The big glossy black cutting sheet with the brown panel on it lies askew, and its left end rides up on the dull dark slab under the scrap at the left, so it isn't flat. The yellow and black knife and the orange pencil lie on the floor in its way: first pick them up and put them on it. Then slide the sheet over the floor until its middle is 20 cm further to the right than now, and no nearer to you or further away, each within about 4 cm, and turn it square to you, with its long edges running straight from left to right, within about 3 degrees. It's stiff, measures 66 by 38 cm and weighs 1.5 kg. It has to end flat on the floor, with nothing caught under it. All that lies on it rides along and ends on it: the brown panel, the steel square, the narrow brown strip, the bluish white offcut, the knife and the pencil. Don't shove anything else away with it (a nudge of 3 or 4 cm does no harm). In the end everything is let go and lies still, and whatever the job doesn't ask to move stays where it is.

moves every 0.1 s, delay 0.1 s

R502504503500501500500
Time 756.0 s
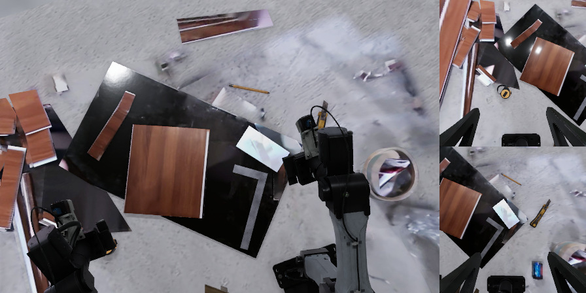C579 R548762297483589543594501533092 L419758252484587546594500533092

R504508505499503500500
R509518512499506500495
R514525517499509500495
R518532519497512500491
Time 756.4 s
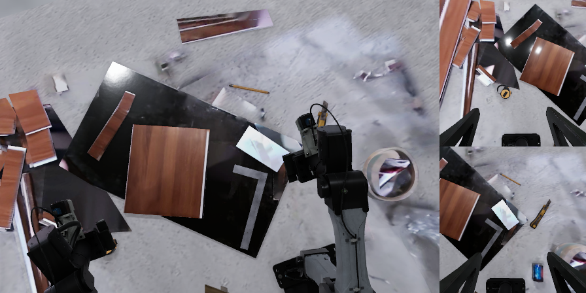C579 R549766300484589544595501532089 L419758252484587546594500533092

R519534520497514500494
R519532520497514500500
R520533519496514500493
R521533520497514500493
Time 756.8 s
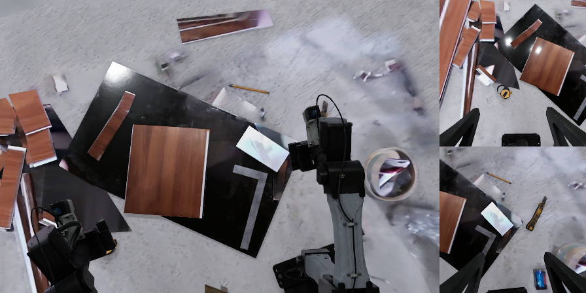C579 R554776307489589543598501521081 L419758252484587546594500533092

R521535521497515500500
R515525513497511500500
R515525513497511500494
R517526517498512500494
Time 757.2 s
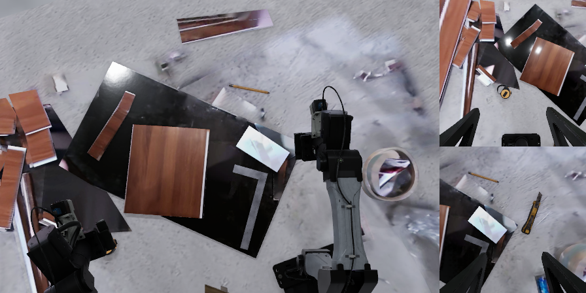C579 R559786313495591542599501510075 L419758252484587546594500533092

R521534520497514500500
R516527512497512500500
R516526512497512500493
R518526516498513500493
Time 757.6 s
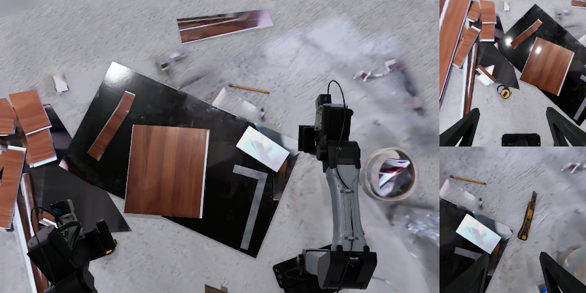C579 R563795318499592540600501500069 L419758252484587546594500533092

R521534520497515500500
R516528512497512500500
R515528510497512500494
R516529513498514500494
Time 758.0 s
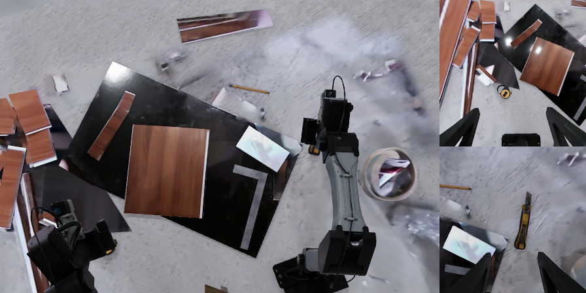C579 R567804324503592538599500490063 L419758252484587546594500533092

R518534514497515500500
R516537509497512500500
R513532507498509500500
R511527505499506500500
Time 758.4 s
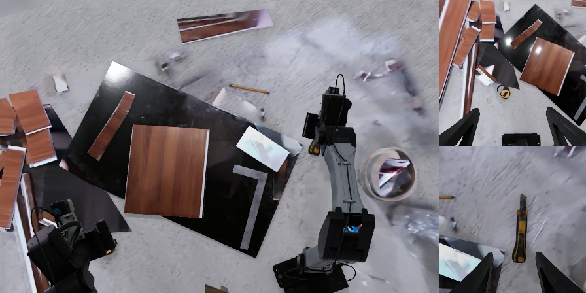C579 R571814328507593537598500480059 L419758252484587546594500533092

R509520503499504500500
R508518501499504500500
R507516501499503500500
R506516500499503500500
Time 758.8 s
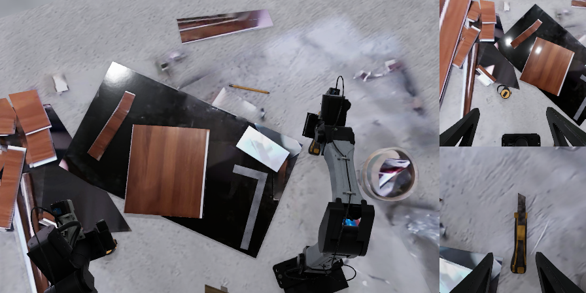C579 R572820330508593537598500478059 L419758252484587546594500533092

R506515499499503500500
R506514500
R506513500
R505513499
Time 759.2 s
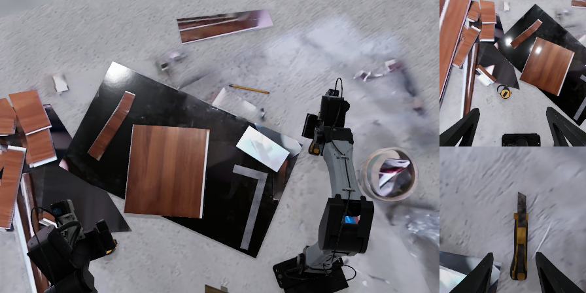C579 R572823330508593537597500478059 L419758252484587546594500533092

R505513499
R505510499
R505507499
R505505499
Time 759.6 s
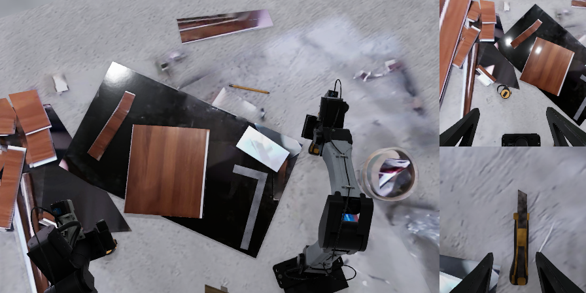C579 R572826330508593536597500478059 L419758252484587546594500533092

R505504500
R505504500
R505504500
R505504500
R505504500
R504504500
R502503500
hold
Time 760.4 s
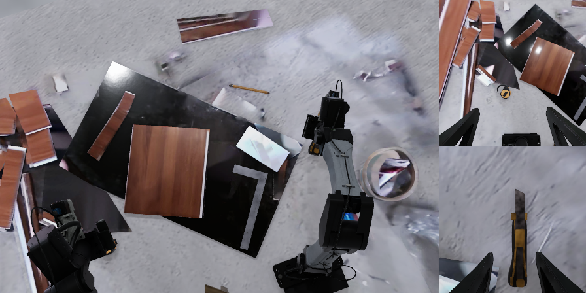C579 R573827330509593536597500476059 L419758252484587546594500533092

hold
hold
R502503498499500500507
R503505497499500500507
R504507497
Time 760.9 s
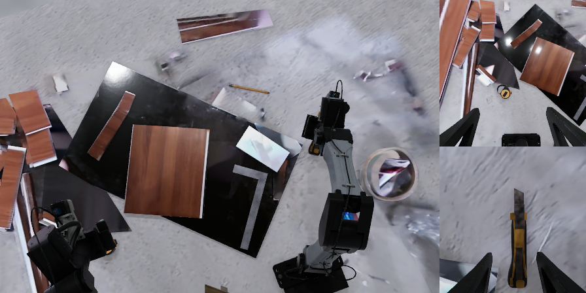C579 R574827330509593535597500475064 L419758252484587546594500533092

R502506498
R502506497
R502506497
R503506496
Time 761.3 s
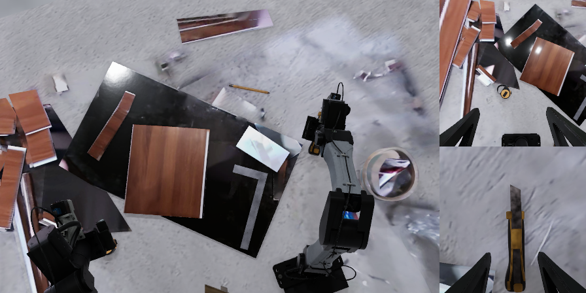C579 R575829329510593535597500474065 L419758252484587546594500533092

R501504497
R500505499
R499506500
R499507500
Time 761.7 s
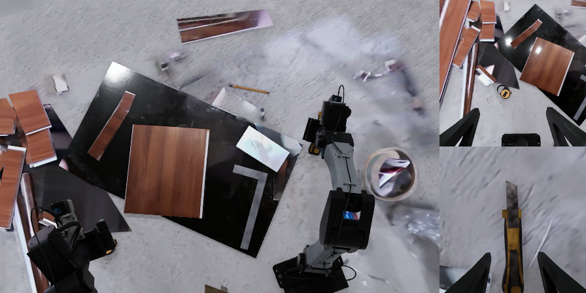C579 R576831328510593535596500473065 L419758252484587546594500533092

R499508499
R499508500
R499508500
R499508499
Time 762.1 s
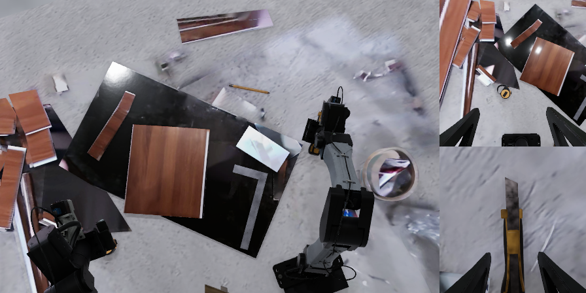C579 R576834328510593535596500473065 L419758252484587546594500533092

R499508499
R499507499
R499508500
R499508500
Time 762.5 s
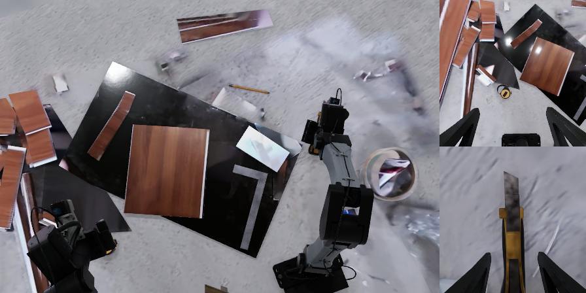C579 R575837328510593535596500473065 L419758252484587546594500533092

R499508500
R499510498
R499513496
R498515494497498500500
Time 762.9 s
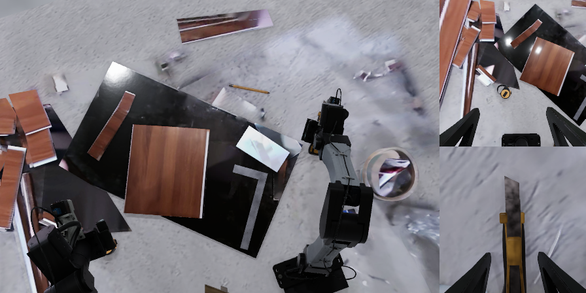C579 R576837330510592538596500473065 L419758252484587546594500533092

R500500500500500500500
R500500500
hold
hold
R500501499500500500460
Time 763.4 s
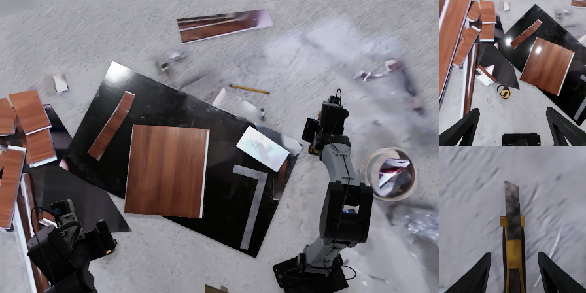C579 R576837330511591539596500473065 L419758252484587546594500533092

R500501499500500500460
R500501499499500500460
R500501499499500500470
R500501499499500500470
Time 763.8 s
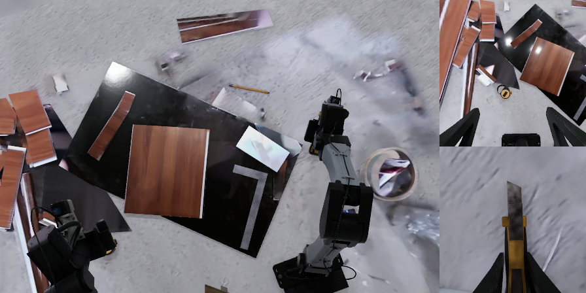C579 R576837330510591539596501473030 L419758252484587546594500533092

R500501499499500500470
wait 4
R500495499
R499489499
R498474500
R497461501
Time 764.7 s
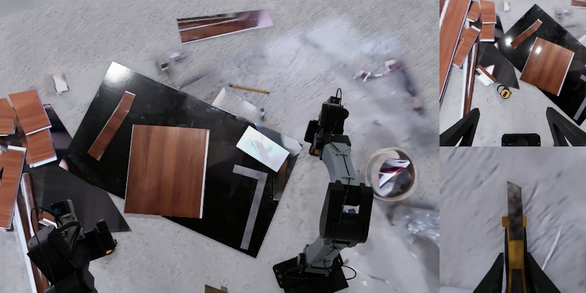C579 R576837329510593536596500473030 L419758252484587546594500533092

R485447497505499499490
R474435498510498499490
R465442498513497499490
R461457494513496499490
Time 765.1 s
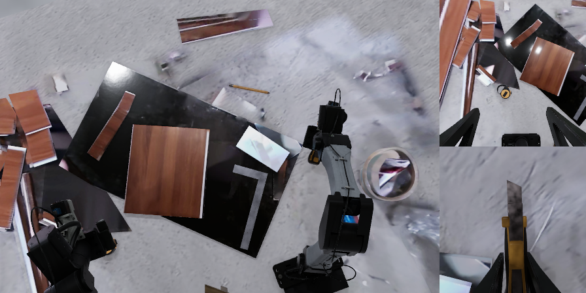C579 R572829322510595530596498473030 L419758252484587546594500533092

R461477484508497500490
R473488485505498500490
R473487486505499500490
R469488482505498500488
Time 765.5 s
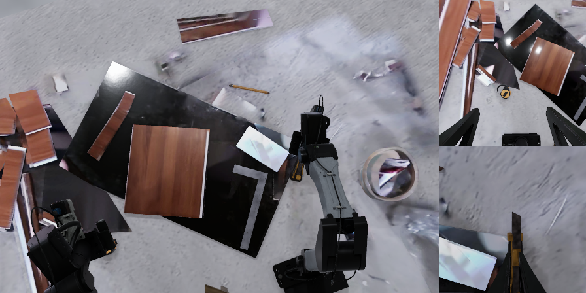C579 R561824318509593535597499477006 L419758252484587546594500533092

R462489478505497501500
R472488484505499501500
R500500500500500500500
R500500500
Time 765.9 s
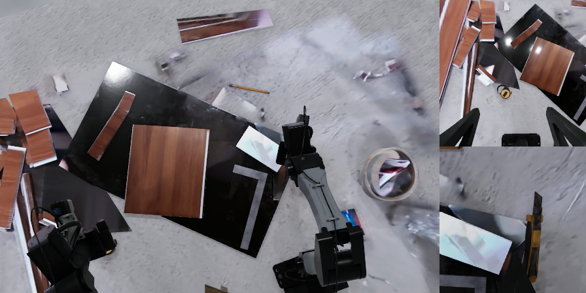C579 R552824311508593535598499480000 L419758252484587546594500533092

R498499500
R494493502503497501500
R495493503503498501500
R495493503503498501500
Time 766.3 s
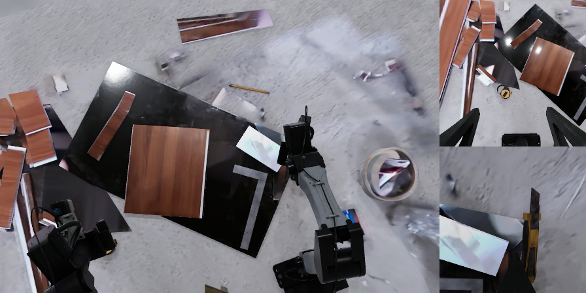C579 R554825311509594533598498479000 L419758252484587546594500533092

R497494502504498502540
R499494501504498504540
R503496498505498508540
R506495498507498510517
R505493498508497510508
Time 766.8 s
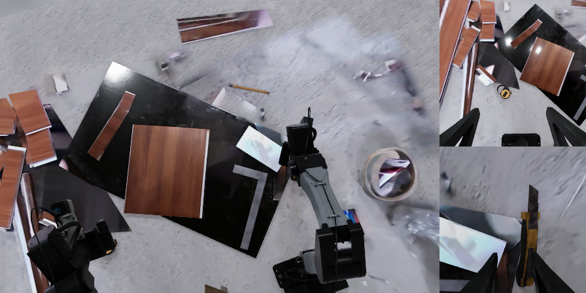C579 R555827310507594533597500477051 L419758252484587546594500533092

R501490500508495510500
R499491500507495509500
R499491501507495509500
R497490501507495507500
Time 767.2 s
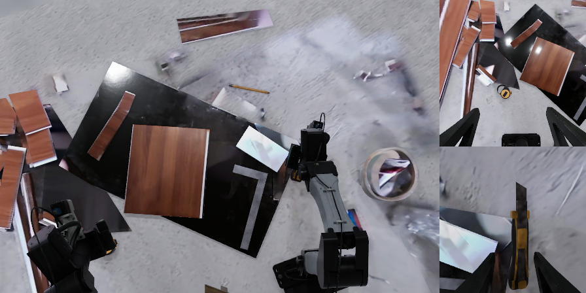C579 R559828308501594535597508475055 L419758252484587546594500533092

R497490502507495507500
R497489502507495506500
R497489503506495505500
R495489503506495504500
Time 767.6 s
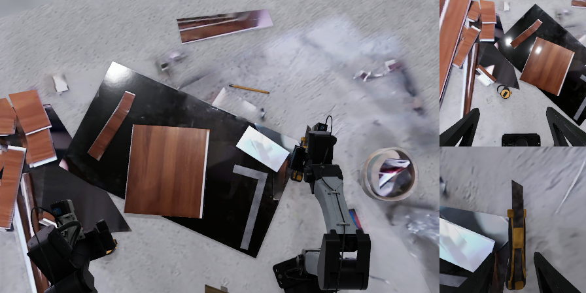C579 R560829307496593536596514475055 L419758252484587546594500533092

R494488504506495503500
R494489504506496502500
R495488504506496502500
R495488504506496502500
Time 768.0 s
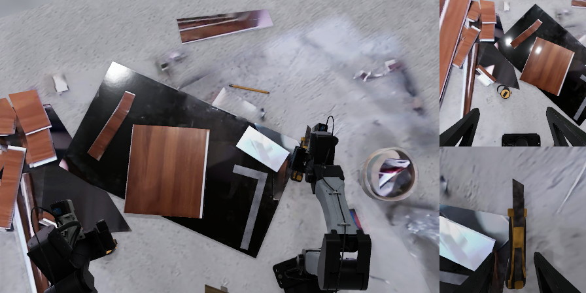C579 R560829307494593536596515476055 L419758252484587546594500533092

R495488505506496502500
R496488505506496501500
R496488504506497501500
R496488504506497501500
R496488504506497501500
R496489504506497501500
R496489504506497501500
R496491504505497501500
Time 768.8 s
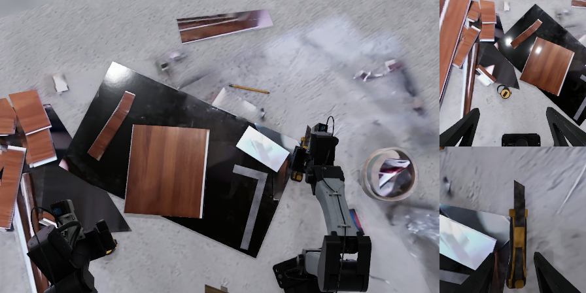C579 R560828308494592538596516477055 L419758252484587546594500533092

R496493503504497501500
R496493502503497501500
R496493502503497501500
R496493503503497501500
R496493503503497501500
R496493503503497501500
R496493503503497501500
R496493503503497501500
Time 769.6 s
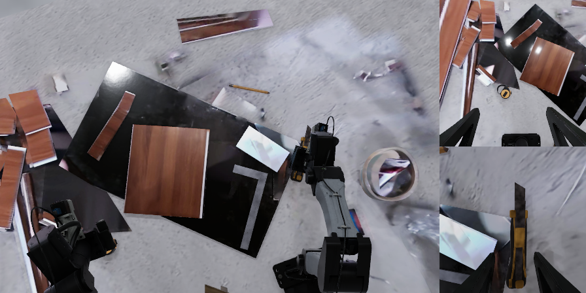C579 R560827308494592539596516478055 L419758252484587546594500533092

R497493502503498501500
R498495502503498501500
R498497501
hold
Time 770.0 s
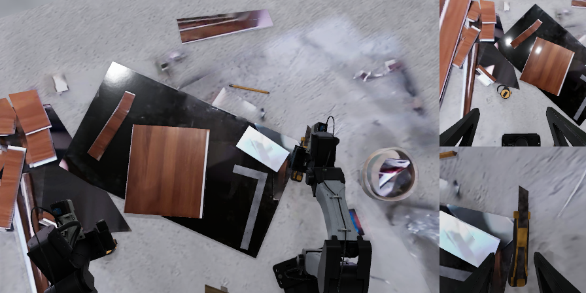C579 R559826308492591541596517480055 L419758252484587546594500533092

hold
hold
R500504500
R500508500500501500500
R500514498499502500496
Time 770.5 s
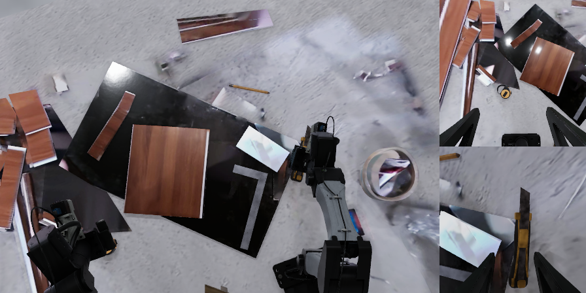C579 R559826309492590542597518481055 L419758252484587546594500533092

R500517498
R500518496497502500500
R500519496496502500500
R500519496496502500500
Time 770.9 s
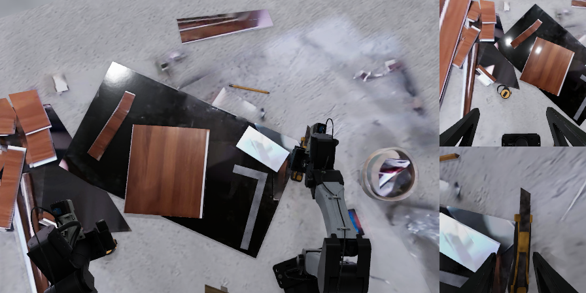C579 R559828309492589544597518481052 L419758252484587546594500533092

R500518496497502500500
R500515496496502500500
R500515496496502500500
R500516497496502500500
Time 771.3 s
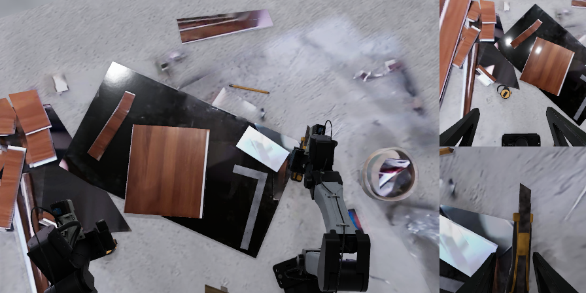C579 R559831309492589544597518481052 L419758252484587546594500533092

R500514497497502500500
R500513495496502500500
R500510496497502500460
R500509497497502500460
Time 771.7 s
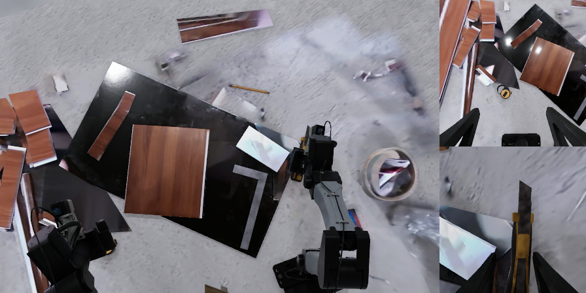C579 R559832309492589544597518481042 L419758252484587546594500533092

R499509497497502501469
R499509497497502501471
R499509497496502501471
R499509497496502501471
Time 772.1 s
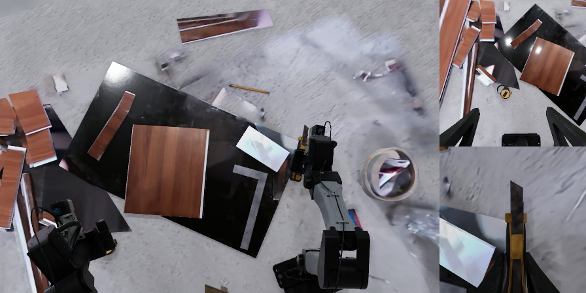C579 R559832309492589544597518481029 L419758252484587546594500533092

R499509497497502501490
R499509497497502501490
R498509497497502501490
R498509497496502501490
R499509497496502501490
R499509497497502501490
R499509497497502501490
R499509497496502501490
R499509497496502501515
R499509497497502501515
R498509497497502501514
R499508497497502501500
R499508497497502501500
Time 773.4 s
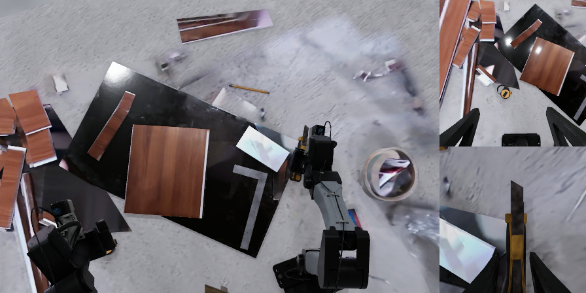C579 R559833309492589544597518481043 L419758252484587546594500533092

R499508497497502501500
R498508497497502501500
R498510497497502501500
R498511497497502501500
R498513497496502501500
R498514497496502501500
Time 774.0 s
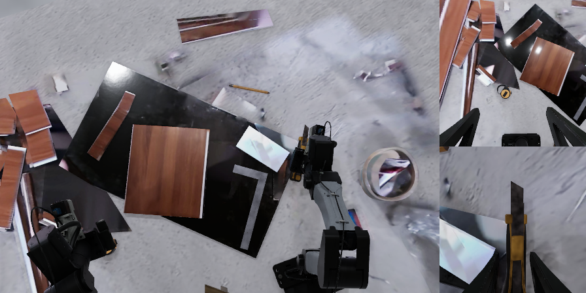C579 R559833309492589545597518481043 L419758252484587546594500533092

R498513497496502501500
R498510497497502501500
R498510496497502500500
R498509496496502500500
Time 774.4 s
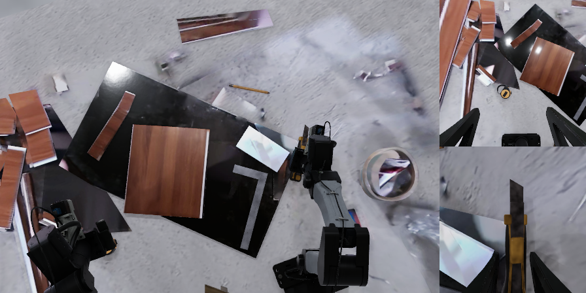C579 R559834310492589544596518481043 L419758252484587546594500533092

R499509496496502500460
R498508497497502500460
R498508497497502500471
R499508496496502500471
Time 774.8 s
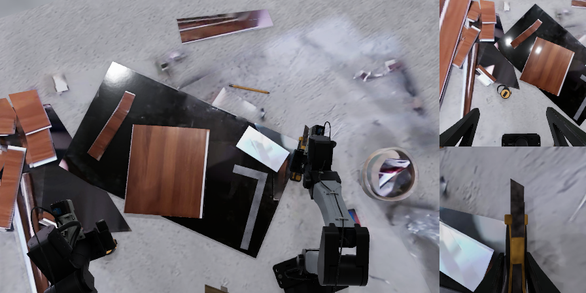C579 R559834309492589544596518480030 L419758252484587546594500533092

R499508497496502500471
R499508497497502500490
R499508497497502500490
R499508496497502500490
R499508497497502500490
R499508496496502500490
R499508496496502500490
R499508497497502500490
R499508497497502500490
R499508497497502500490
R499508497497502500490
R499508496496502500490
R498502497497501500490
R498497498497501500490
R497483499497501500490
R497468503
R485453505
R474442508507500498490
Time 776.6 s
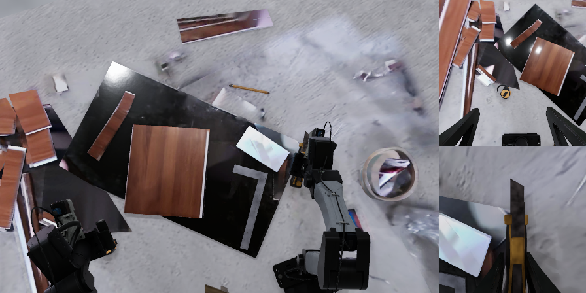C579 R559832304492593536596516479030 L419758252484587546594500533092

R465456500507499497490
R466475494506501496490
R467489488503502496490
R480495490501504496490
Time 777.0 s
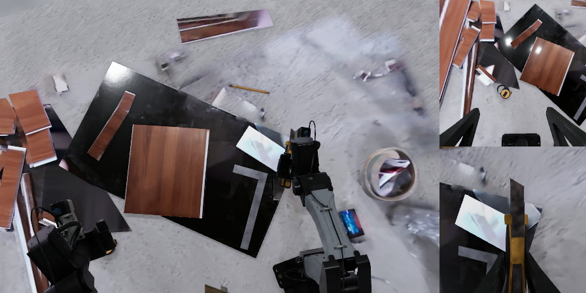C579 R546820303490591540598516487030 L419758252484587546594500533092

R481500486500505496490
R478502482500505495490
R470503478500503495490
R481501485501505496490
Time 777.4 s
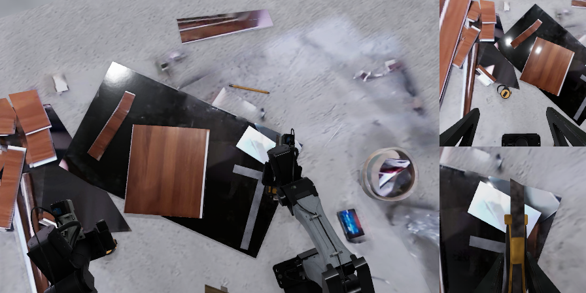C579 R536820297492591540599513490030 L419758252484587546594500533092

R482500486502505496490
R479501483502505495490
R471501479502503495490
R481501487502505496490
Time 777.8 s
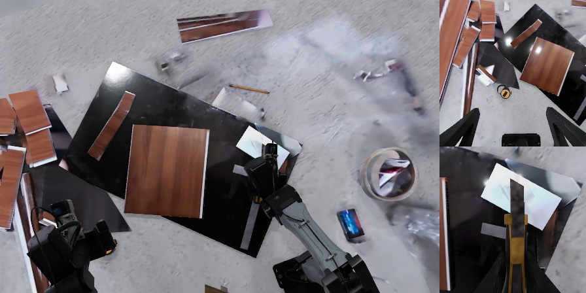C579 R526820290493592539599510494030 L419758252484587546594500533092

R481501489502506496490
R477501488502505495490
R468500485502503495490
R474495495504505497490
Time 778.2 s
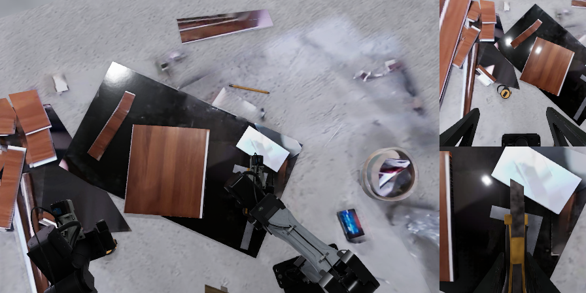C579 R519822282497593537600505496030 L419758252484587546594500533092

R472493496505505498490
R470494492505504497490
R464496489505503497490
R467503491505504497490
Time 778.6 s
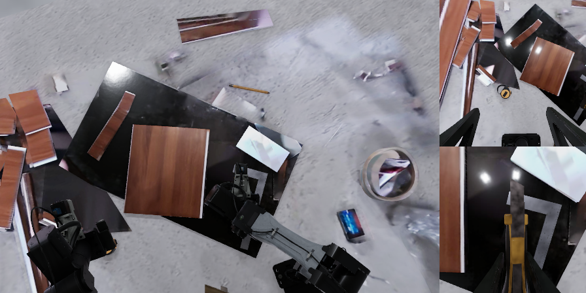C579 R509823276499593537600502498030 L419758252484587546594500533092

R473509496506504498490
R479511498505504498490
R485506502505504499490
R489505505505504500490
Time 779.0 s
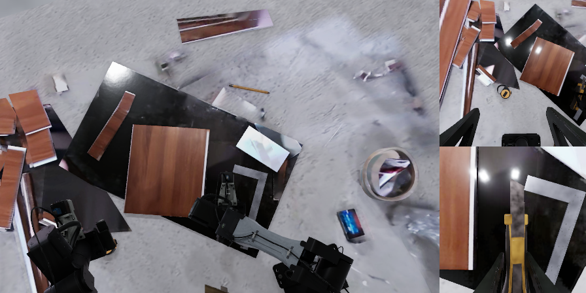C579 R503827272502593537600498499030 L419758252484587546594500533092

R490505508506504501490
R492507507505503500490
R496509505505502498490
R498510503504502498490
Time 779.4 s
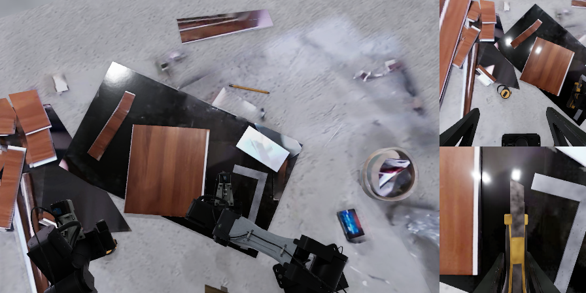C579 R500829273500592538600501498030 L419758252484587546594500533092

R500511503504502497490
R503513502503502496490
R504514502503502496490
R504511502503502496490
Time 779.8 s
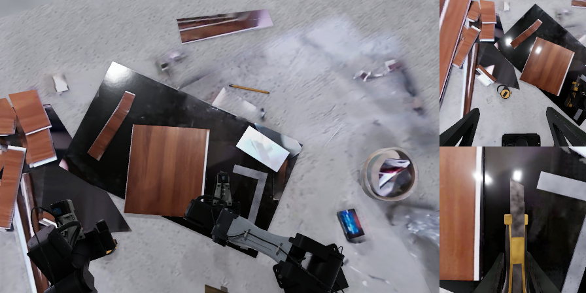C579 R498831273499592539600502498030 L419758252484587546594500533092

R504507502503502496490
R503505502503502497523
R503504502503502497523
R503505502503502497519
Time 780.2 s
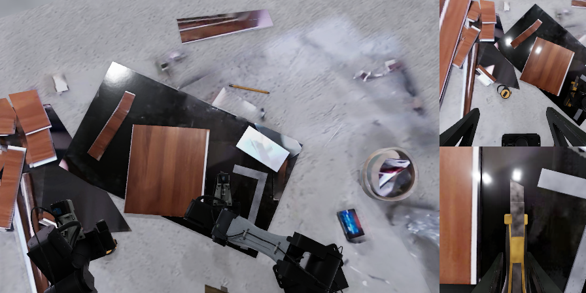C579 R499833273499592539600502498042 L419758252484587546594500533092

R504505502503502497500
R504505502503502497500
R504505501503502496500
R504504501503502496500
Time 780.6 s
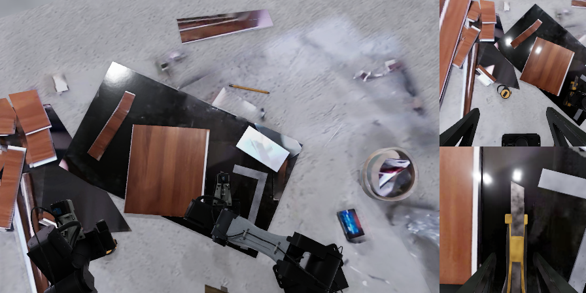C579 R498833273499592539600502498051 L419758252484587546594500533092

R504504502503502496500
R504504501503502496500
R504504501503502497500
R504504501503502497500
R504504501503502496500
R503504501503502497500
R503504501503502497500
R503504501502502497500
R503504501502502497500
R503504501502502497500
R503504501503502497500
R503504501502502497500
R503504501502502497500
R503504501502501497500
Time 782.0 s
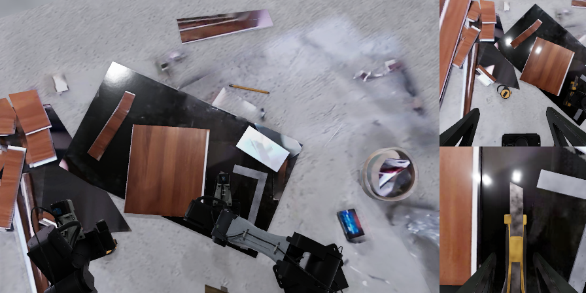C579 R499833273499592540600502497051 L419758252484587546594500533092

R503504501502501497500
R503504501502501497500
R503504501502501497500
R503504501502501497500
R503504501502501497500
R502503501
R502502501
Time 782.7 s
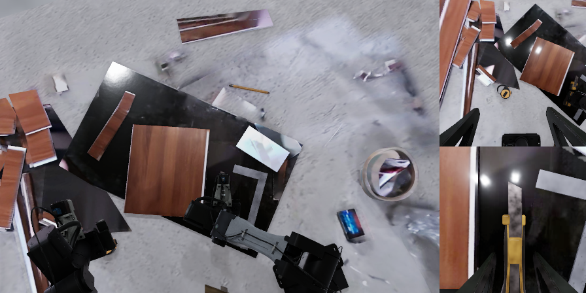C579 R499833273501591541600500497051 L419758252484587546594500533092

R501501500
hold
hold
R500495500
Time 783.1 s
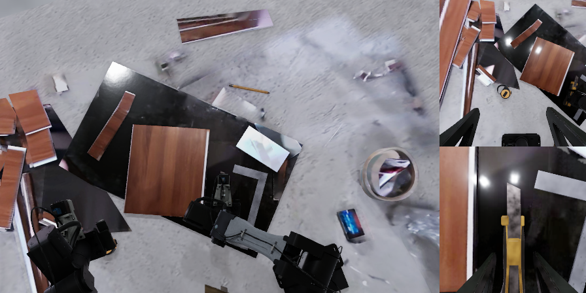C579 R499834274502591542600499496051 L419758252484587546594500533092

R500490499
R499476500
R494462502
R490449513502497506500
R488444524504494508500
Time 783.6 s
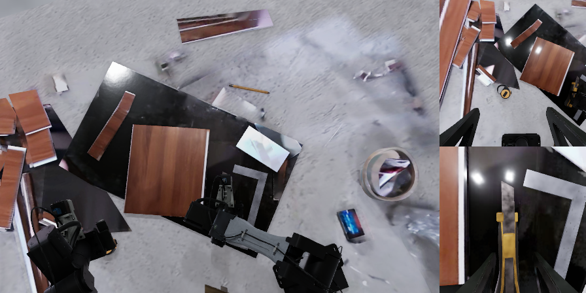C579 R502830272508592539600493496051 L419758252484587546594500533092

R493457536504487508500
R500471543504481506500
R501483533502481503500
R504489530501478501500
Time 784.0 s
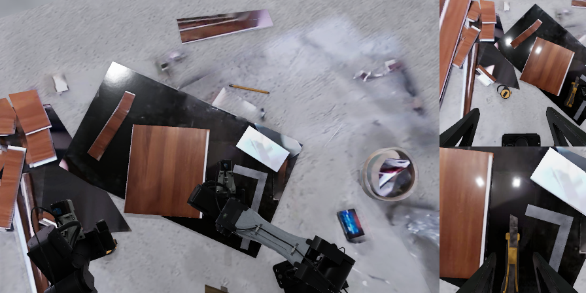C579 R501819283499590544600500503051 L419758252484587546594500533092

R505494532501477501500
R507495531501479501500
R508496531500477500495
R506497533500475501495
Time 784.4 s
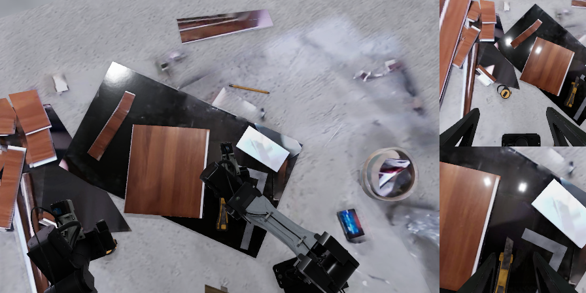C579 R504818295491589546598501518051 L419758252484587546594500533092

R504498531500477501500
R502500532501475501500
R499497537502474502500
R498492537502476504500
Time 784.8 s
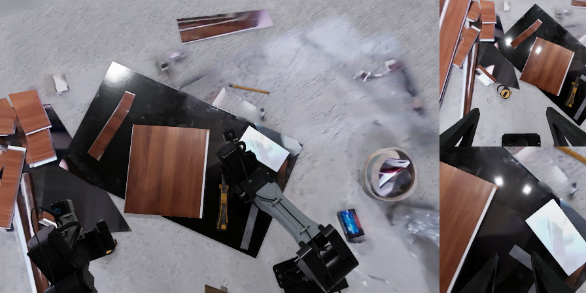C579 R508820305484589543594500535047 L419758252484587546594500533092

R497490539503476504500
R496489542504474505500
R496489539504476505500
R497489540505476506494
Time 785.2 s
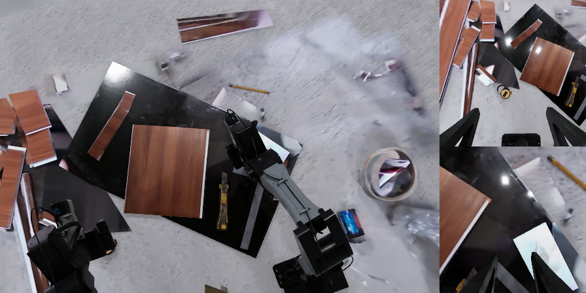C579 R511821317477589539586500551047 L419758252484587546594500533092

R497489542505475506494
R498489539505477506500
R499490539505476506500
R499489540505475506500
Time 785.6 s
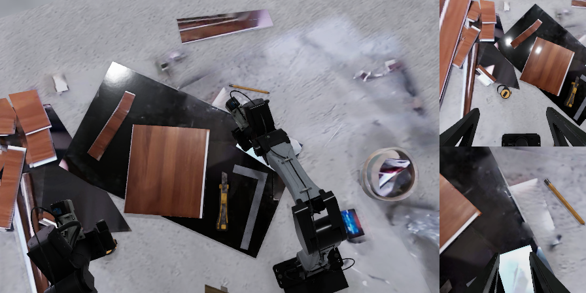C579 R513822329468588536576501565042 L419758252484587546594500533092

R499489539505477506500
R500489540506477506500
R501489541506476506500
R501488539507478507500
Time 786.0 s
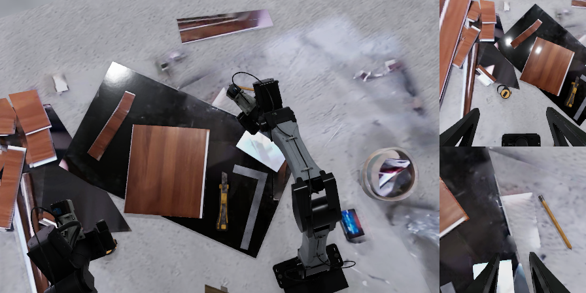C579 R515823341461587529563502578042 L419758252484587546594500533092

R502490540507477507495
R502491539507476507495
R500490533507479507500
R500494529507482507500
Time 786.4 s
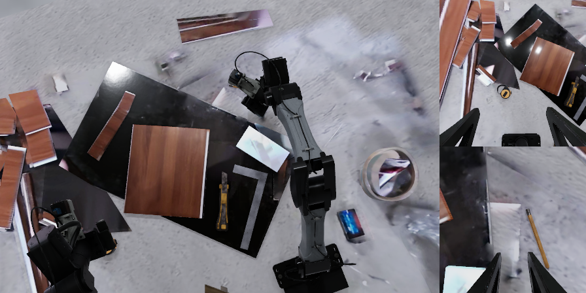C579 R518824352455586522548502588038 L419758252484587546594500533092

R500495525507484507500
R499496522506486507500
R501499517505490507500
R501500515504493507500
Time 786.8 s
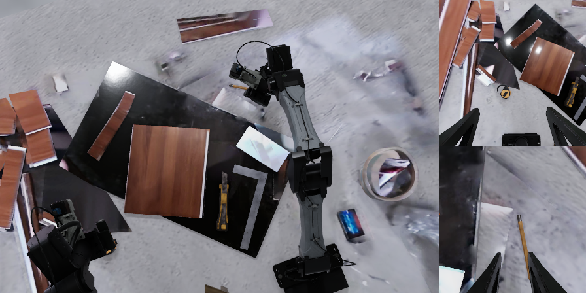C579 R518826359451585518536501593038 L419758252484587546594500533092

R501499512504495506500
R501498511503497506500
R501498510503497506500
R500497510503498506500
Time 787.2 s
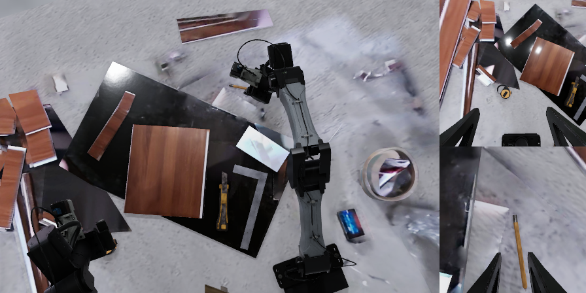C579 R519829361450585518533500594038 L419758252484587546594500533092

R501499509503498506500
R501498509503498506500
R501497508502498506500
R501495507502498506500
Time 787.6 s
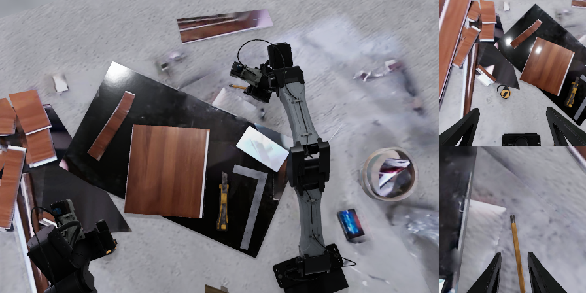C579 R519830362450585518533500594038 L419758252484587546594500533092

R500493506502498506500
R500491506503497506500
R500490506503498505500
R500491506503498505500
R501491505502498505500
R501491505502498505500
R501491506502498505500
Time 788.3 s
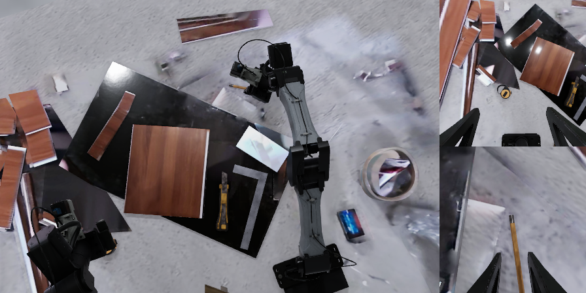C579 R519831363450585518533500594038 L419758252484587546594500533092

R500492505502498505500
R501493505502498505500
R501494504502498505500
R501493504502498505500
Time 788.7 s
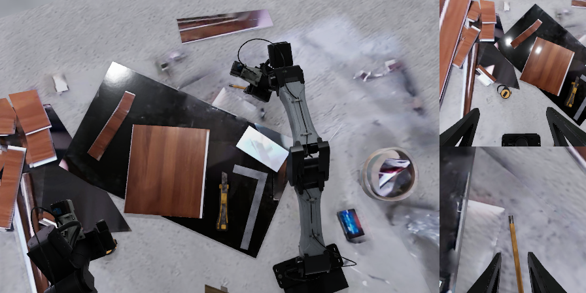C579 R519831363450585518533499594038 L419758252484587546594500533092

R501494504502498505500
R501494504502498505500
R501494504502498505500
R501494504502498505500
R501494504502498505500
R501494504502498505500
R499495503502498504500
R498496503
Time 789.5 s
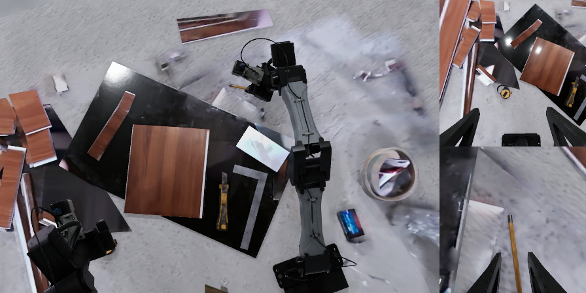C579 R519830363447583518532500595038 L419758252484587546594500533092

R497497502
R498498502
R498498501
R498498501
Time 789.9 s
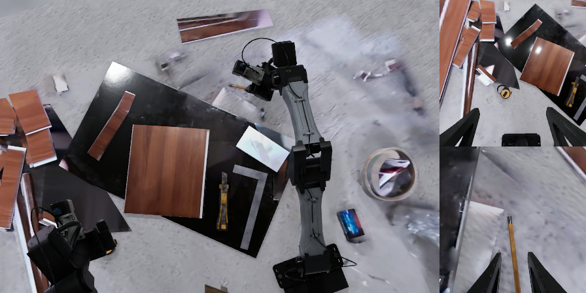C579 R519829364446582518532499595038 L419758252483587546594500533092

R500504500499500500500
R501510499498500499500
R502516497497500499500
R503519496496500498500
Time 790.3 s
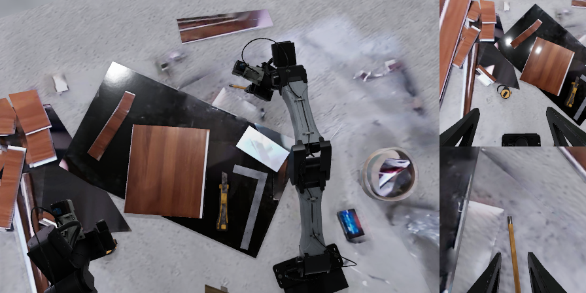C579 R519831364446582518531500595038 L419758252483587546594500533092

R503518496497500498500
R503514497498500498500
R503512498
R503514497
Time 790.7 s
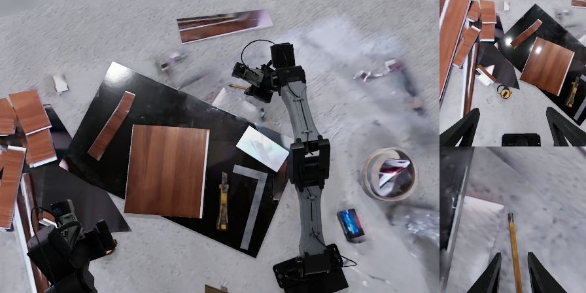C579 R519834363446583516531502595038 L419758252483587546594500533092

R503517495497501498500
R504518493496501498500
R504519493496501498500
R504519494496501498500
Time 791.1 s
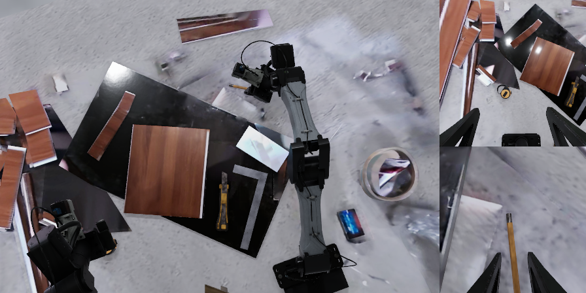C579 R519836364446582517531501595038 L419758252483587546594500533092

R504519494496501498500
R504517494496501498500
R504517493496501498500
R504517493496501498500
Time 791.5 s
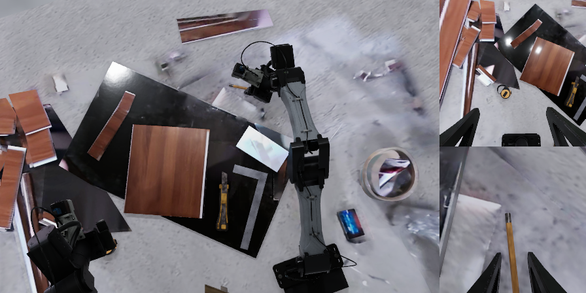C579 R519837364446582517531500595038 L419758252483587546594500533092

R504517492496501498500
R504517492495501498462
R505517491495501497462
R505517492495501496486
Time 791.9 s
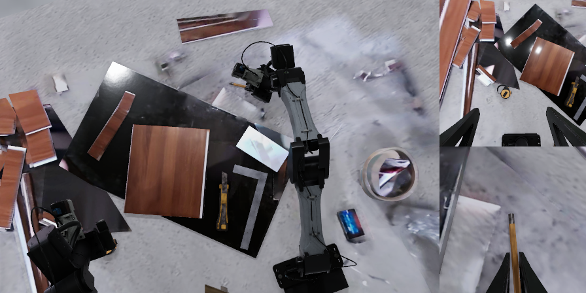C579 R519837365445581518531500595014 L419758252483587546594500533092

R505517492495501496493
R505517492495501496493
R505517492495501496493
R505517492495501496493
R505516493496501496493
R505516493496501497493
R504515493496501497493
R504515493496501497493
R504515493496501497493
R504515493496501497493
R504515493496501497493
R503510493496501497493
R502504493497501498493
R500491493498500498493
R499478492499500498493
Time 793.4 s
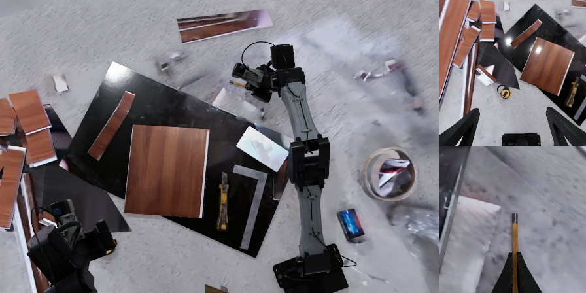C579 R519837364444581517531501595007 L419758252483587546594500533092

R494459491502499499493
R489440493506498501493
R486438492508505501493
R480436491511512503493
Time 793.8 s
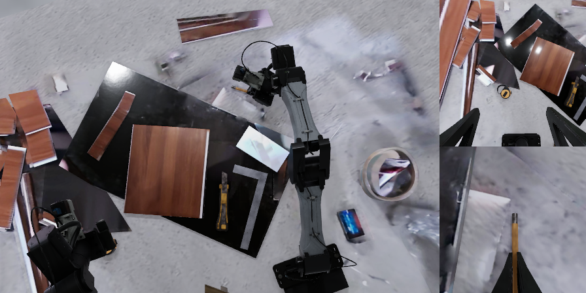C579 R520835360447584512531506595007 L419758252483587546594500533092

R477443486509518503493
R477454480505523504493
R480466477502525504493
R483472475500527503493
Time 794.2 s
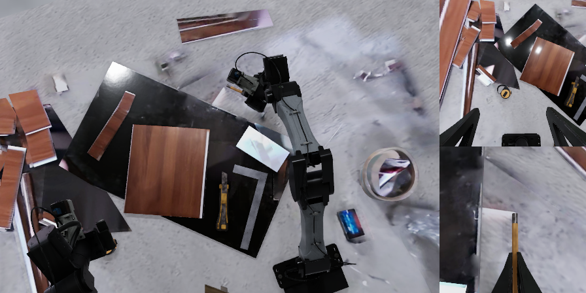C579 R515827355451583527545498589007 L419758252483587546594500533092

R483472476501528503493
R483469478503529504493
R483468479504529504493
R485469479504529504493
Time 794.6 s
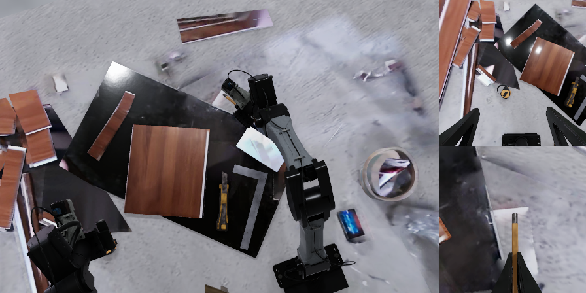C579 R510829346460584536566499575007 L419758252483587546594500533092

R485470480505529504493
R486471480505530505493
R486471481506530505493
R487471481507530505493
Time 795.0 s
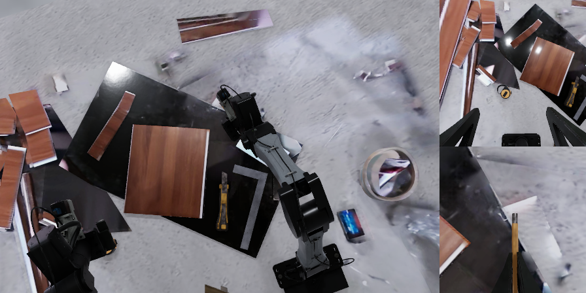C579 R505829337472585544582498557007 L419758252483587546594500533092

R488471482507531505493
R488471483508531506493
R490474487508530506493
R492477488508529506493
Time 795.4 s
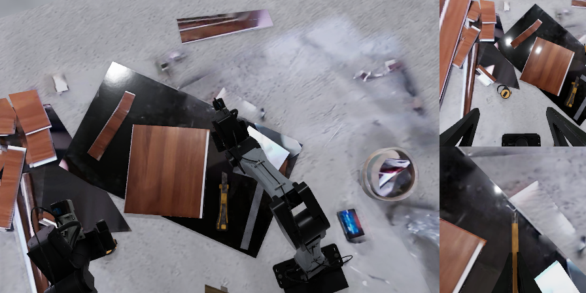C579 R501829330485585551594496535007 L419758252483587546594500533092

R494485491508523506493
R495492493507518506493
R496495494506512505493
R496497498506508504493
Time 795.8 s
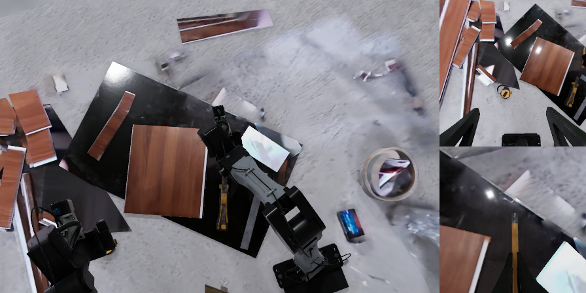C579 R500830326495583555599495516007 L419758252483587546594500533092

R495500499505505504493
R496502499503503503493
R496501499503502503493
R495499499503502503493
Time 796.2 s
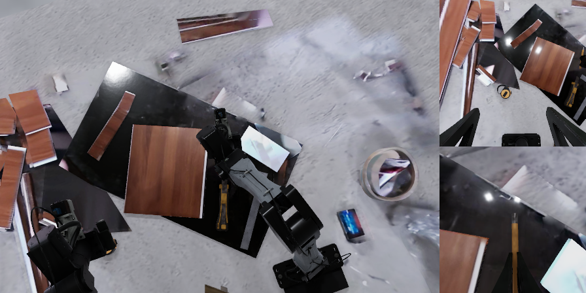C579 R500834325497582557599496511007 L419758252483587546594500533092

R495498500503502503493
R495499500503501503493
R495501499503501502493
R496501498
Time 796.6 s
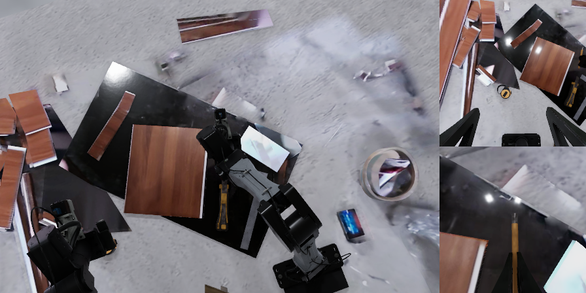C579 R499834326496581558599497511007 L419758252483587546594500533092

R497501497
R497501497501501502523
R497501497501501502523
R496501496500501502517
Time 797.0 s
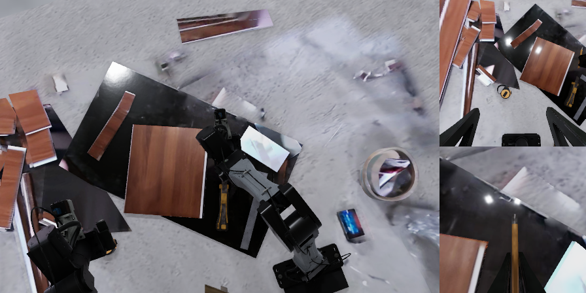C579 R500834327497580560599496510020 L419758252483587546594500533092

R494501495
R494501495499499503500
R493501495499499503500
R493501494499499503500
R493501494499499503500
R493501495499499503500
R493502494499499503500
R493501495499499503500
R493501494499499503500
R493502494499499503500
R493501494499499503500
R494497495499499504500 L497505504500501500500
R494492495499499504500 L493511508500502499500
R493479497500499505500 L488521517500505498491
R492465499501499505500 L484530522500507497491
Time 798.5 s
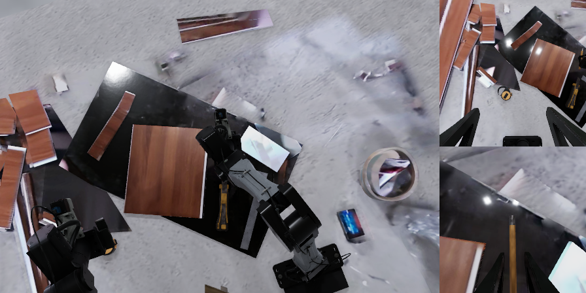C579 R500834327499580560599495509029 L418759253483586548595501532090

R493454500501499506500 L483534526501510496485
R494445502504499507500 L484534527501512496489
R491437508507500509500 L487531526502512496494
R501439507507503511496 L487531526503512496488
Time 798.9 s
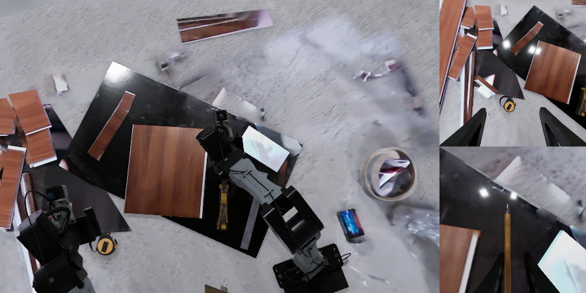C579 R502832323502585553599491510029 L411768262487586550597500525074

R512447504506506512500 L487532526503512496489
R523456498503508512500 L486533527503513496495
R517467497502507510500 L493525518502510496500
R519476493501507510495 L492523518503510496489
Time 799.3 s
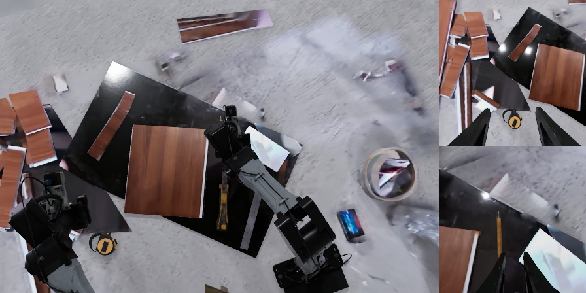C579 R508822323501584554600496505026 L405777271494585553599499514063

R522481491501507510495 L489521523505511497489
R530481489500508511500 L484526528505512497494
R531479490501509511495 L483529529504512497488
R529480489501509511495 L483525531506512498488
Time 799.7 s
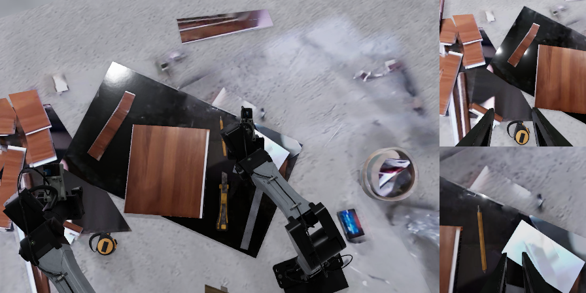C579 R518823320502587550600499498021 L400786278500584555600496505050

R529482488500509511500 L481519533508512499494
R517483492501506509500 L487507523507510499500
R517483493502506509495 L487509523507510499489
R520484492502506509495 L484510526507510499489
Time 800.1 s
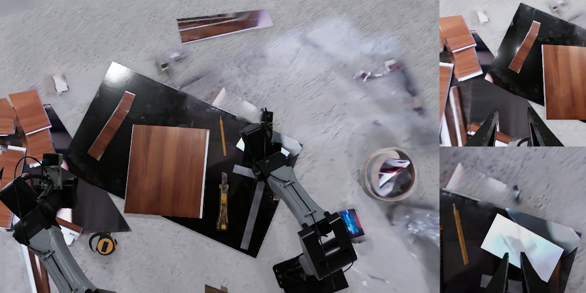C579 R528823316502589546599503489016 L395795286507582556600495495039

R529484490501507509500 L480517531508511499494
R519482494503505508500 L486514522506509498500
R517483494503504508500 L487515522506509498489
R520485491502504508500 L484513526507510498489
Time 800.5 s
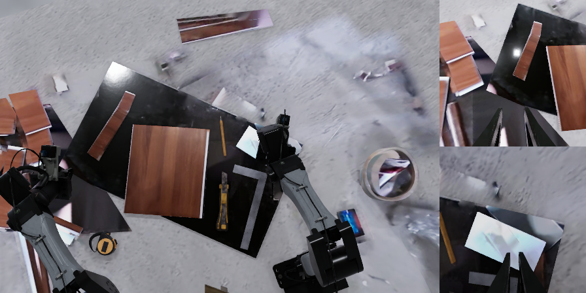C579 R537823313502591542598507481013 L390803293513581558599494486028

R528486489501506508500 L481518530507511498494
R517485494502503507500 L487516520505509497500
R516486494503503507493 L489517519505509497489
R519487493502503507493 L486515523507510498489
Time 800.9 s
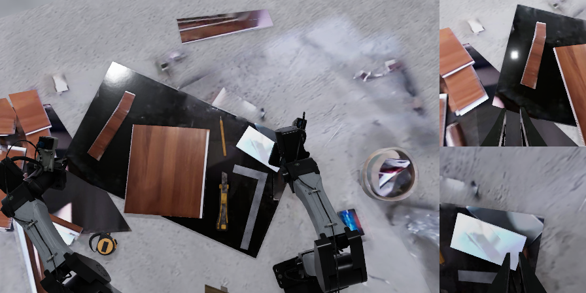C579 R546823310501592539596510473011 L385810301519579559597494477017

R526488490501505507500 L482520528508511498495
R516486495503502506500 L489518518505509497500
R511494496503502506496 L491521516505508497491
R511501496502502506500 L489521519506509497491
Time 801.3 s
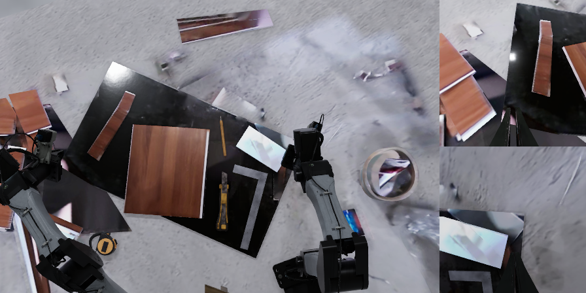C579 R555824307501594534593512465002 L380817308524577559595494469004

R514505495502503506500 L488522522507509497500
R510510498503502505500 L492531520505507497500
R504514498503499504500 L495532516504504497500
R501514498502498503500 L498523513503503497500
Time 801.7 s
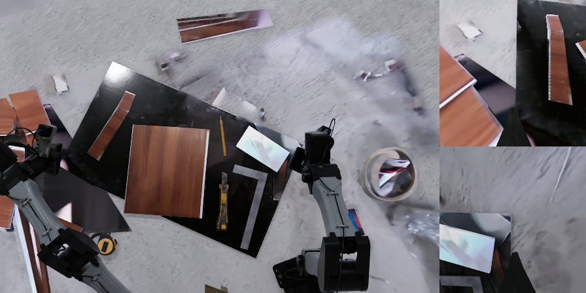C579 R560829305499594533591514461000 L377826314529575560592495462000

R498511499502498502500 L501518512503502498500
R497507502503498502500 L503515512503502498500
R496505502504499502500 L502514511503502498500
R496502502504499502500 L504512509503502497500
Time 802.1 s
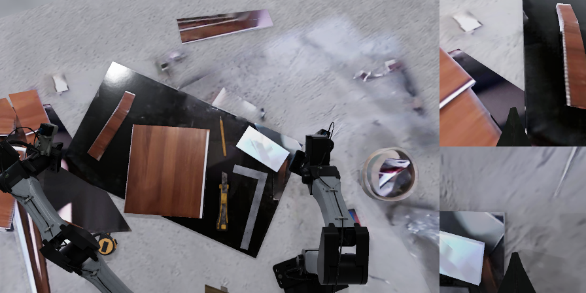C579 R561835304499595532591514461000 L375832317528574560592496462000

R496499501503499502500 L506513505501502497500
R496498502503499502500 L507510504501502497500
R496497502503499502500 L507513504500502497500
R496498502503499502500 L507516503500501497500
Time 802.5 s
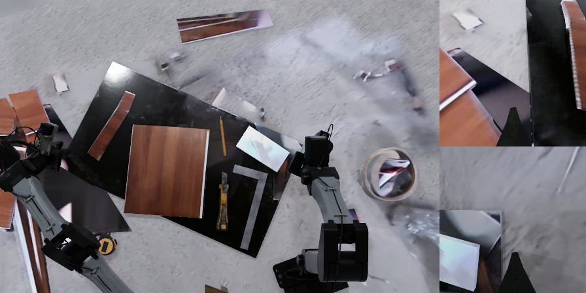C579 R561837304499595531591514461000 L374834318528574561592496462000

R496499501503499502500 L508518502499501496500
R496500500503499502500 L509521500497501496500
R495500499 L509521498496501496500
R496500498 L509521498496501496500
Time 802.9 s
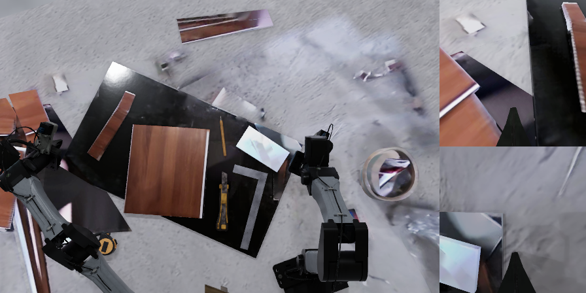C579 R561837304499595533591515461000 L373834319528573563592498461000

R496500497 L509521498496501496500
R496500497 L509521498496501496500
R496500497 L509521498496501496500
R496500497 L509521498496501496500
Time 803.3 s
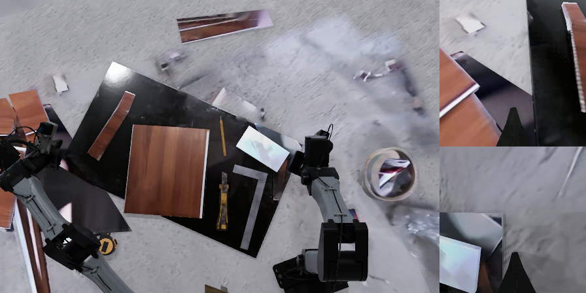C579 R561837305499594533591515461000 L373834319528573562592497461000

R495500497 L509520498496501496500
R496500497 L509521498496501496500
R496500497 L509521498497501497500
R496500497 L509521498497501497500
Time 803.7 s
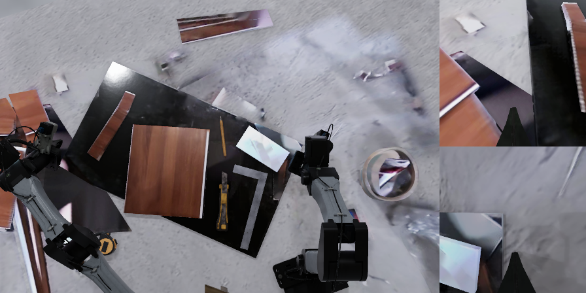C579 R561837305499594533591515461000 L373834319528573563592497461000

R496500497 L510521497495501496500
R496500497 L509521495494500496500
R496500497 L508520497496500497500
R496500497 L507521498496500497500
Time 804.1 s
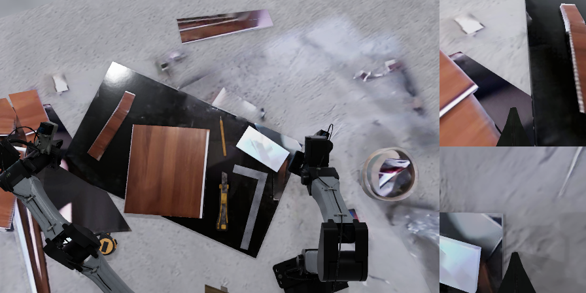C579 R561837305499594533591515461000 L374834319529572563592497461000

R496500497 L508521496495500497500
R496500497 L508521496494500497500
R495500497 L508521495494500497500
R495500497 L507521496494500497500
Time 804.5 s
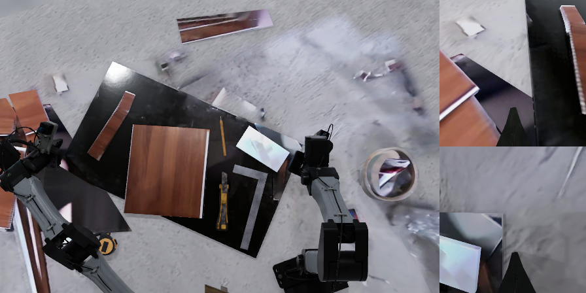C579 R561837305499594533591515461000 L374834320529571564592498461000

R496500497 L507521496495500497500
R496500497 L507520497495500498500
R496500497 L507521497495500497500
R496500497 L507521497495500497500
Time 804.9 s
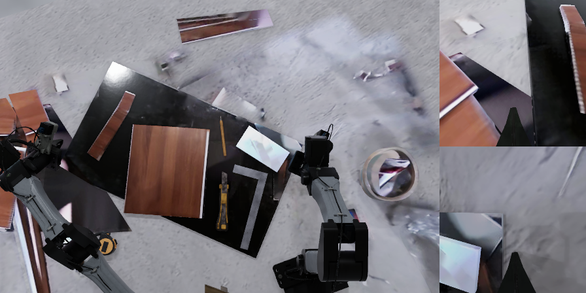C579 R561837305499594533591515461000 L374834319529572563592497461000

R496500497 L507521497495500498500
R488500498500497503500 L515529492492501497500
R480499498500496505500 L525539487488501496500
R479498499500496506500 L529539486488502495500
R477498499500496506500 L533538486488502494500
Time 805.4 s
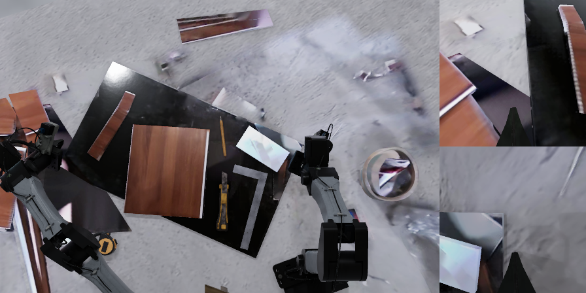C579 R560837305498594533591515462000 L375834319530572563592497460000

R479498500500497506500 L532537487489502494500
R479496500500497506500 L532536486489502494500
R478495499500497508500 L532535488489502493500
R476494499500496509500 L534535491490503492500
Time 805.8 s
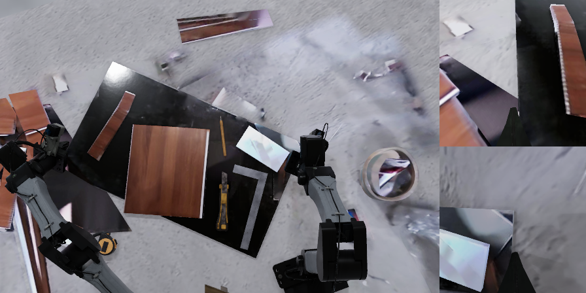C579 R557837305497595533592516464000 L379834318530572563591498459000

R474492502502495511500 L540536492489504489500
R470490505503495512500 L547538492489505486500
R470487508504494512500 L552539490488506484500
R470485512505494513500 L557541489487507481500
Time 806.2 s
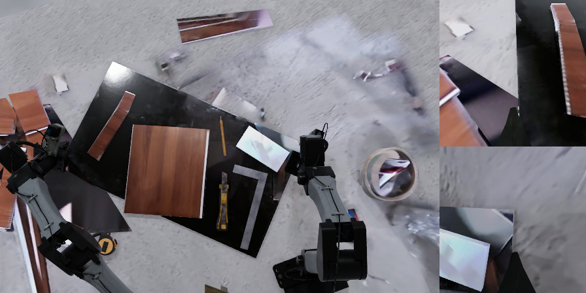C579 R557837305497595532592515464000 L379834318529572563591499459000

R473483517507494512500 L559541486486506480500
R473483516507494512500 L559541486486506480500
R473482516507494512500 L558540487486506480500
R473482516507494512500 L558540487486506480500
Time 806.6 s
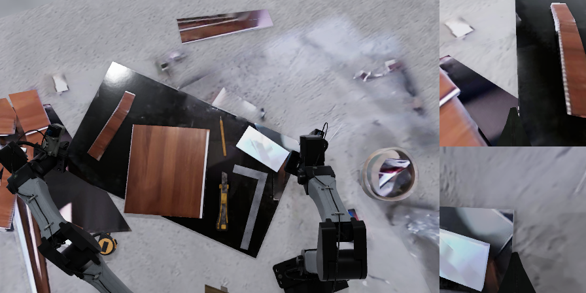C579 R557837305497595532592515464000 L379834318529572563591499459000

R476480521508494512500 L560541484485506478500
R476479521508494512500 L560541484485506478500
R476479520509494512500 L560541484485506478500
R476478520509494512500 L560541484485506478500
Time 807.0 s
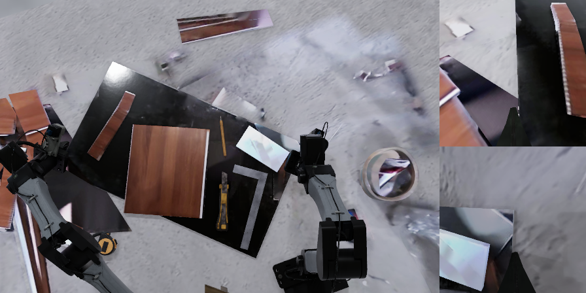C579 R557837305496595531592515464000 L379834318529572563591499459000

R476478519509494511500 L560541484485506478500
R476478519509494511500 L560541484485506478500
R476478520509494511500 L560541484485506478500
R476478520509494511500 L560541484485506478500
R476478520509494511500 L560541484485506478500
R476478520509494511500 L560541484485506478500
R476479520509494511500 L560541484485506478500
R476479520509494511500 L560540484485506478500
R476479520509494511500 L560540485485506478500
R476479520509494511500 L560540484485506478500
R500500500500500500500 L500500500500500500500
hold
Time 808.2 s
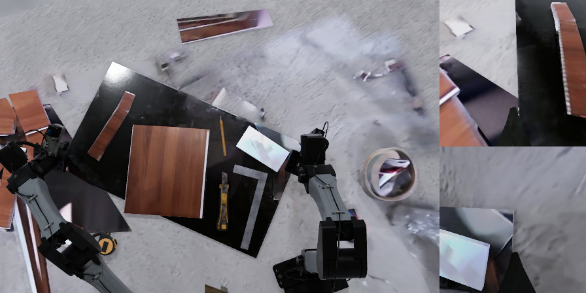C579 R557837305496595531592516464000 L379834318529572563591499459000

R499498501 L504503499
R497497501 L505504498498501498500
R496496501 L505504499
R496496501 L505503499
R491496501501500505500 L513513497496501495500
R485495501501501508500 L522523495492501492500
R482491507502500509500 L528525494492502489500
R481488513504499510500 L535527493491503487500
R481484520507497511500 L539528489490503485500
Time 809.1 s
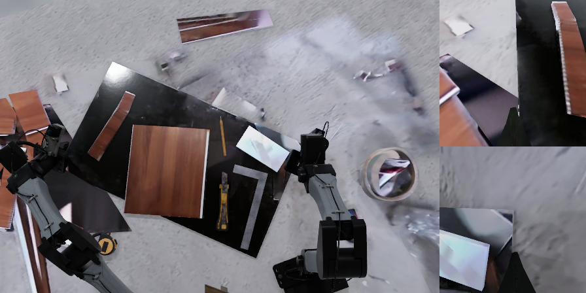C579 R557837305496595530592515463000 L379834317528573563591499459000

R481481527509496511500 L542529486489503483500
R483480531510495511500 L542529482488502482500
R486478535511495510500 L542528479487501481500
R486478536511494509500 L543526478486500480500
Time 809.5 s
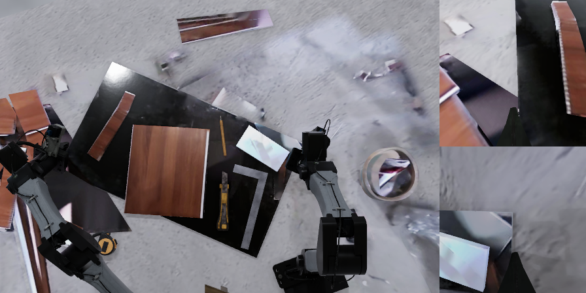C579 R558837306495596529591517462000 L379834317528573562592499460000

R485479536511493509500 L543525476485500479500
R484479535511492509500 L544525476485499479500
R484479534510491509500 L545525476485499478500
R483479532510491509500 L545524477485499478500
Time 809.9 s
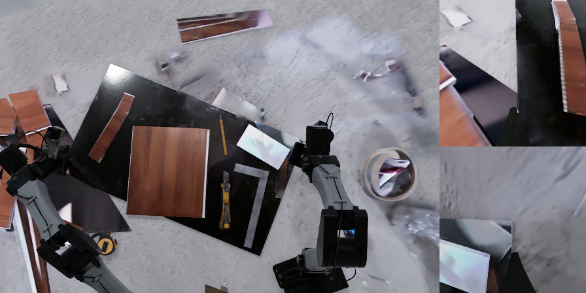C579 R560837311494595530592517464000 L379834314528575560593495463000

R482478531510491509500 L546523478485500478500
R482477530511491509500 L546522477484500478500
R482477531511491509500 L546521477485500478500
R481478532510490509500 L548523479485500478500
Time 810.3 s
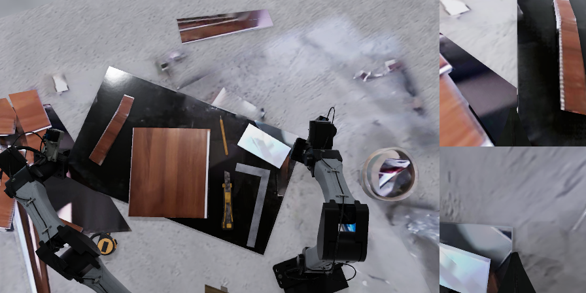C579 R561837314493595529593517467000 L380834311529577557594490467000

R480477532510490510500 L549521480485500478500
R480477533511491510500 L549520479485500478500
R480477532511491510500 L550519479485500477500
R479478532511490510500 L551518481486500479500
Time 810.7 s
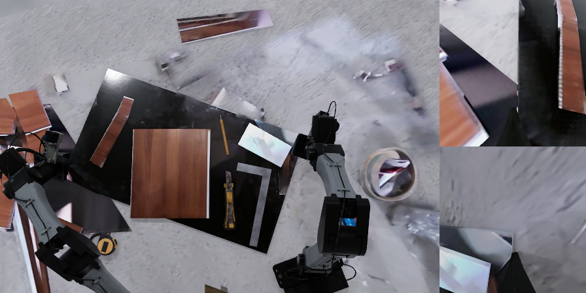C579 R562837317492595529594517471000 L381834308530579553594485470000

R478478533511490510500 L552517482487501480500
R478479532511490510500 L554517482488501481500
R477478531510490510500 L555516484488502482500
R476478530510490510500 L557515484488502482500
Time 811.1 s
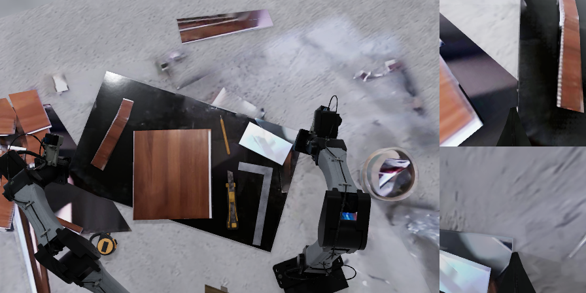C579 R563837321491595529595517474000 L381834305529581550595482475000

R475478530510490511500 L558515485489502482500
R475477529510489511500 L559514486489503482500
R475477530510489511500 L560513487489503482500
R474478530510489511500 L561512487489503482500
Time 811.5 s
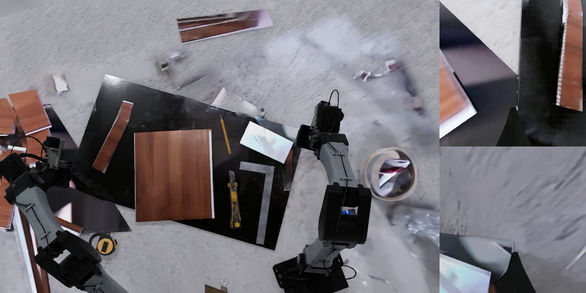C579 R564837325490595529596517477000 L383834302527584548596481478000

R473477530510489511500 L562510487489504482500
R473477529510489511500 L564510489489504481500
R472477528510488511500 L565511490490504481500
R472478529511488511500 L567511490490504481500
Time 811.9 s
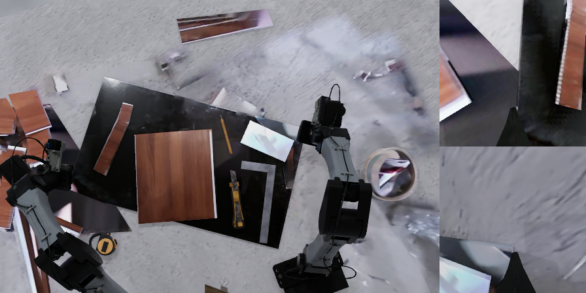C579 R565837328489595529596517479000 L384833299525586544597481482000

R471478529511488511500 L567509491490504481500
R470478526510489512500 L566509494492505480500
R469478525510489512500 L567509494492505480500
R469479525509489512500 L568508493492505479500
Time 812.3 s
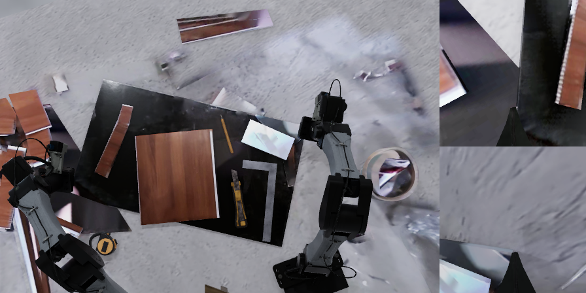C579 R566837331489595529597517483000 L385833296523588541597482485000

R469479525509489512500 L568507494492505479500
R469479524509489512500 L568506494493505479500
R468480523510489512500 L567507494493505479500
R468480521510490512500 L572507496493506478500
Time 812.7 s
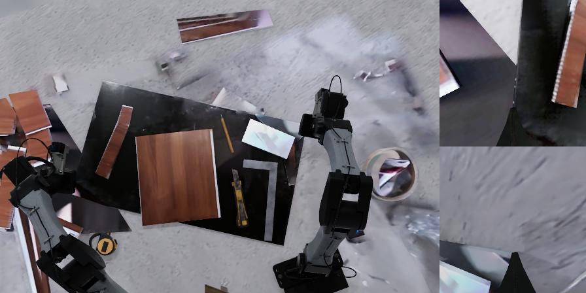C579 R566837333488595529597517485000 L386833294523590538597481487000

R468479519509491512500 L565507496495506479500
R468479518509492512500 L563507498495506479500
R468479517509492512500 L563507499496506479500
R500500500500500500500 L500500500500500500500
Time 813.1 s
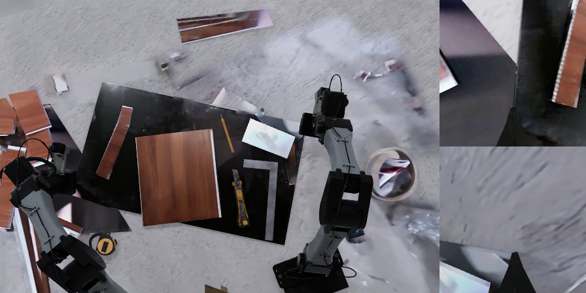C579 R566837334487595529597517486000 L387833294522590537597481488000

hold
R498499501 L504500500
R497499501 L506500499
R496499501 L505500499
R497499501 L505500500
R498499501 L505500501
R498499501 L505500501
R498499501 L505500500
R498499501 L505500501
R498499501 L505500500
R498499501 L505500500
R498499501 L505500500
R498499501 L505500501
R499497499 L504501499500501496514
R500494496 L501501499500501495506
R501491491 L498499497500502491506
R502488487 L495497498501502488500
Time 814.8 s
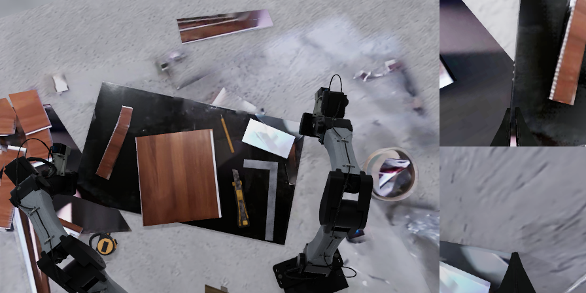C579 R566837334487595529598517486000 L388833293524591534597479488007

R502486481502500501500 L493495498503502485511
R503485479503502501500 L488495498505502484509
R502485485503502501500 L489496501506502489500
R500488490505503501500 L493500501507502490505
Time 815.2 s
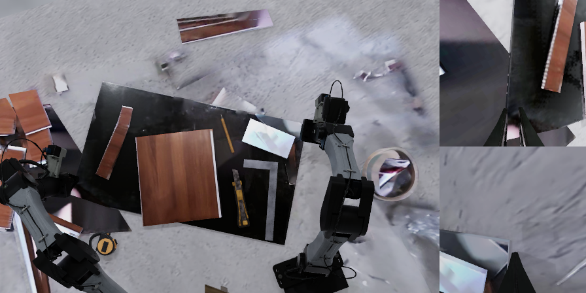C579 R567837328487595527597517486000 L387831290539587530592463487016

R499490493506505502500 L499501500506502489505
R499490493505505502500 L499502500505502490500
R498492493504505502500 L497504500505501492500
R497494492503505502500 L498505500505501493500
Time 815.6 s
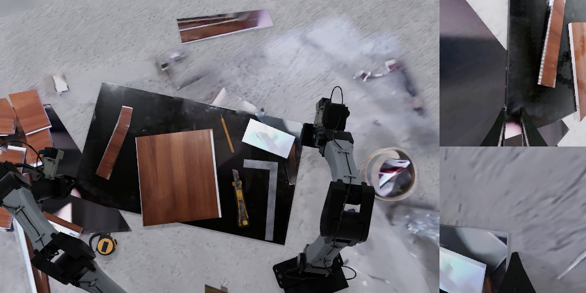C579 R567837326487594531597518485000 L387832289548582530588454485021

R496495492503505502500 L498504500505500493500
R496496491502504502500 L498506499504500494500
R496499489500504502500 L499508498502500494500
R497500489499503502500 L499509497501500495500
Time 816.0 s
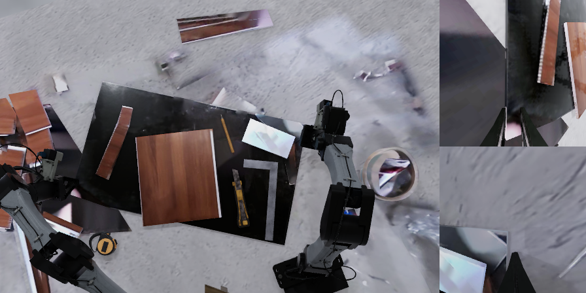C579 R566837326488593534597519482000 L387832288552579531585451483021

R497499490499503502500 L499508498501499496500
R497499490499503502500 L500507499501499496500
R497499490 L500506499501499496500
R497500490 L500506499501499496500
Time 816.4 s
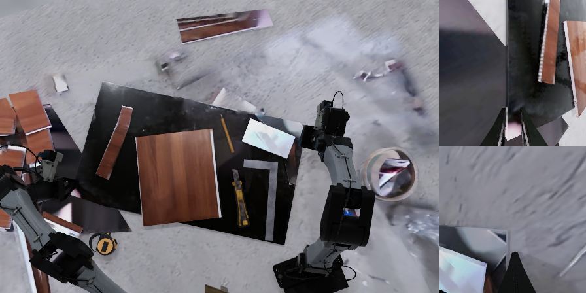C579 R566837325488593534596520481000 L387833287553579530585450482021

R497499491 L500506499501499496500
R497499491 L500506500501499497500
R496499491 L500506500501499497500
R496499491 L500506500501499496500
R497499491 L500506500501499496500
R497499491 L500506500501499497500
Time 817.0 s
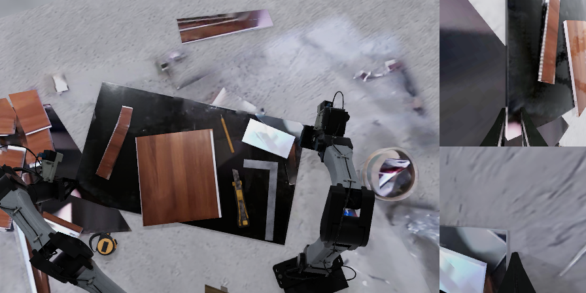C579 R566837325488593534596520481000 L387833287554579530584450482021

R497499491 L500505500501498497500
R497499491 L500505500501498497500
R497499491 L501505499501499496500
R497499491 L501505499500499496500
R497499491 L500505500501498497500
R497499491 L500505500501498497500
R497499491 L500505499501498497500
R497499491 L501505499500498496500
R496499491 L501505499500499496500
R496499491 L501505499501499497500
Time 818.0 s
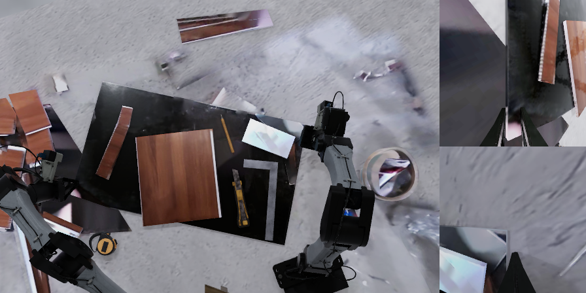C579 R566837325488593534596520481000 L387833287554578531584449482021

R497499491 L500505500501499497500
R497499491 L500505500501499497500
R497499491 L500506500501499497500
R497499491 L500505500501499497500
R497499491 L500505500501499497500
R487499492499499503500 L506511497497501498500
R477500494499497506500 L513518494494503498500
R473499494499497508500 L518518495494503496500
R470499494499496509500 L522517496494503494500
R472496498501496510500 L531517496493504491500
R469493501502494511500 L540517497492505488500
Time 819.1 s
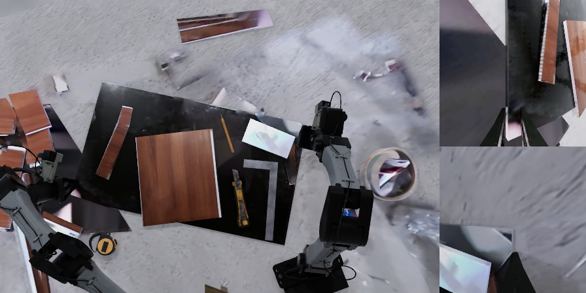C579 R565837325487593534596521482000 L387833287554579531584450481021

R469491506503493512500 L547518496490505486500
R469488511505493512500 L554518494489505484500
R472487515505493512500 L557517493488505484500
R474487518506492511500 L559517491487505483500
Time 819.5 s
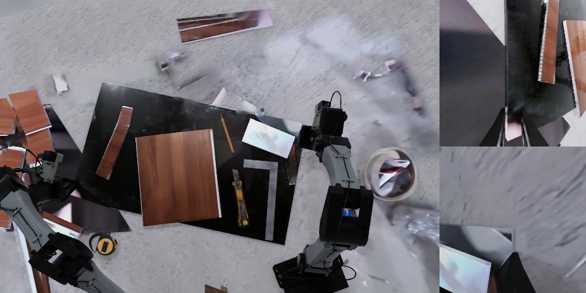C579 R565837326487593534596521482000 L387833287553579532585451481022

R476486521506492511500 L561516490486505482500
R477485520506491511500 L562515491486504482500
R477484520506491511500 L563514493487503482500
R477485520506490511500 L562513494487503481500
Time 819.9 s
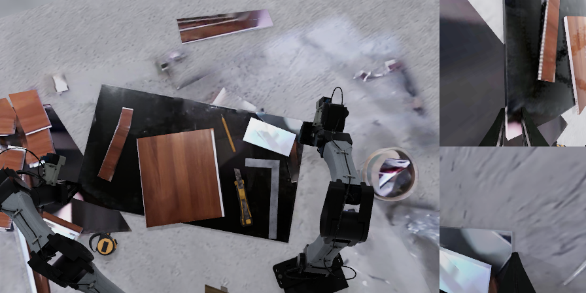C579 R566837329486593534596521483000 L389833285553580529585450482023

R477486521507490511500 L569513496487503480500
R478486524507491511500 L567512495488502481500
R477487523507491511500 L566512497488502480500
R476488522507491511500 L567512498489502480500
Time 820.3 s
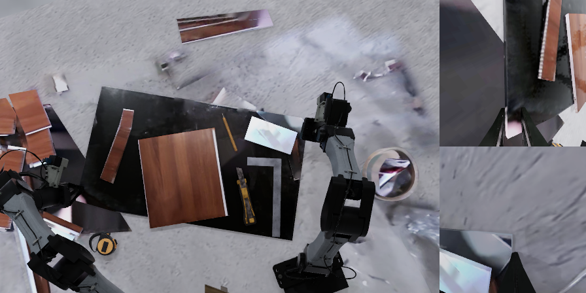C579 R567837332485593534597521485000 L391833283553580528585449485023

R476487521506490510500 L566510499489502480500
R476487520506490510500 L567510499490502479500
R476487520506490510500 L566508499490502479500
R476485519506491510500 L567507499491502479500
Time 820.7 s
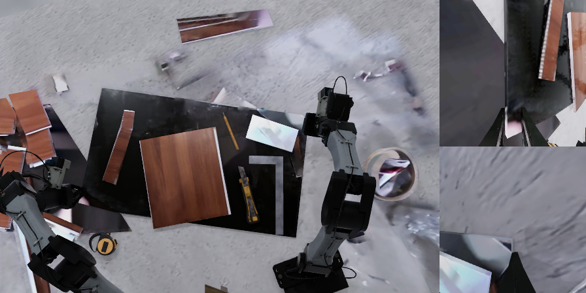C579 R568837336483592534597522488000 L393833281553581526585449488023

R476485519506491510500 L566505499491502479500
R476485519506490510500 L566504499491502478500
R476484520506490510500 L567503500491502478500
R476484520506490510500 L567503501492502478500
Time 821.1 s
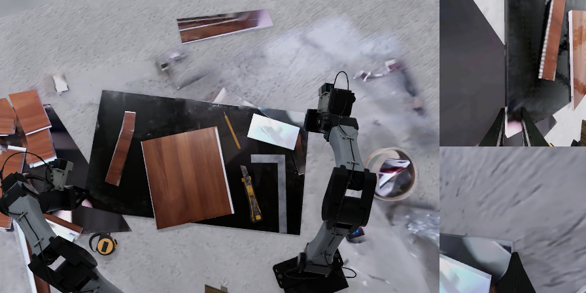C579 R569837339483592534597522491000 L396833279553581525584447491023

R475484520507490511500 L566501501493502479500
R475484520507490511500 L566501502493501479500
R474485520507491511500 L564498502494501479500
R474485520506491510500 L564497503494501478500
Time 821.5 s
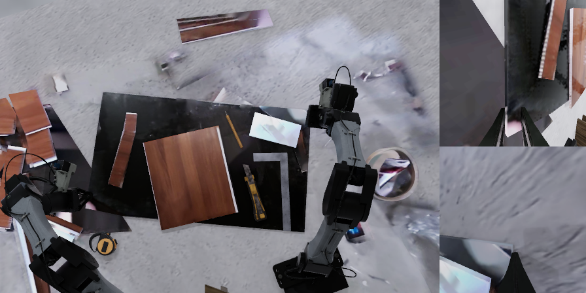C579 R570837342482592534597522494000 L398833277554581522584446494023

R473484519506490510500 L563496504495501479500
R473485519506490510500 L563495504495500479500
R473484519507490511500 L565496505496500479500
R472484519506490511500 L564495506496500479500
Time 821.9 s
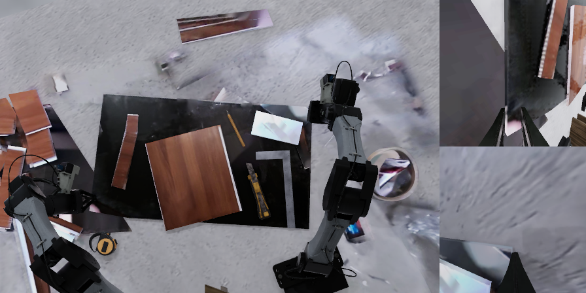C579 R571837346481592535598522496000 L401833276555581521583444496023

R472484519506490511500 L564494506497500478500
R472486520506490511500 L565494506497500478500
R471486520506490511500 L565493506497500478500
R470487520506490511500 L564492507498500478500
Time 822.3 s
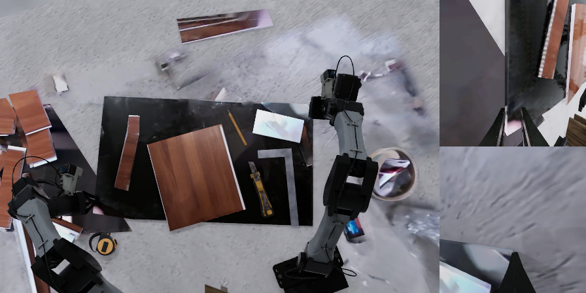C579 R572837349480592535598522499000 L403833274556581520582443499023

R470487519506490511500 L564491508498499478500
R469488518506490511500 L565492509498499478500
R469488518506490511500 L565491509499499478500
R468489517505490511500 L565491509499499478500
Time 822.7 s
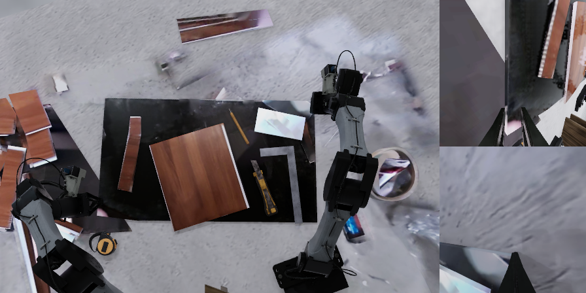C579 R573837353479591535598522502000 L406833273557580518582442501023

R467490514504490511500 L562490510500500478500
R466492513504490511500 L561489510500500478500
R466492514504490511500 L560488510500500478500
R465493513504491511500 L559487510500499478500
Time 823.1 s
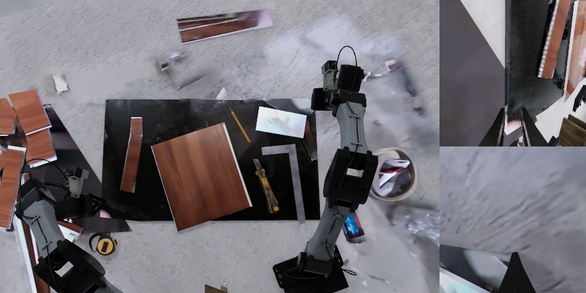C579 R574837357478591536598522504000 L409833272557580518581442503023

R465493512504491511500 L558486510501499478500
R465492509504491511500 L557486510501499478500
R465492508503491511500 L556486511502499479500
R464493506503491511500 L553486512502500479500
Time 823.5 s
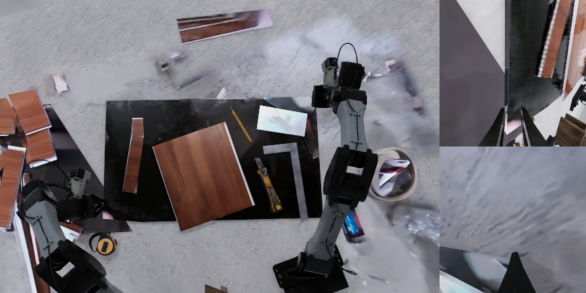C579 R574837359478590537597522505000 L410833271558580517580441505023

R464492506503492511500 L552485513502500479500
R464493505503492511500 L551485512502500479500
R500500500500500500500 L500500500500500500500
hold
R498500500 L504499500
R497500500 L504499501
R497500500 L504499500
R497500500 L504499501
R497500500 L504499501
R497500500 L504499501
R498500500 L504499501
R497500500 L504499501
R497500500 L504499501
R498500500 L504499500
R498500500 L504499500
R497500500 L504499501
R497500500 L503499500
R498500500 L503499500
R498500500 L503499501
R497500500 L503499501
R497500500 L503499500
R498500500 L503499501
R497500500 L503499501
R497500500 L503499501
R498500500 L503499500
R498500500 L503499501
R497500500 L503499501
R497500500 L503499501
R498500500 L503499501
R498500500 L503499501
R497500500 L503499501
R499492502 L503499501
R500484503 L503500501
R502468504502500500500 L503499501
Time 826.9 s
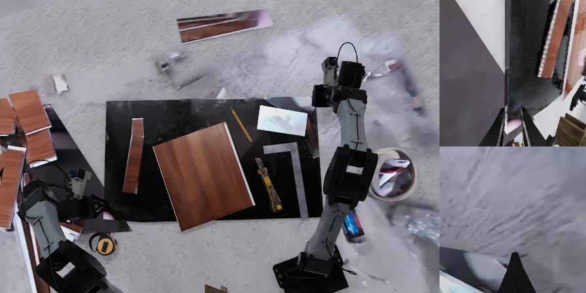C579 R574837359478590537597522506000 L411833271558580516580441505023

R503453506504499500500 L503499500
R499450496505499499500 L503500500
R494448487506499498500 L503499501
R492448476505499497500 L503499500
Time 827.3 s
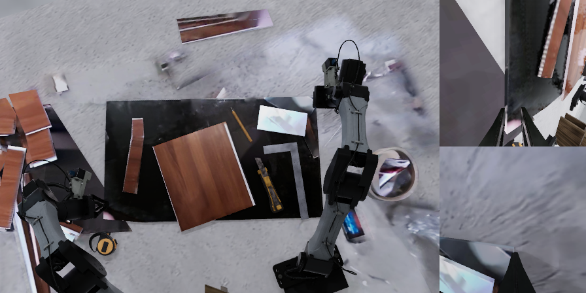C579 R574834355478593529597522504000 L411833271558580516580441505023

R492452470505499496500 L503500500
R490461467505499495500 L503499501
R488470464504499495500 L503500500
R491474478505499495500 L503500500
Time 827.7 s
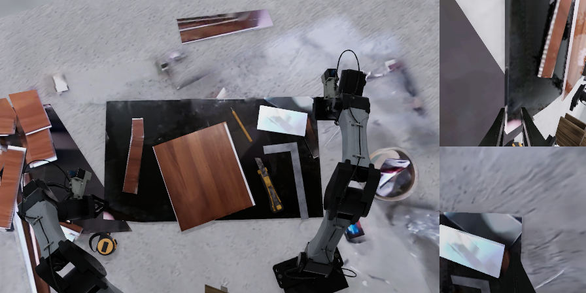C579 R572828342479594526598520504000 L411833271558580516580441505023

R492474478505500495500 L503499500
R492475474505500495500 L503499500
R490475465503500495500 L503499500
R492474478505501496500 L503500501
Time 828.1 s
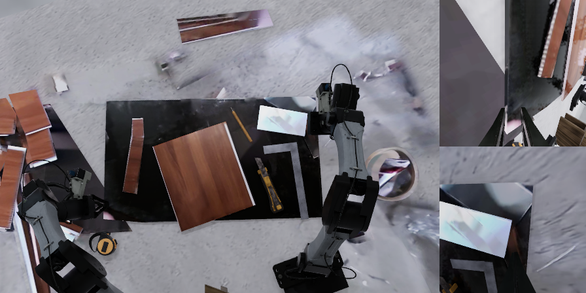C579 R569828330482596522598517505000 L411833271558580516580441505023

R493475478505501496500 L503500500
R492479472504502496500 L503499501
R491480465503502495500 L503499500
R493479476505502496500 L503499501
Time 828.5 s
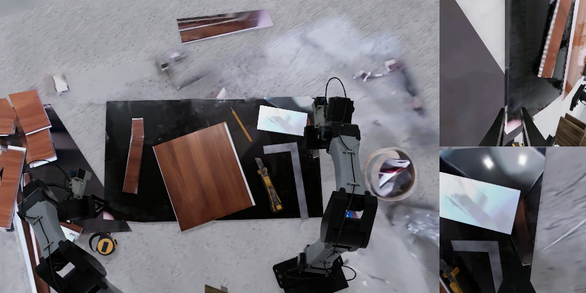C579 R566827319485597519599514505000 L411833271558580516580441505023

R494480476505502496500 L503499501
R493482471503502496500 L503500500
R491484465502502495500 L503499501
R493483474503502496500 L503499500
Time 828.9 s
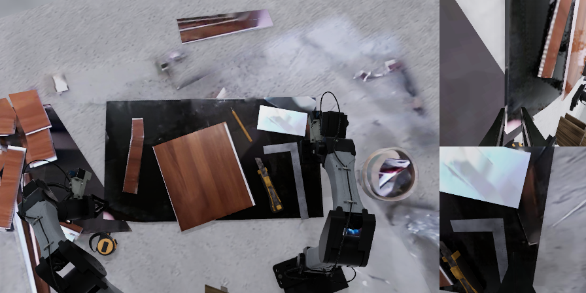C579 R563825308489598516599511506000 L411833271558580516580441505023

R493485473503503496500 L503499501
R493486469503503496500 L503499500
R491487462502503496500 L503499501
R494487474503503497500 L503499501
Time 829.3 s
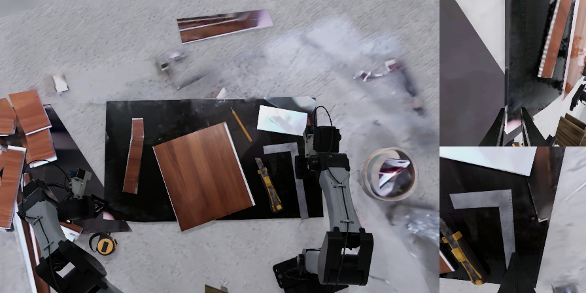C579 R560825296492599513600508506000 L411833271558580516580441505023

R495488474503503496500 L503500500
R494490469502503496500 L503499500
R492490462502503496500 L503499500
R495490475504503497500 L503499500
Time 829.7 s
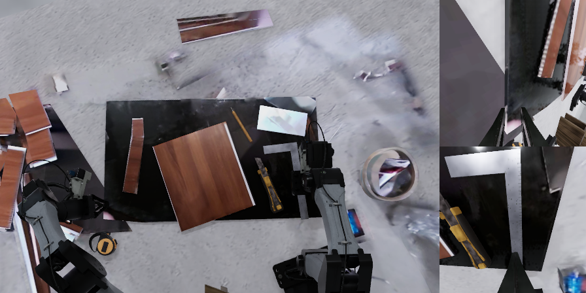C579 R557824285495599509600504506000 L411833271558580516580441505023

R495491475503503496500 L503499500
R494493469502503496500 L503499501
R492493462501504496500 L503499501
R495493475504505497500 L503499500
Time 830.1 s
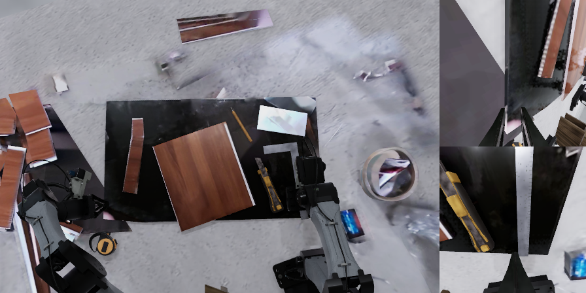C579 R555823273499600506600501508000 L411833271558580516580441505023

R495496476504505497500 L503499501
R494499471502505496500 L503499501
R493501465501504496500 L503499500
R495511476504506498500 L503499501
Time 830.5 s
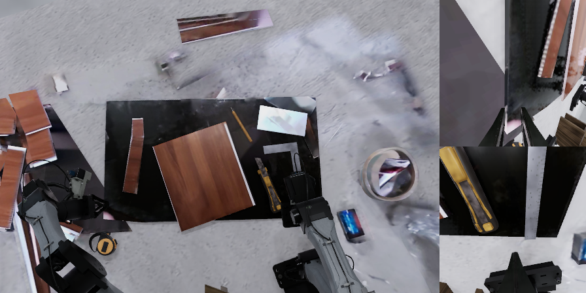C579 R552823262503600503600497509000 L411833271558580516580441505023

R497519487505507499500 L503499501
R498522493505506500500 L503499500
R499512498505505500500 L503499501
R500509501504504500500 L503499501
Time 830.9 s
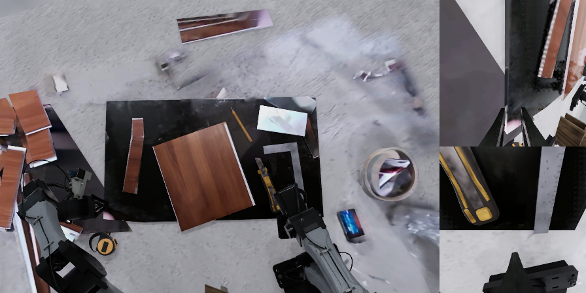C579 R551830255505600501600495507000 L411833271558580516580441505023

R500509504505503500500 L503499500
R500511503504502500500 L503499501
R501510502503502500500 L503499501
R500508503503502500500 L503499501
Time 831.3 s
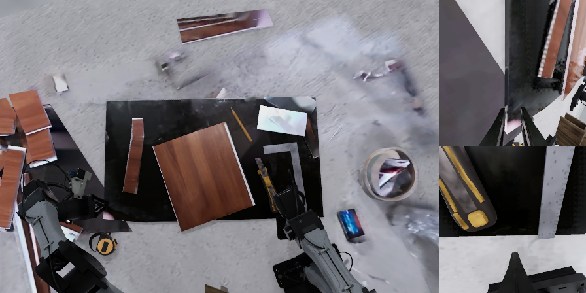C579 R551834255505600503600495506000 L411833271558580516580441505023

R500504503503502500500 L503499501
R500504503504502500500 L503499501
R500504504505502501500 L503499500
R500506503504502500500 L503499501
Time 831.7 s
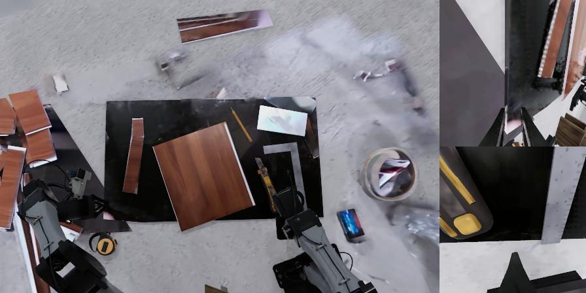C579 R551837254506600501600494505000 L411833271558580516580441505023

R500504503503502500500 L503500500
R500501504504502500500 L503499501
R499500504504502501500 L503499500
R499500505505502501500 L503499501
R500500504504501501500 L503499500
R500500504504501501500 L503499501
R500500504504501501500 L503499501
R499500504504501501500 L503499501
R499501504504501501500 L503499501
R499498511505501501500 L502503497500500500500
R499494518505500501500 L502507494499499502500
R498491522506500501500 L504507494
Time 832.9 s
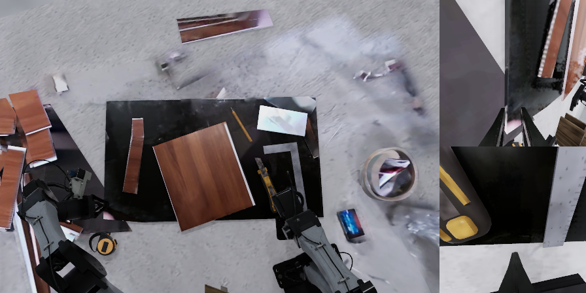C579 R551838255506600501600494505000 L411833271558580516581441505023

R498491524506500501500 L505506494498499500500
R498493523506500501500 L506505494
R498493523506500501500 L508506494498500498500
R501493524509500499500 L513506494497500496500
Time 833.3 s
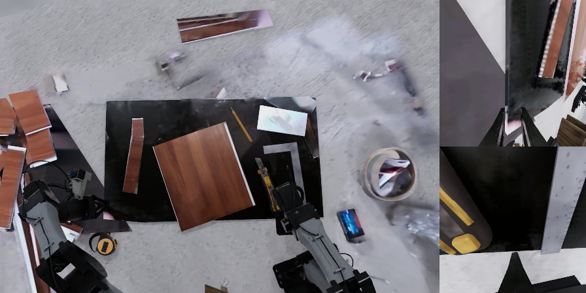C579 R551838258507600499600493505000 L411833271557580517581442505023

R505491525511501498500 L519505494497501495500
R506489526512501498500 L525505495497501493500
R506487530513501497500 L532505495496501491500
R507485533514500497500 L537505496496501490500
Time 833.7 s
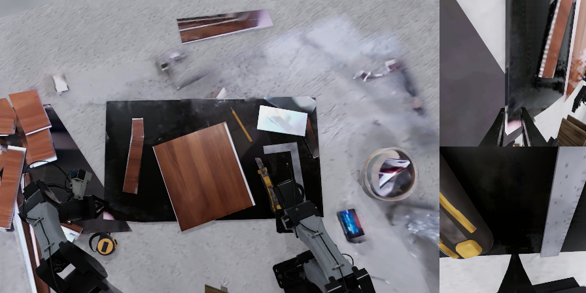C579 R551838258506600498600494506000 L411833271556581517581442505023

R509484536515500496500 L541503498496500489500
R510484538515500496500 L544502499497500488500
R511484540515499497500 L545501500498499487500
R510483541515499498500 L545500501498498487500
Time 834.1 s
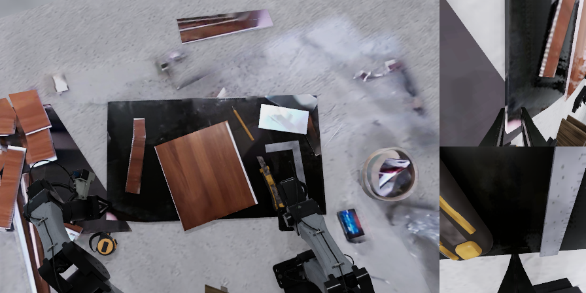C579 R553838260508600499600492506000 L413833270556582515582443506023

R511482542515498497500 L552500502499497486500
R513481545516498496500 L552499502499497486500
R512480545516498496500 L551498504499497485500
R509481543515497498500 L549498504500497485500
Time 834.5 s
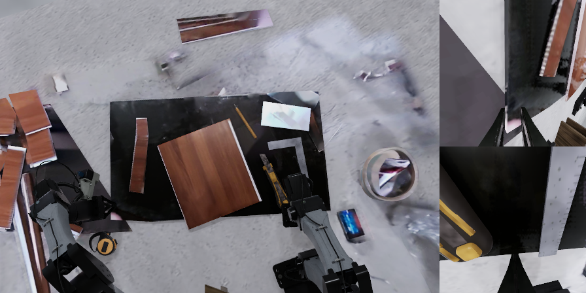C579 R557837263510599500599490507000 L417833270554583516583444508023

R507482541514497500500 L547498505501496485500
R507483540514497500500 L546497504501496485500
R507484542514497500500 L545495503501497484500
R506484542514497500500 L546496502501497484500
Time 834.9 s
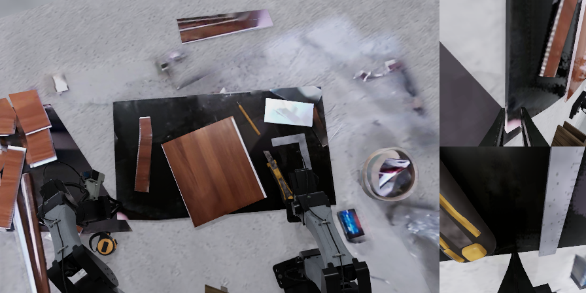C579 R560837267512599501599488509000 L421833270554583517582444511023

R507483543515497500500 L546497502501497484500
R507480544516497500500 L546496502501497484500
R507480546516498500500 L546495501501497483500
R507480547516497500500 L547496501501498483500
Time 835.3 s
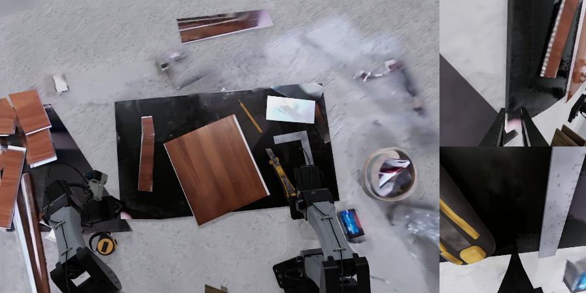C579 R563837269513599501599487511000 L424833270553583519582445513023

R507481546515497501500 L551496502502497483500
R509480549517498500500 L552496501502497483500
R509480550517498499500 L552495500501497482500
R506480545515497500500 L546492501502497482500
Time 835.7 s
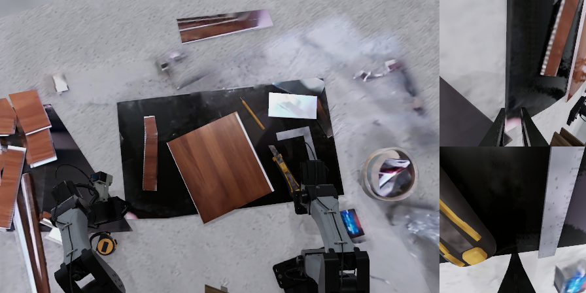C579 R566837273514599502598486512000 L428834269553583519582444515023

R506481543514497501500 L547490502504496482500
R508480544515498500500 L548490501503496482500
R509480543515498500500 L549489501502497481500
R507481541514497500500 L547489501503498482500
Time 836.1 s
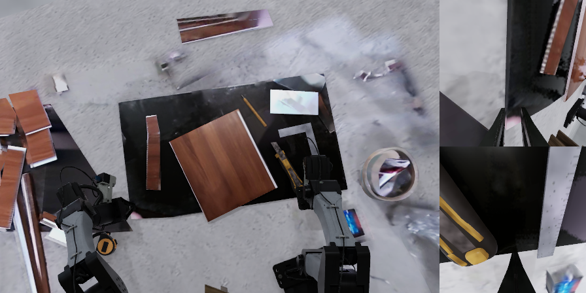C579 R569837277515599503598484514000 L431834269553582521581444518023

R506482540513497501500 L545488502504498483500
R506483539513497501500 L543487502504498483500
R506483539513497502500 L542486502504498483500
R505482539513497502500 L543486502504498483500
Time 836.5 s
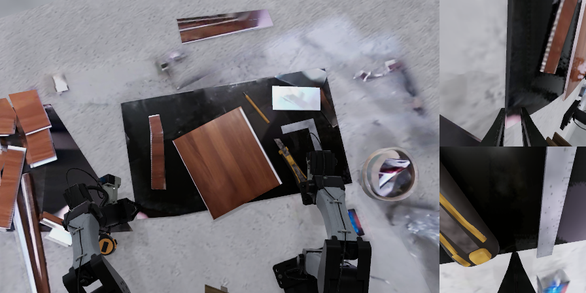C579 R572837281517598504597483516000 L435834268553582523580443520023

R506483540513497502500 L544487502504498483500
R505483540514497502500 L544487503504498483500
R505483540514497502500 L544486502504498483500
R504482540513496502500 L544487503504499483500
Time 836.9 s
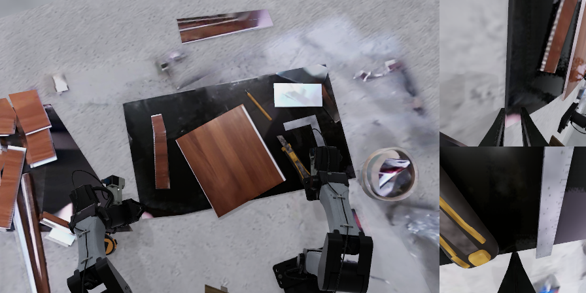C579 R575837284518598506597481518000 L439834268552582524579443523023

R504483540513496502500 L544486502505499483500
R503481540513496502500 L545487502505499483500
R503482539513497503500 L546487502504500483500
R503482540513497503500 L547487501504500482500
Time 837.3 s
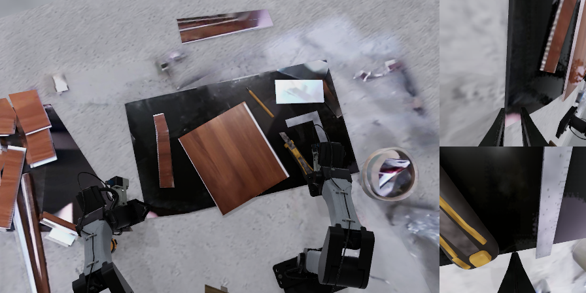C579 R578837288519598507596480520000 L443834268551582527578443525023

R503483539513496503500 L545487501504500482500
R503485538513496503500 L544486500504500482500
R504485539513496503500 L548486506507500482500
R503483538513498503500 L546486504506500482500
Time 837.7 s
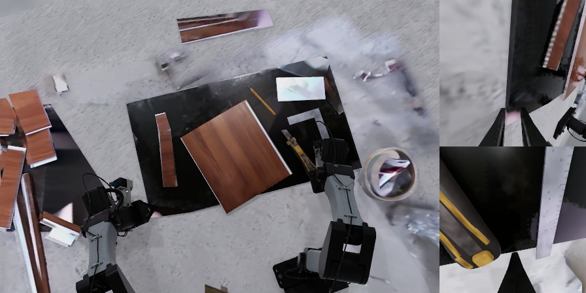C579 R580837291519598508595479522000 L446834268551582527578443528023

R501482537513497503500 L544486503504502481500
R499482531512497503500 L539487502504501483500
R500484531511497503500 L537487501505502484500
R500485533512497503500 L539486501505503484500
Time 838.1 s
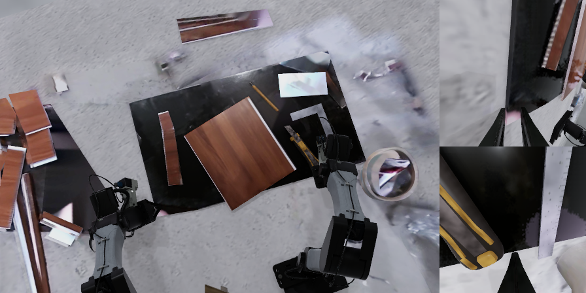C579 R582837294520597510595478523000 L450834268551581529576442530023

R501484534512497503500 L539485500505504483500
R500484532512497503500 L536483499504504483500
R498484531511498504500 L534483499504504483500
R496485528511498504500 L531482499505504484500
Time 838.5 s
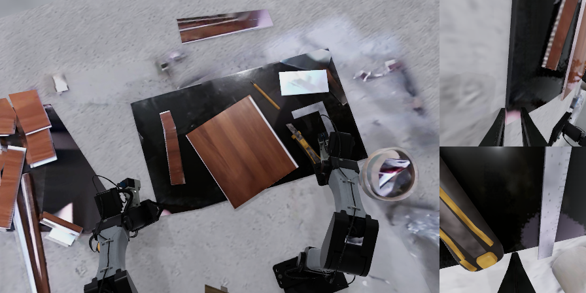C579 R584837296521597511594477524000 L452834268551581530575442531023

R496485527511498504500 L529482499505504484500
R495484526511498504500 L529482498505504484500
R500500500500500500500 L500500500500500500500
hold
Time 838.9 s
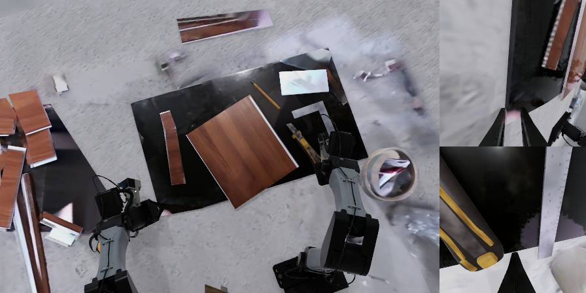C579 R584837297521597511594477524000 L452834268551581530575441531023

hold
R500495503 L501499501
R500494503 L501498502
R500493503 L501498502
R499492503 L501498502
R499492503 L501498502
R500492504 L501498502
R500492504 L501499502
R500492504 L501499502
R500492504
R500492504
R500492504 L502499500
R500492504
R500492504
R500492504
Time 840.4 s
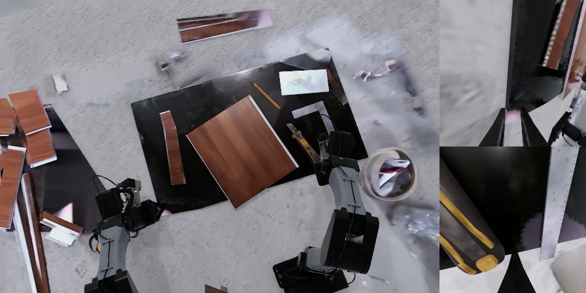C579 R584838296521597509594478525000 L452834268551581529575442531023

R501493505503500500500
R501494505503500500500
R500495504
R500496504
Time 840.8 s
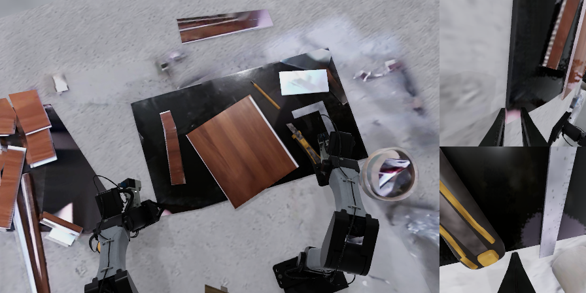C579 R584837296521597510594478524000 L452834268551581529575442531023

R500496504
R500496504
R500496504
R500496504
R500496505
R500496504
R500497504
R500497504
R500497504
R500497504
R500497504
R500497504
R498506498499500501500 L493504496498499502500
R496516493496500502500 L485510492495498505500
R495517497497499503500 L482509491495498505500
R494517500498499503500 L479508492496498505500
R491512506500498504500 L478508492496498505500
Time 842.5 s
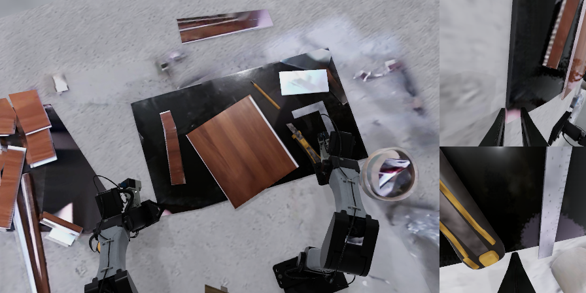C579 R584836297520597511594478524000 L452834267551581528575442531023

R487509512502498505500 L476508496498498506500
R485505517503497506500 L476509499498497506500
R483502521505497507500 L478510500498497506500
R481500527507496508500 L482509500498498505500
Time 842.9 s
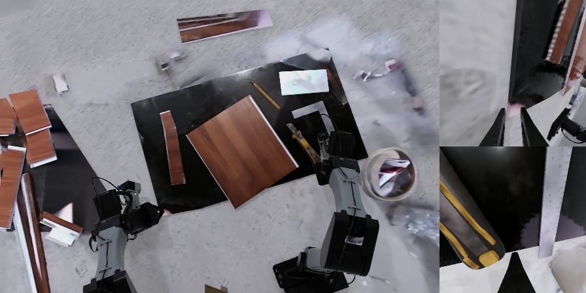C579 R584836297520597511594478524000 L452834266553581527575441531022

R478498532509496509500 L485509500498498504500
R476497536509496509500 L485510501498498505500
R474496540510495509500 L484510501498498505500
R474495540511496510500 L483511501498497506500
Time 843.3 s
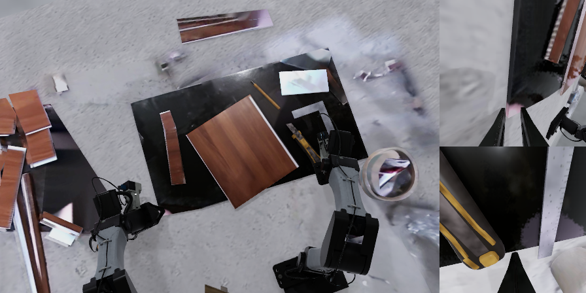C579 R584836297521597510594477525000 L453834266554580527573440531022

R473495542511496511500 L483512501498497506500
R472496543511496511500 L483513501498497507500
R476501533507497509500 L483513501498497507500
R487513510498500505500 L483513500497497507500
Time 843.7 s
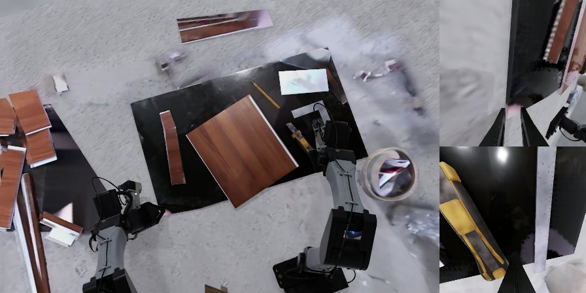C579 R578832309515596523594479527000 L453834266555579527573439531022

R492516503497501503500 L483513500497497507500
R494514506498501502500 L482513500497497507500
R494513508 L482513500497497507500
R495514506497501501500 L482512500497497507500
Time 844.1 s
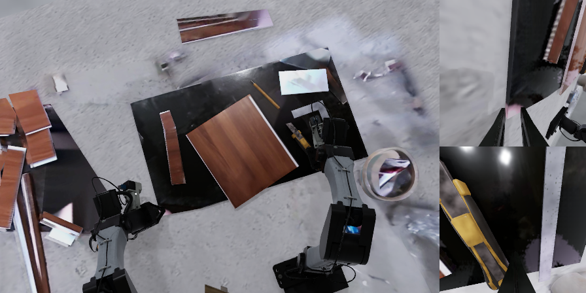C579 R576834311512597522594482528000 L453834266555579527573439531022

R496514504498502501500 L482512500497497507500
R498514502 L482512500497497507500
R498513501 L482512500497497507500
R498513498497501501500 L482511500497497507500
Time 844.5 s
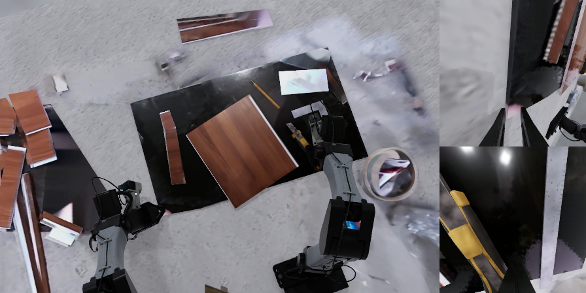C579 R576835313512597523595482527000 L453834266555579527573439531022

R498514498497501501500 L481511500497497507500
R498515499497501501500 L481511500497497507500
R500500500500500500500 L500500500500500500500
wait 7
R502494501 L494499498
R503486502502500500500 L490498497
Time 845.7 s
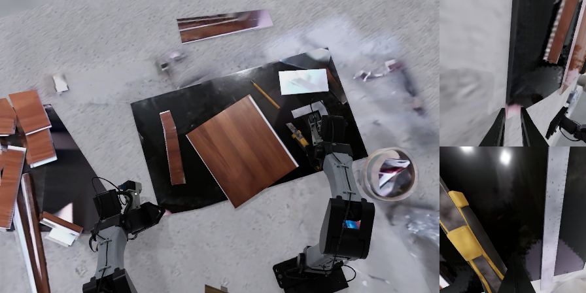C579 R576835313512597522595482527000 L453834266555579527573439531022

R507476500 L480494494
R509468498 L470490492
R513474489505505501500 L463483497505498506500
R515484481507510502500 L457477504509497512500
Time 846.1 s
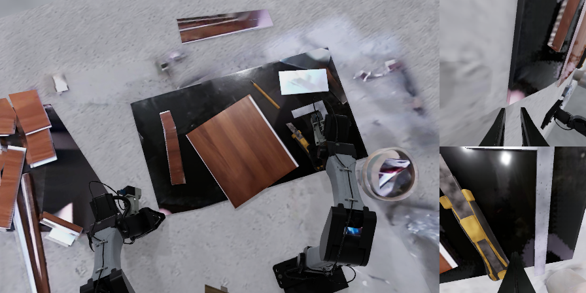C579 R577828312512596524595482526000 L452833261560577523570436533022

R515497468507514503500 L462466504511495518507
R515508458506517505500 L465458503512493523507
R509511467503514505500 L470469502508493520500
R507511472503513505500 L473474496502492519520
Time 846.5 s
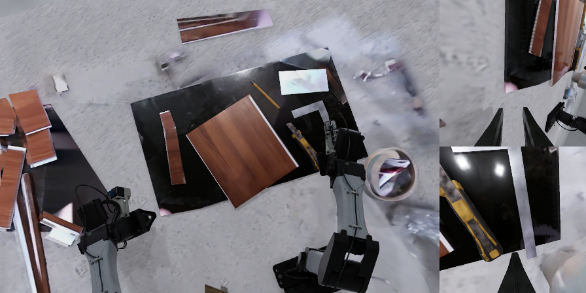C579 R582824305514593533597481513000 L447821262551578535575439525028

R506513475504513505500 L475476491498492518519
R506513475502512504500 L475476495499492518509
R505519478501510504500 L474470500502493519517
R503524482501508503500 L475469502502494518517
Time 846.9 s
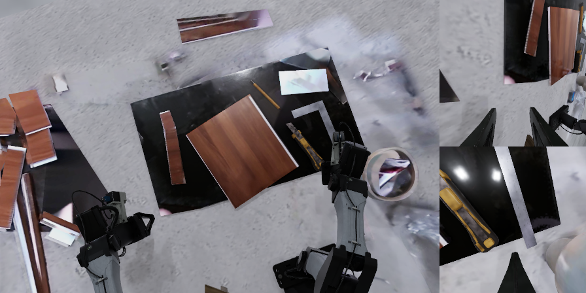C579 R585825300515591538599483501000 L445813259542582538580446527051

R502525481498506503500 L476473502501494517509
R499526483496504503500 L476476504502495516512
R499524488496503503500 L477481503501494515511
R498527488495503503500 L477483502501494514506
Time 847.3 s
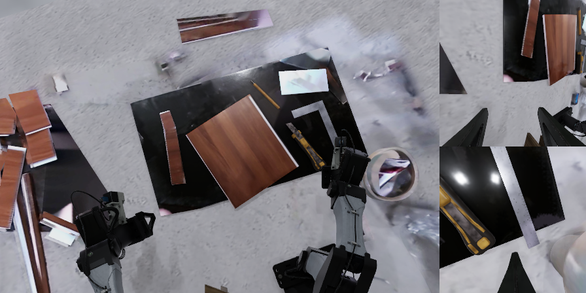C579 R586829298516590540599484498000 L445806258536585539584452527072

R498529486493503504500 L478483503501494513500
R498526485493503504500 L478485503501495512500
R497524485494503503500 L478486503501495511505
R497523485494503503500 L479487503501495511505
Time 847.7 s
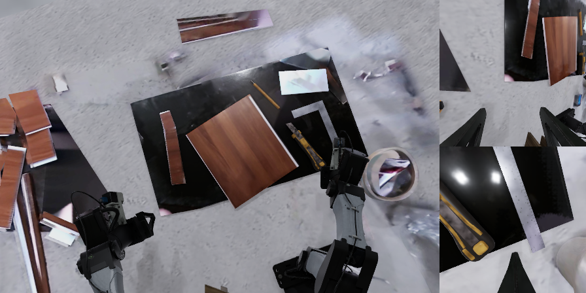C579 R585833298515591539599485498000 L444803258532586539585455527076

R497524484493503503500 L479486503501495512500
R496524484493503503500 L479486503501495512500
R497521485494502503500 L479487503501495511500
R497518485495502502500 L479489503501495510500
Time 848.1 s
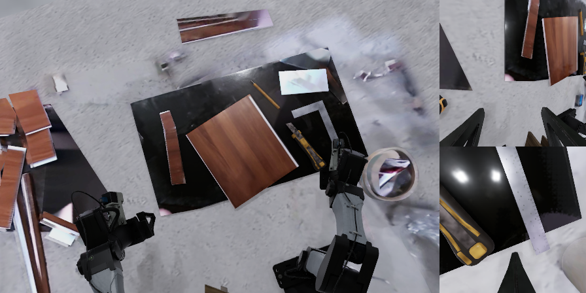C579 R585835297514592537599486497000 L444802258530587539586457527079

R497516486495502502500 L480491503501495510500
R497515486495502502500 L480491503501495509500
R498514487495502502500 L480491503501495509500
R498514487495502502500 L480491503501495509500
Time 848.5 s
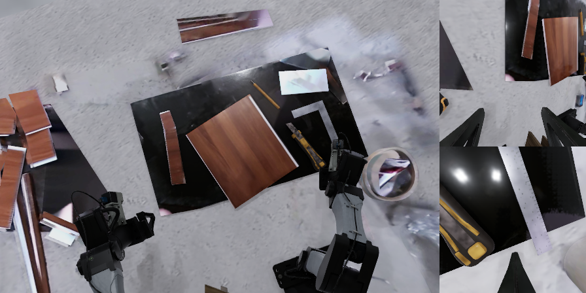C579 R585836297514592537599486497000 L444801258530587539586458527079

R498514487495502502500 L480491503501495509500
R498514487495502502500 L480491503501495509500
R498514487495502502500 L480491503501495509500
R498512489496502502500 L482493502501495508500
R499510491497502502500 L486497500500496506500
R498510491496502502500 L490500499499497504500
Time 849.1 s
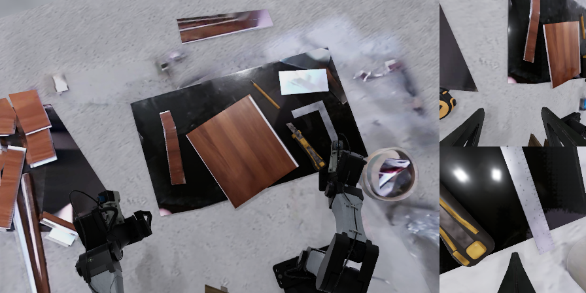C579 R585837296514592536599486497000 L442799259525588541588462528079

R498510490496501501500 L491501500499497503500
R498510490496501501500 L492500500500497502500
R498510490496501501500 L493500500500498502500
R498510490496501501500 L493500500
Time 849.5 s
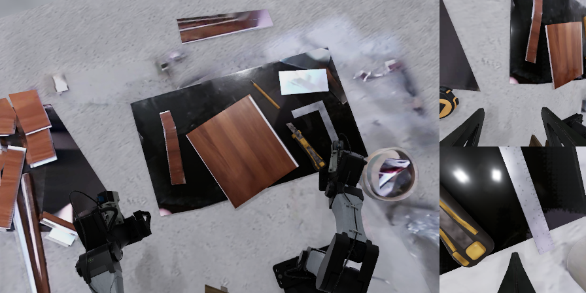C579 R585837296514592536599487496000 L441799259524588541588463529079

R498510490496501501500 L493500500
R498510490496501501500 L493500500
R498510490496501501500 L493500500
R498510490496500501500 L494500500
R498510490496500501500 L496500500
R498510490496500501500 L497499501
R498510490496500501500 L498499501
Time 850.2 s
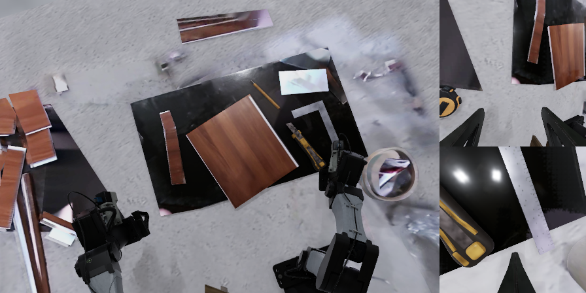C579 R585837296514592536599487496000 L440800259522589541588464530079

R498510490496500501500
R498510490496500501500
R498510490496500501500
R491513493495499503500
R484516496495497506500
R481514503496496507500
R480511508498496507500
R479508510499495507500
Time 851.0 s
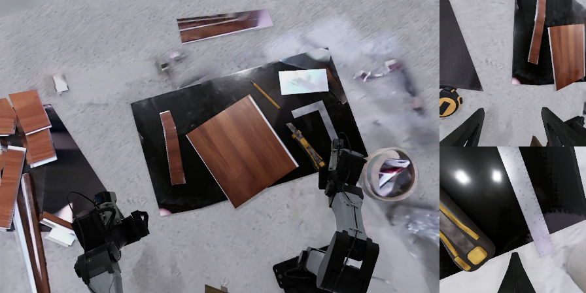C579 R585837298513592537599487496000 L439799259522588541588464531079

R478505511500494508500
R476499515503493509500
R474495519505492510500
R472494521505491510500
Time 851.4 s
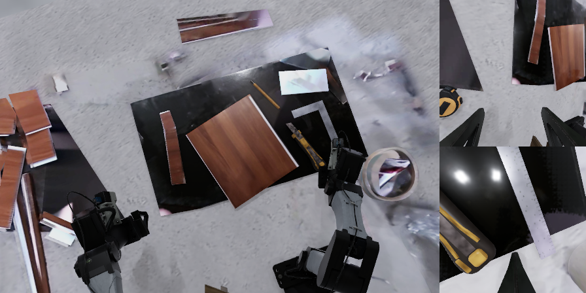C579 R585837298514592536599487495000 L439799259522588541588464530079

R469492525506491511500
R468492527507490511500
R468491529507490512500
R467491531508490512500
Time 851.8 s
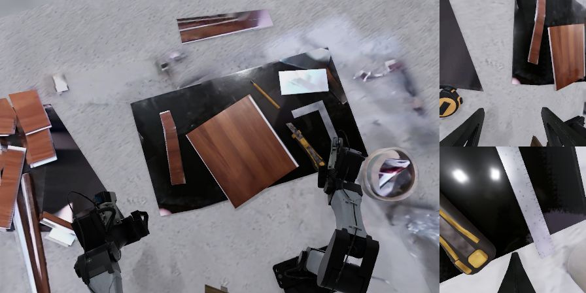C579 R585837298515593535599486494000 L439799259522588541588464530079

R466490533508489512500
R465489534509489512500
R464487535509489513500
R464486536510489513500
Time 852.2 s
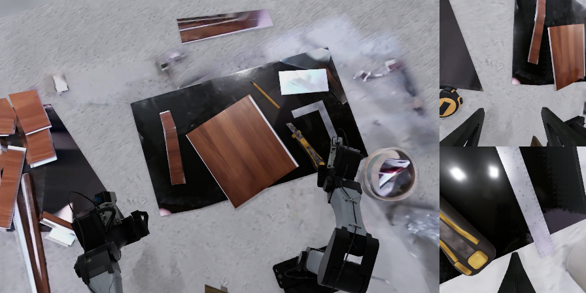C579 R585837298516593532599485494000 L439799259522588541588464530079

R463485538510488514500
R463484538511488514500
R463484537512488514500
R463484537512488514500
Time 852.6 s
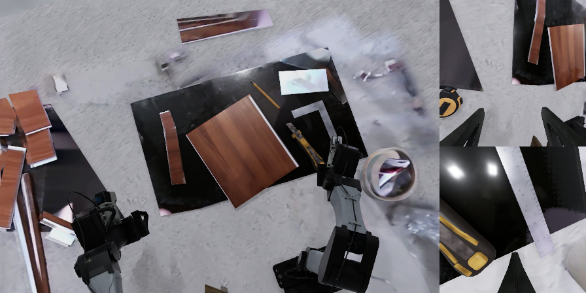C579 R585837298517594530598484493000 L439799259522588541588464530079

R463483537512488514500
R463483537512487514500
R463483537512487514500
R500500500500500500500
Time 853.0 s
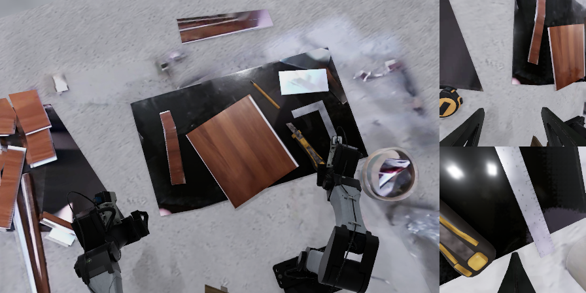C579 R584837298518594530598484493000 L439799259522588541588464530079

hold
R498499501
R498499502
R497499502
R497499502
R497499502
R497499502
R497499502
R497499502
R497499502
R498499502
R498499501
R498499502
R498499502
R498499502
R498499502
R498499502
R498499501
R498499501
R498499501
R498499501
R498499501
R498499501
R498499501
R498499501
R499499501
R499499501
R499499501
R492501502502497504500
R487504504504495507500
R483499512508492509500
R480494520511490511500
R476489526513488512500
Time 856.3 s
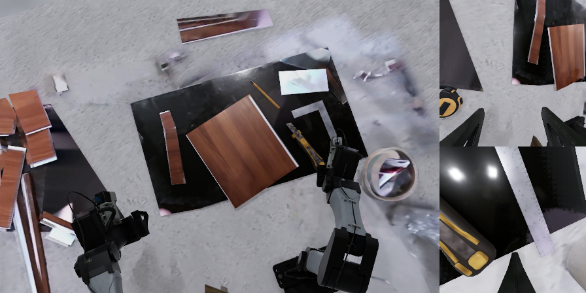C579 R584837298517593533598484493000 L439799259522588541588464530079

R473484531516487513500
R470482536516486514500
R469481538515486514500
R471482534513487513500
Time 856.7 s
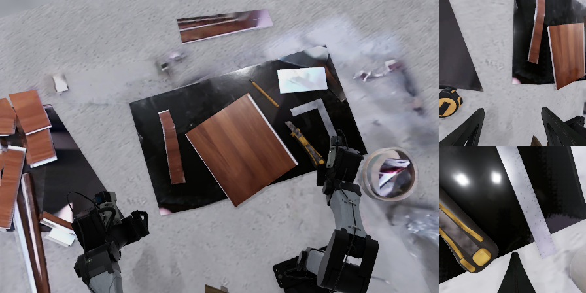C579 R583836300514591539599487495000 L439799259522588541588464530079

R471484535511488512500
R473486531508489510500
R474487532507490509500
R480491527505493506500
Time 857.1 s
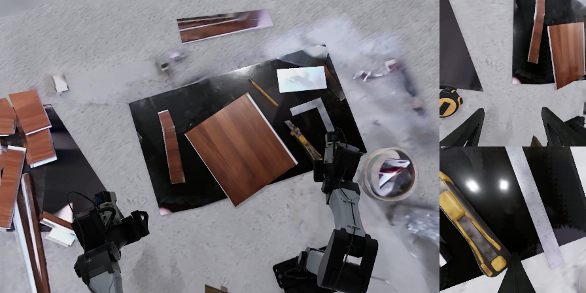C579 R577834306503588547600495502000 L439799259522588541588464530079

R494499518
R500503515
R502504515
R503504514498503499500
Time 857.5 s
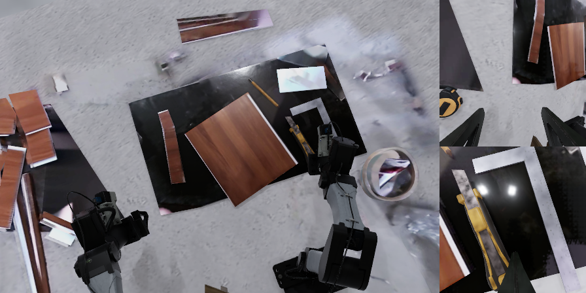C579 R573833312497586550600499508000 L439799259522588541588464530079

R503505512498503499500
R504505509499503498500
R505504507499503498500
R505505505498503498500
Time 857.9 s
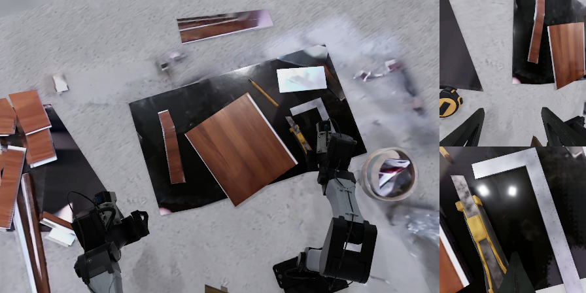C579 R572834314496586551600500508000 L439799259522588541588464530079

R506506505498503498500
R506507506498503498500
R500500500500500500500
R500500500
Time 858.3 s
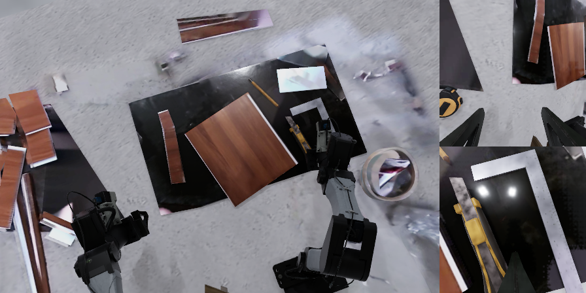C579 R572834315496586551600500508000 L439799259522588541588464530079

hold
hold
R502501499
R503501499
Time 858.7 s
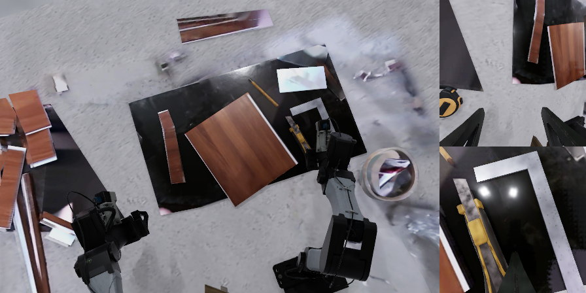C579 R572834315495585552600501509000 L439799259522588541588464530079

R503501499
R503501499
R503501499
R503501499
R503501499
R503501499
R502501499
R502501499
R502501499
R502501499
R502501499
R502501499
R502501499
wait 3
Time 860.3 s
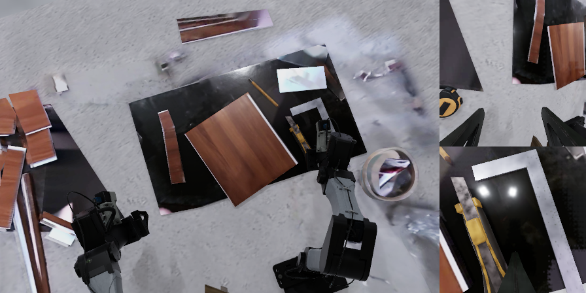C579 R572834315496586551600500508000 L439799259522588541588464530079

hold
R501495500
R502490500
R504479501
R506467505
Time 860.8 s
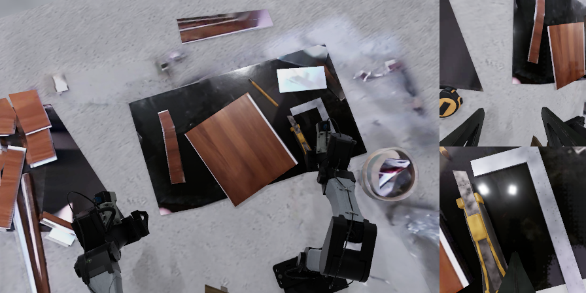C579 R572834313496588548600500508000 L439799259522588541588464530079

R508450509504498499516
R511437512505497499516
R512432510504495498538
R511433508503494498527
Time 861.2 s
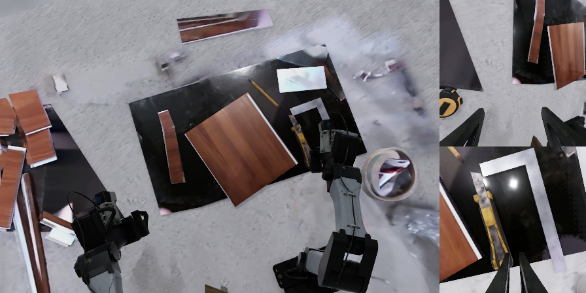C579 R573823310495591542600501509022 L439799259522588541588464530079

R508440506503493499533
R508445507504493499521
R507453506504493499523
R506459506504494499513
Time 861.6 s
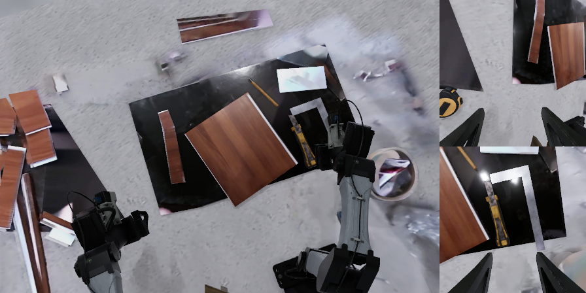C579 R574808309494593537599501514064 L439799259522588541588464530079

R505467506504495500512
R505473507504496500506
R504480507505498501500
R503486508505499501500
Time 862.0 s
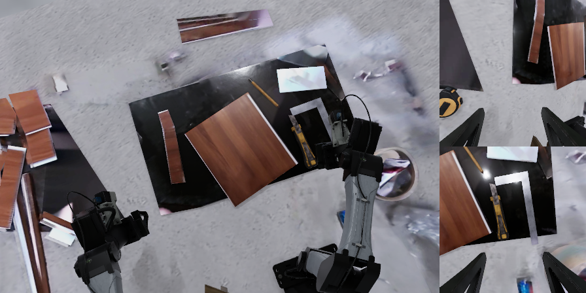C579 R575800308493593536598500519079 L439799259522588541588464530079

R503490506504499501500
R503490506504499501500
R503490506504499501500
R503490506504500501500
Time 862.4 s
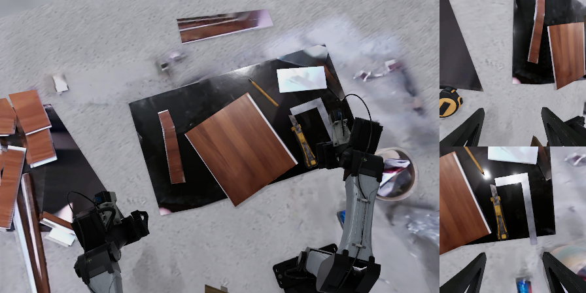C579 R575800308493593536598499519079 L439799259522588541588464530079

R503490506504500501500
R503490506504500501500
R503490506504500501500
R503490506504500501500
R503490506504500501500
R502491506504500501500
R501493504
R500496503
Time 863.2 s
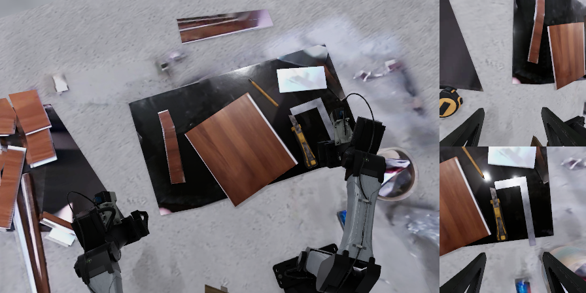C579 R576798309493592538598500519079 L439799259522588541588464530079

R500496502
R501496502
R501497502
R501497502
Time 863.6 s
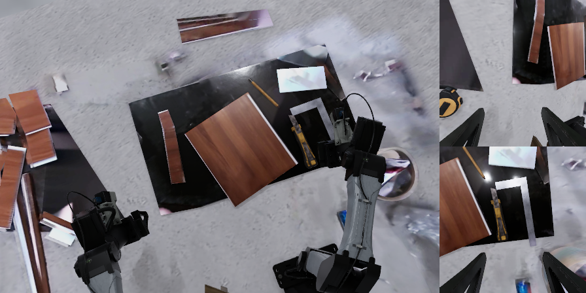C579 R576798309492592538598500519079 L439799259522588541588464530079

R501497502
R501497502
R501497502
R500497502
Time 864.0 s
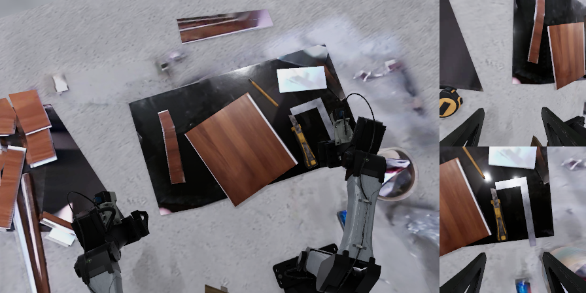C579 R576798309492592538598500519079 L439799259522588541588464530079

R500497502
R500497501
R500497501
R500498501
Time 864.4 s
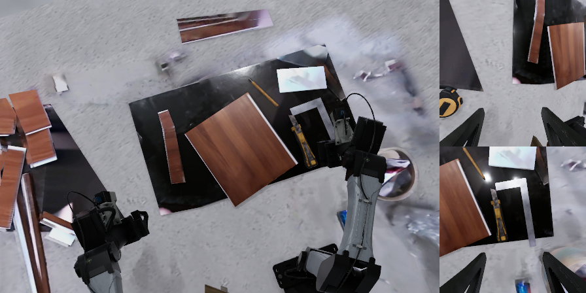C579 R576798310492592538598500519079 L439799259522588541588464530079

R500498501
done
